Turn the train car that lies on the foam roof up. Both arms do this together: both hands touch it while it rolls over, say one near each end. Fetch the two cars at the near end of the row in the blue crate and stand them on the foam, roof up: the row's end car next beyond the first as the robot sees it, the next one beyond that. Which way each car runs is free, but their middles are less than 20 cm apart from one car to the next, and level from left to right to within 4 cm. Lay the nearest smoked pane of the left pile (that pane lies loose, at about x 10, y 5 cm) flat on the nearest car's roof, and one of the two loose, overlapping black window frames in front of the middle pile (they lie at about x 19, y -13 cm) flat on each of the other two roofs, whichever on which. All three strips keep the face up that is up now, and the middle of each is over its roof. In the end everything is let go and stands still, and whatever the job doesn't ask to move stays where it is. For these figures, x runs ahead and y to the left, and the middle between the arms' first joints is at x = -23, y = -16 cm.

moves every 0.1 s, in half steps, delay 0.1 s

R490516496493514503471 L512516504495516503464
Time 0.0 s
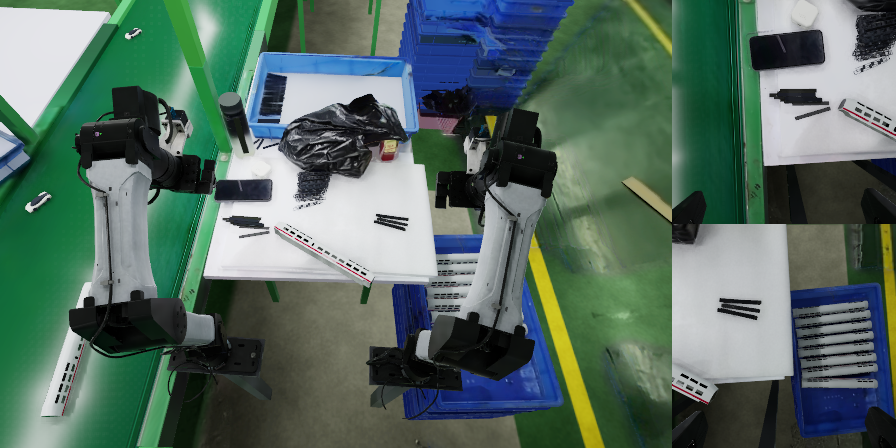C559 R569649357503590544600499495095 L431650363504590544600499494094

R479530495487528508471 L525532508491532505464
R471544491482540511484 L535544512489544508481
R472550487478548513500 L540550515487552508500
R474552486476552512500 L542548515489554508500
R476554484476554512500 L542546515491556507500
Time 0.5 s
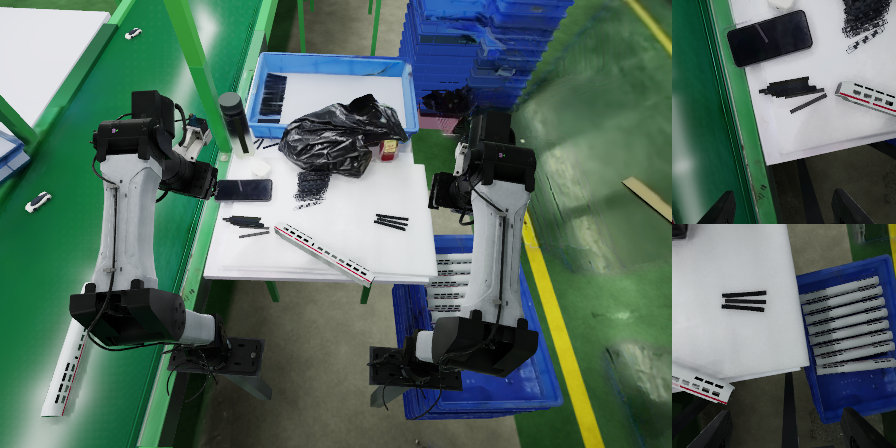C559 R563655357504593536598504480066 L435656364508593537597502475059

R475554480474556512500 L544546515489556506500
R475554478474556512500 L544546513489558506500
R473552478474556512500 L544548513489558506500
R474554476472556512500 L545550511487558504500
R474552476472556512500 L545548511487556504500
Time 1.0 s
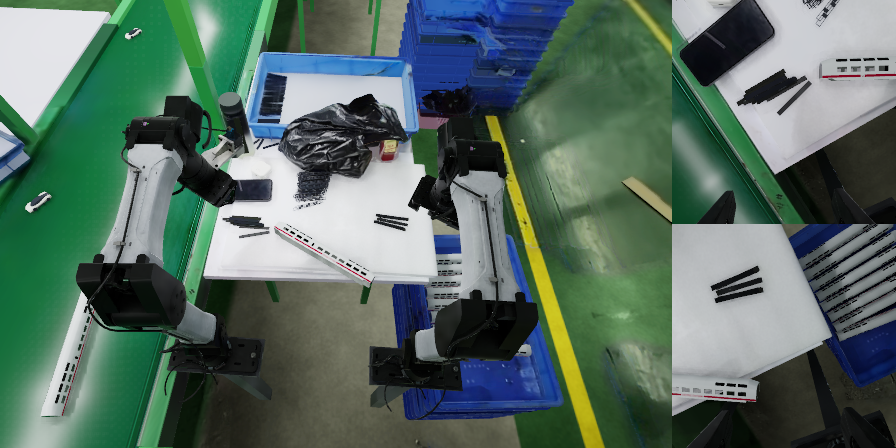C559 R557665356505598522587507451066 L442666367512596525583504444059

R472552475472554512500 L545548511487556504500
R470552473472554512500 L545548507487556504500
R468552475472552512500 L544548505485558506500
R466552474472552512500 L544550505485558506500
R464552474471552514500 L542550505485556506500
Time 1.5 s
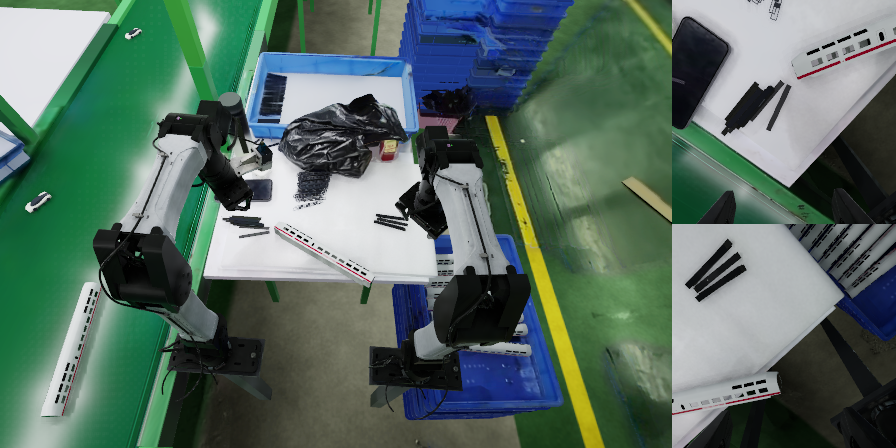C559 R551675354502600507567504426066 L450675370514598512559502419059

R464550474471552514500 L540548506485556506500
R463548478471552514500 L538544506487556508500
R461548480471552514500 L535542508487556508500
R459550477471552514500 L535540510489556508500
R459550475471552514500 L533538511489556508500
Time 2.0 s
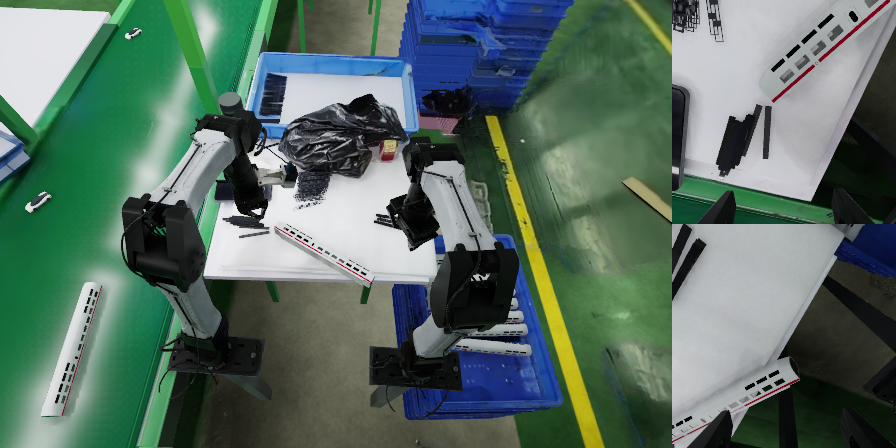C559 R545684352494599492542496409066 L458686372512599499528495404059

R459548477471550514500 L533540509487556508500
R459546479471550514500 L533540507486556510500
R459546479471550514500 L532540505484556510500
R457546477471550514500 L532540503484556510500
R457546477470550513500 L530540501482554509500
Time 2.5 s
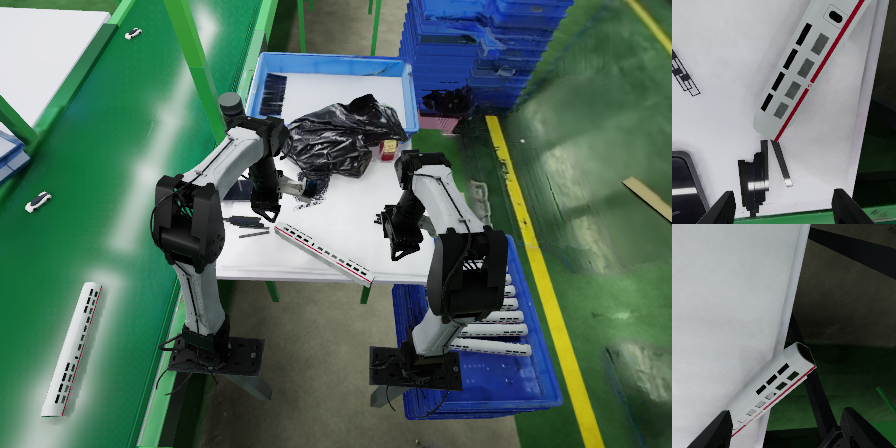C559 R538694350482597483514485402066 L466695376504599490494490401059

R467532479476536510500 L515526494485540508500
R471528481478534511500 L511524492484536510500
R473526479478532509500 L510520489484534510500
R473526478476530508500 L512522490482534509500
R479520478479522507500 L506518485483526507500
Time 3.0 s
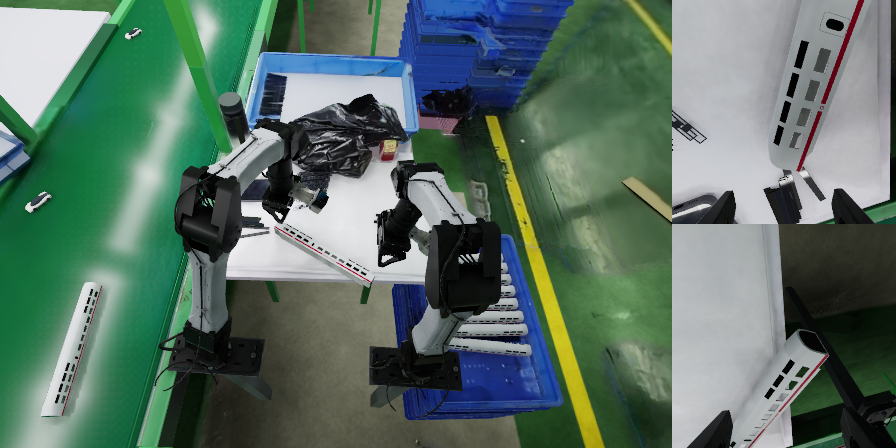C559 R533701349471593479493476403066 L471702379497599486470486406059

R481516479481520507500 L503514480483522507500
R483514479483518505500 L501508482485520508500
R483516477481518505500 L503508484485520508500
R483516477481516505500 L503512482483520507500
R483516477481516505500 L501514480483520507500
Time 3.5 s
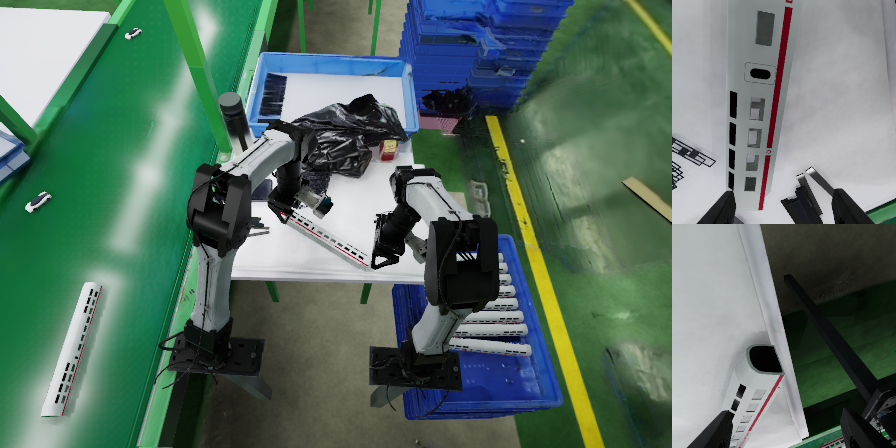C559 R530704349465591479482472406066 L474705380493599485459483411059

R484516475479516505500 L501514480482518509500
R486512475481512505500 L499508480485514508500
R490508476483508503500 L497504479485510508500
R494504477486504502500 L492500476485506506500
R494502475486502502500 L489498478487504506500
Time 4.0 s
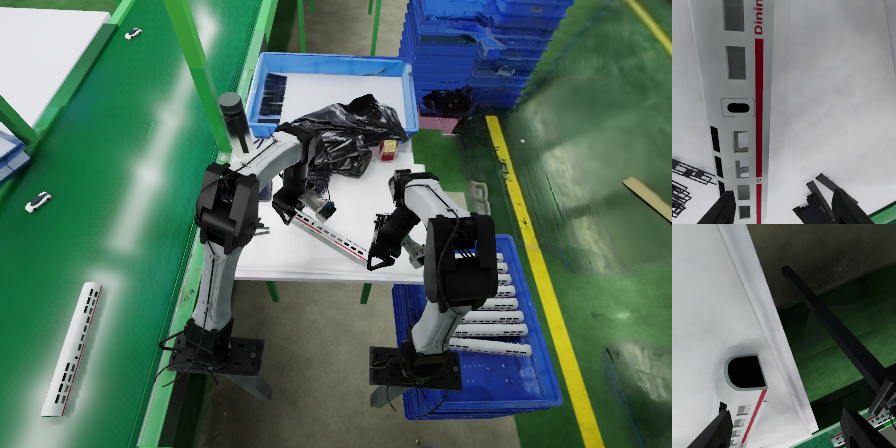C559 R528706349462590479476468408066 L476707381490598483452481414059

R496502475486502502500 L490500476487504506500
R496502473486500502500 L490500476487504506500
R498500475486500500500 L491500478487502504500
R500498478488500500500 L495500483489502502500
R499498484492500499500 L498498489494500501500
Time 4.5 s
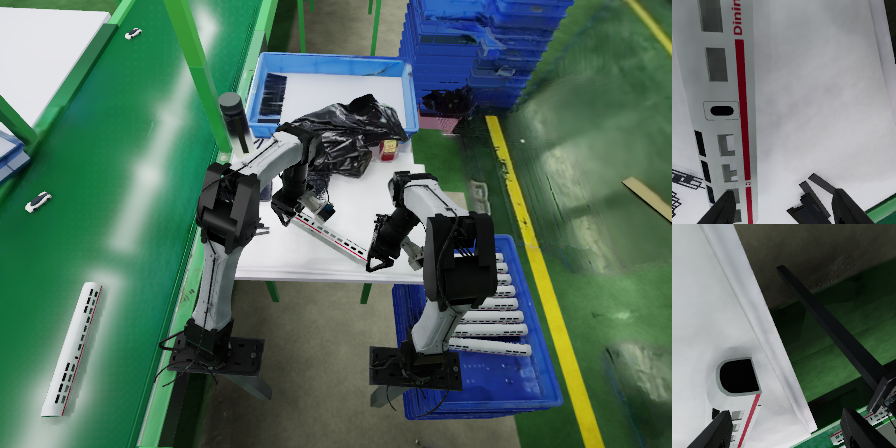C559 R528707348461589476476465409066 L475707379488597480451476416059

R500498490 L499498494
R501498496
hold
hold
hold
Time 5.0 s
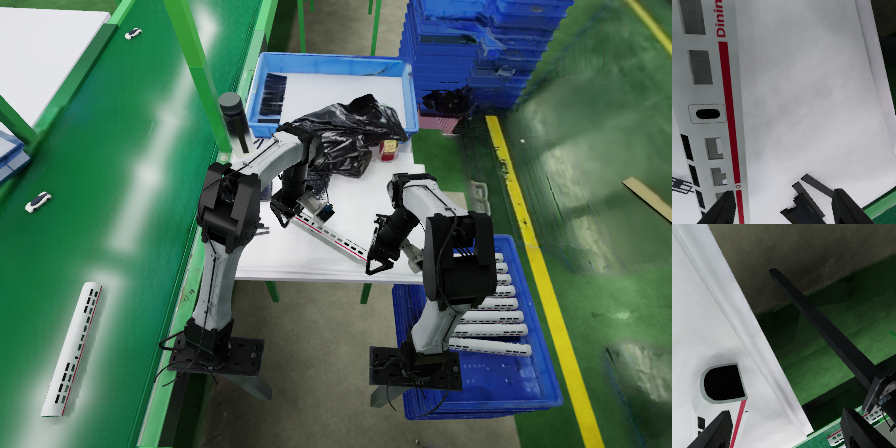C559 R527706346461588473476462411066 L474707378487597478451474417059

hold
R500492524506500499500 L511492518505502497500
R498486540511498498500 L517486533507502495500
R498480552513498496500 L520482542509504493500
R497484544511498496500 L514490527505502495500
R500494536509498495500 L510502516503502496500
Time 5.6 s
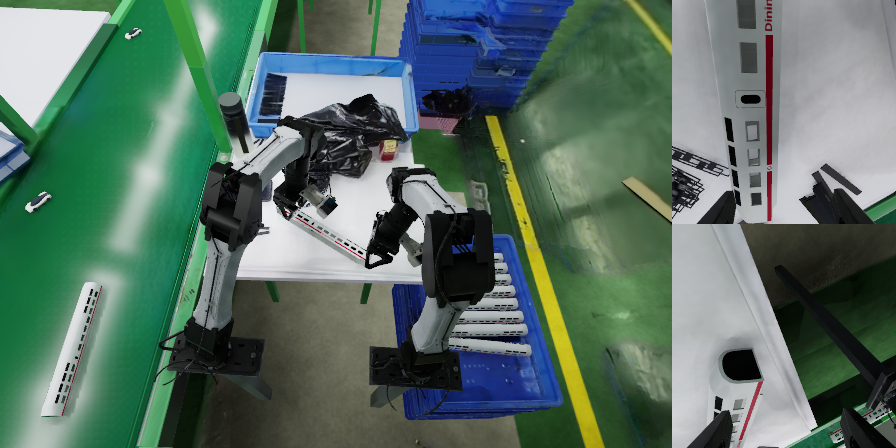C559 R527705350461589476476465409066 L477705383489598483450480416059

R501504531507498495500 L508508513
R501506533507498493500 L509512518503502496500
R501504535509498493500 L511510520
R500502538511498496500 L511508518505502497500
R500502540513500496500 L513508522505502495500
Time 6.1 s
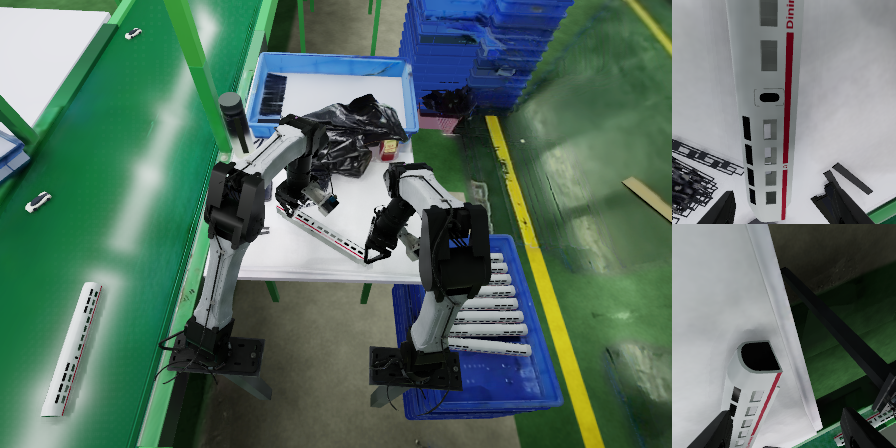C559 R527705353463590476476466409066 L478706386490598484448481417059

R500504540513500496500 L513508520505502495500
R500504538513498496500 L513510522505502495500
R501502535513498496500 L511508518505502497500
R501500531512498498500 L510506514505502497500
R500500526511498498500 L508504511505502497500
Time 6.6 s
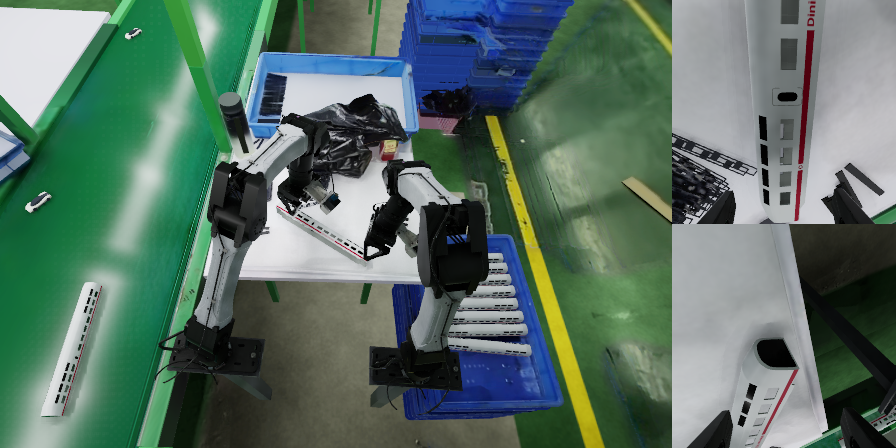C559 R527706356464591477476468409066 L479706388490598485447482417059

R500498526511498498500 L506504511
R500498526511500498500 L506504511
R500498526511500498500 L506504511
R500500522508500499500 L505504509
R500500514 L503502507
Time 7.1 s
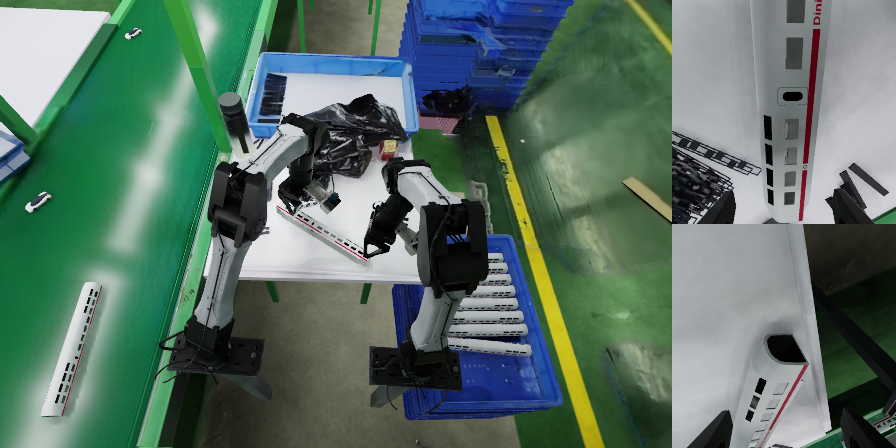C559 R527706358465591480476471408066 L479707389491599486447483417059

R501502506 L502502502
hold
hold
hold
hold
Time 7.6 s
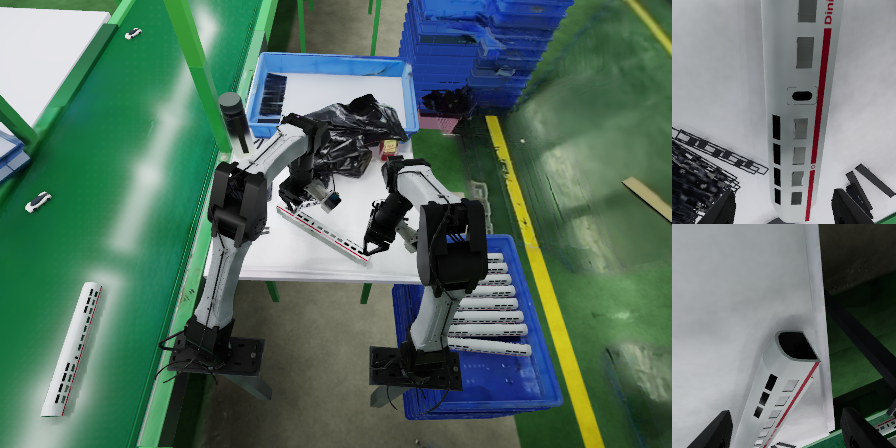C559 R527706359465592482476472407066 L480707389492599487447485417059

R494518497 L493520493493502505500
R486538496500504500500 L490540486486504510500
R481552491 L486554484482502513500
R480560485 L485560481479502515500
R483550489 L482542483484502512500
R487540494 L484524485488502510500
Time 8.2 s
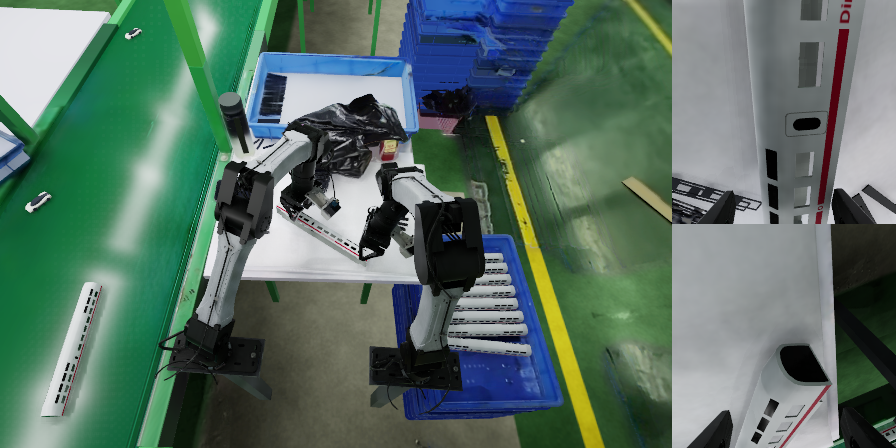C559 R524713359465592482475473407066 L479716388488597479447476419059

R491526494 L487506490495502507500
R495516493 L489500492497500508500
R497512491 L487500492497500508500
R498510488 L487500492497500508500
R498510486496500501479 L487500492497500508477
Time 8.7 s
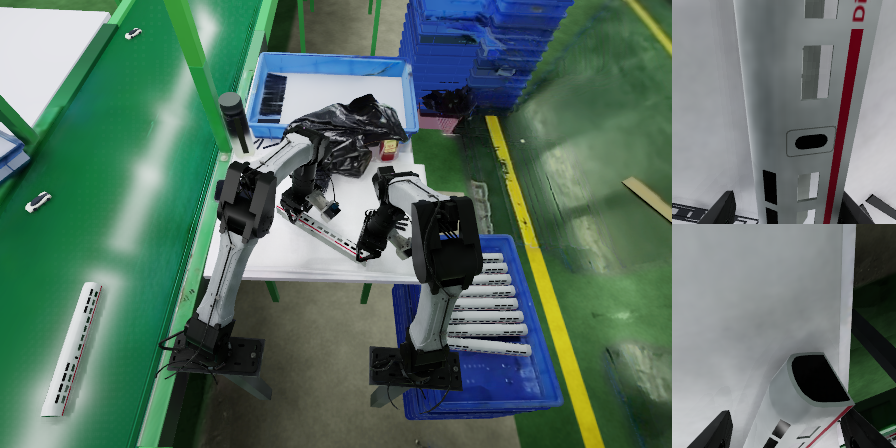C559 R523716360465592484475474407066 L479718387487597477447474420059

R498510486494500501479 L487500492497500508477
R500508488496500501489 L487500492495500507489
R500506490 L489500492497500506495
R500504490 L491500493497500506495
R499504492 L493500493497502504495
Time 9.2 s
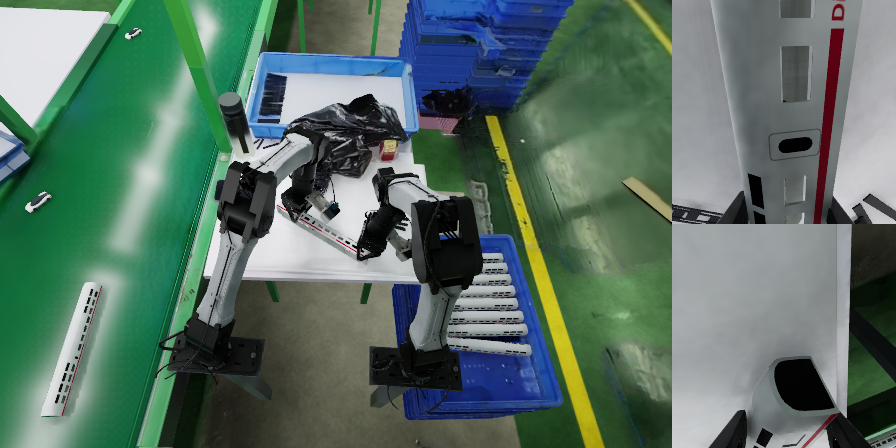C559 R523716359465592484474474407048 L478718387486596477447473420042

R510496500505494493507 L494490487507490497505
R521486509515490484500 L495482481516480490500
R528480515526486480500 L498476473527474486500
R533474521534484475500 L507470479535472481500
R540470529543486474500 L517466484542472476500
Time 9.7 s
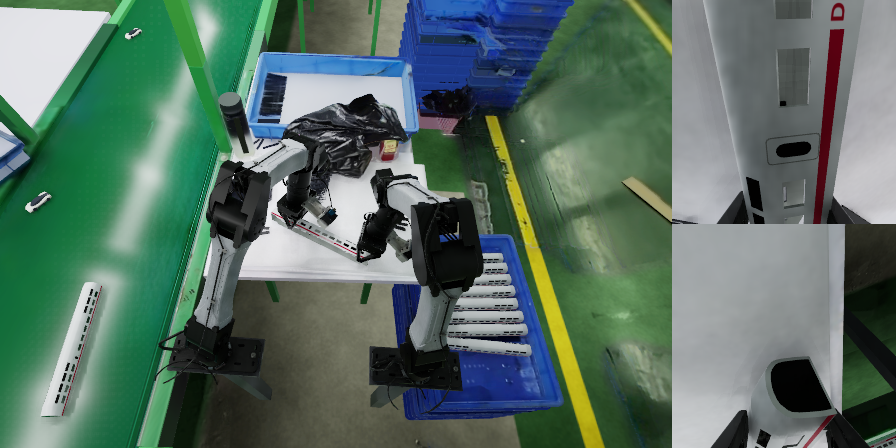C559 R523716357467593484477476406046 L475718380487597479455475414042

R541468537549486473500 L523460496549470473500
R536466540554488476490 L530458501555472470500
R534466540558488479490 L536456502559472471500
R530468541560488481494 L539460498561474471500
R528468541561490483495 L538460500561476473500
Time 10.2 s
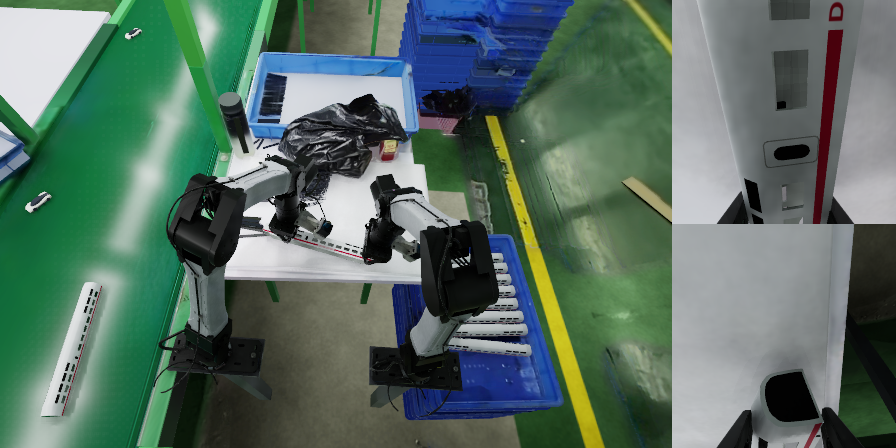C559 R528714355478598501485498401042 L473716370495600498471497404042

R526470543563492486495 L536460504563478474500
R524470542565494488505 L536460504565478474500
R521470544567496488500 L536462506567480476500
R519468544568496491500 L534464505567480476500
R519472544570498491500 L533468507567482476500
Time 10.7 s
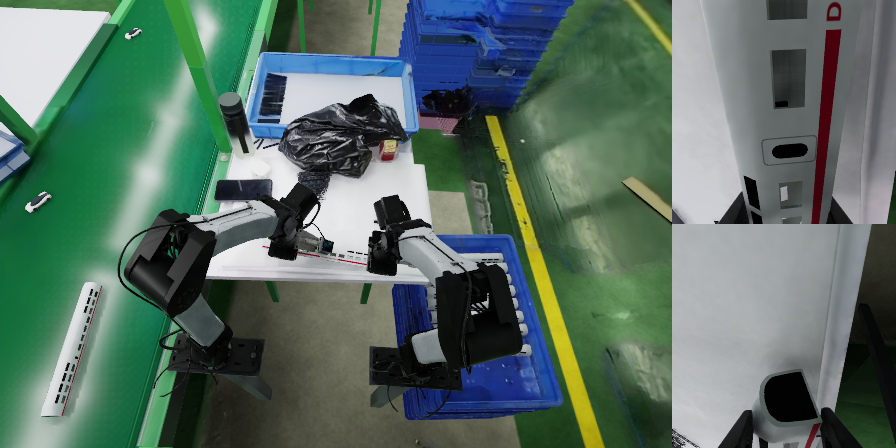C559 R530714352480595523492521403041 L474715362498597524482523404041

R520474542570498491500 L534472505567484476500
R518480539571500489500 L535474510567488476500
R520482540569504489500 L536474514567490476500
R520492540569506489500 L536482518565494476500
R516494537566506490500 L535486522565494474500
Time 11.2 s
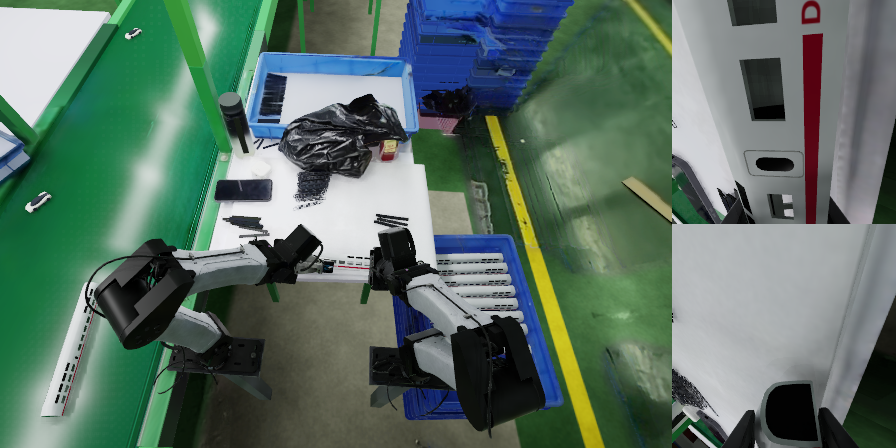C559 R530715352478582553496553415038 L474717356497584554488553416039

R517488535550506492500 L533486521547496475500
R515482531533506493500 L533488519528500476500
R515482523517506493500 L532488515514502478500
R513484518511506494500 L531490511507504479500
R512482514509506493514 L529486509505504481514
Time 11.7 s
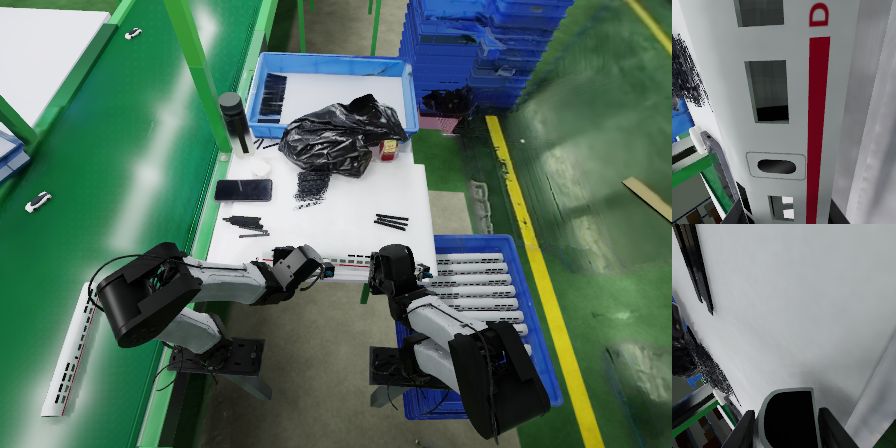C559 R531716355479566572496573432038 L475716358496567574492574433039

R512482512507506493514 L529484507505504483514
R509478507507504495521 L528478504505504483520
R508480499503504494513 L527480498501506484513
R507480495501502496519 L526480492498506486519
R505482493499502496513 L524480488498506488513
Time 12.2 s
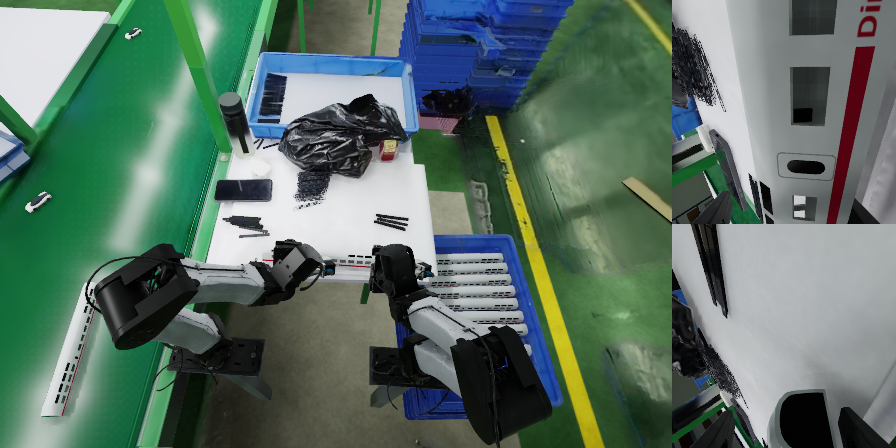C559 R532714356481564575496576435066 L475714359498565576494576436066

R504478490498500498507 L521478483496506487507
R500478486 L517476480496504489500
R519452485484500499500 L497452483484502487500
R537426486474502500500 L478426486474498488500
R556422491475502504465 L475426504472494483460
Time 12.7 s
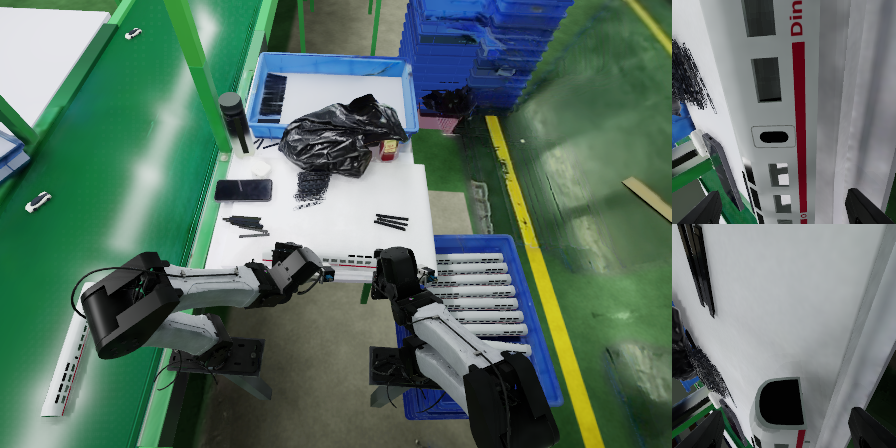C559 R535712351483570570497571429075 L475712354500570571491571430075

R564450478475496504465 L475448516474494486460
R567492458469490503481 L473484516469496491466
R542496462477486504500 L484494512477500492486
R536478475485484504500 L495484519482500489493
R543468485489482504500 L497474530484500485500
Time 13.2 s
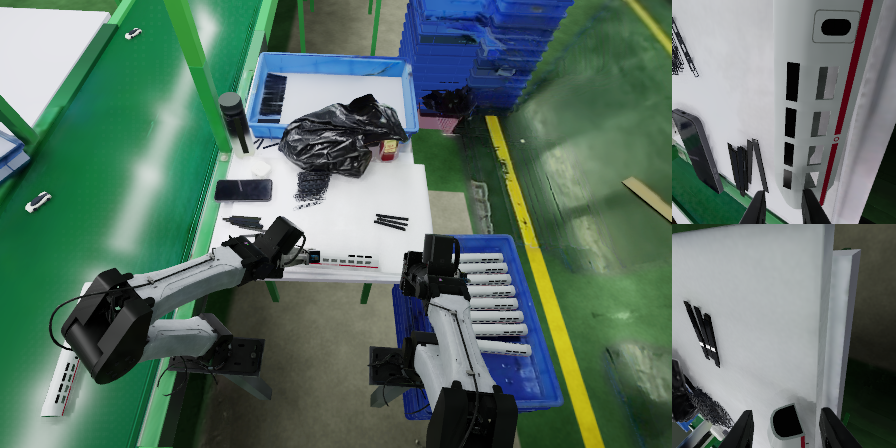C559 R551709346488582556490555417041 L465707355495583555499555417023

R563466488489486502500 L492472539482496485500
R549466496496486501500 L498470536490498484500
R547468495496484501500 L499474532490500486500
R556470493494484499500 L495476534488500486500
R576466492492488499500 L487474543484496485500
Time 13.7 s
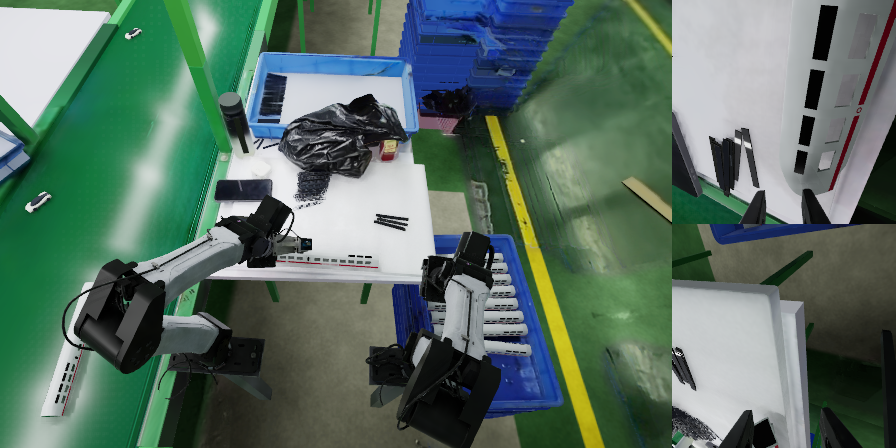C559 R562710339483590541488540409041 L460708358494591541505541409023

R561468498497488495500 L494472540490498486500
R559470495497488495500 L494472536490500486500
R566474492492488497500 L490476535488500488500
R585476487488492496500 L484476540486496488500
R572476493493492495500 L490476537492498489500
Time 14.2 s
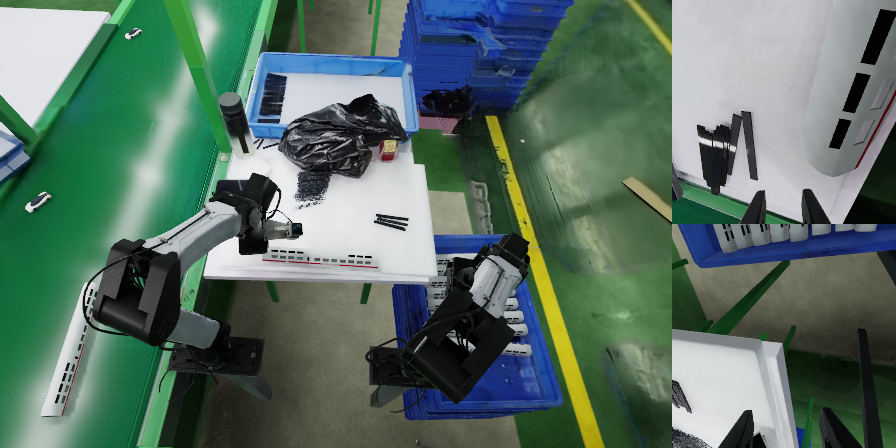C559 R574710336480593531489530405041 L455707361495596527511527404023

R573480489491492493500 L490478535490498488500
R577484484485494494500 L486478534488496488500
R592488480481496493500 L479478541483494489500
R577486484485496492500 L484480534489496490500
R574496481483496491500 L487484528489498490500
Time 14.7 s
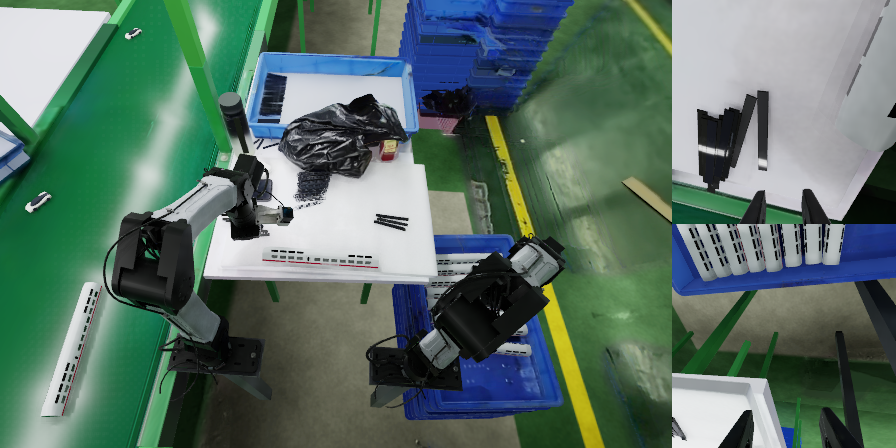C559 R590711331479596518489516402041 L449707367496599511518512402023

R574504477479496493500 L488490522485496490500
R589514476475500494500 L485492530483494489500
R574508479481500493500 L489492529489496490500
R570516481489498492500 L495508521497498491500
R568526482493498493500 L497524518501500492500
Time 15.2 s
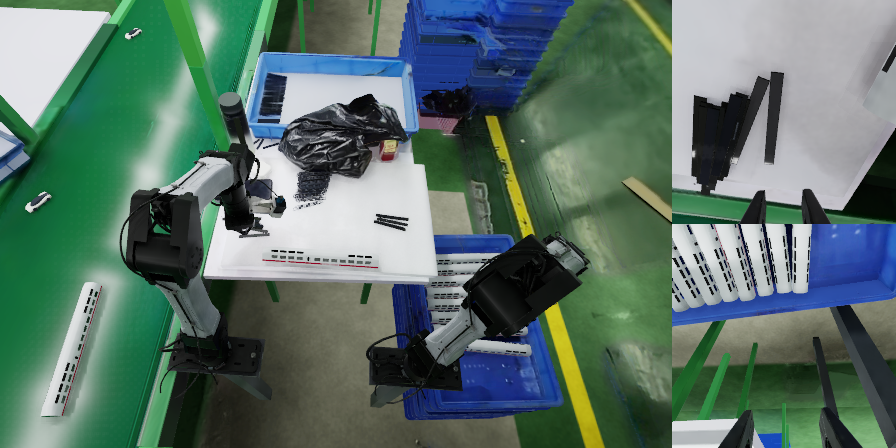C559 R601716327478597504490502401041 L444709370497600497522498403023

R578540482497498493500 L497540522505500493500
R572530493500498490500 L496540524507500493500
R567536497504498486500 L500530524511500494500
R567544501506498485500 L505518531515502492500
R569560499506498487500 L507516532515502492500
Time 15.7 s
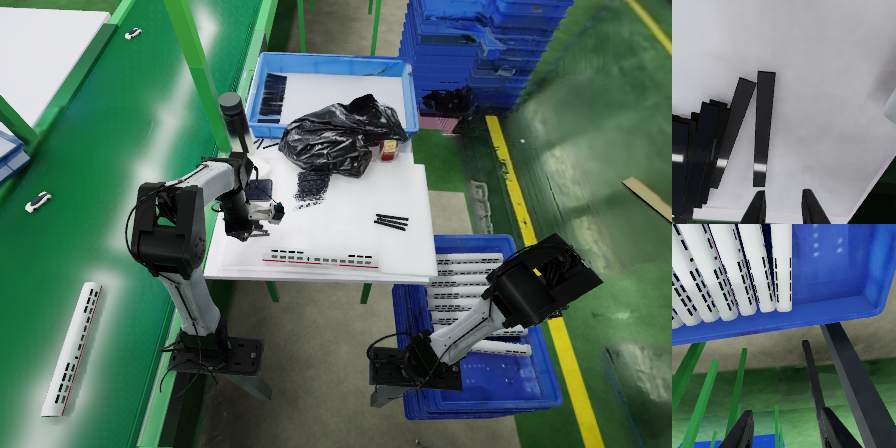C559 R608725322475597499490496401041 L443716369497600492523493403023

R559550499504500488500 L505514529513500494500
R557552501506500489500 L506508527511500494500
R556556503506498487500 L506500525511500494500
R557570501506500487500 L506496523511500494500
R550556502506500489500 L504494523511500494500
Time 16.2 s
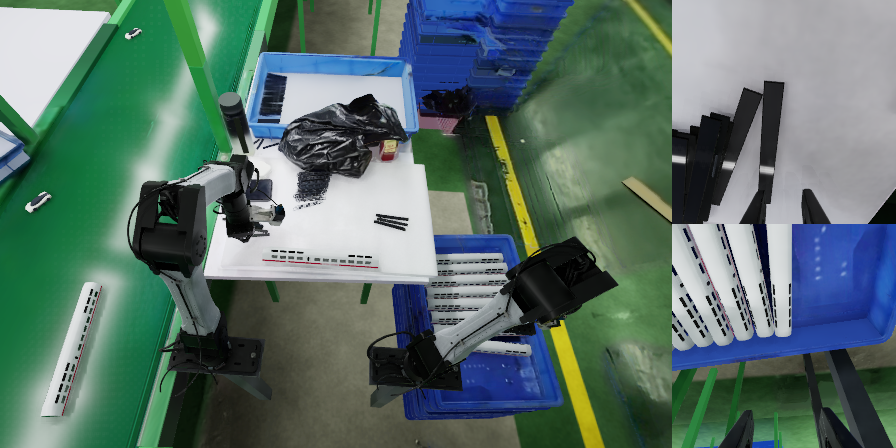C559 R614740319476597499490497401041 L443719370498600494522495403023

R550558502506500487500 L505494521511500494500
R552562502506500487500 L505494519509500495500
R555574499504500488500 L504494513507500497500
R551558500504500488500 L503494509
R560556504504500486500 L501494506
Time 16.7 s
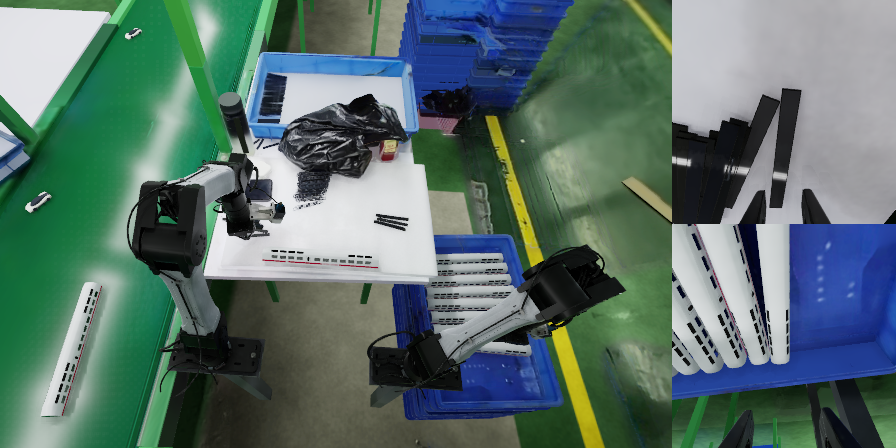C559 R616755317475597499491497401041 L443719372500600497522497403023

R566558504506500485500 L499494504
R566570502506500487500 L500494502
R555558501504502488500 L500496502
R550550502504500488500 L500496502
R551540508504500488500 L500496502
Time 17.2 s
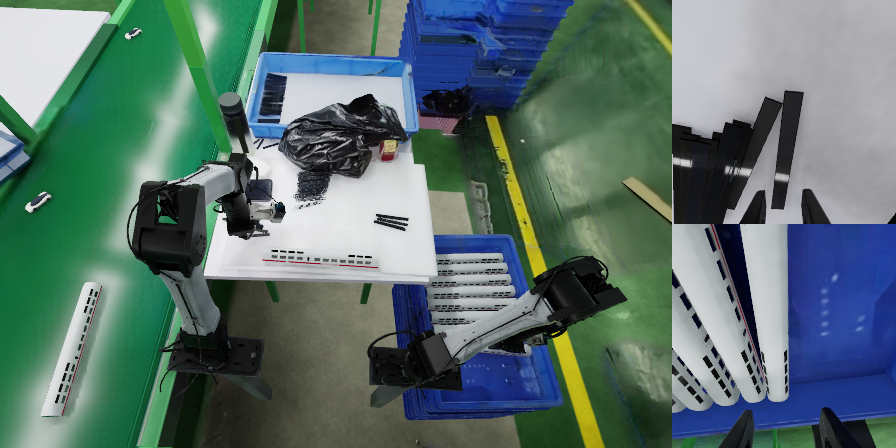C559 R620769316476597499491497400041 L444719372500600498522498402023

R553538508504500488500 L500496502
R547532508504502490500 L500496502
R540526504504502490500 L500496502
R538520504503502492500 L500496502
R536516504503502492500
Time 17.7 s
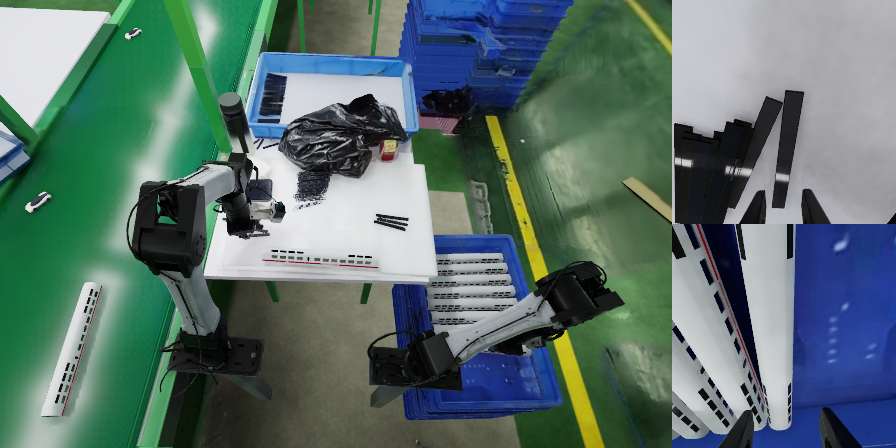C559 R623776316477597500491498400041 L444719372500600498522498402023

R538514506503502492500
R536514506503502492500
R534516505503502492500
R532512505503500492500
R530506503503502494500
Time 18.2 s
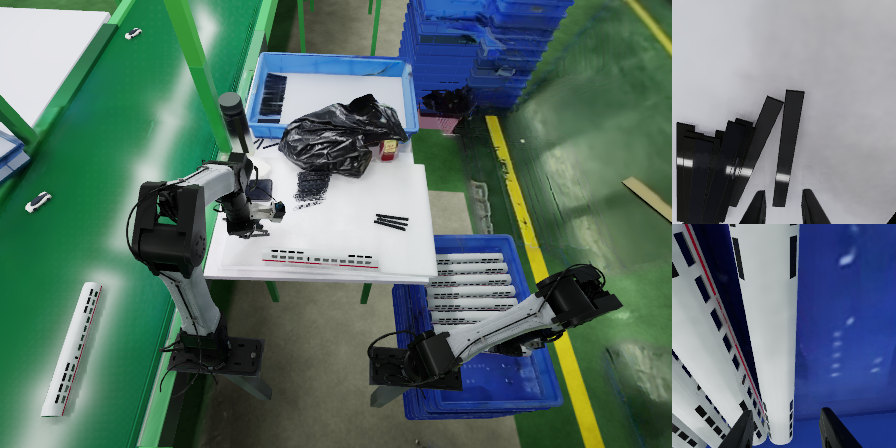C559 R624780316478598500491498400041 L444718372500600498522498402023

R532500505503502492500
R532498505503502492500
R528498504503502494500
R528498504503502494500
R524498504
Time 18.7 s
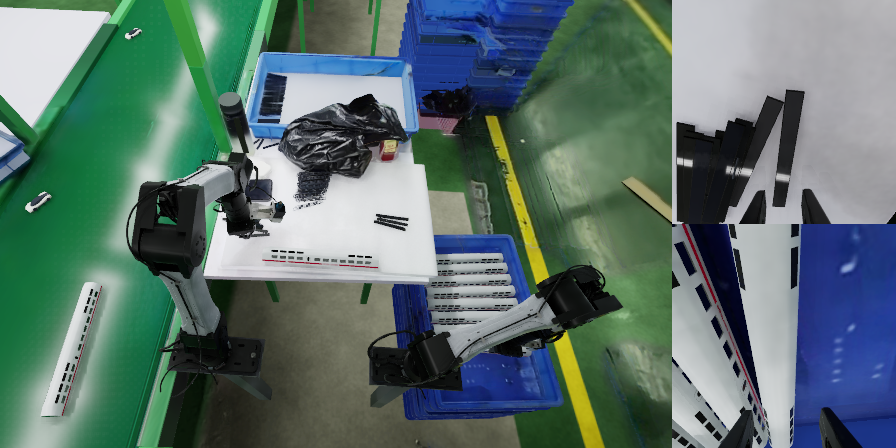C559 R626781316479598501491499400041 L444718372500600498522498402023

R512498502
hold
hold
hold
R498470502 L500486500
R500440500 L500474500
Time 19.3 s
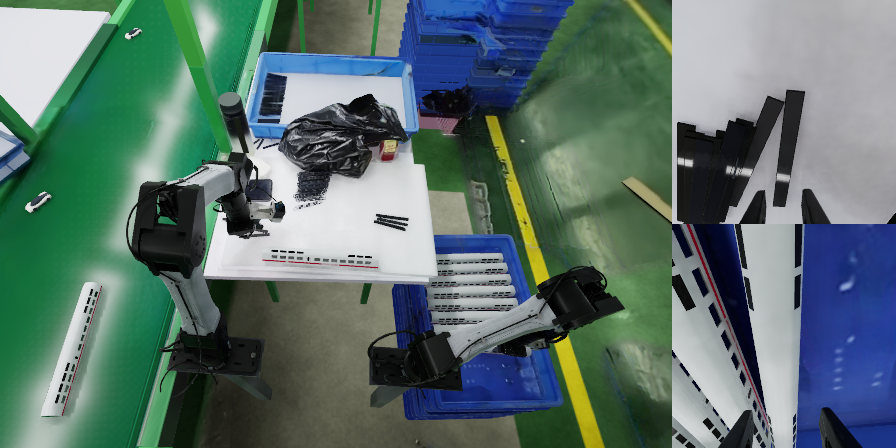C559 R628780316481598501490500400041 L444718372500600498522498402023

R498412500 L500462498
R504416503 L499470494
R505408505 L502472488496500499535
R493408503 L505474483494500499535
R479398503 L509468483494500499519
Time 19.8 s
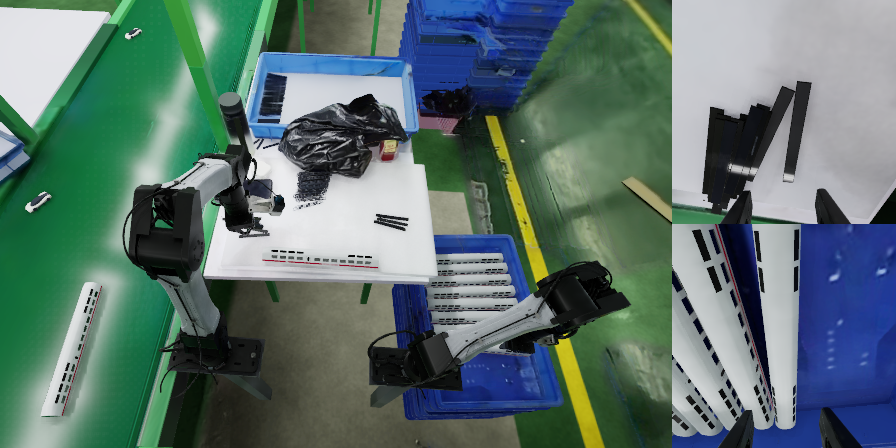C559 R629769317482598502490500400041 L444712374500600501522501402048

R483416503 L508474485
R481416507 L510480485492504499500
R470416507 L511490483488506500500
R460404510 L513492482486508500500
R470420511 L511500483486508500500
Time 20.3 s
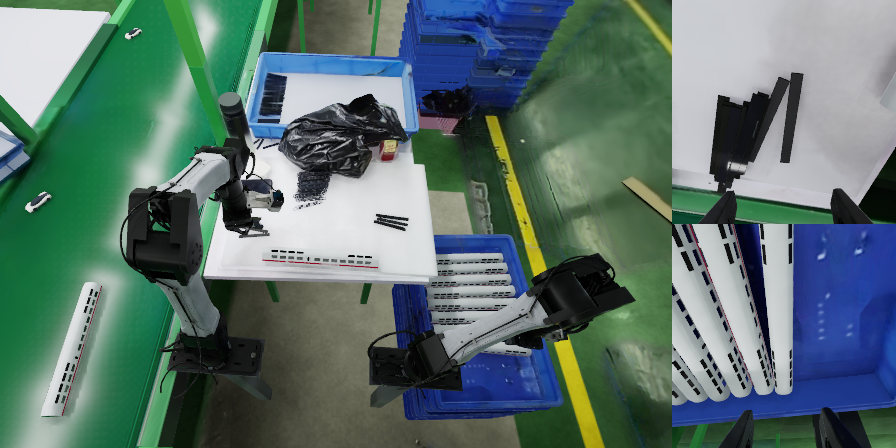C559 R627755317481598501490500400041 L444707374500600500522500402058

R472418512 L511504480484510499500
R464416510 L513508480482512499500
R456404511 L515508480480514499500
R466420511 L513514482482512499500
R466420511 L514516478480510497500
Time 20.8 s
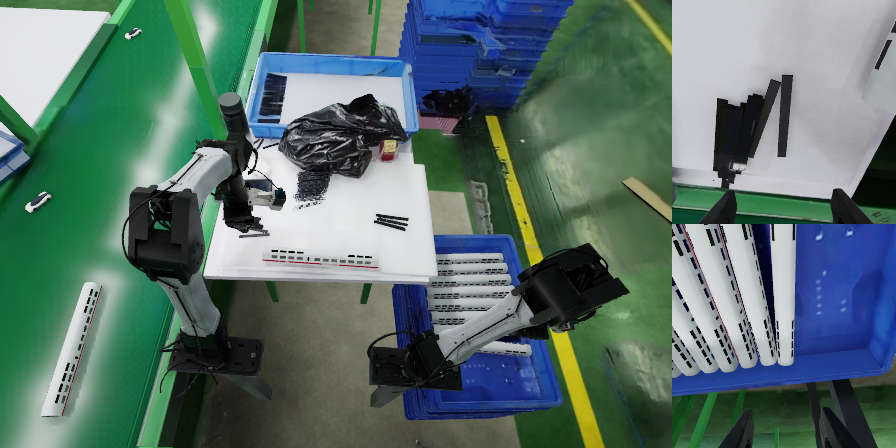C559 R624740319482598501491500400041 L445704373500600497517497401058

R460420508 L516514476480512497500
R456406511 L520512477480514497500
R466420511 L519514481482512497500
R463418514 L520514479480512497500
R461418516 L520516477478512499500
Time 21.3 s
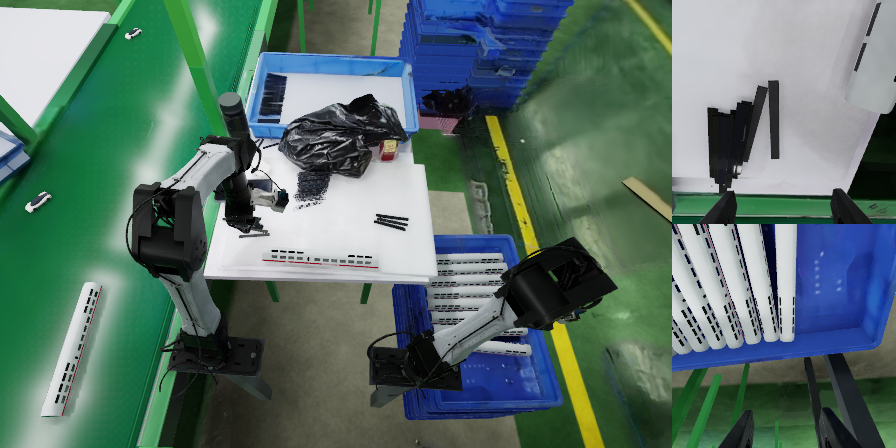C559 R619728320481598501491499400041 L447703372500600493511493401058

R456404521 L522514477478512499500
R471418520 L518516477480510497500
R462422522500504498517 L516516476480510497500
R450428524500504500517 L518516475478512497500
R434420530498504502510 L520514475478512499500
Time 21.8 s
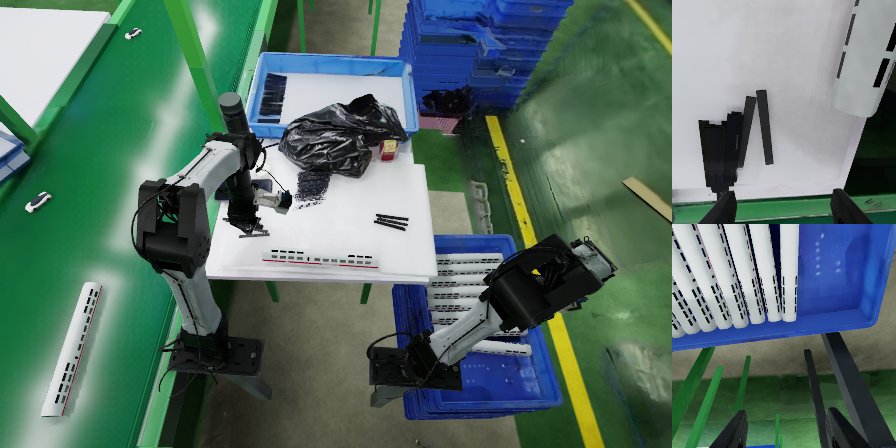C559 R613716324481598500492498400052 L449703371500599488506488401058

R452432523 L520516477480510497500
R446442524496506499500 L518514475480510497500
R437450526494506501500 L518514475478512499500
R422448532489504502500 L522516475476514498500
R440456523492504501500 L520516477478510499500
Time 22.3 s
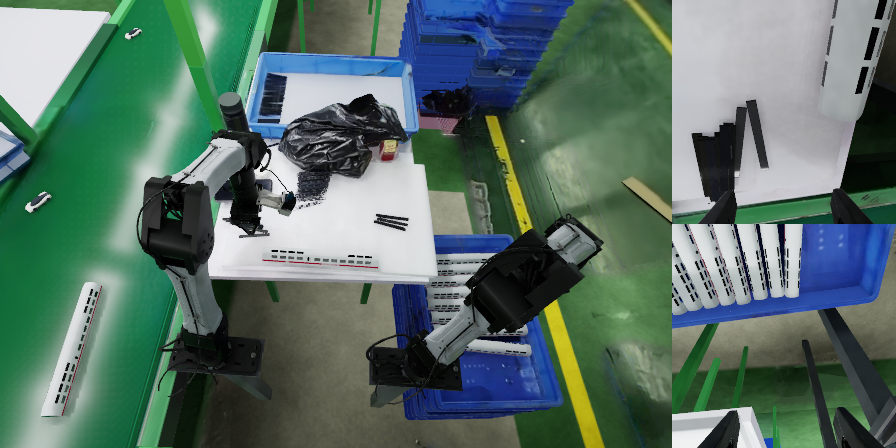C559 R603707330480598496494495400057 L452702370499599483501483401058

R440464523492506499500 L525518472476506498500
R435470526490508498500 L531516469476504498500
R422472532490508498500 L542518466474504498500
R438474522492506497500 L534518467476502498500
R440476521492510497500 L532518467476498500500
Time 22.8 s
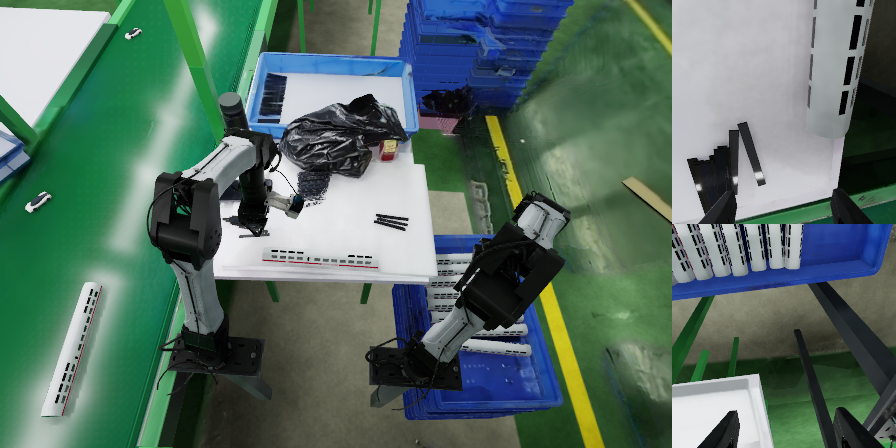C559 R589704337478597489497488401057 L457703368499597477495477403058

R435478524492510499500 L534520467475496502500
R422480532490508498500 L540520468473496502500
R439482525494506499500 L531520471475496502500
R441484525492510499500 L532520467475496502500
R437486526490510500500 L532518465475496502500
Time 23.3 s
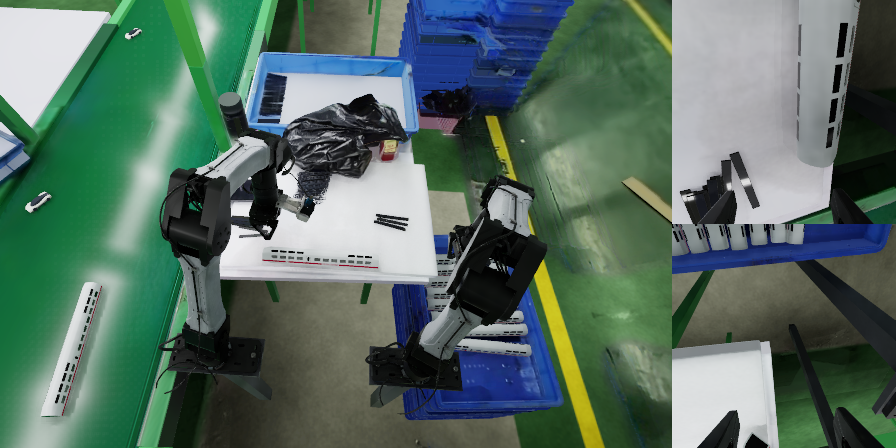C559 R577703343479596484498484401057 L463704367498596471494471404058

R424488532488508500500 L538520466473496502500
R438490522490506500500 L531518469475496502500
R440490521489510502500 L519516471477496502500
R436488522488510502500 L506514473481494503500
R422488532486508502500 L504512474484496501500
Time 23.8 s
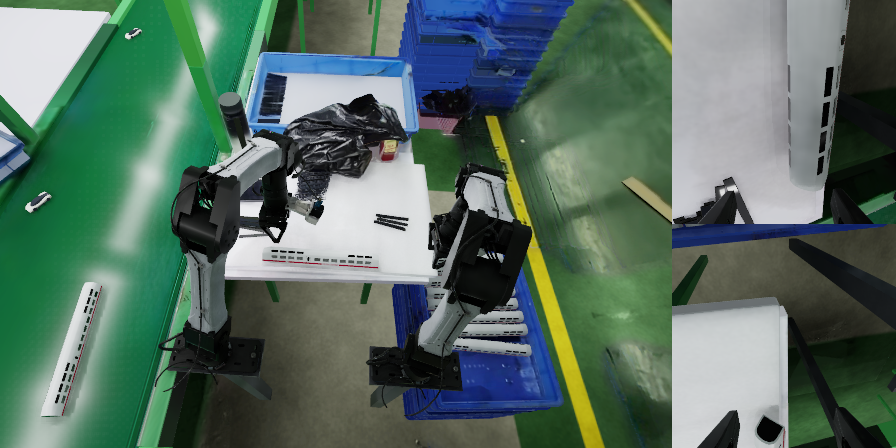C559 R566703350479596479498478402057 L468705365499594467494466406058

R436488520488506502500 L504512476484496501500
R435490516488508502500 L502512476484496501500
R431490513486510502500 L501512480486498502500
R420492520484508501500 L500510486489498502500
R435492512488506500500 L499504492
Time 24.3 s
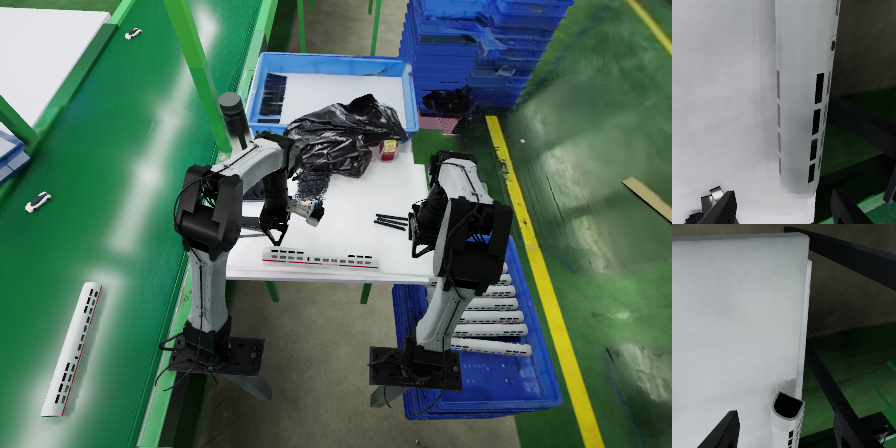C559 R553703357478594474498473404057 L468706363499592461496461408058

R435496502484508501500 L499500496
R436498494480510501500
R432500495480508499500
R445498491484506499500
R454496487484506499500
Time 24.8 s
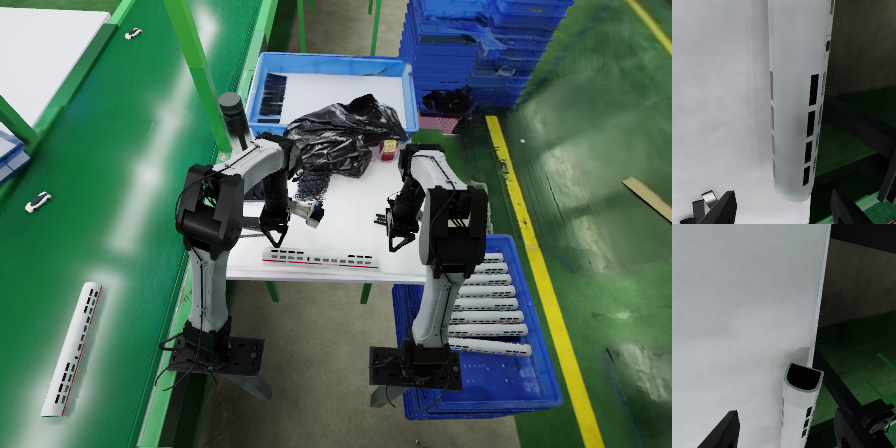C559 R540705360478592467499466406057 L468706362499591459497459409058

R464494486486508500500
R466496486486508500500
R466496484486506500500
R468494485488504500500
R474492486488504498500
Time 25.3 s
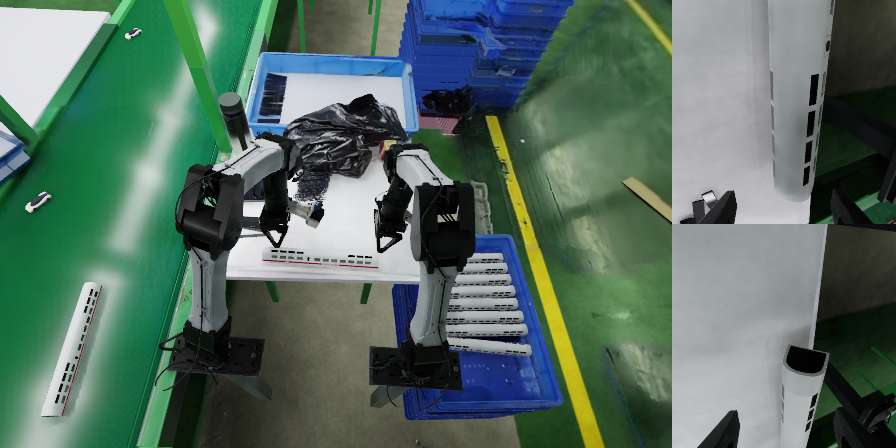C559 R533707360477590462498461408057 L468706362499591459497459409058

R476492486488504498500
R478492486488504498500
R476492484488504500500
R482490483490504498500
R486488484490504498500
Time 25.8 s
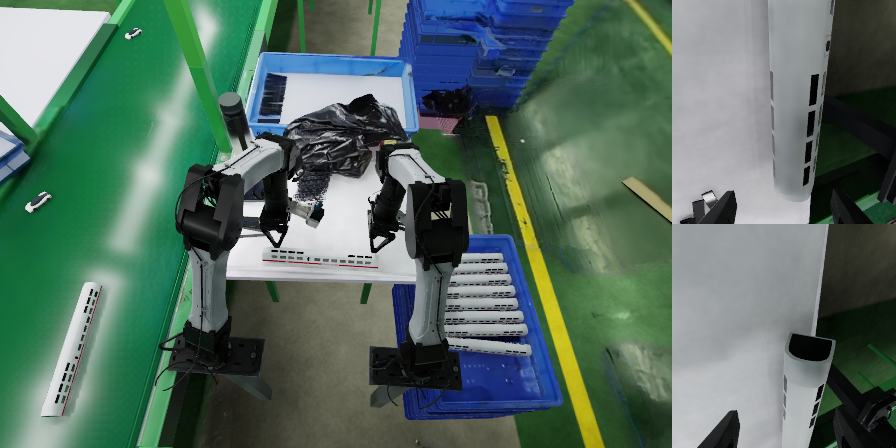C559 R530708360477589460498458409057 L468706362499591459497459409058

R492488485492504499500
R494488485492504499500
R494488485492504499500
R494488485492504499500
R496490487494502499500
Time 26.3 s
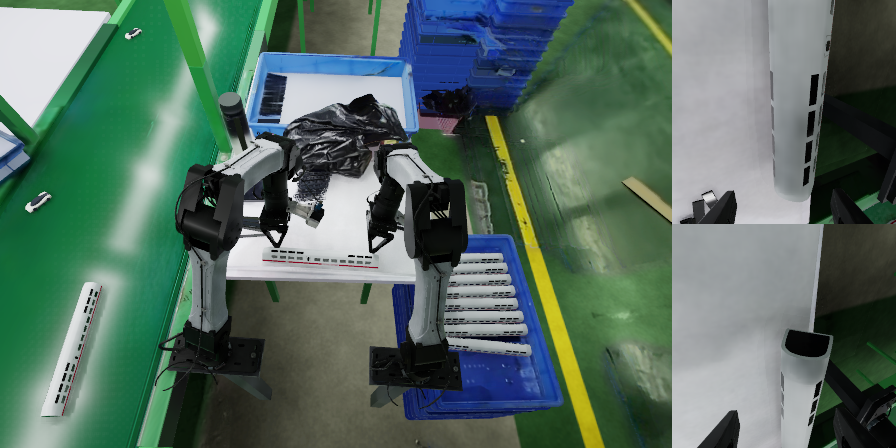C559 R529708360477588459497457410057 L468706362499591459497459409058

R495492491
R499494496
R498496498
R500496500
hold
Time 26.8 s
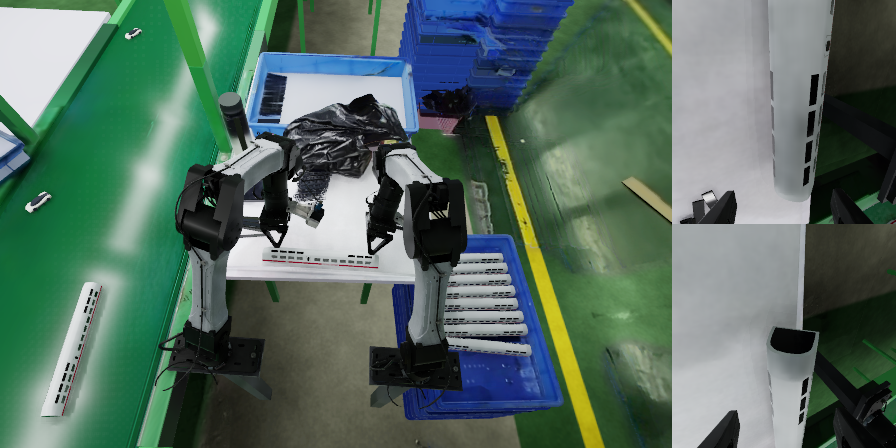C559 R528707358477587456496454411057 L468706362499591459497459409058

hold
R495512493492500501500 L500516488492502501500
R491528482482498501500 L500532476482502501500
R488540476478498500500 L499542469475502502500
R489548470478498500500 L498546463474502500500
R490540472486500502500 L499534467478502499500
R494534473492500501500 L502524472482500497500
R497528483 L505512483488500496500
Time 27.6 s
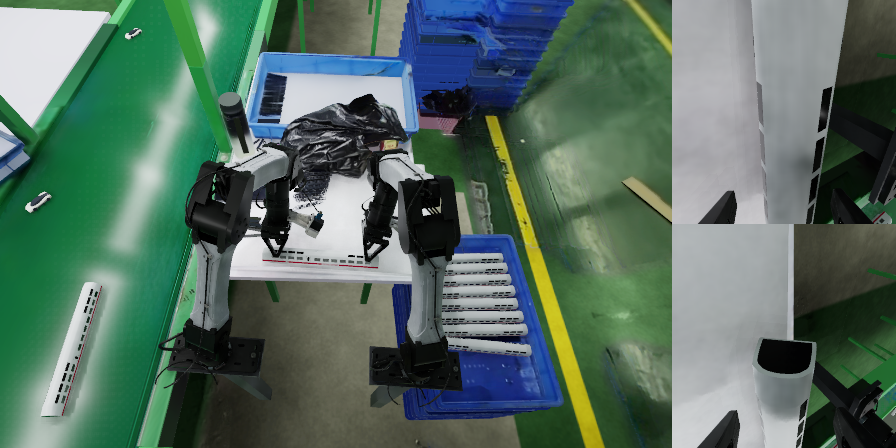C559 R526712354477582448497446416057 L467714357496585448498448415058

R497522491 L504506486493500495500
R498518498 L502502488495502495500
R501516496 L502500488495502495500
R501514496498502500470 L504500490497502495470
R501514494498502500470 L504500490496500497470
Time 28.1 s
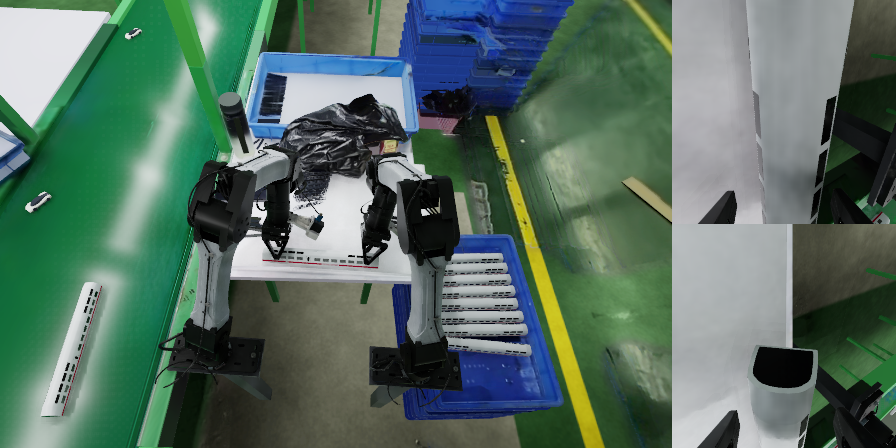C559 R526713353477582447497445416051 L467715357497584446498446416051

R501512496498502500484 L503500492496500497484
R500510498498500500494 L503500496498500498494
R502510498498500500494 L502498498498500498494
R502510500500500500494 L502498498500500498494
R506504501514500498504 L506494501515500496504
R510500502529500498500 L512490502529500497500
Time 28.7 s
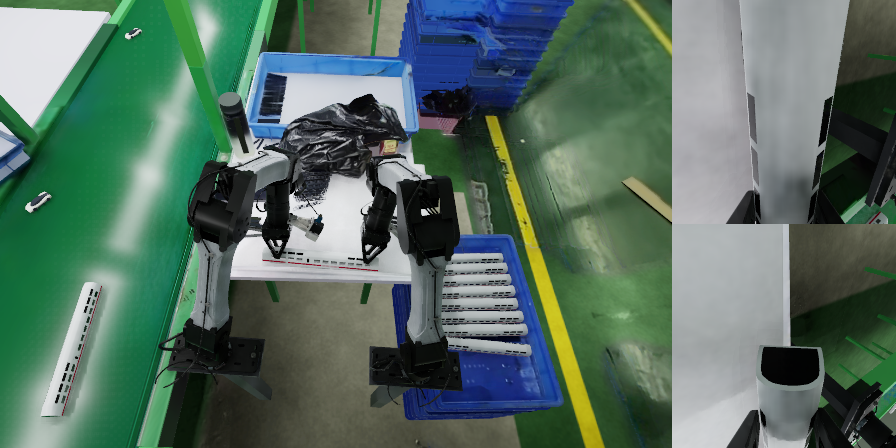C559 R526714353476581447497445417034 L467715355497583445497445417034

R515498506543500497500 L515486508543500497500
R518498517553500496500 L519488519553498496500
R518500529558500495500 L520490529561498498500
R518502537562498494500 L521492536563496496500
R520506542564498494500 L522498542565496496500
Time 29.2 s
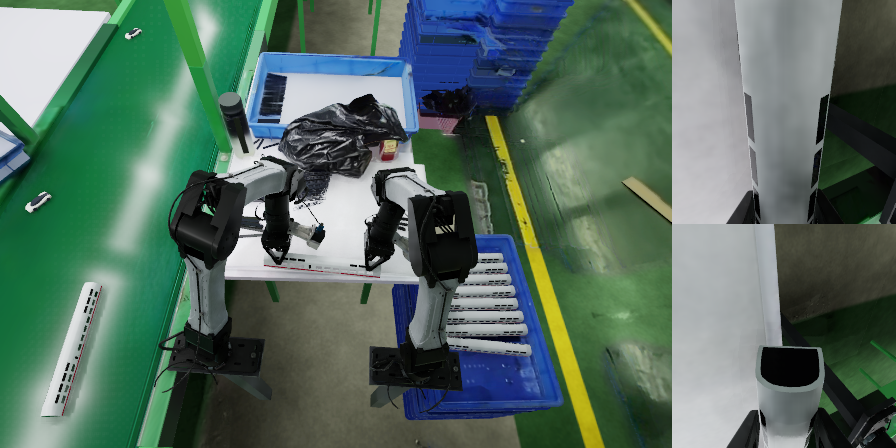C559 R527714348475590464496462408034 L469715352498592462495461408034

R519508546566500492500 L521502546567496497500
R522514550566500490500 L522508550569496497500
R524520554569500489500 L524512552569494497500
R521516558554500488500 L523504556558494495500
R521514558541500486500 L523498558543494495500
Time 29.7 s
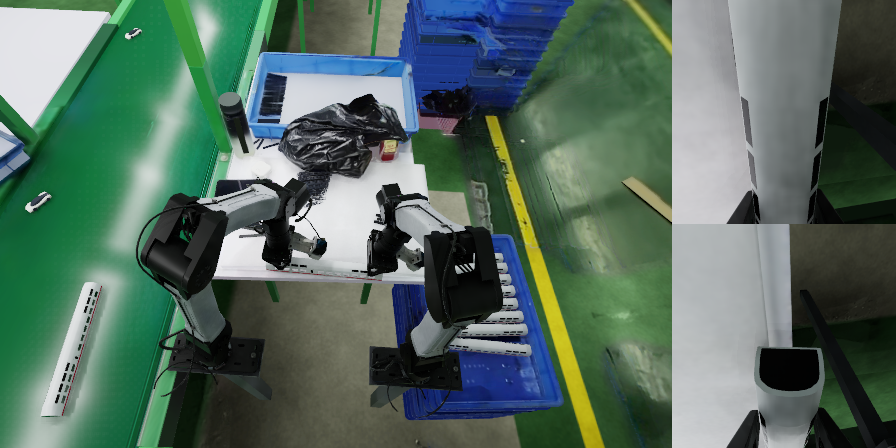C559 R528715346473596491495490401034 L470717350498599489493489401034

R521512560529500484500 L521496556531494495500
R521510558527500484500 L521494556529494495500
R521510558527500486500 L519494556527494494500
R521510556527500486500 L520494554527494494500
R521510556525500486518 L520494552525494494519
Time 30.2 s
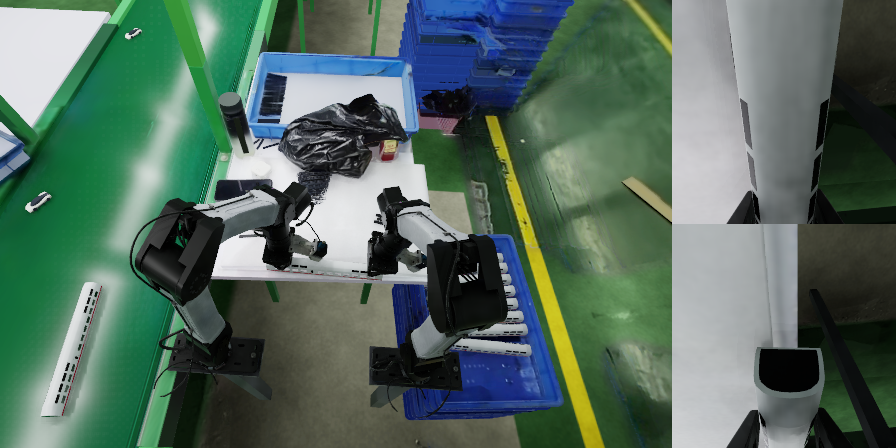C559 R528715347473596495495494400034 L470717351497600494493494400034

R520510554525498486518 L520494550524494492519
R515506545520498489512 L514494537517496493512
R508492528513498494500 L502494512506498499500
R502488512508498499500 L496496497
R499488504 L493496493
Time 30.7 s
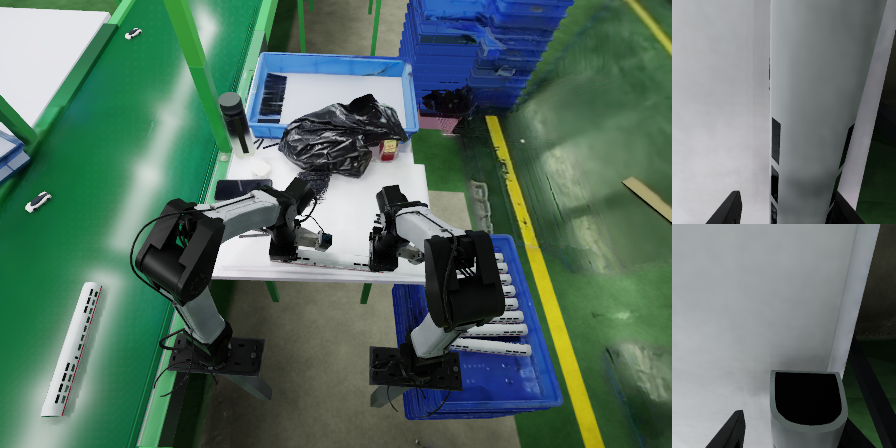C559 R531718354479598505494504400051 L474717359501600507496507400052

R496462499 L493470491
R496438499 L495444491
R504416499 L489422494
R512410498 L481416495
R542432489 L458444495493502503500
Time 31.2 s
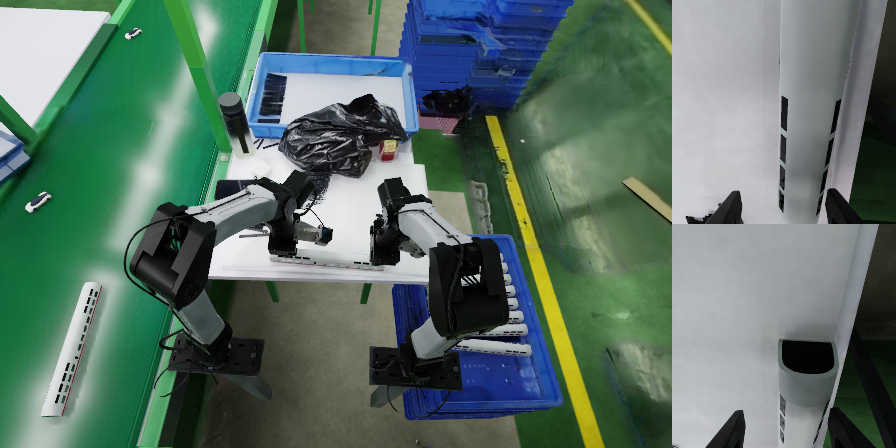C559 R531710356479597509495508400051 L474709360502600509496509400052

R566456478490500500500 L435474500491502505500
R577472474490498500500 L426494504489504504500
R574482465491494503489 L434498510489504502471
R571486461493492503489 L441500513490502500471
R570490456495492503494 L447500516490500500484
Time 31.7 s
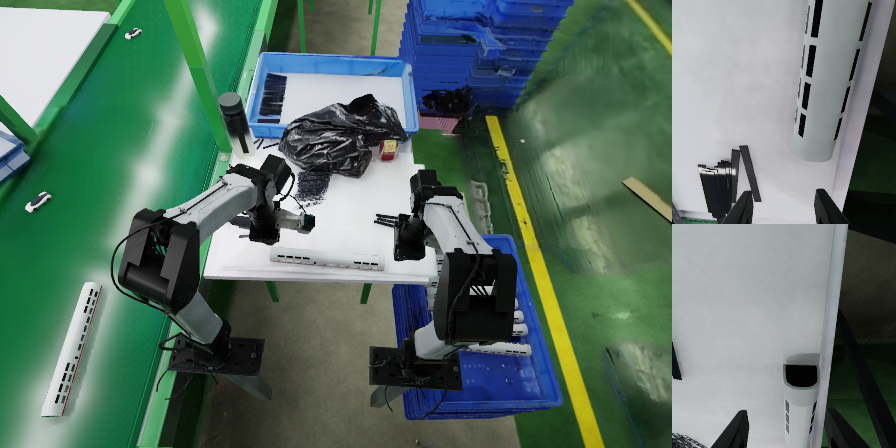C559 R545704355481598508492506401047 L463704363500600508501508400038

R547496461495492505500 L464500512490502498500
R545504457493492505500 L466506511488502498500
R550506453493492505500 L462510510486500498500
R561508449493494505500 L451512514484496497500
R545504457493494505500 L464510510486498496500
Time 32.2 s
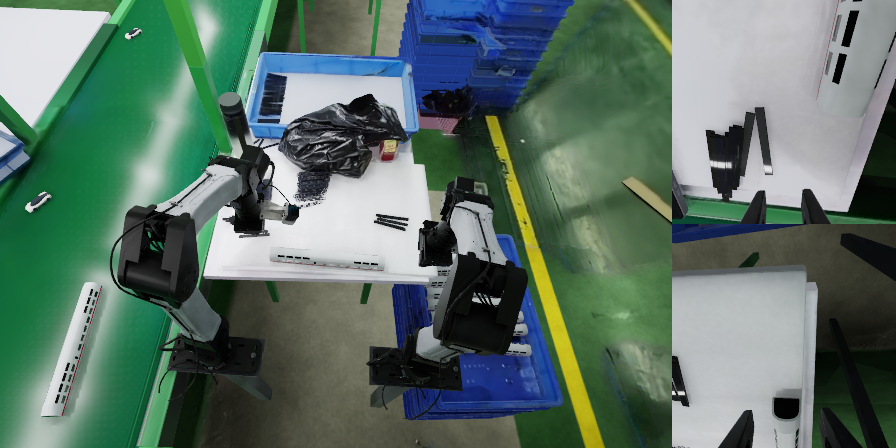C559 R561703349482598507491506401041 L452703368498600507506507400023

R543504458493492505500 L468516509486500496500
R549504457493492505500 L468520509485498494500
R562508451493494505500 L459526514485496494500
R549508461493494505500 L468522509487496494500
R546510463493492507500 L486536502489502494500
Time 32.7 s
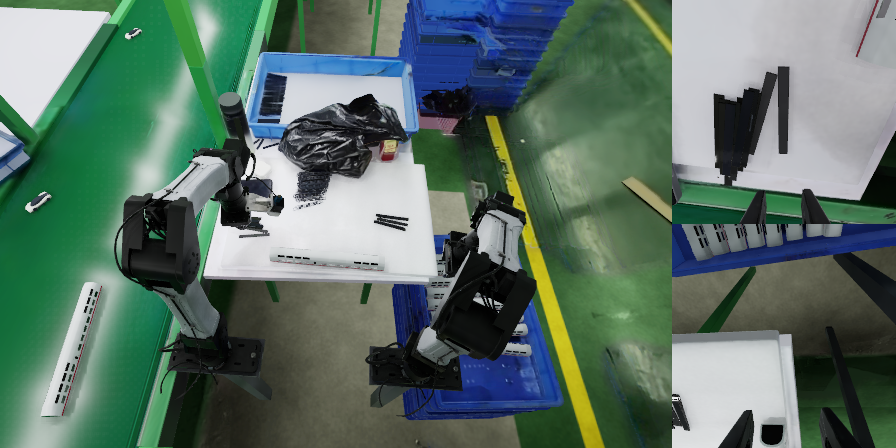C559 R575704343483598507490505401041 L443705372498600503513503401023

R552508464493492507500 L498550500491506494500
R565506462493494505500 L500566500493506495500
R553500472495494503500 L499562496493504495500
R550504476497492504500 L499554494493504495500
R555508472497492504500 L503542496495504495500
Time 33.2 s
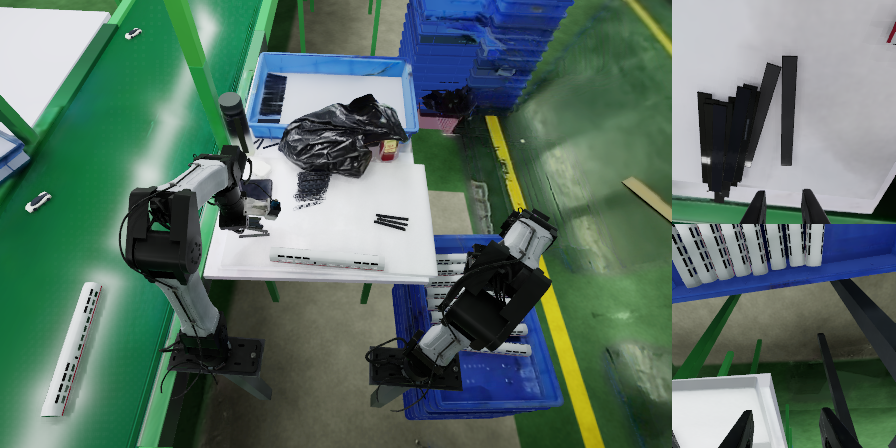C559 R587707336482598504490502401041 L440712373498600501513501401023

R568514468495494503500 L503542494495504495500
R555510474495496503500 L504540490493504495500
R552518480498494502500 L504532488491504494500
R554528480 L504524488491504494500
R567538476500496502500 L504520488491504494500
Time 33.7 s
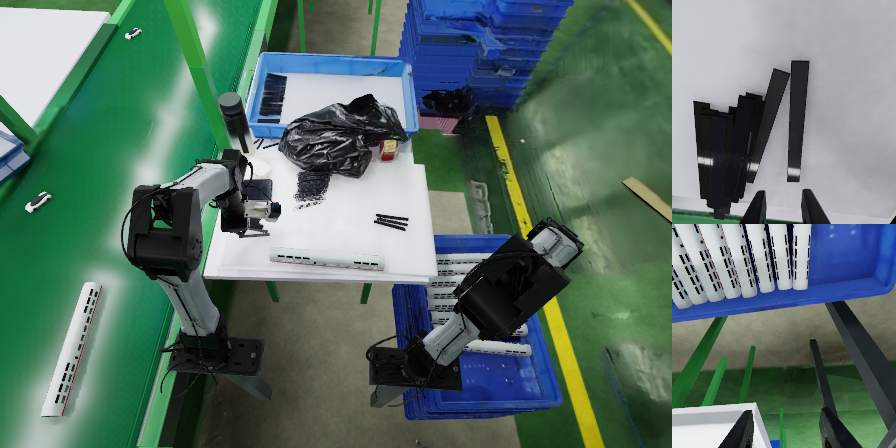C559 R599710330481598501491500400041 L440716374498600502513503401023

R555530483 L504520486491504494500
R553538488 L504520486491504494500
R550546490 L502518488493502495500
R557562487 L502510490494502497500
R546550489 L503504494
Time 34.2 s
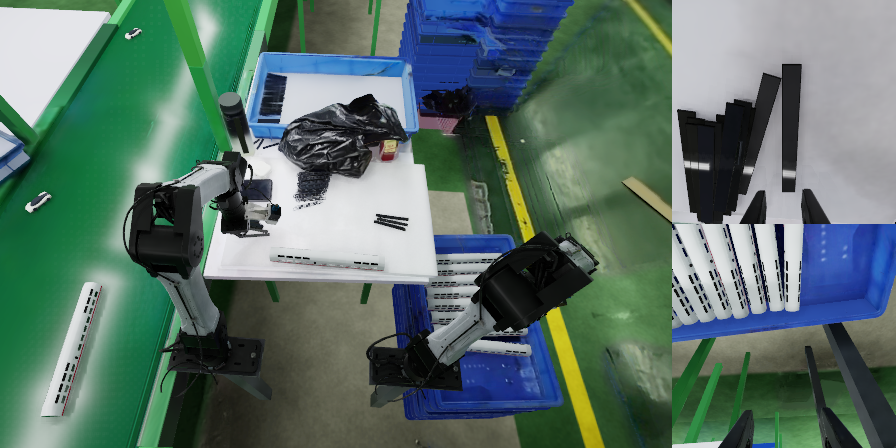C559 R609719325480598500492498400041 L441718373500600500512500401023

R543554495
R541560498
R541576496
R533560495
R531562497
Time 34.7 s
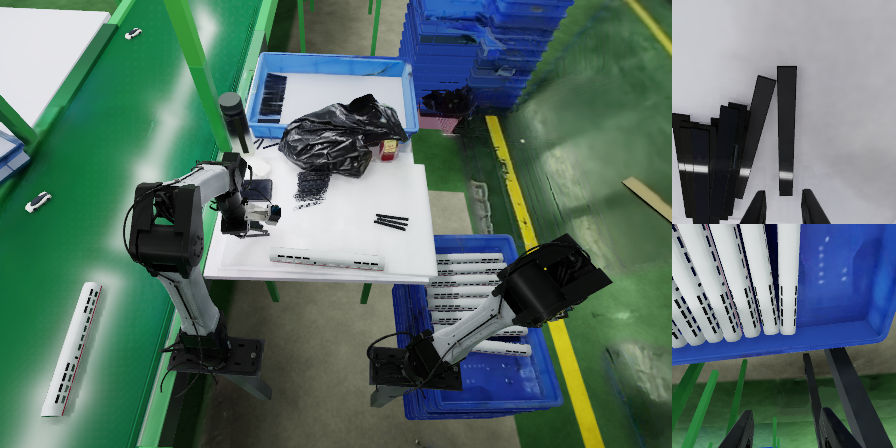C559 R615732322480598500492498400041 L441718373500600499511499401023

R529568498
R529584497
R523568496
R525566496
R531568499
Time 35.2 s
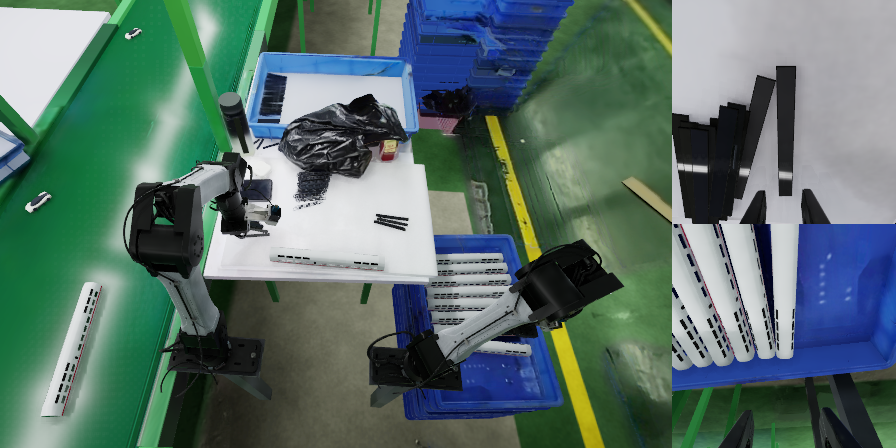C559 R619746320480598499493498400041 L441718373500600499511499401023

R533584497
R525570496
R523568496
R527570496
R531580497
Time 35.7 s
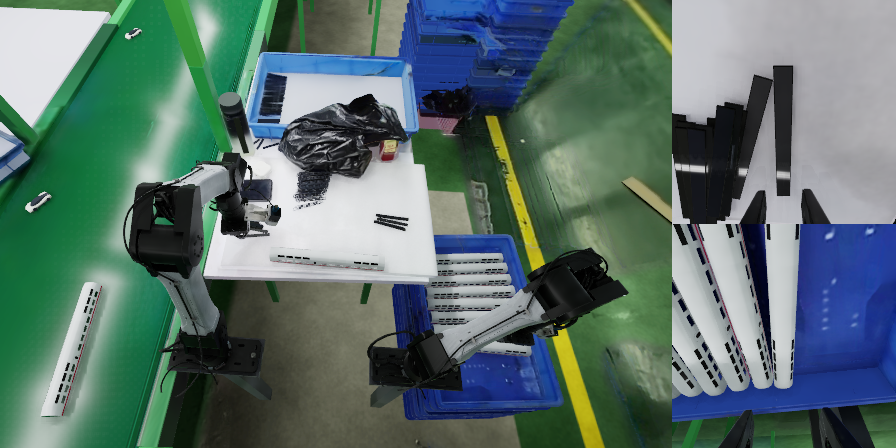C559 R623759318481598500493499400041 L441718372500600498511498401023

R519570495
R513560496
R514550500
R514548502
R508546501
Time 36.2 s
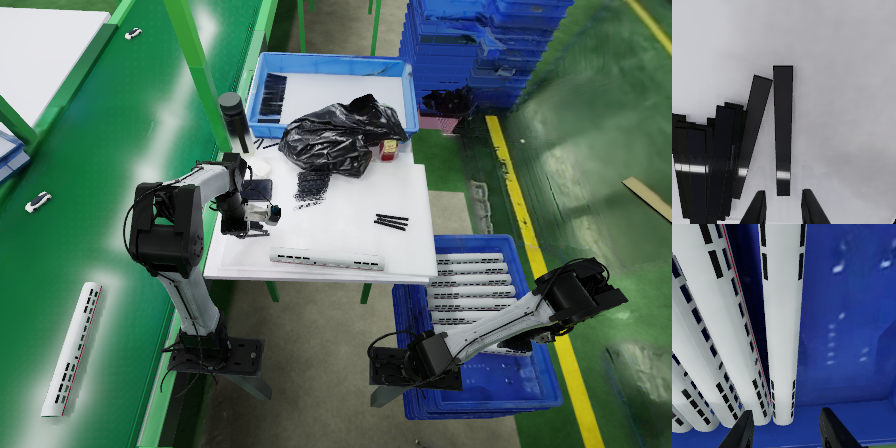C559 R628771317482598500493499400041 L441718372500600498511498401023

R500540498
R498534498
R498530498
R498528500
R498528500
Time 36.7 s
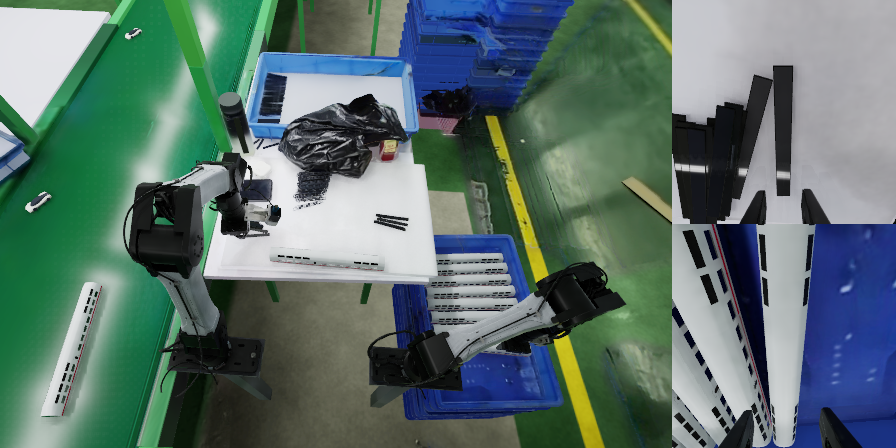C559 R630777317483598501493499400041 L441718372500600498511498401023

R496528499
R494524497
R490518496501502506500
R490514496501502506500
R490512498
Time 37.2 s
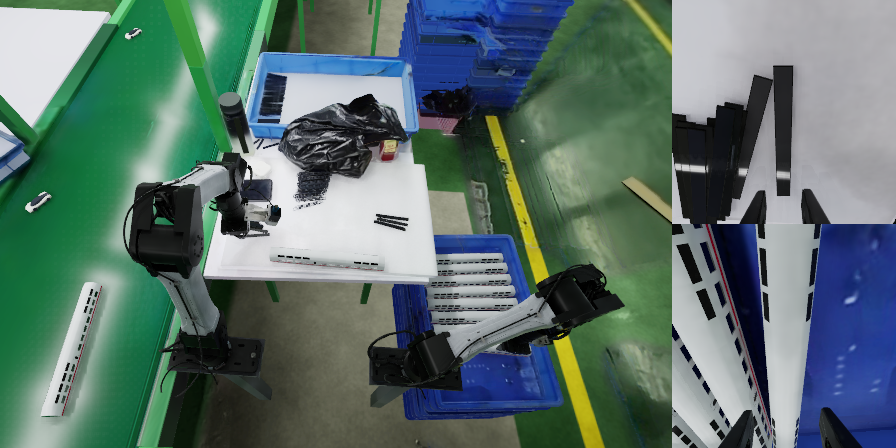C559 R631779317483599501493500400041 L441718372500600498511498401023

R490512498
R488512498501502506500
R488510498501502506500
R490506500
R494500501
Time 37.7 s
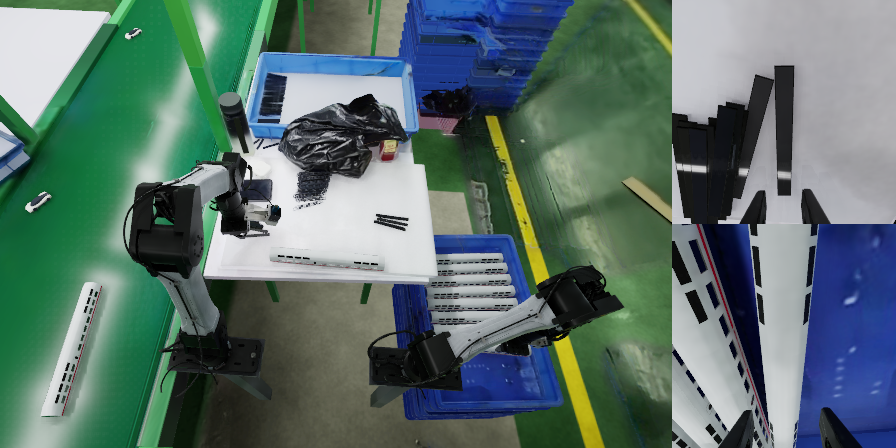C559 R630781317482598500493499400041 L441718372500600499511499401023

R496498501
R494498501
R496498501
hold
hold
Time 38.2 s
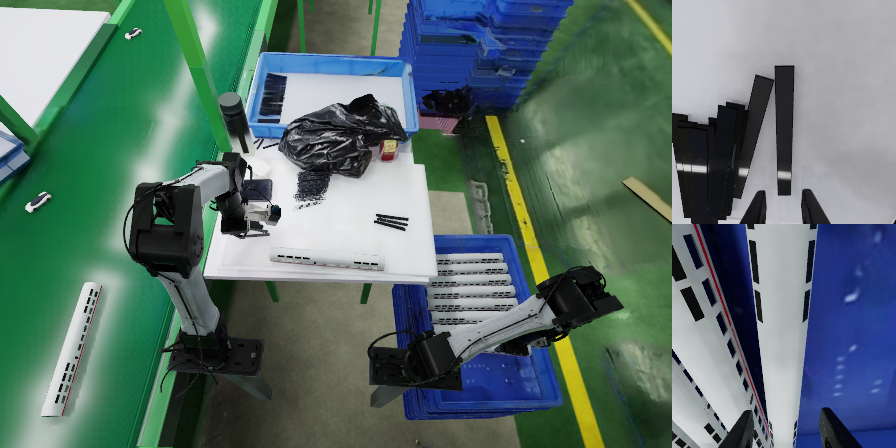C559 R630781317481598500493499400041 L441718372500600499511499401023

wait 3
R500520500 L500504498
R500534500 L500508498
R500546500 L500510498
R502542500 L500512498
R506534503 L500512498
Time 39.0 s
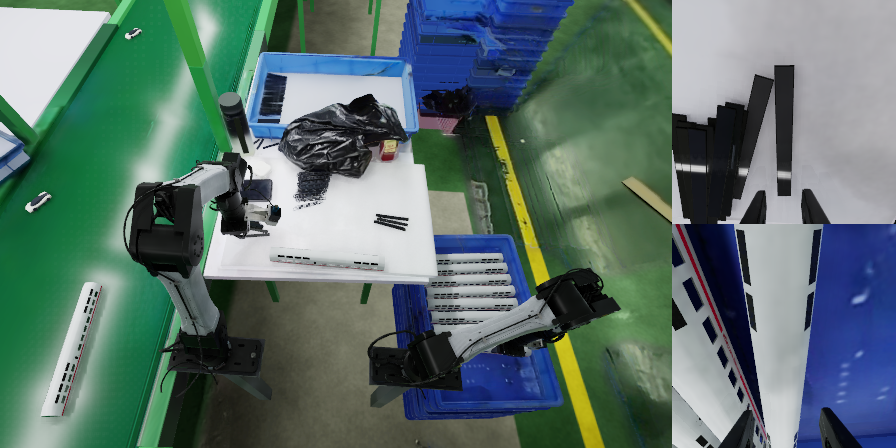C559 R628785317479598500493498400041 L441719372500600498511498401023

R514526504501500494500 L500512498
R514524504501500494500 L499512496
R512524504501500494500 L499514496
R508524503 L499514494
R506524503 L499516492
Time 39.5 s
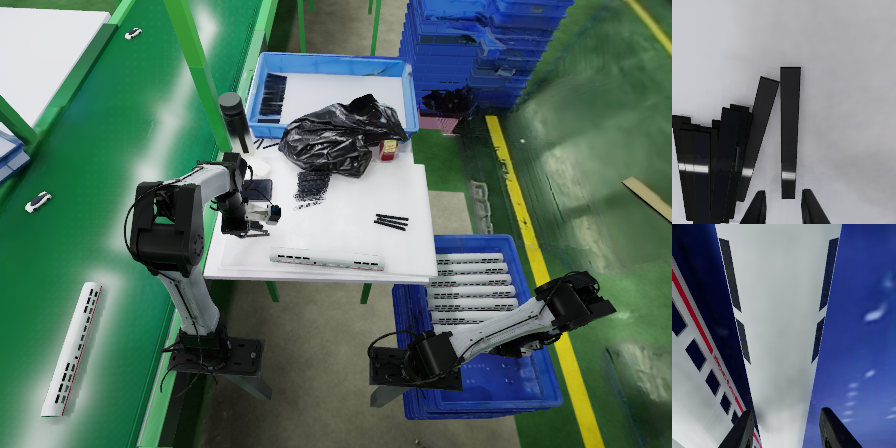C559 R628790317479598500493499400041 L441719373500600499511499401023

R508522503 L499516492
R508516503 L499514492
R508510503 L501512492
R508506503 L501510492
R508506503 L499512492
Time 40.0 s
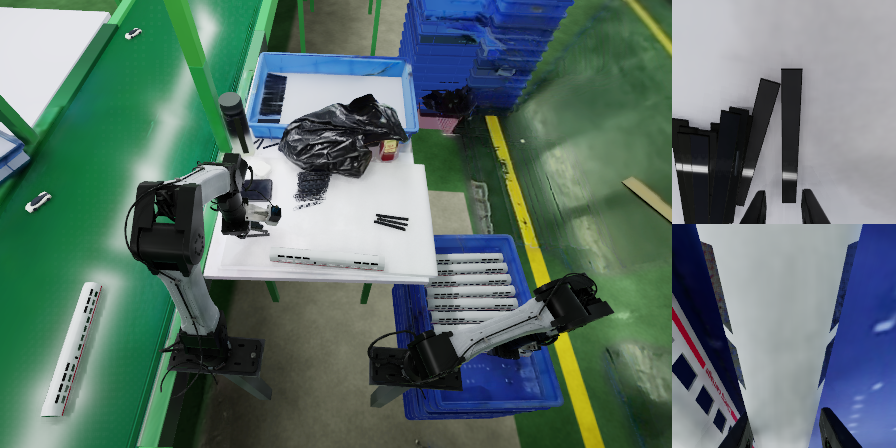C559 R628792317479598500493499400041 L441720373500600499511499401023

R508506503 L499508494
R508506503 L500504498
R506504503
R502504500
hold
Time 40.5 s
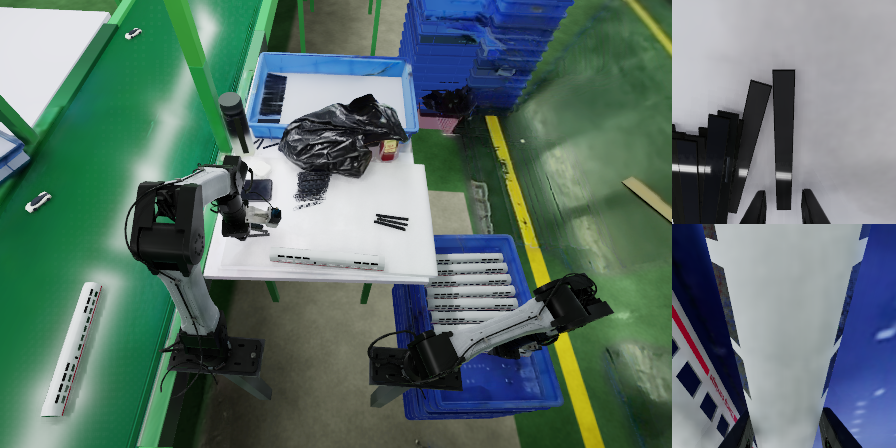C559 R629793317481598501493499400041 L441721372500600499511499401023

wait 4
L499514496496502499500
L499528492494502499500
L499528492494502499500
L501526492494502499500
R498500500500500500487 L502526490494502499486
R498500500500500500487 L502526490492502499486
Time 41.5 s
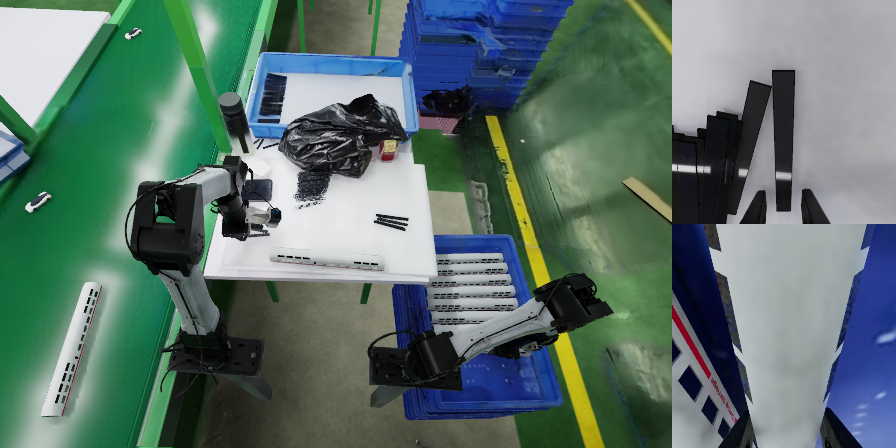C559 R630793317481598501492500400038 L441721373500600499511499401019

R498500500500500500493 L502526486492502499493
R498500500500500500494 L503526484490502498500
R498500500500500500494 L503526484490502498500
R498500500500500500494 L503526484490502498500
R498484500500500500504 L502498486494502499500
R498470498 L502470490496502499500
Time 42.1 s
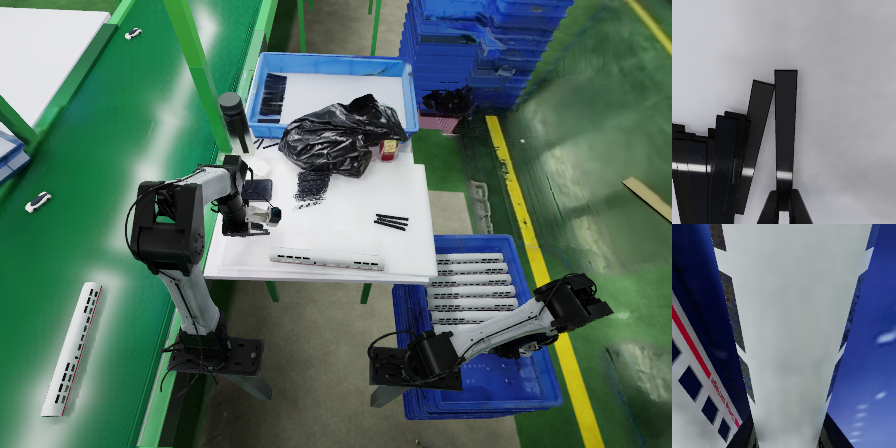C559 R630793317481598501492500400034 L441721373500600500511500401008

R498424500 L502436490
R506376503 L502402490
R508342515 L502374500
R512330528 L502362498
R512354538 L502400490
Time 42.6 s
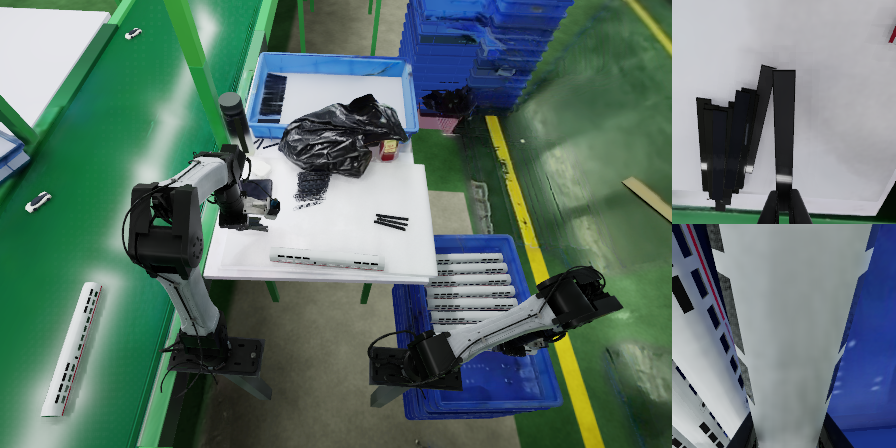C559 R629778317482598501492499400034 L441710374500600499511499401008

R497378544 L501442480
R485396542499500508500 L500474476
R485422530499502508500 L501480484
R497414534 L515480484
R510404540 L527482480502506498500
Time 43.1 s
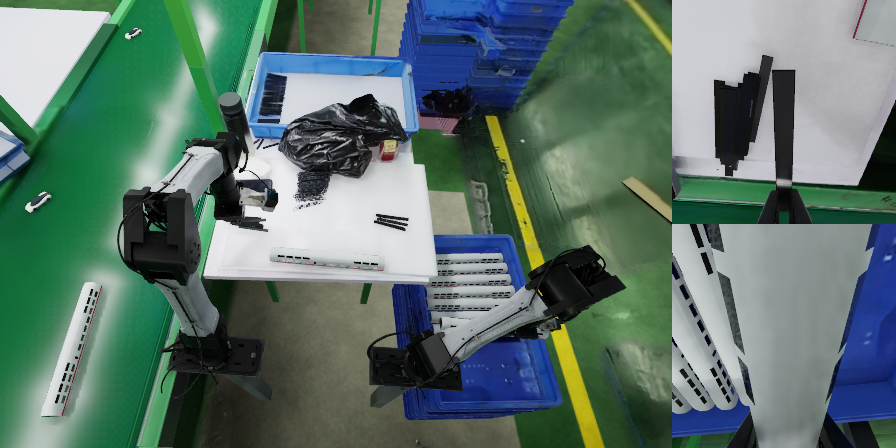C559 R628761323480598499493498400034 L441703373500600497511497401008

R516388551 L538482476504508499500
R517402545505500495500 L532486479502504498500
R511402544 L532488479502502498500
R506400541 L532490479502502498500
R503390547 L539492474
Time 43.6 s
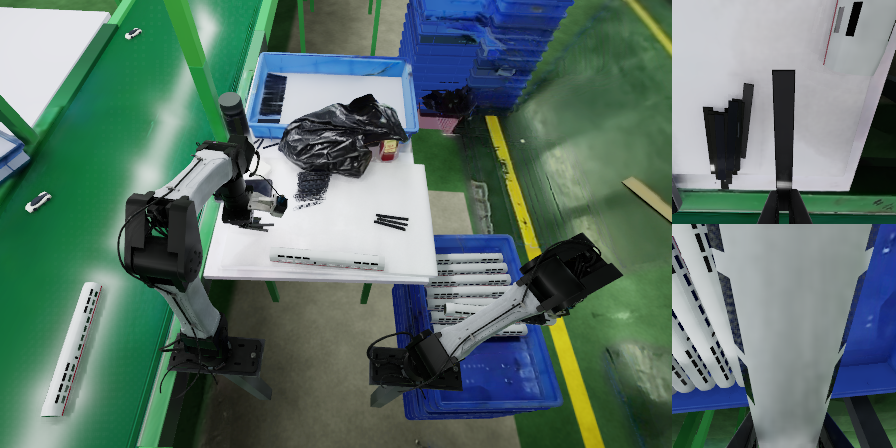C559 R629748330480598499493497400034 L447702369500600497505497400008

R508402542 L531490481504502499500
R506398541 L531490481
R502396541 L533490481505500497500
R501388545502500500500 L538490480505502497500
R502400539 L530490487507502497500
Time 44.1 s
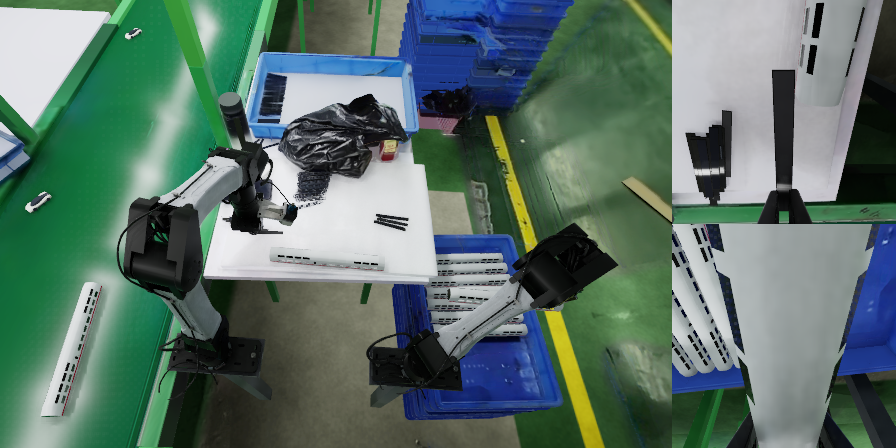C559 R629736337480598498493497400034 L453702364499600496501496400008

R500396538 L533490485505502497500
R492392535 L535492483505500497500
R493382543 L541492482505502497500
R494396538 L533492485505500497500
R480398537 L532492487507500497500
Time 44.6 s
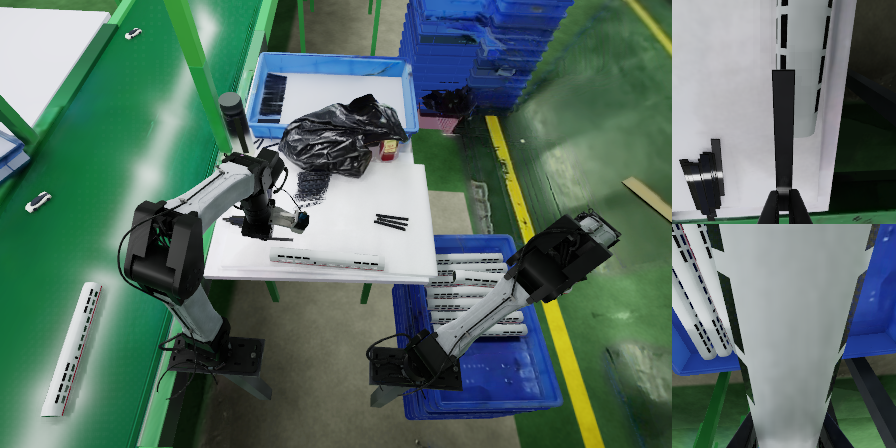C559 R630723345480598498494497400034 L460702360499600496496496400008

R464400537 L535492483507500497500
R456394546502500498500 L542492480507502497500
R467404539505500497500 L534490487507500497500
R454416535507500497500 L519490497507496495500
R438430531507502497500 L506492503505494495500
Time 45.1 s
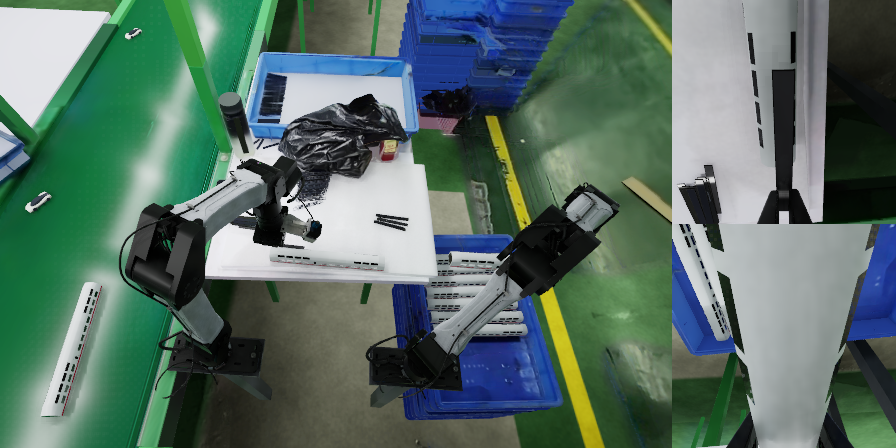C559 R625712353480598497496496400034 L467702356498600496491496400008

R424436534505502497500 L501492506505494497500
R435446526 L501492504505496497500
R433456528 L501492504505496497500
R429466523504506499500 L501492506505496497500
R419470524504506499500 L501494504505496497500
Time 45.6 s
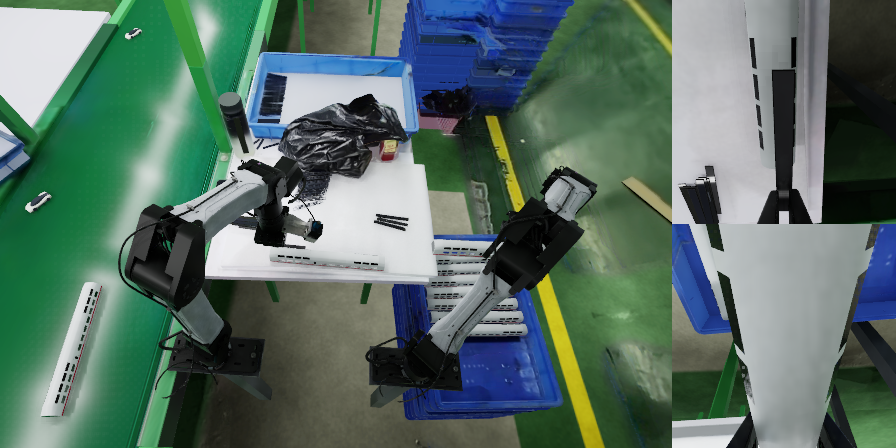C559 R612707358480598496497496400034 L468702356499600497492497400008

R441468525507504495500
R438468531511504496500 L502510500
R436470532511506494500 L500520500
R424474530509506495500 L500528500
R441472529509504495500 L502522500
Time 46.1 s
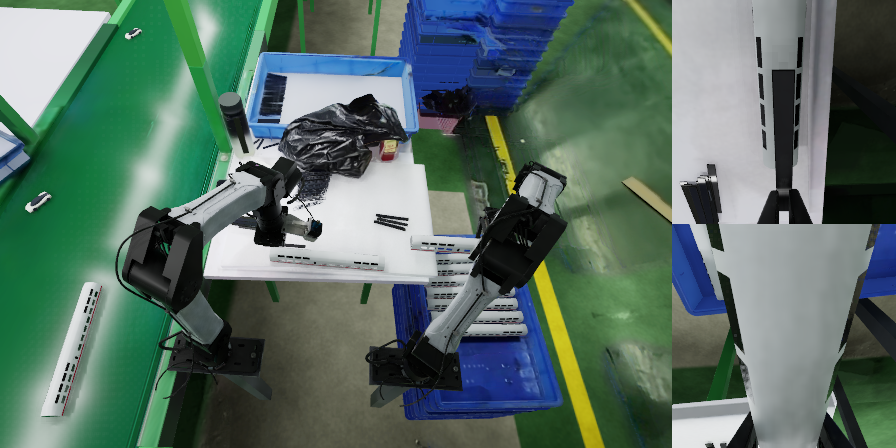C559 R598708362479598495496494400034 L468703356500600499494499400008

R439472527511504496500 L504522503
R434476522511506496500 L503526505
R422476520509506495500 L504532503
R438474520511504496500 L504528503
R438476520511504496500 L504520503
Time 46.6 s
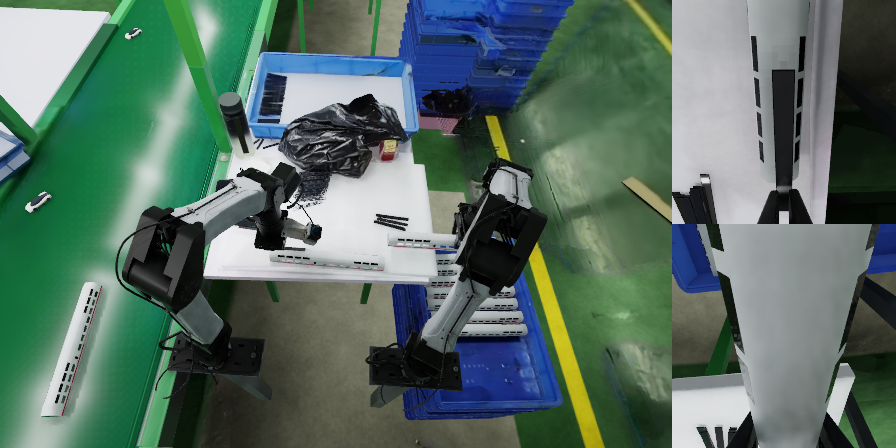C559 R583708365480598494497493400034 L467706356500600500494500400008

R433480514511506498500 L504514503
R421482512511506498500 L502514500
R437478512511504498500 L500514498
R437476516511504498500 L501514496494502501500
R433480516511506498500 L501512496
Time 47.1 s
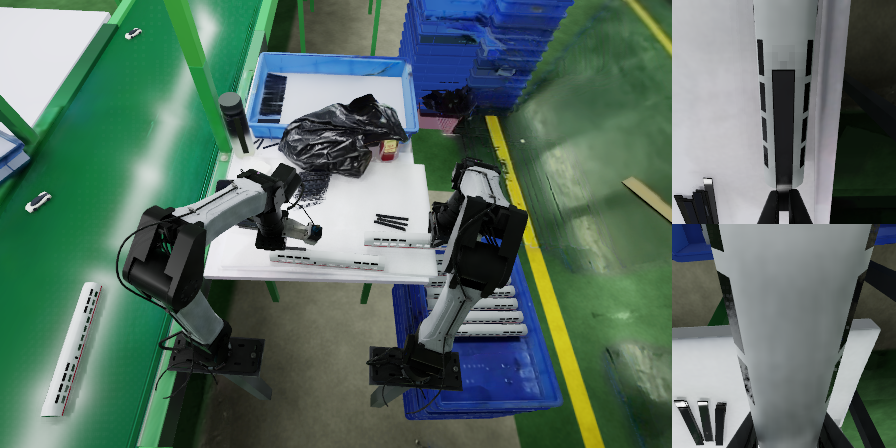C559 R568709366481598494497494400034 L468707357501600501494501400008

R421482512511506498500 L500508498
R436480510511504498500
R437480514510506500500
R433480516510508500500
R419484513510506500500
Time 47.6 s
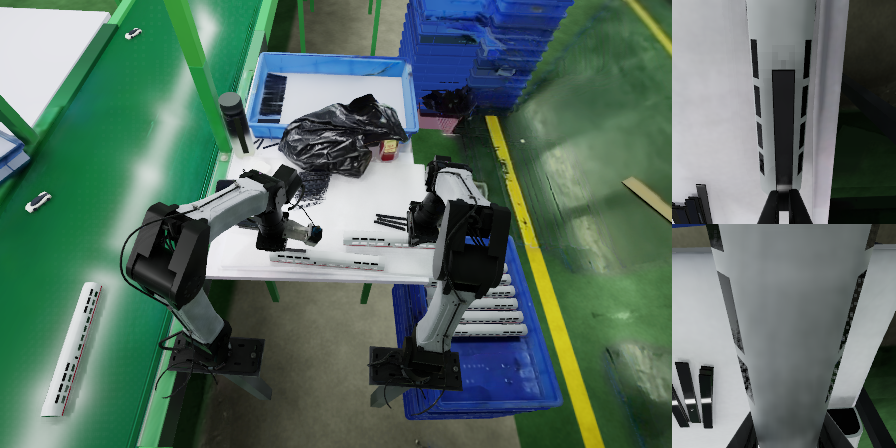C559 R555710366482598495497494400034 L468709357500600499494499400008

R434482510510504500500
R435480512510506500500
R433480514510508500500
R421482514510506500500
R434484510508504499500
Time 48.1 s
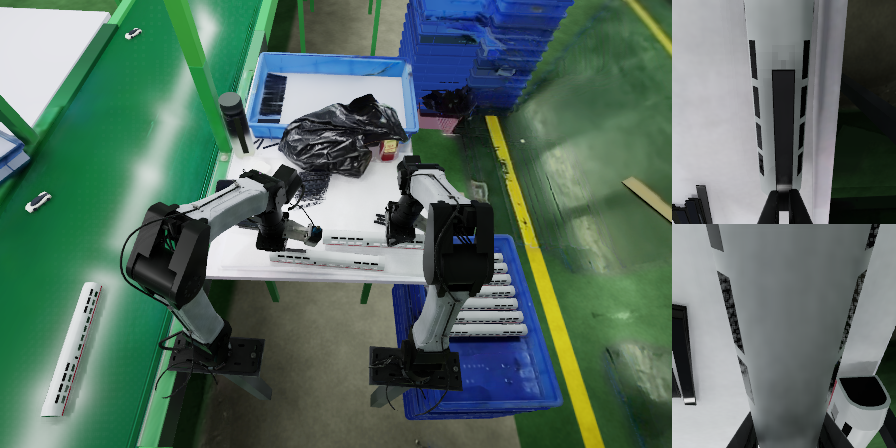C559 R540712367482598495496494400034 L468709357500600498494498400008

R436486510508506499500
R433488512506508501500
R423492514506506501500
R435492514506504501500
R443496517508506501500
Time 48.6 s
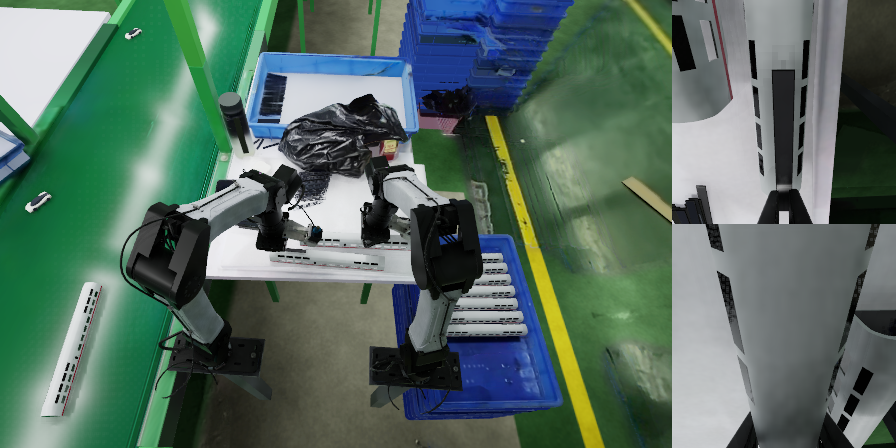C559 R525713366482598495497495400034 L468709357500600498494498400008

R450496518508506501500
R450498518508506501500
R453498517508504499500
R459494518508504499500
R468490521510504502500
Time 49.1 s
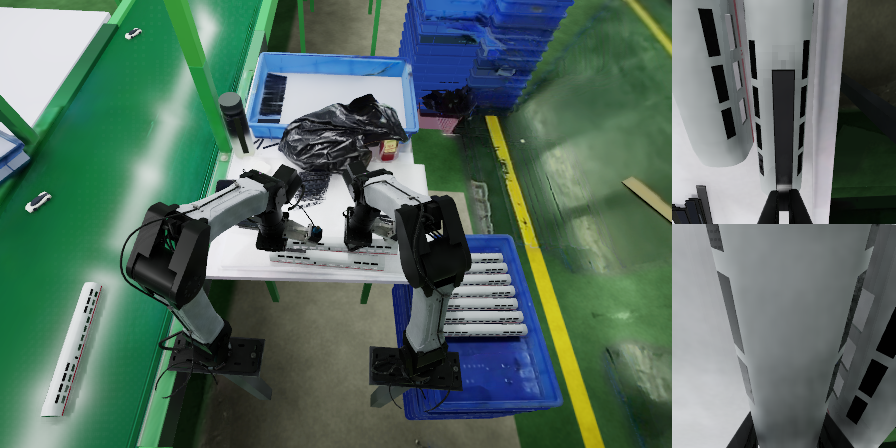C559 R516716365482598495496494400034 L468709357500600498494498400008

R474490522510504502500
R480488521508502501500
R485494518508502499500
R489498517506500499500
R492504515506500499500
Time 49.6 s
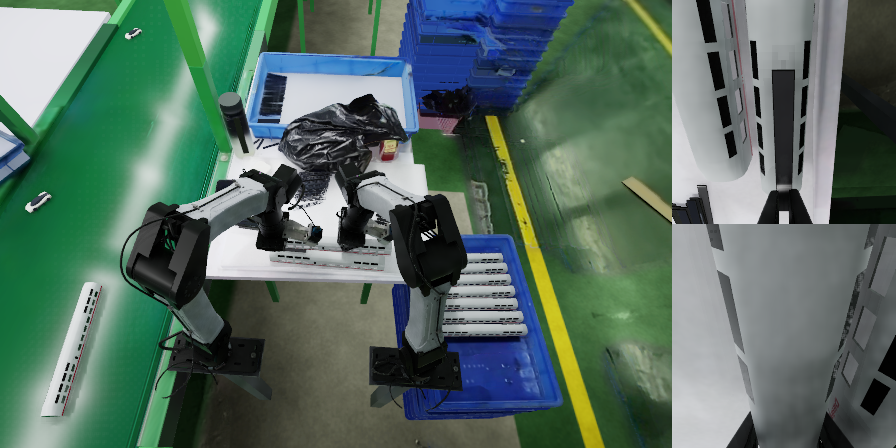C559 R512717366482598497494496400034 L468709357500600499493499400008

R496504514
R498502512
R498500510
R498500510
R498500510
R498500510
R499500508
R499500508
R499500508
R499500506
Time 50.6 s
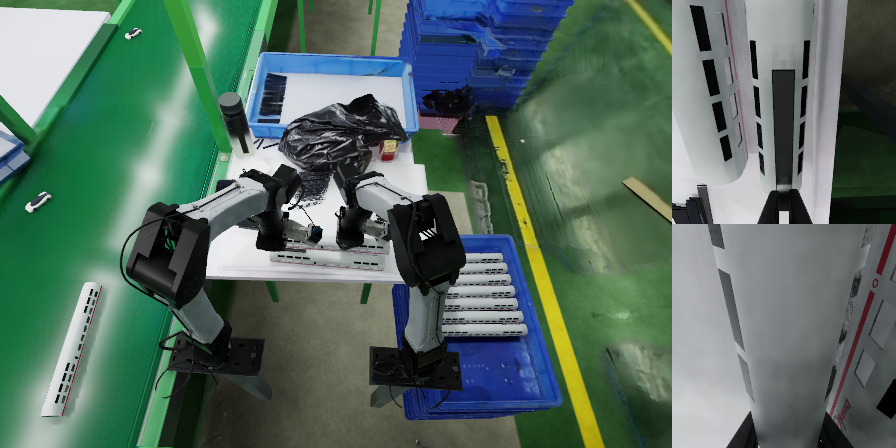C559 R511717367482598498494497400034 L468709357500600498493499400008

R501500506
R501500504
R501500504
hold
hold
hold
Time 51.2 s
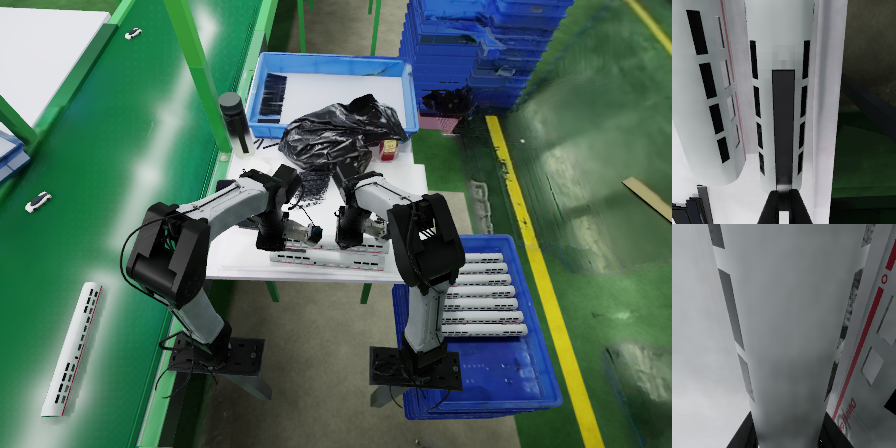C559 R511717367482598499495498400034 L468709357500600498493499400008

hold
hold
R500500500500502500514 L500512502
R498500500500502500506 L501522504
R498498498 L501522504
R495490493 L502518502
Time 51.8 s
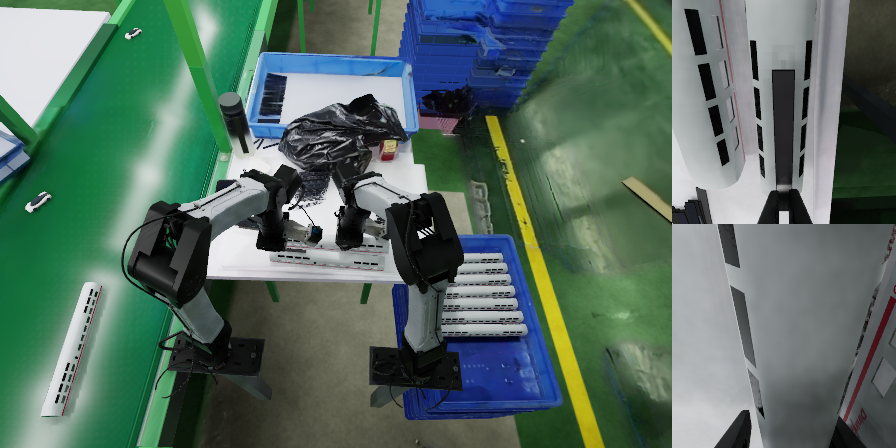C559 R512719368484599500493499400042 L468710357500600498494498400008

R493462493 L500512500
R491436493499498506500 L499510496
R499408494499498506500 L499510496500500500515
R506390491499498506500 L499508496500502500515
R511400483497498506500 L500504498502500500508
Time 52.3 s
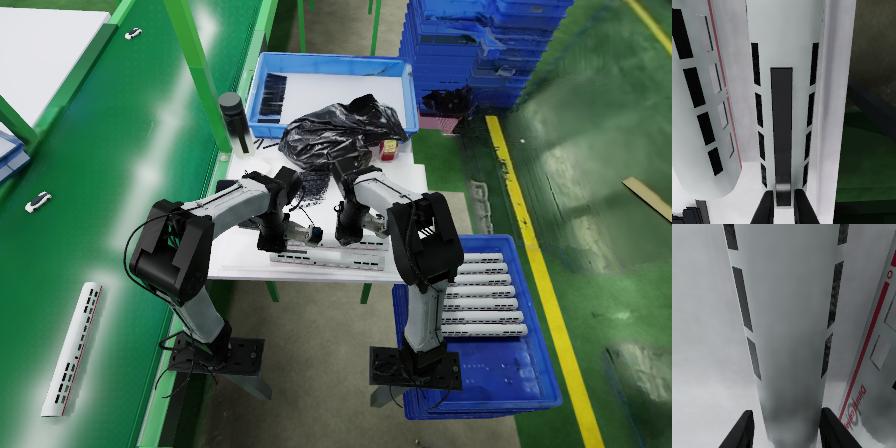C559 R511713370485599500493499400040 L468711357500600498494498400018

R539422474495496505500 L500482500
R568446468493496503500 L500460500
R584456467493496503500 L500444500
R586468457495494505500 L503446519502496500500
R581482446495490505500 L505458533502490500500
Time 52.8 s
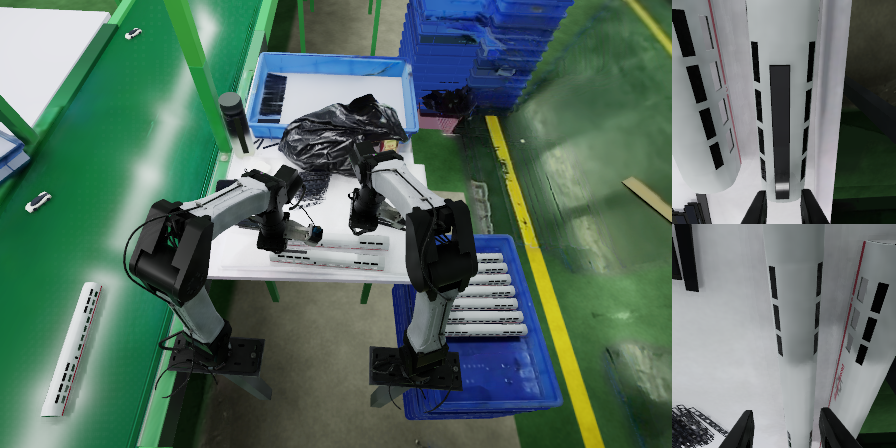C559 R521703371485599502490501400040 L468709358500600498494498400022

R580492442493488505500 L505474543500486500500
R552490454495488507500 L501490531498486502500
R551490458497486508500 L501496531496486501500
R556492456499486508500 L503492535498484502500
R569492450499488508500 L506490550500480502500
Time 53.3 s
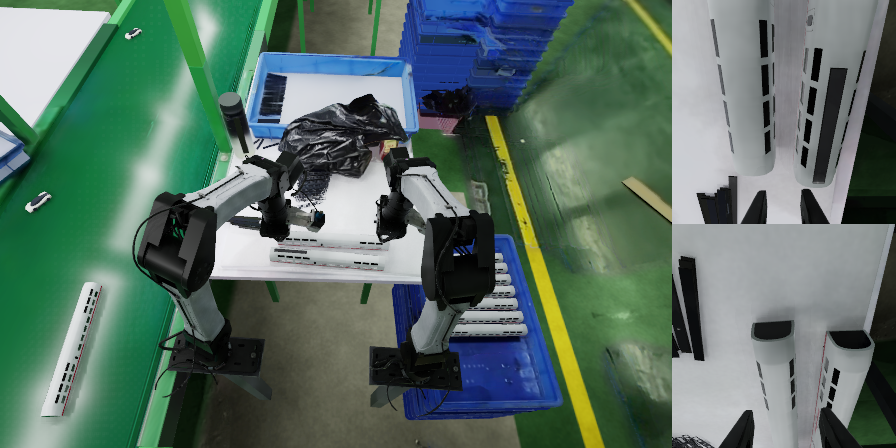C559 R537703365486599500492499400040 L469706365501600499499499400022

R551490460501490508500 L504492537500484502500
R547490459500488510500 L503492533498484502500
R551492458500486510500 L503492535498482502500
R564494454498488510500 L505492547498480502500
R547492459499490508500 L503494535498482502500
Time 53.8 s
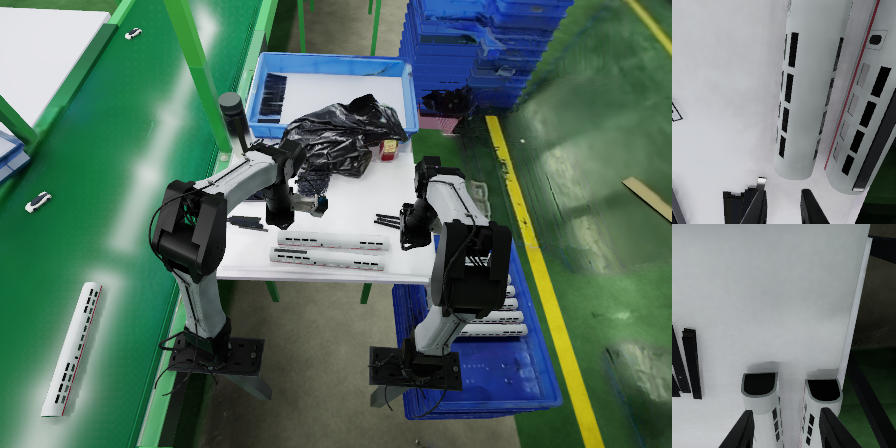C559 R552704361485599500493498400040 L471705374501600500508500400022

R543492458501488508500 L503494533498482502500
R547492457501486508500 L503492533496482501500
R562494453501486508500 L505492545498480502500
R547492461501488508500 L503494535498484502500
R541494460501486508500 L501496531496482501500
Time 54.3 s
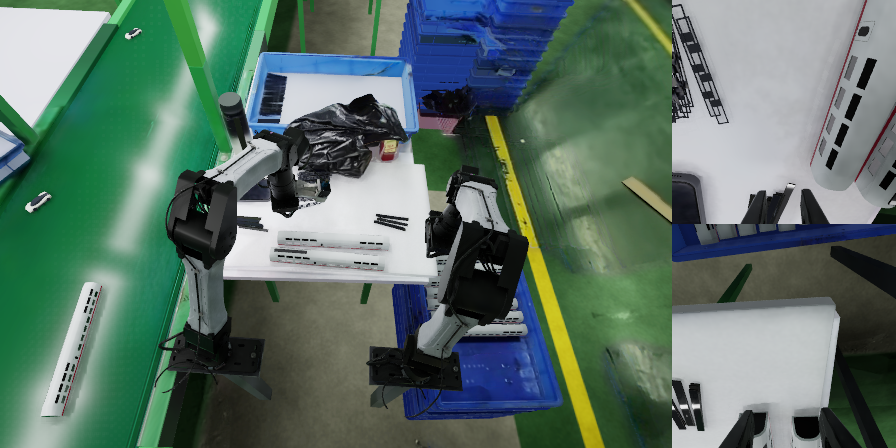C559 R567705356485599500492499400040 L473705383501600500517500401022

R545496459499486508500 L501496533496482501500
R558500455499486508500 L505496543498480502500
R543500460499490508500 L503498531498484502500
R542502464499486508500 L502508525496484501500
R548502465499486508500 L500516522496484501500
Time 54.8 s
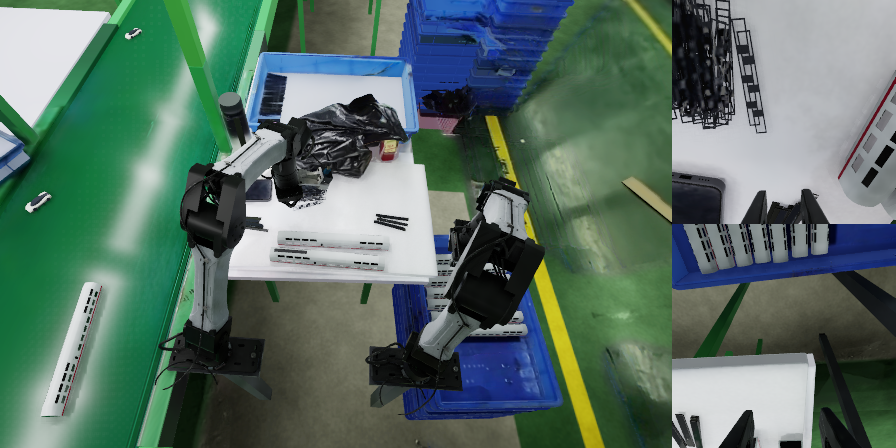C559 R580706351484599500494499400040 L474706390501600501525500403022

R560504465499486508500 L501524531496482501500
R549496473501490506500 L500520524496486501500
R546498477503488505500 L500526514498490502500
R550502476503488505500 L501532506500494502500
R563510474503488507500 L501542506
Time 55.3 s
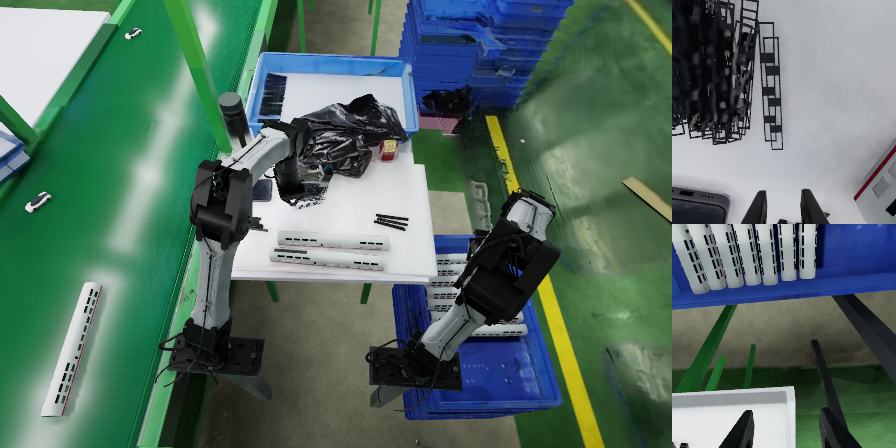C559 R592709346483599498497498400040 L474710394501600499531499405022

R548508479503490505500 L499540504
R545514483503488505500 L501538504
R547522485506488503500 L501534506
R559534485508488503500 L501534506
R549524487508492503500 L499528504
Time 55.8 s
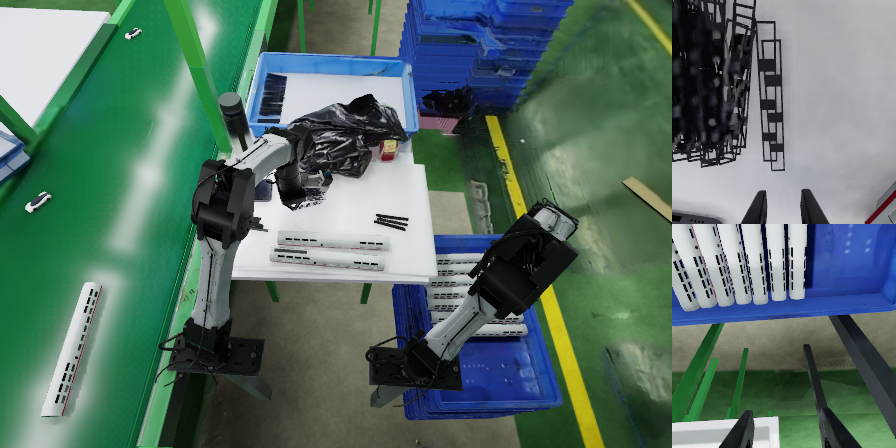C559 R602713341482598496499496400040 L474716395501600499532499405022

R544530491508492501500 L500520502
R543538497508492499500 L500512502
R548554493508492499500 L500508502
R535540495508494501500 L498508500
R535544495508496499500 L498508500
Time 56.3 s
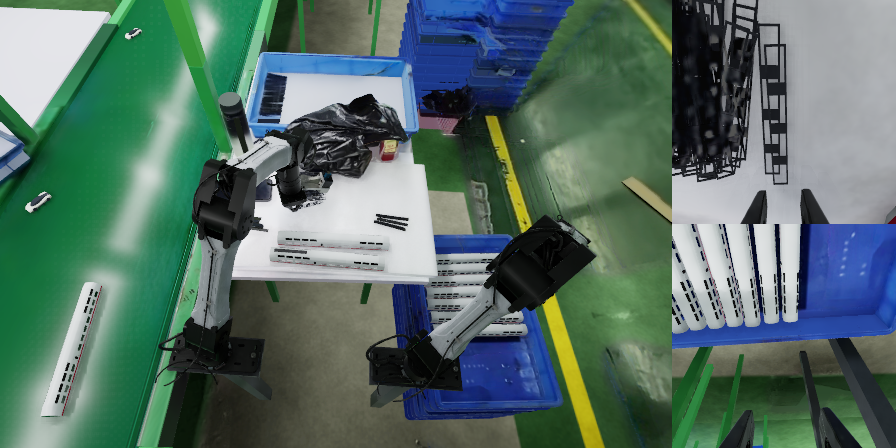C559 R613725336480598495500495400040 L474718395501600499532499405022

R530550501510494500500 L498506500
R533566499510494500500
R523552498508496501500
R523554498508496501500
R520558499508496499500
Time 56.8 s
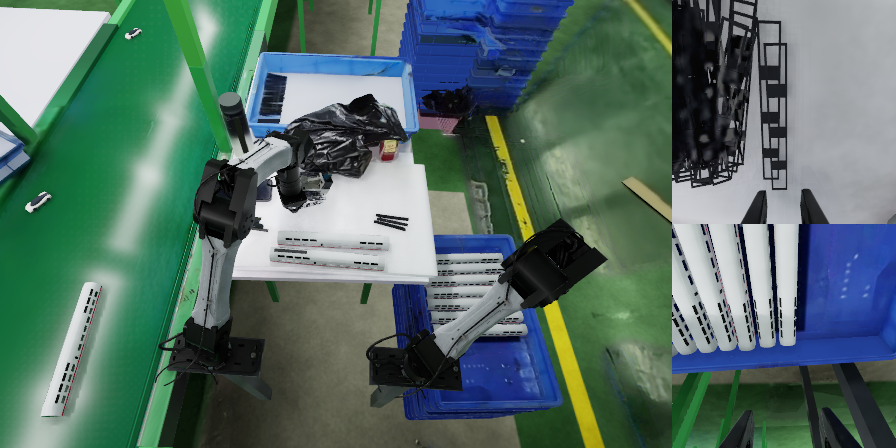C559 R619737334481598496501496400040 L474719395501600499533499406022

R523574496508496501500
R517556497508496501500
R518556499508496501500
R524556502508496499500
R528570500508498499500
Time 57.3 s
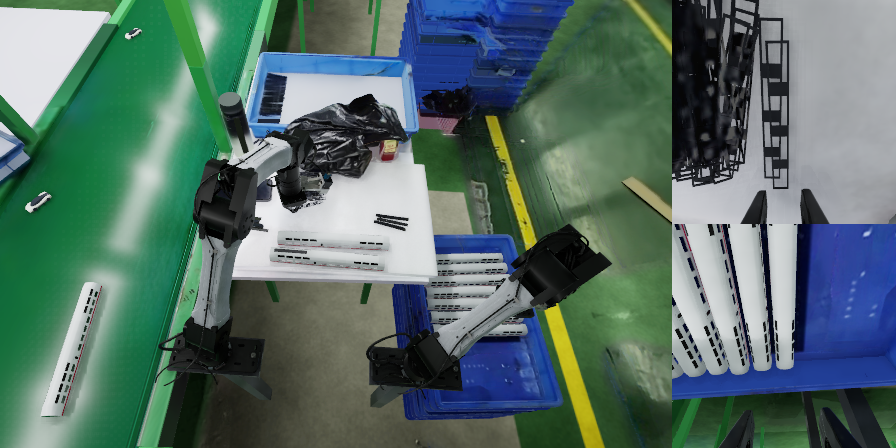C559 R622750332481598496502496400040 L474719395500600499533499406022

R520554499508498499500
R522554500508498499500
R526556502508496499500
R528566500508496499500
R519554497508496501500
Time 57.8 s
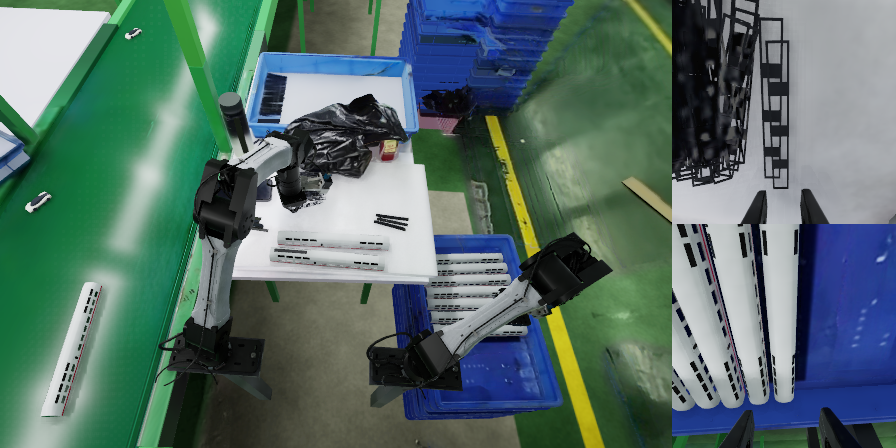C559 R626765331481598496501496400040 L474719395500600499533499406022

R514544500508498501500
R517534507508498501500
R519532509508498501500
R511530506508496501500
R504524503506498503500
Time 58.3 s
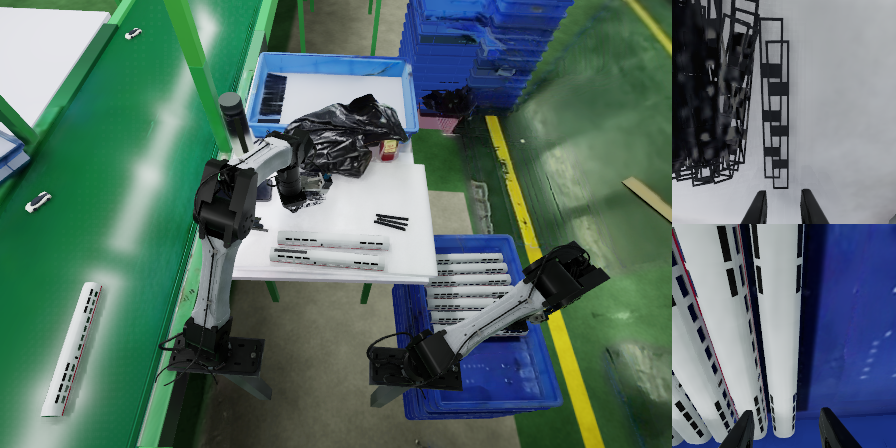C559 R630775330482598497502497400040 L474719395500600499533499406022

R502518502506498503500
R503514505506498503500
R503514505506498503500
R502514502505498505500
R502514500505498505500
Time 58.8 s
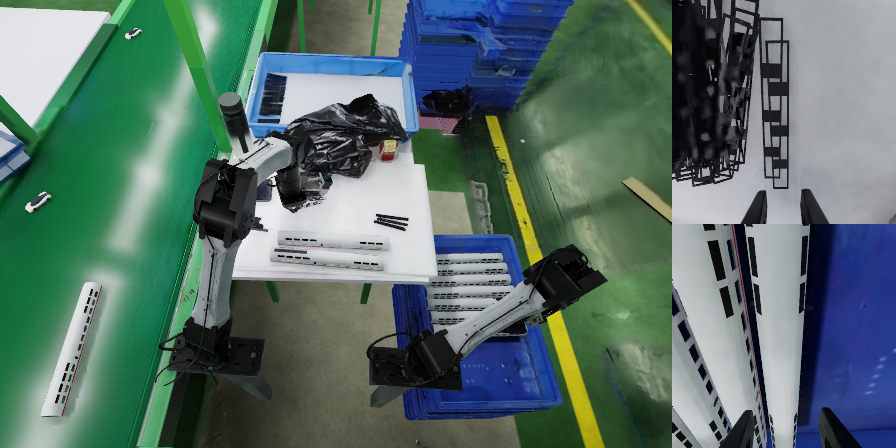C559 R631779330483598496502497400040 L474719395500600499533499406022

R498508500505498505500
R498502502505498505500
R495498503507498505500
R495496503507498505500
R493496503505498505500
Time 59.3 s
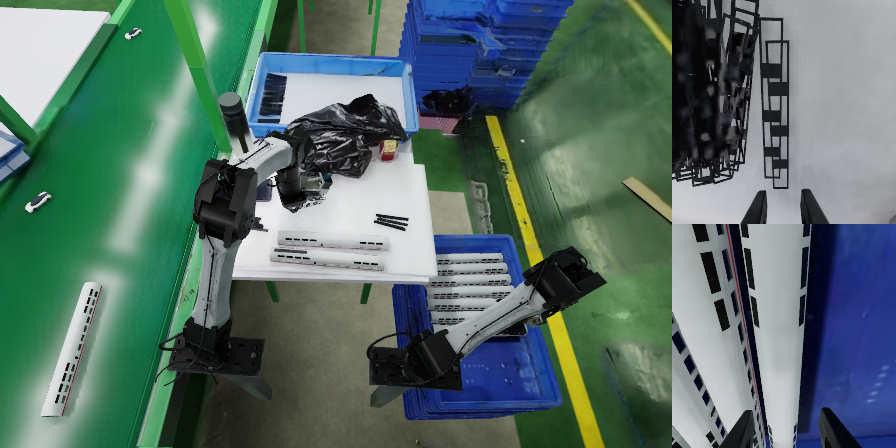C559 R631781330483598496502497400040 L474719395500600499533499406022

R493496503505498505500
R493496503505498505500
R493496503505500505500
R493498503
R493498503
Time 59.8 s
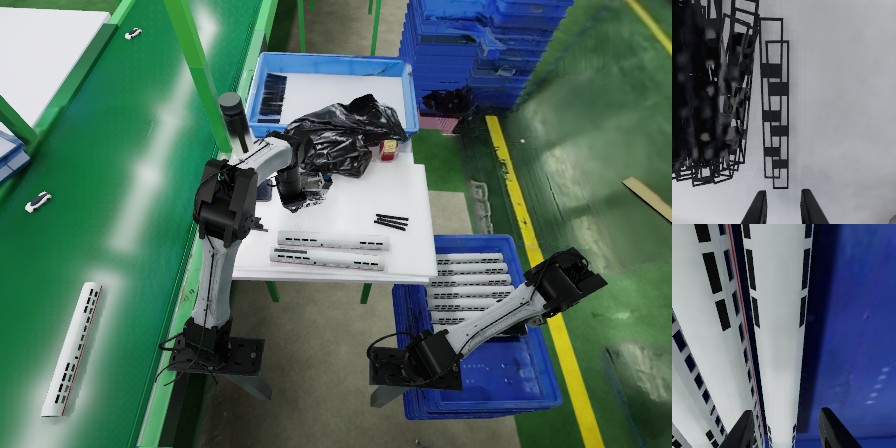C559 R632781330482598498503498400040 L474719395500600499533499406022

R494498501
R496498499
hold
hold
hold
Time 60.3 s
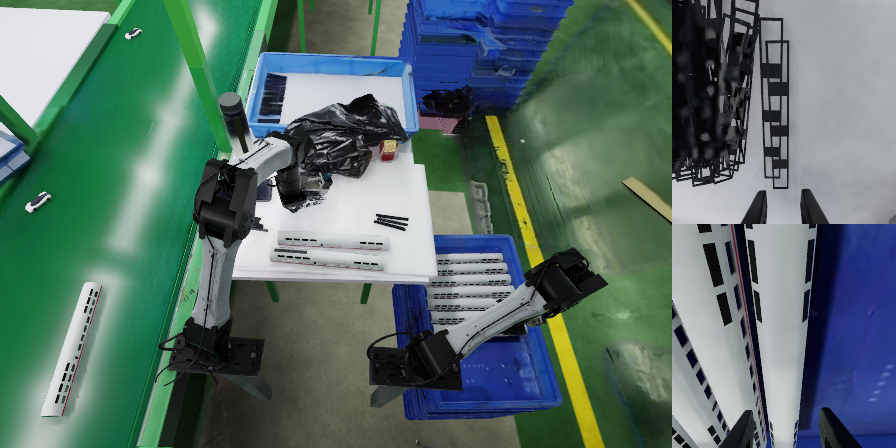C559 R631781330481598499503499400040 L474719395500600499533499406022

hold
R500518500 L500500502
R500534502 L500502502
R500546502
R500544502 L500504502
R503538505 L500504502
R511530508 L500506502
R515526510501500492500 L500508502
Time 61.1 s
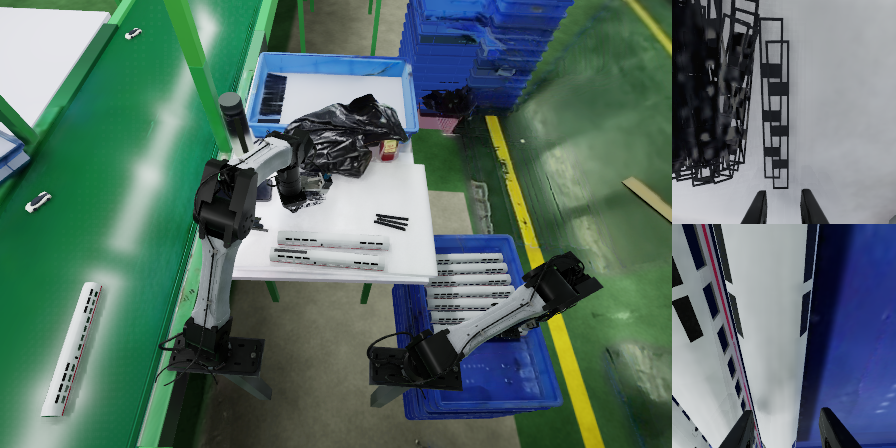C559 R629788329478598498503498400040 L474719395500600499533499406022

R513526508501500494500 L500510502
R509526506 L500510502
R510528504 L500512502
R508526503 L498512500
R508520503 L498512500
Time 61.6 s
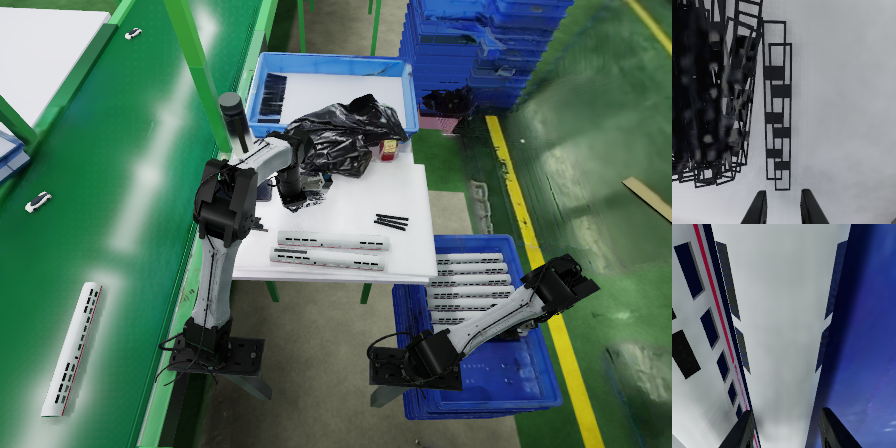C559 R630791330479598498503499400040 L474719395500600499533499406022

R507512505 L498510500
R509508506 L498510498
R510508504 L498510498
R510508504 L498508498
R510508504 L498504500
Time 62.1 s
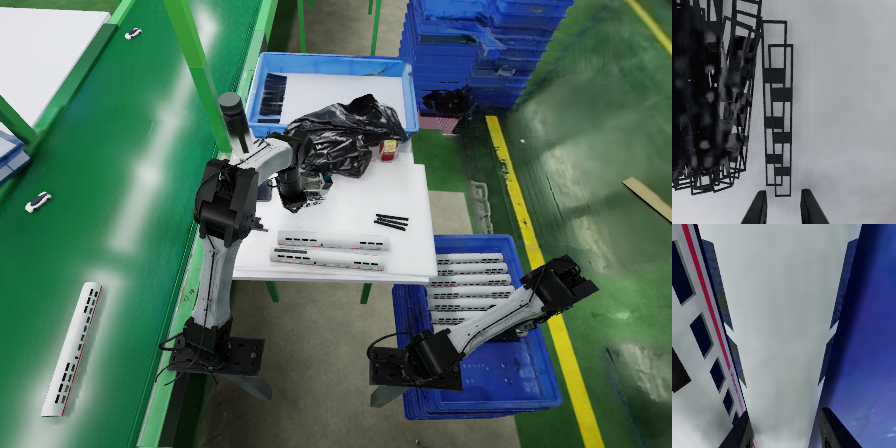C559 R629792330479598498503499400040 L474721395500600499533499406022

R508508503
R504506501
hold
hold
hold
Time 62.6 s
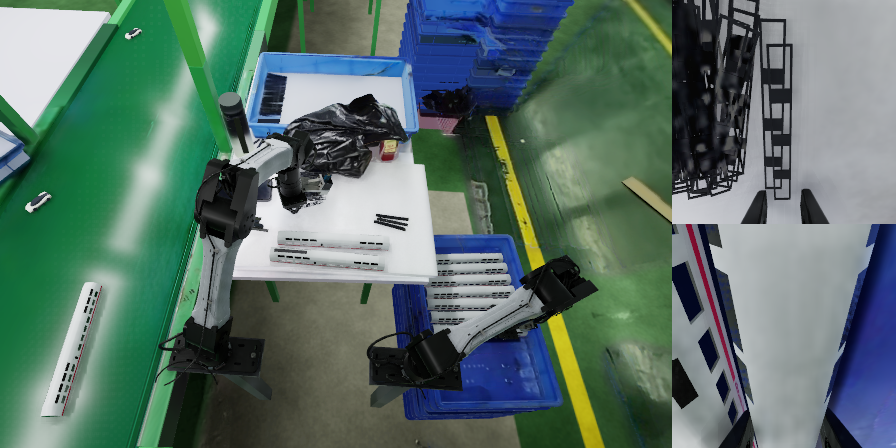C559 R631793330480598499502500400040 L474721395500600499533499406022

hold
L498514498498498500500
L497528495496498501500
L499526496
L497526493
R500500500500500500488 L497526493494500501486
R500500500500500500488 L497526493494500501486
R498500500500500500493 L500526490494500501494
R498500500500500500494 L500526488492500501500
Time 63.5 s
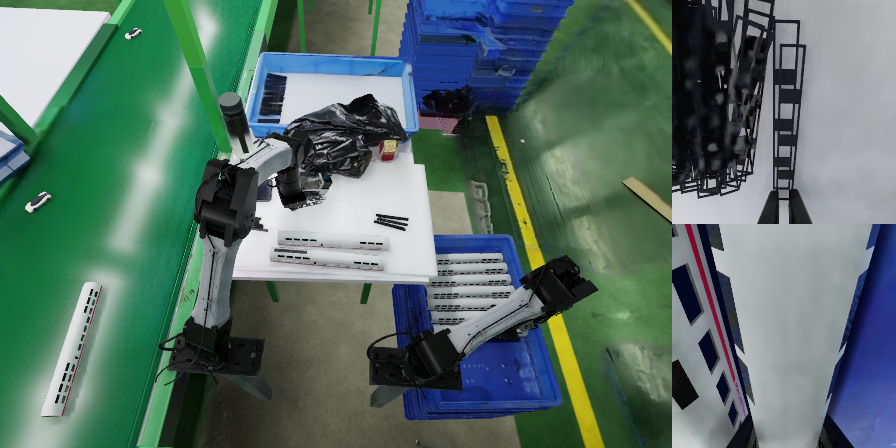C559 R631793330481598499502500400034 L474721396500600500534500406008

R498500500500500500494 L500526488492500501500
R498500500500500500504 L500526488492500501500
R500484500 L500498490494500499500
R500470500 L501468492496500499500
R498424500 L501436492
R500376500 L501406492
R511338518 L504380499
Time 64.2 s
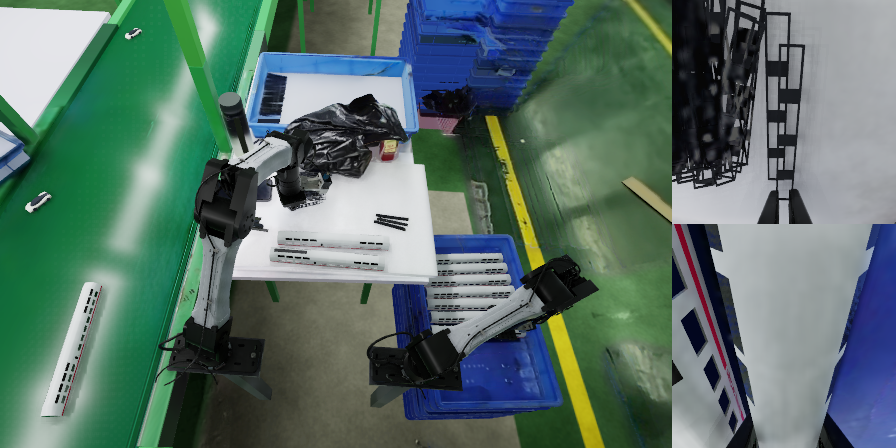C559 R628791329479598498502498400034 L473718396499600498534499406008

R523322536503502494500 L503372494
R513348543 L500400488
R490376539 L497434481
R474398534496502510500 L496462477
R478424523496504510500 L499468484
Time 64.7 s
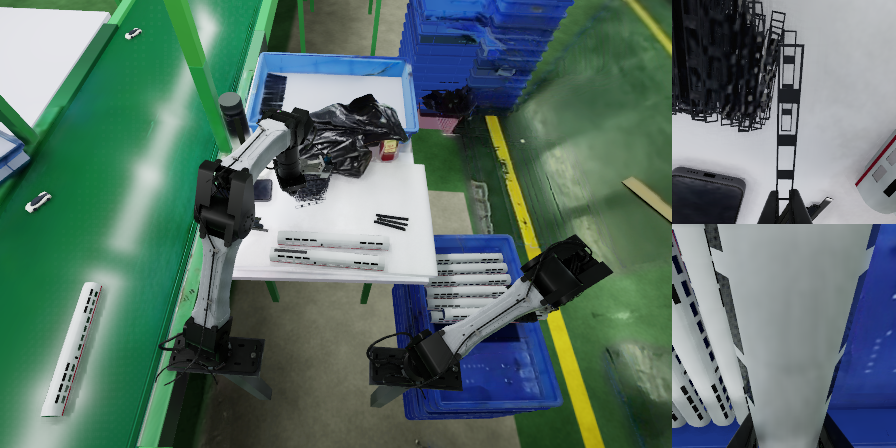C559 R632765336483599500502500400034 L474705397499600499534499406008

R491412529499504504500 L500468478503506496500
R502400537 L499470467503510496500
R505384547 L498470459505514497500
R508400542505504497500 L504462476509512493500
R502400541 L507460483513514492500
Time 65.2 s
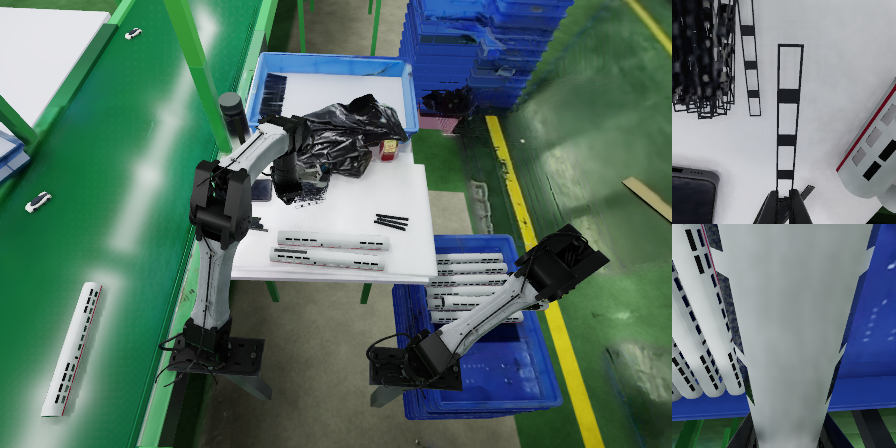C559 R630753341481598497501497400034 L472706390497600493531494405008

R494400536502506502500 L507464481513516492500
R493390541 L507470471511518494500
R496402538 L509468481511516494500
R494396538 L511468482511516494500
R490392535 L511470480511518494500
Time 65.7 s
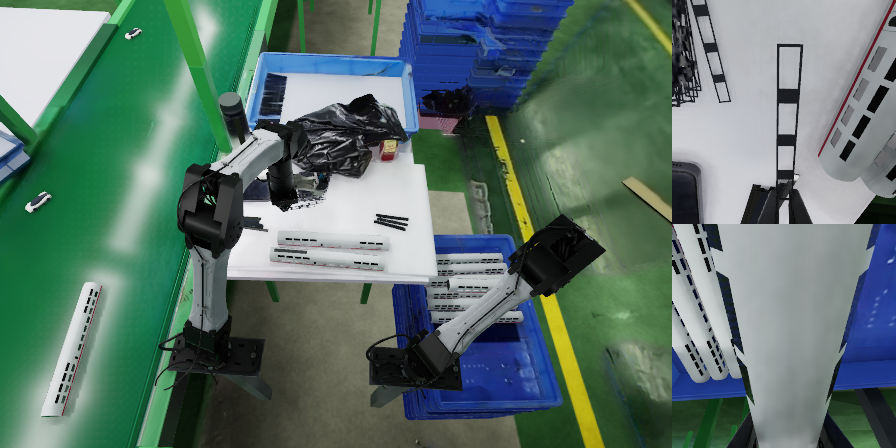C559 R631741348481598497499497400034 L470705385497600493523494403008

R490384539504504501500 L507472469511520494500
R490398535504504501500 L507470479511516494500
R486394534504504501500 L509468481511516492500
R486392534 L509470479511516492500
R486384538 L507476469509518493500
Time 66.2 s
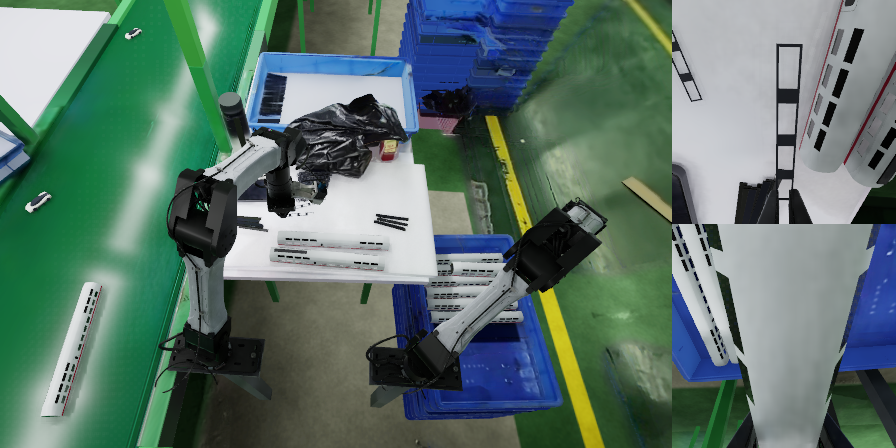C559 R632728355482598497498497400034 L469705379498600494515494401008

R483404530 L510474475509516493500
R465414527501504504500 L511472480511516494500
R449420526499504508500 L510474477511518494500
R445406538501504504500 L505478466509520493500
R458418534 L508476477509516493500
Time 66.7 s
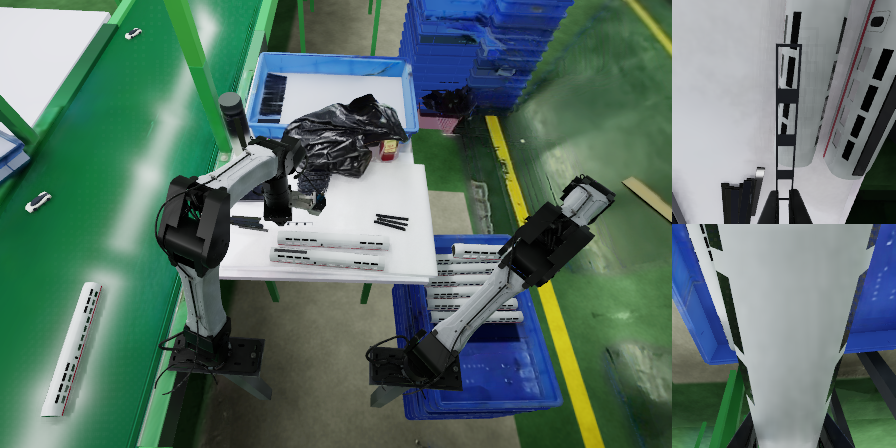C559 R629715362482598498497497400034 L469704372497600494506494400008

R443434529 L509476491511510494500
R427444523501504504500 L512476504511506494500
R414440529 L512478504509504493500
R429444523 L510478504509504495500
R426452521506504501500 L510478502507504495500
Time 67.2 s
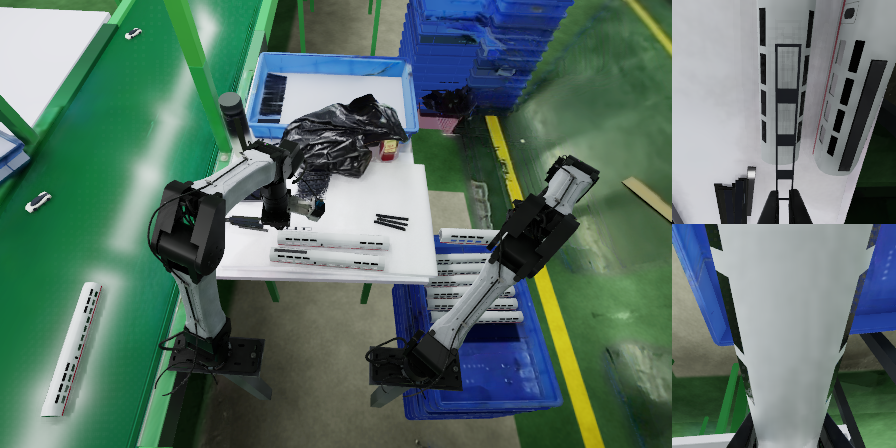C559 R619709370481598497497496400034 L468704370498600495501495400008

R423464516504506501500 L508480501507502495500
R414470519504506501500 L506486501
R438468522509504497500 L504494501
R434468530511504496500 L502510500
R431470527511504496500 L502522500
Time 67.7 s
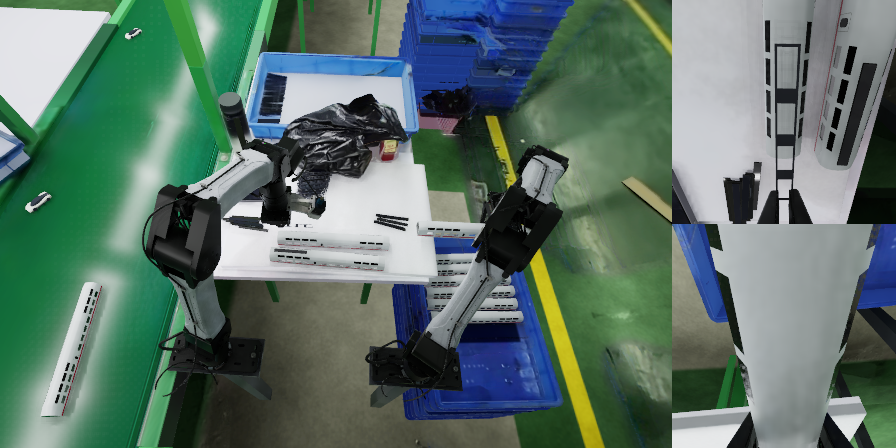C559 R604708374480598494498494400034 L469701370500600499500499400008

R419472528509504497500 L500530500
R438472522509504497500 L500526500
R434474522511504498500 L502526502
R428476517510506500500 L502530502
R417476513508506499500 L502536502
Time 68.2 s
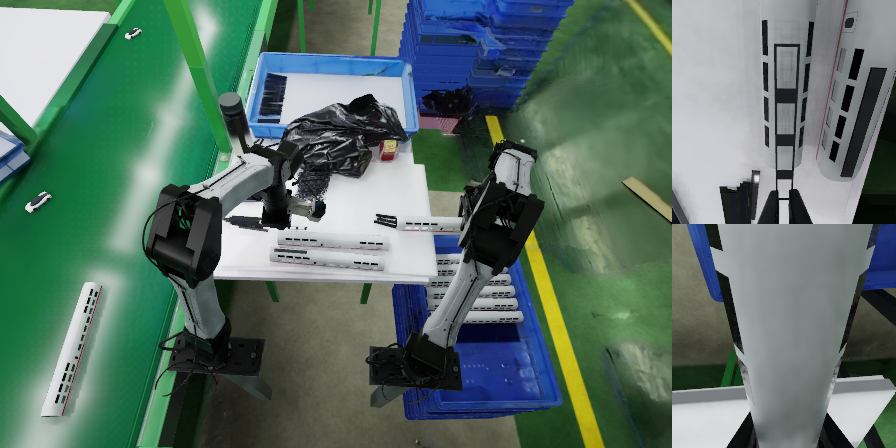C559 R590708377481598494498494400034 L469704370500600499500499400008

R435472516511504498500 L502532502
R431474515511504498500 L502524502
R429478511510506500500 L502520502
R418480505508506499500 L500518500
R434478506510504500500 L498518498
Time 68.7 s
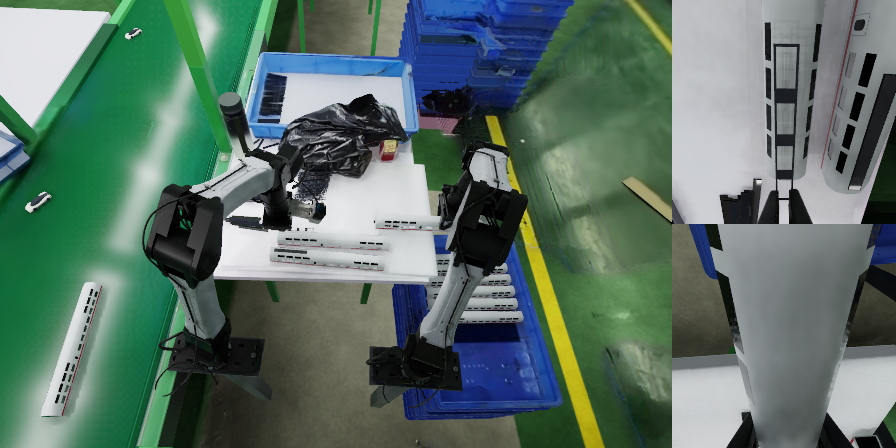C559 R577709379482598495497494400034 L470706370501600501500501400008

R430478509510504500500 L498518498493500503500
R428480509510506502500 L499516496
R416482507510506502500 L498512498
R433480503510504502500 L498504498
R430478505510504502500
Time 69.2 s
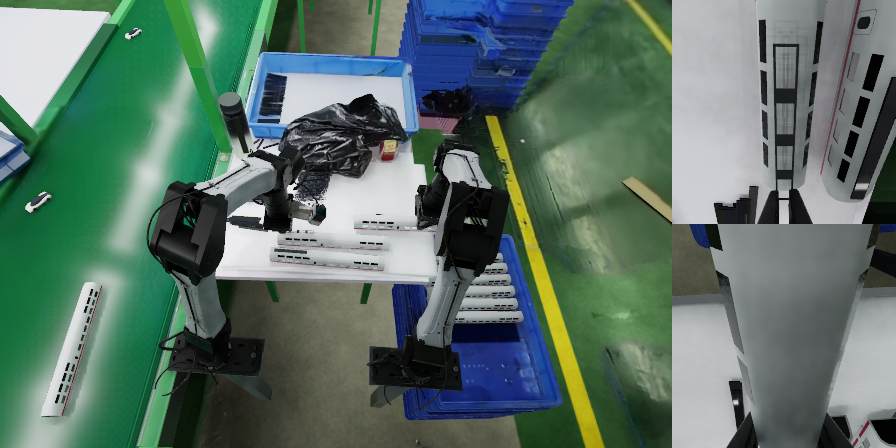C559 R560711379483598494497494400034 L470709370500600498500498400008

R428478507510506502500
R418482507508506501500
R433482503508504501500
R431482503508504501500
R429484503508506501500
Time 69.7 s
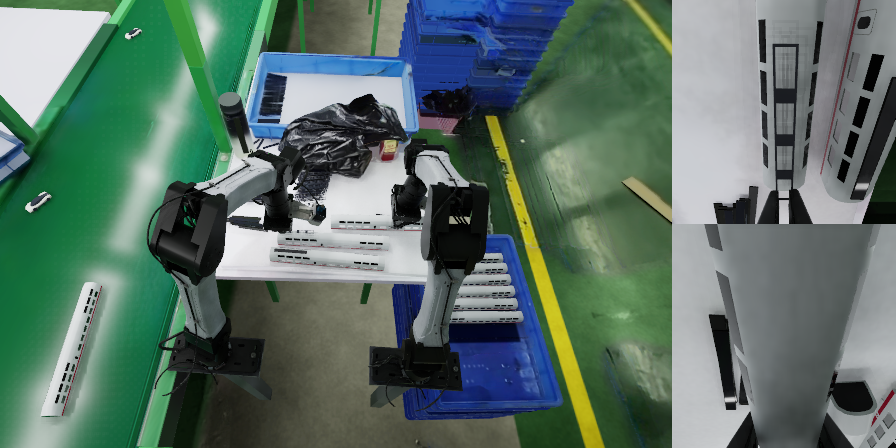C559 R545712380483598495498495400034 L470709370500600498500498400008

R418484503508506503500
R435482504508504503500
R433484503506504503500
R431488503506506503500
R418490505506506503500
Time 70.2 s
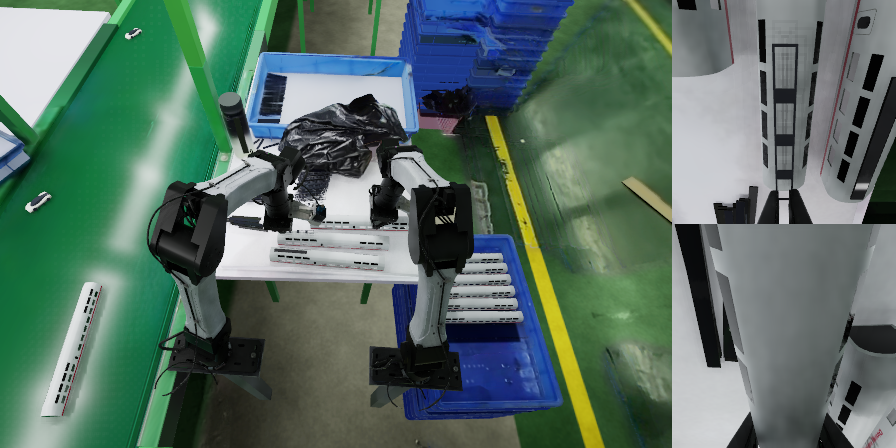C559 R532712380483599496497496400034 L470709370500600498500498400008

R432490507506504503500
R438498506
R450504508504506503500
R452506509504506503500
R456506507
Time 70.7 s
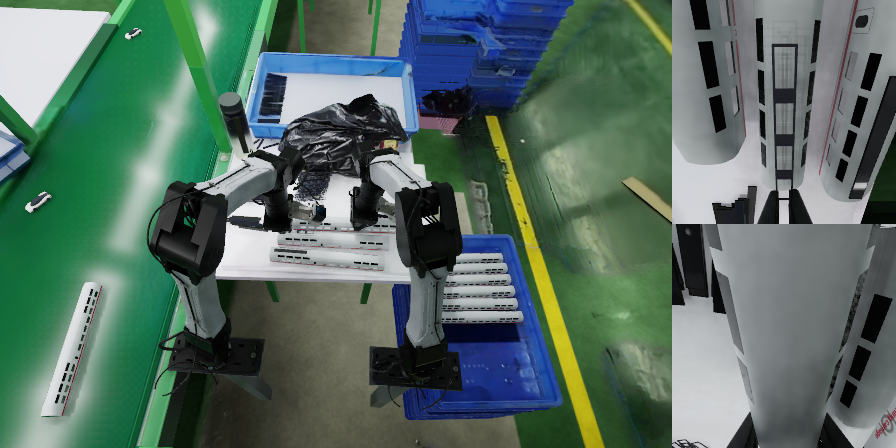C559 R520713379483598497497496400034 L469709370500600498500498400008

R458502508
R466498509
R474496508
R480494509
R487498508
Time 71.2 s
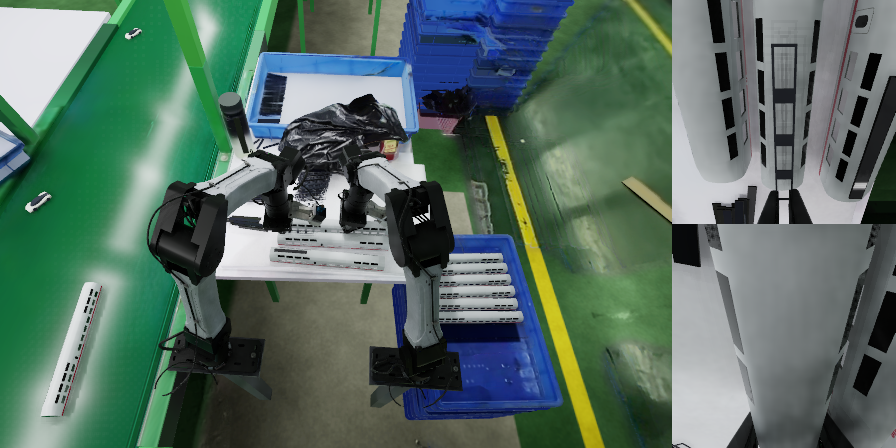C559 R513716379483598497495496400034 L469709370500600498500498400008

R491504509
R493510507
R495510505
R496508501
R498506498
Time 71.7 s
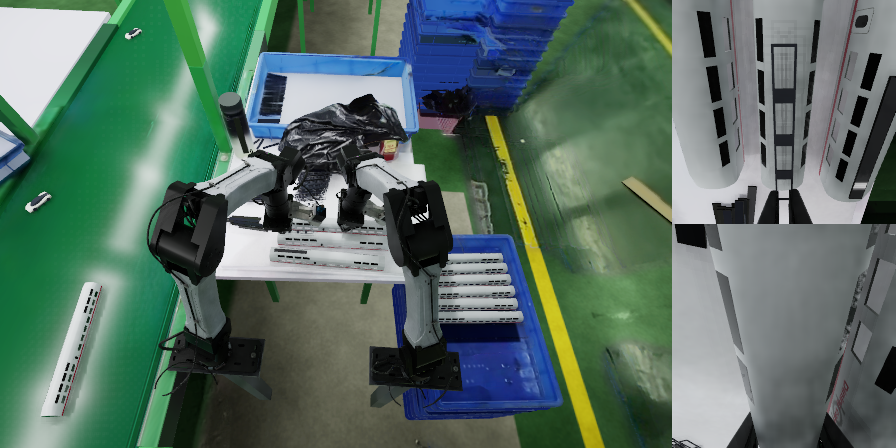C559 R512717380481598499495498400034 L469709370500600498500498400008

R499506496
R501506494
R501506494
R501506494
R501504494
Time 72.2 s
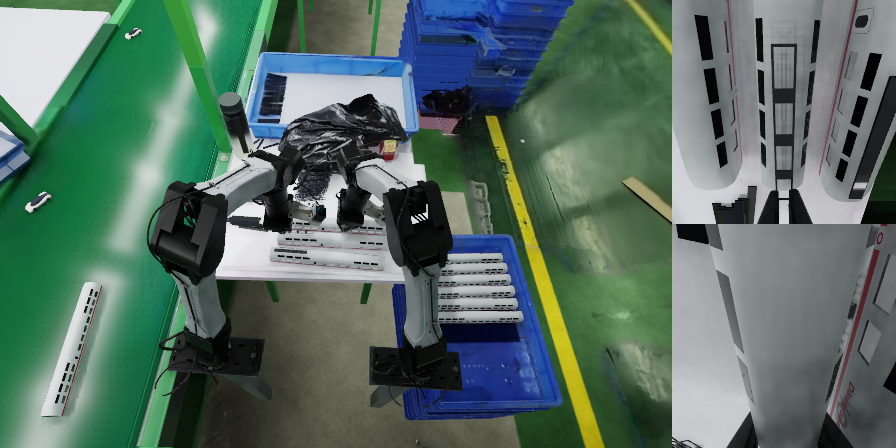C559 R511717381481598500495499400034 L469709370500600498500498400008

R501502494
R501502494
R503502496
R503502496
R503502496
R503502496
R503502496
R503502496
R503502496
R500502498498498498514 L502510502502504500500
R498502500498498498506 L501520504502506500500
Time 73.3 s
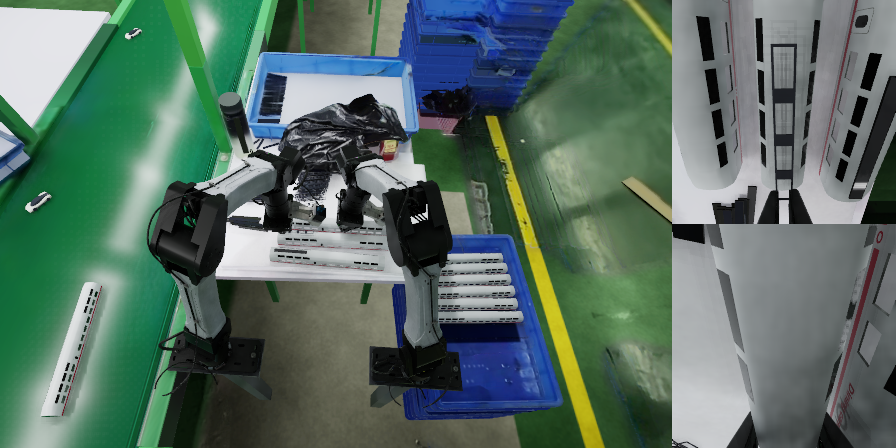C559 R511718381482598500495499400036 L469709370500600498500498400008

L501520504502506500500
R497494506 L500520502
R498464512 L498518498
R496436514 L498518498
R502408514503502505500 L497516495498502502515
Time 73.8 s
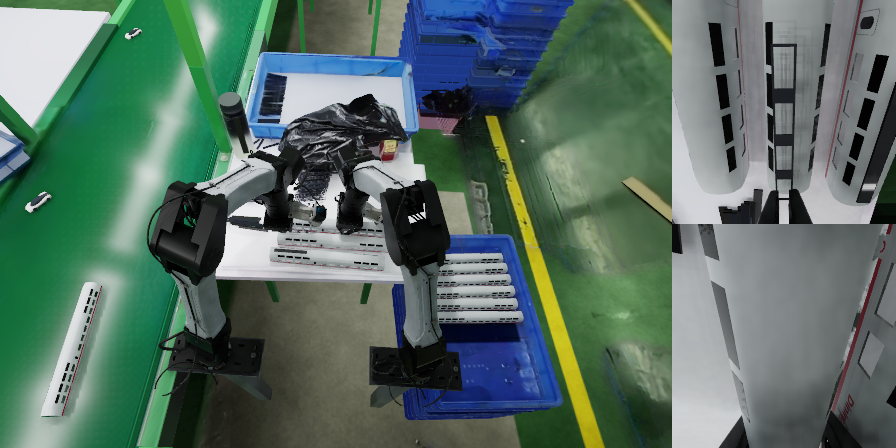C559 R512718379485599497495496400040 L470710371500600500497500400008

R510390516507502505500 L498512498498500500515
R513402510507500505500 L498510500498500500508
R538414504507500505500 L500488500
R564426504507500505500 L500468498
R582434505509500507500 L500448498
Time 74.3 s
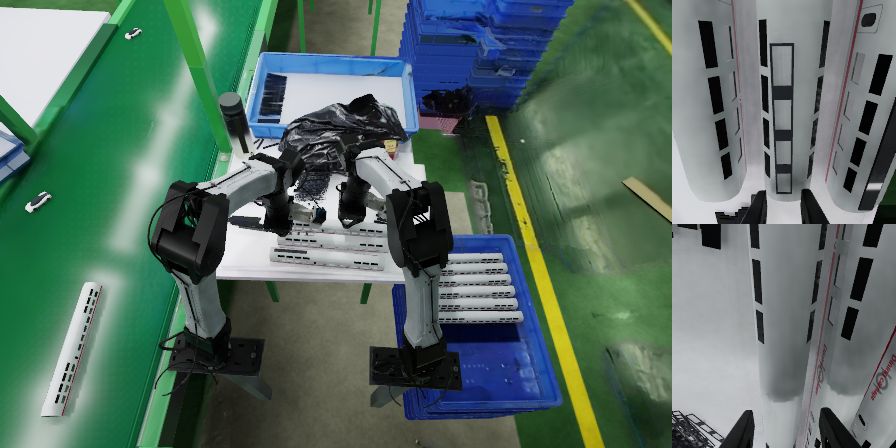C559 R514708379485599495495494400040 L470711370500600499497499400022

R587442502509498507500 L508452528500490500500
R584450493509496507500 L516462553500480500500
R573458489507494507500 L520478562498474500500
R573462487509494507500 L520492564496468501500
R575460490509494507500 L517494561494466501500
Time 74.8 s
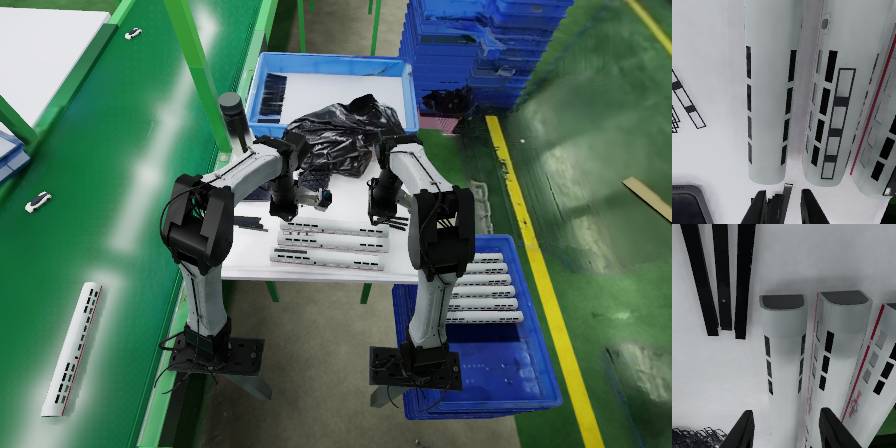C559 R532703378485599495493494400040 L474705380501600501502501400022

R571460489509494506500 L515488561496466501500
R543462497511494506500 L514486565496462501500
R516468501511494506500 L514488567496460501500
R500472502511494506500 L509490560496462501500
R495472505511496506500 L499494530494472501500
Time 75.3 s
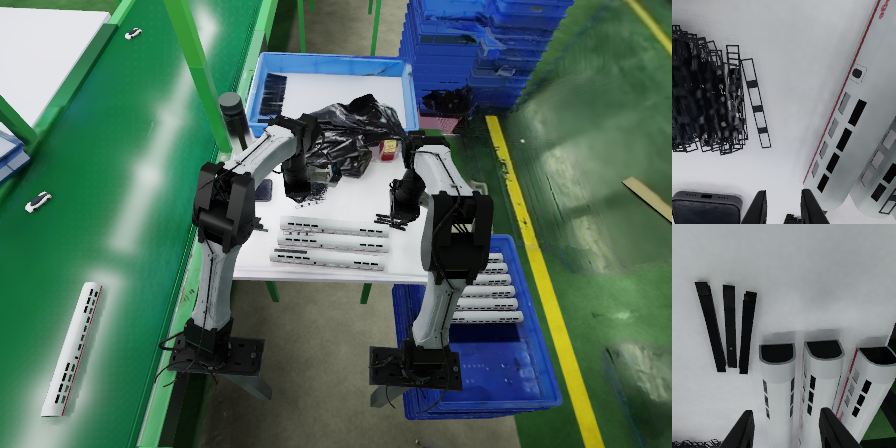C559 R544701376484599495493494400040 L480705396502600502519501402022

R495472505511498506500 L489492502491480503500
R494470509511498506500 L485512490491486503500
R497474508509498506500 L489530494496490501500
R497484508505500505500 L490534496498492502500
R499492506 L492538501498492500500
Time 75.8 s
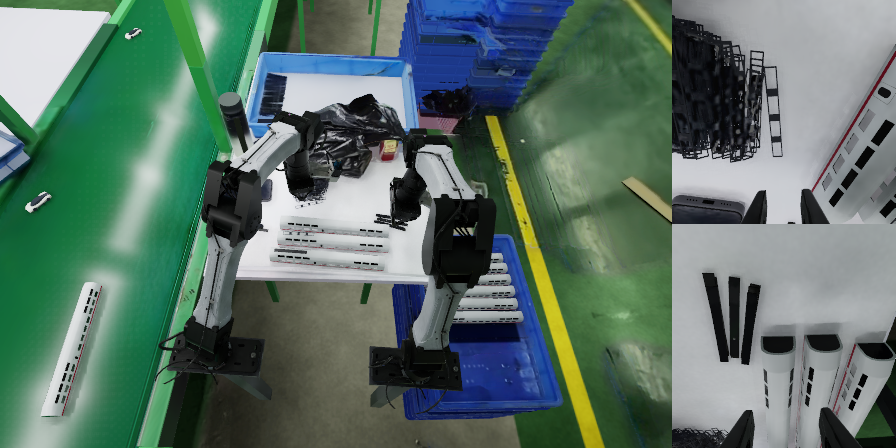C559 R543698376483599498495497400040 L480708397500600498526498404022

R499494506 L494530511502492498500
R499494506 L496530512504492499500
R501496506 L494530509502492498500
R501498504 L495522507502492500500
L494518509502494498500
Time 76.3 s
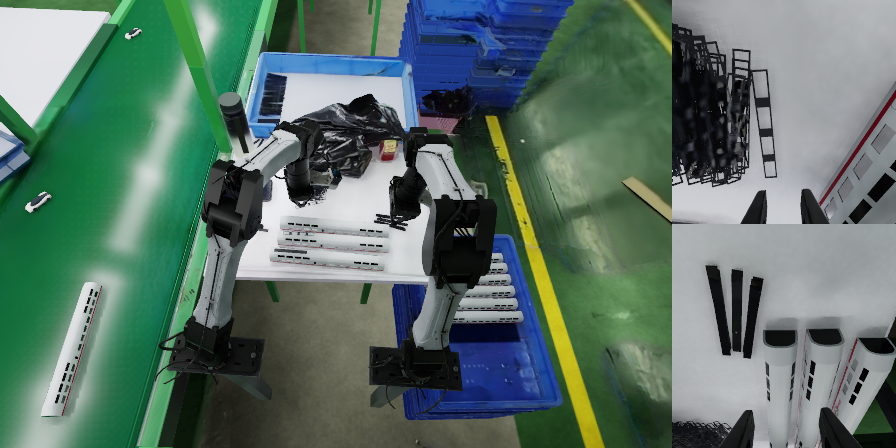C559 R543698376482598498496498400040 L480714396500600498527498404022

L494518509500494500500
L493522505500494500500
L493522505500494500500
L493520505500494500500
L493514507500494500500
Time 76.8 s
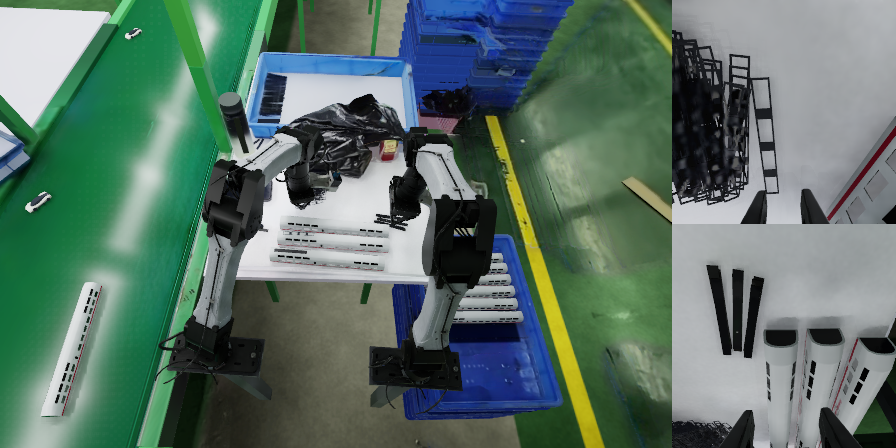C559 R543698376482598499496498400040 L480717397500600499527499404022

L493510507500494500500
L493508503500494500500
L491506503498494500500
L492504501498494500500
L493502503500494500500
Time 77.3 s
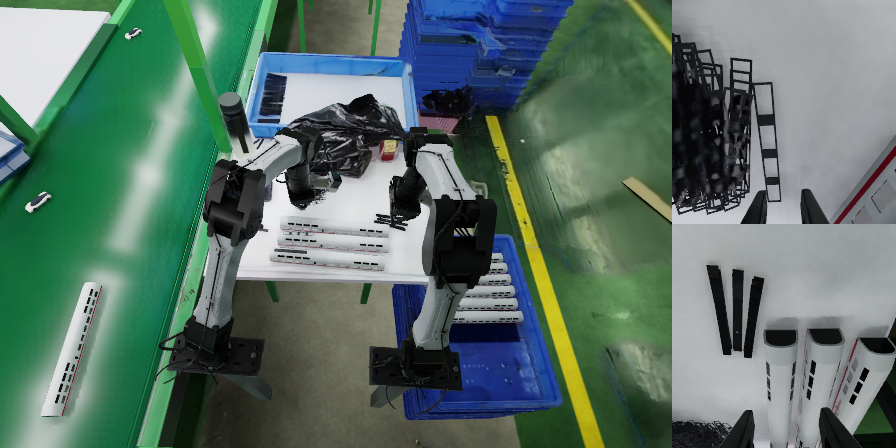C559 R543698376482598499496498400040 L480719397500600499527499404022

L496500501
hold
hold
hold
L498504500
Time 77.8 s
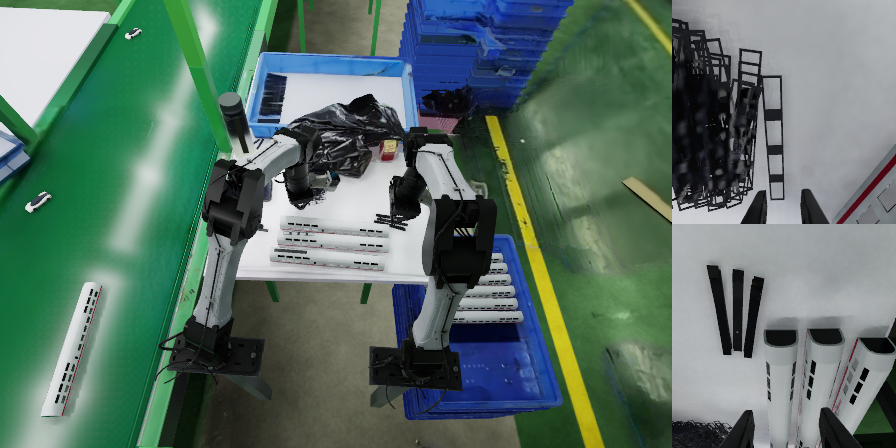C559 R543697376482598499496498400040 L479719397500600499529499404022

L494508501500498500500
L494510501
L495512503
L497510504
L502506502
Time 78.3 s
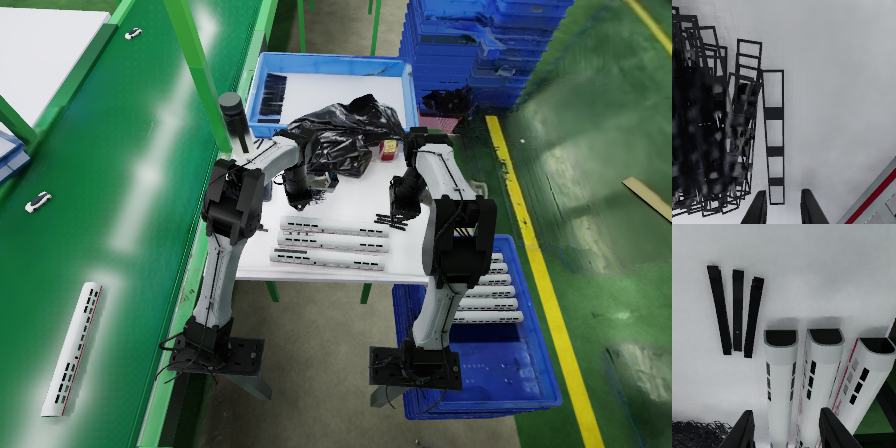C559 R543697376482598499496498400040 L478720397500600499530499405022

L500504502
hold
hold
hold
hold
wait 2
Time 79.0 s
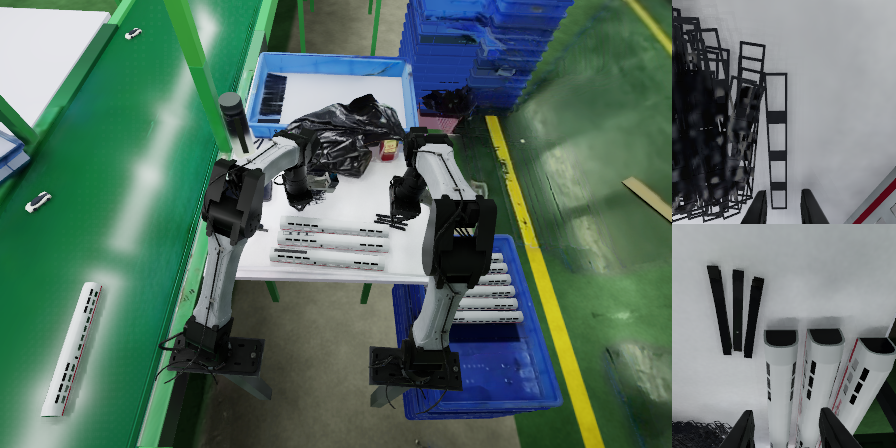C559 R543697376482598499496498400040 L478721397500600499531499405022

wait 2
L500516498498500502500
L499532496496500501500
L499530496
L499530494
L497530491493500503486
L497528491493500503486
L500528490494500501493
L500528488494502501500
L502528488492502501500
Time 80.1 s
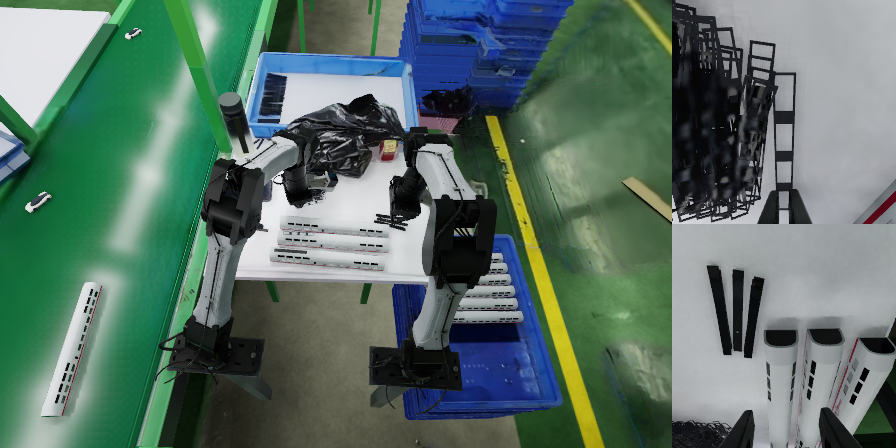C559 R543697376482598499496498400040 L478721399501600500531500405008

L500528486491502503500
L500500488494502501500
L502472490496502499500
L503440492
L503408492
L505382497
L503372492
L499406484
L497438479
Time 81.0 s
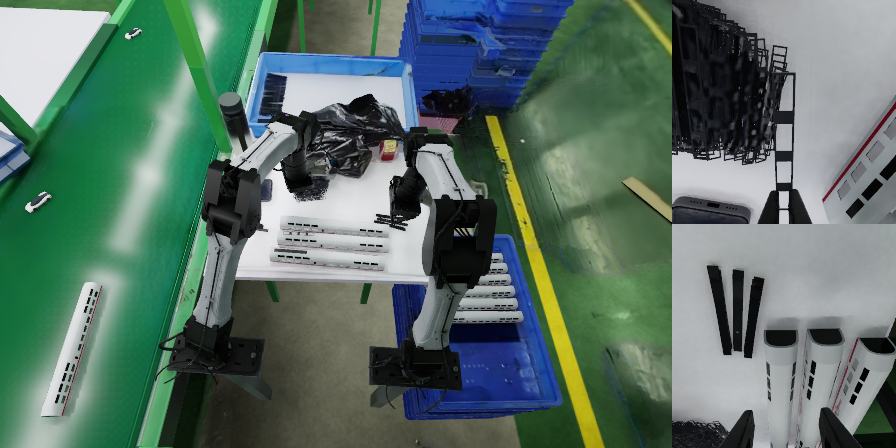C559 R543698376482598499496498400040 L479707400501600501531501405008

L495470455494516501500
L495476441498530502500
L497472429500542498500
L504452440511550494500
L512440453518554489500
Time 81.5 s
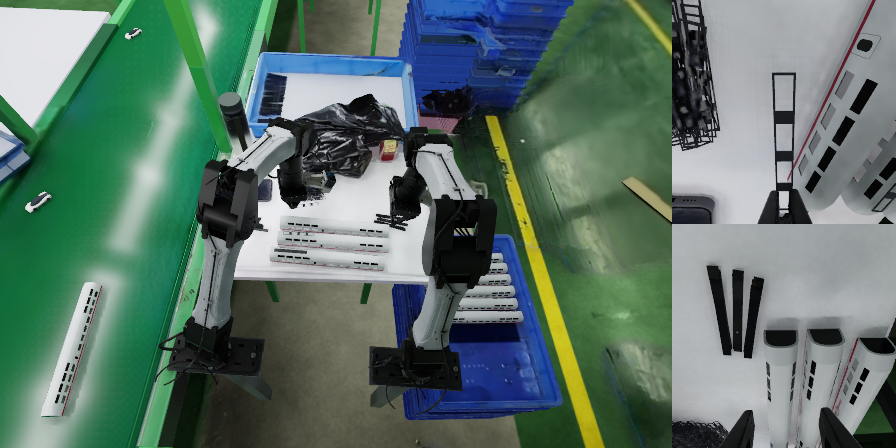C559 R543698376482598499496498400040 L475709389497599490522491403008

L515444460520552489500
L514454474518542491500
L514460490513528492500
L514462504513518494500
L511474506513512494500
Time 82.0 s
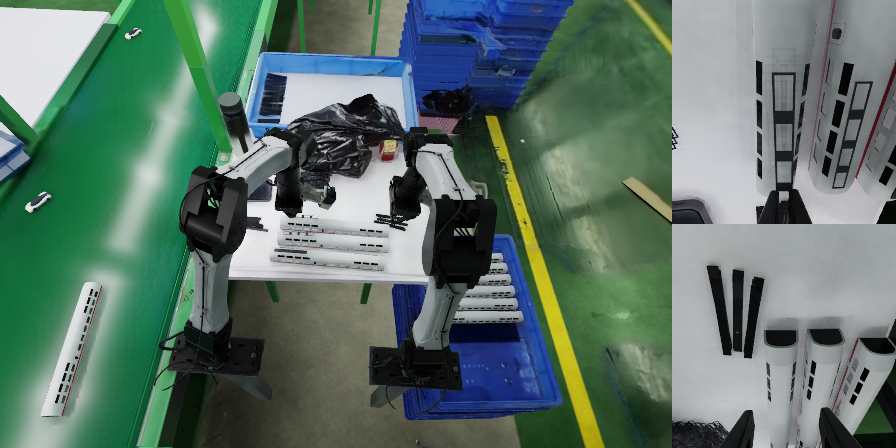C559 R543698376482598499496498400040 L475707381497600493499493400008

L510484504511510494500
L510488504511508496500
L511484506511506494500
L511482508511506494500
L511486506511506496500
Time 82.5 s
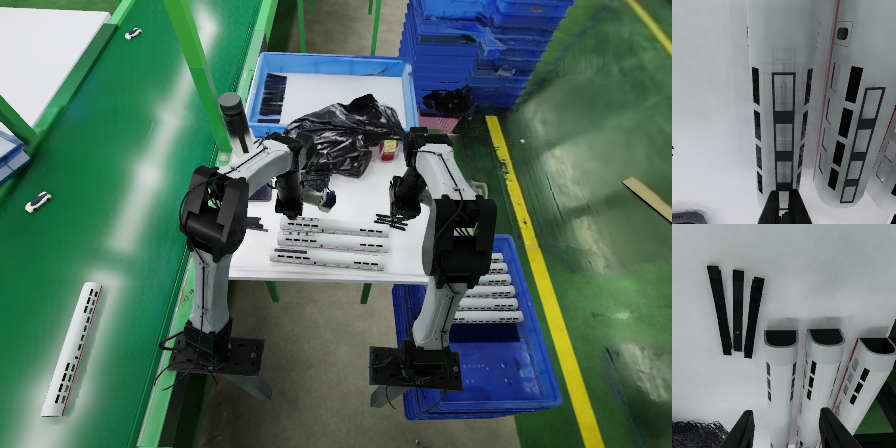C559 R543698376482598499496498400040 L475710381498600494497494400008

L512486504509506495500
L509488506509506495500
L510484504509506495500
L510482504509506495500
L510482504509506495500
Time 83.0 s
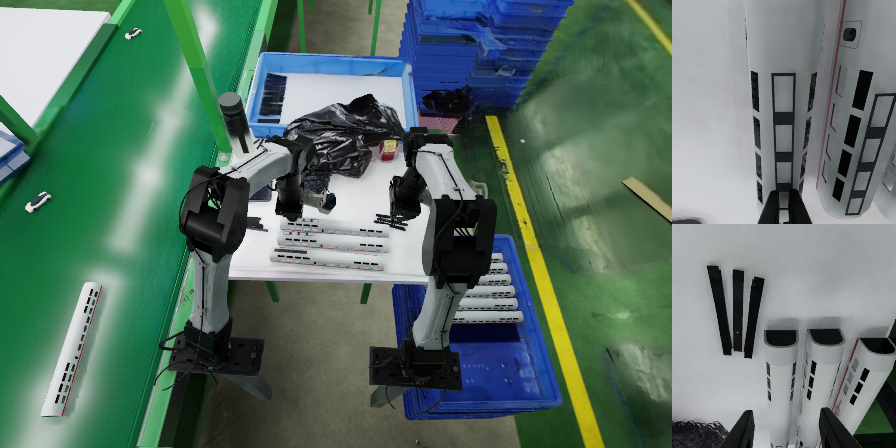C559 R543698376482598499496498400040 L475712381498600495496495400008

L510482504507506495500
L510482504507506497500
L510480504507506497500
L510482504507504497500
L508482503507504497500
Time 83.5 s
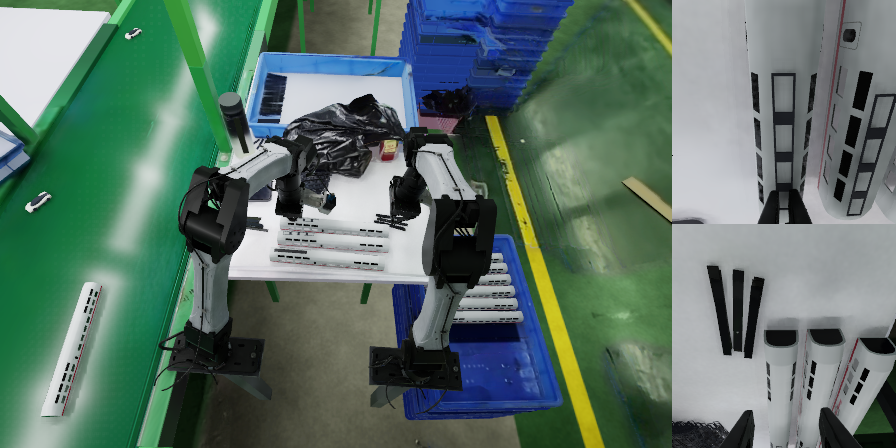C559 R543698376482598499496498400040 L475712382499600496495496400008

L506484501
L502484502
L500486502
L498492500
L498496500
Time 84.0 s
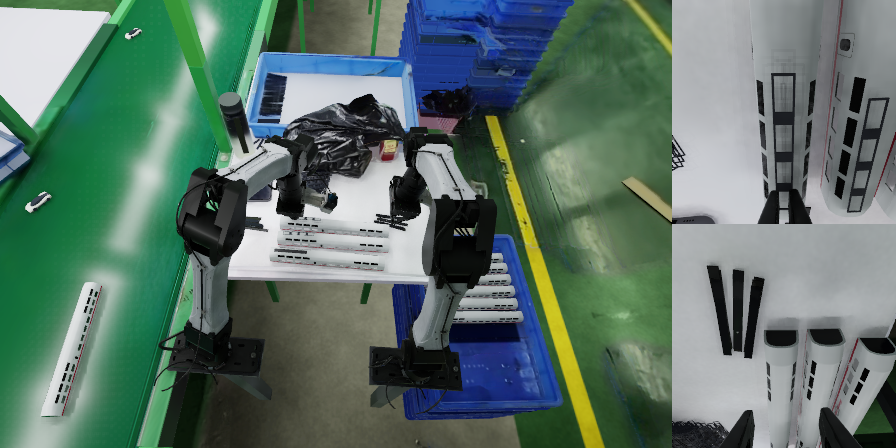C559 R543698376482598499496498400040 L476710382500600499493499400008

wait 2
L498504498
L500510498
L500510498
L498510498
L498510498
L498510500
L500508500500500500515
L500508500500500500515
L500508500500500500509
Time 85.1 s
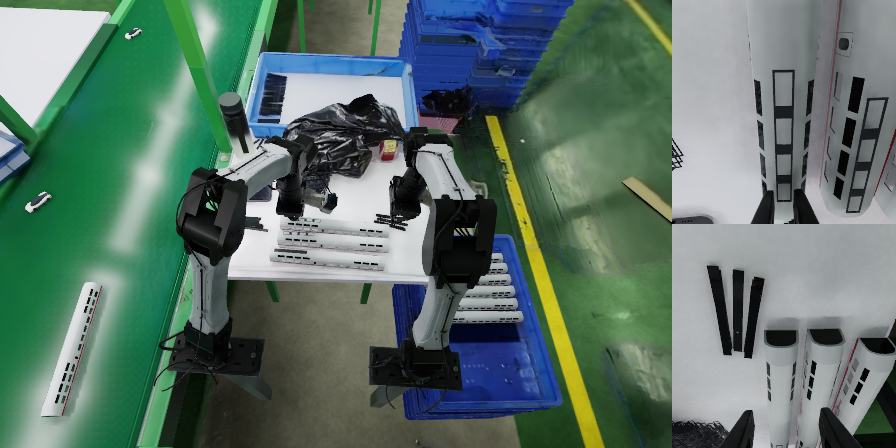C559 R543698376482598499496498400040 L476710382500600498493498400017

L500506500
hold
hold
L500474500
L500446500
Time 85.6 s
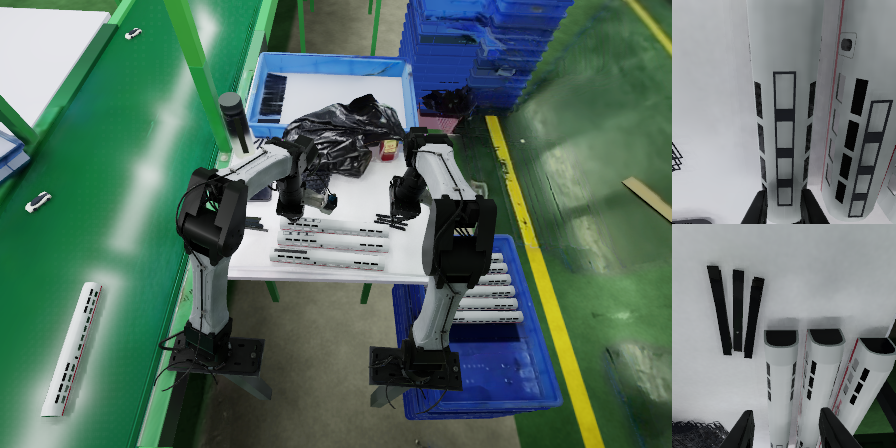C559 R543698376482598499496498400040 L476711382500600499493499400022

L480414501
L461394502
L462418494
L467450489
L482482485493502503500
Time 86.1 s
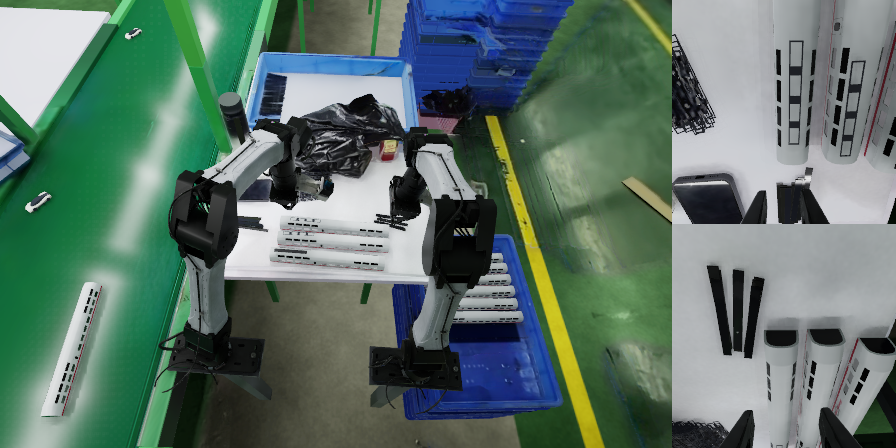C559 R543698376482598499496498400040 L474698384501600501493502400022

L492496487493502503500
L495496493
L495496495
L496496497
L498496502
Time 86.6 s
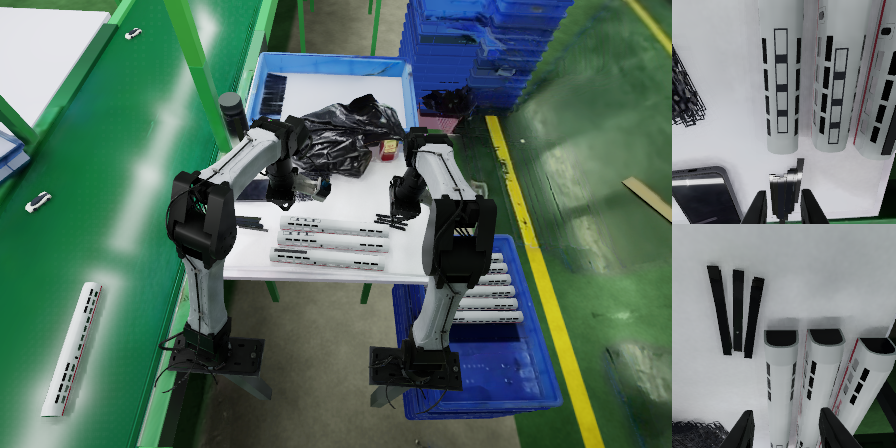C559 R543698376482598499496498400040 L472697382500600499492499400022

L499496504
L499498504
hold
hold
hold
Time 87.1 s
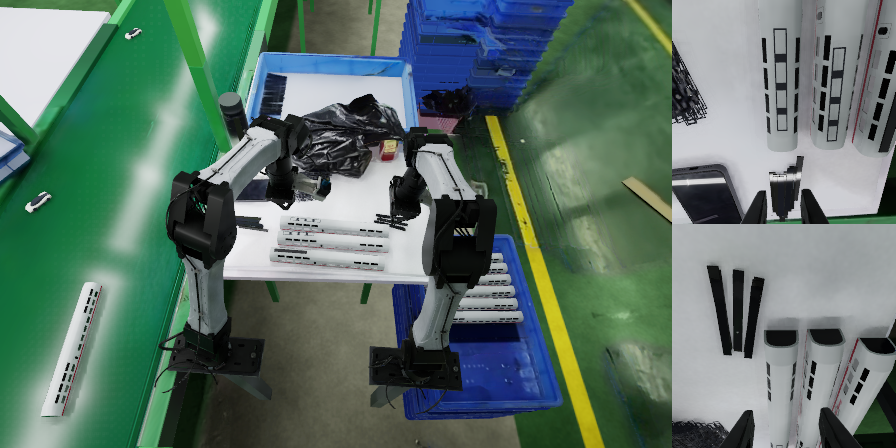C559 R543698376482598499496498400040 L472696382500600499492499400022

hold
hold
hold
hold
hold
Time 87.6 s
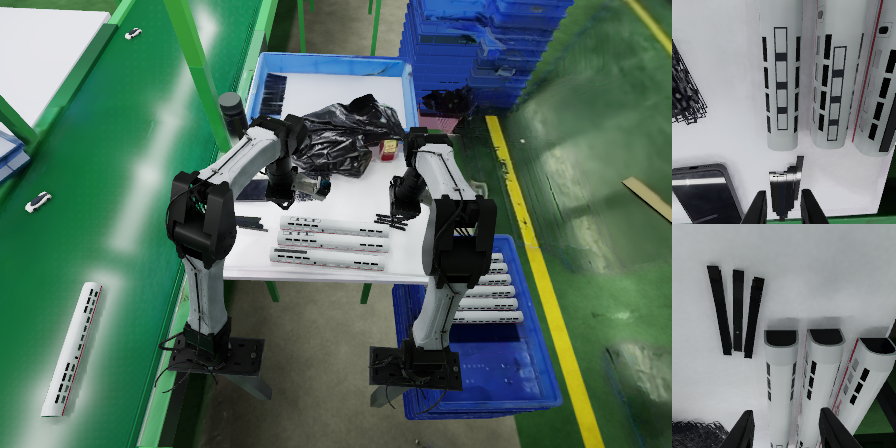C559 R543698376482598499496498400040 L472696382500600499492499400022

hold
hold
hold
hold
hold
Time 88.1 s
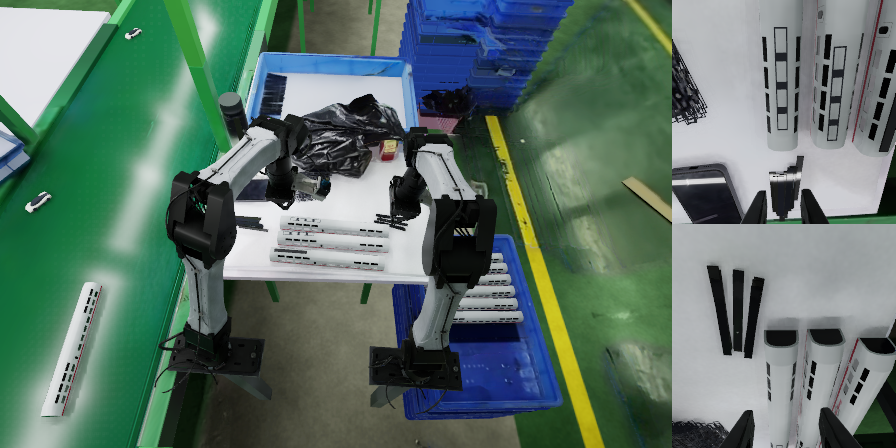C559 R543698376482598499496498400040 L472696382500600499492499400022

done
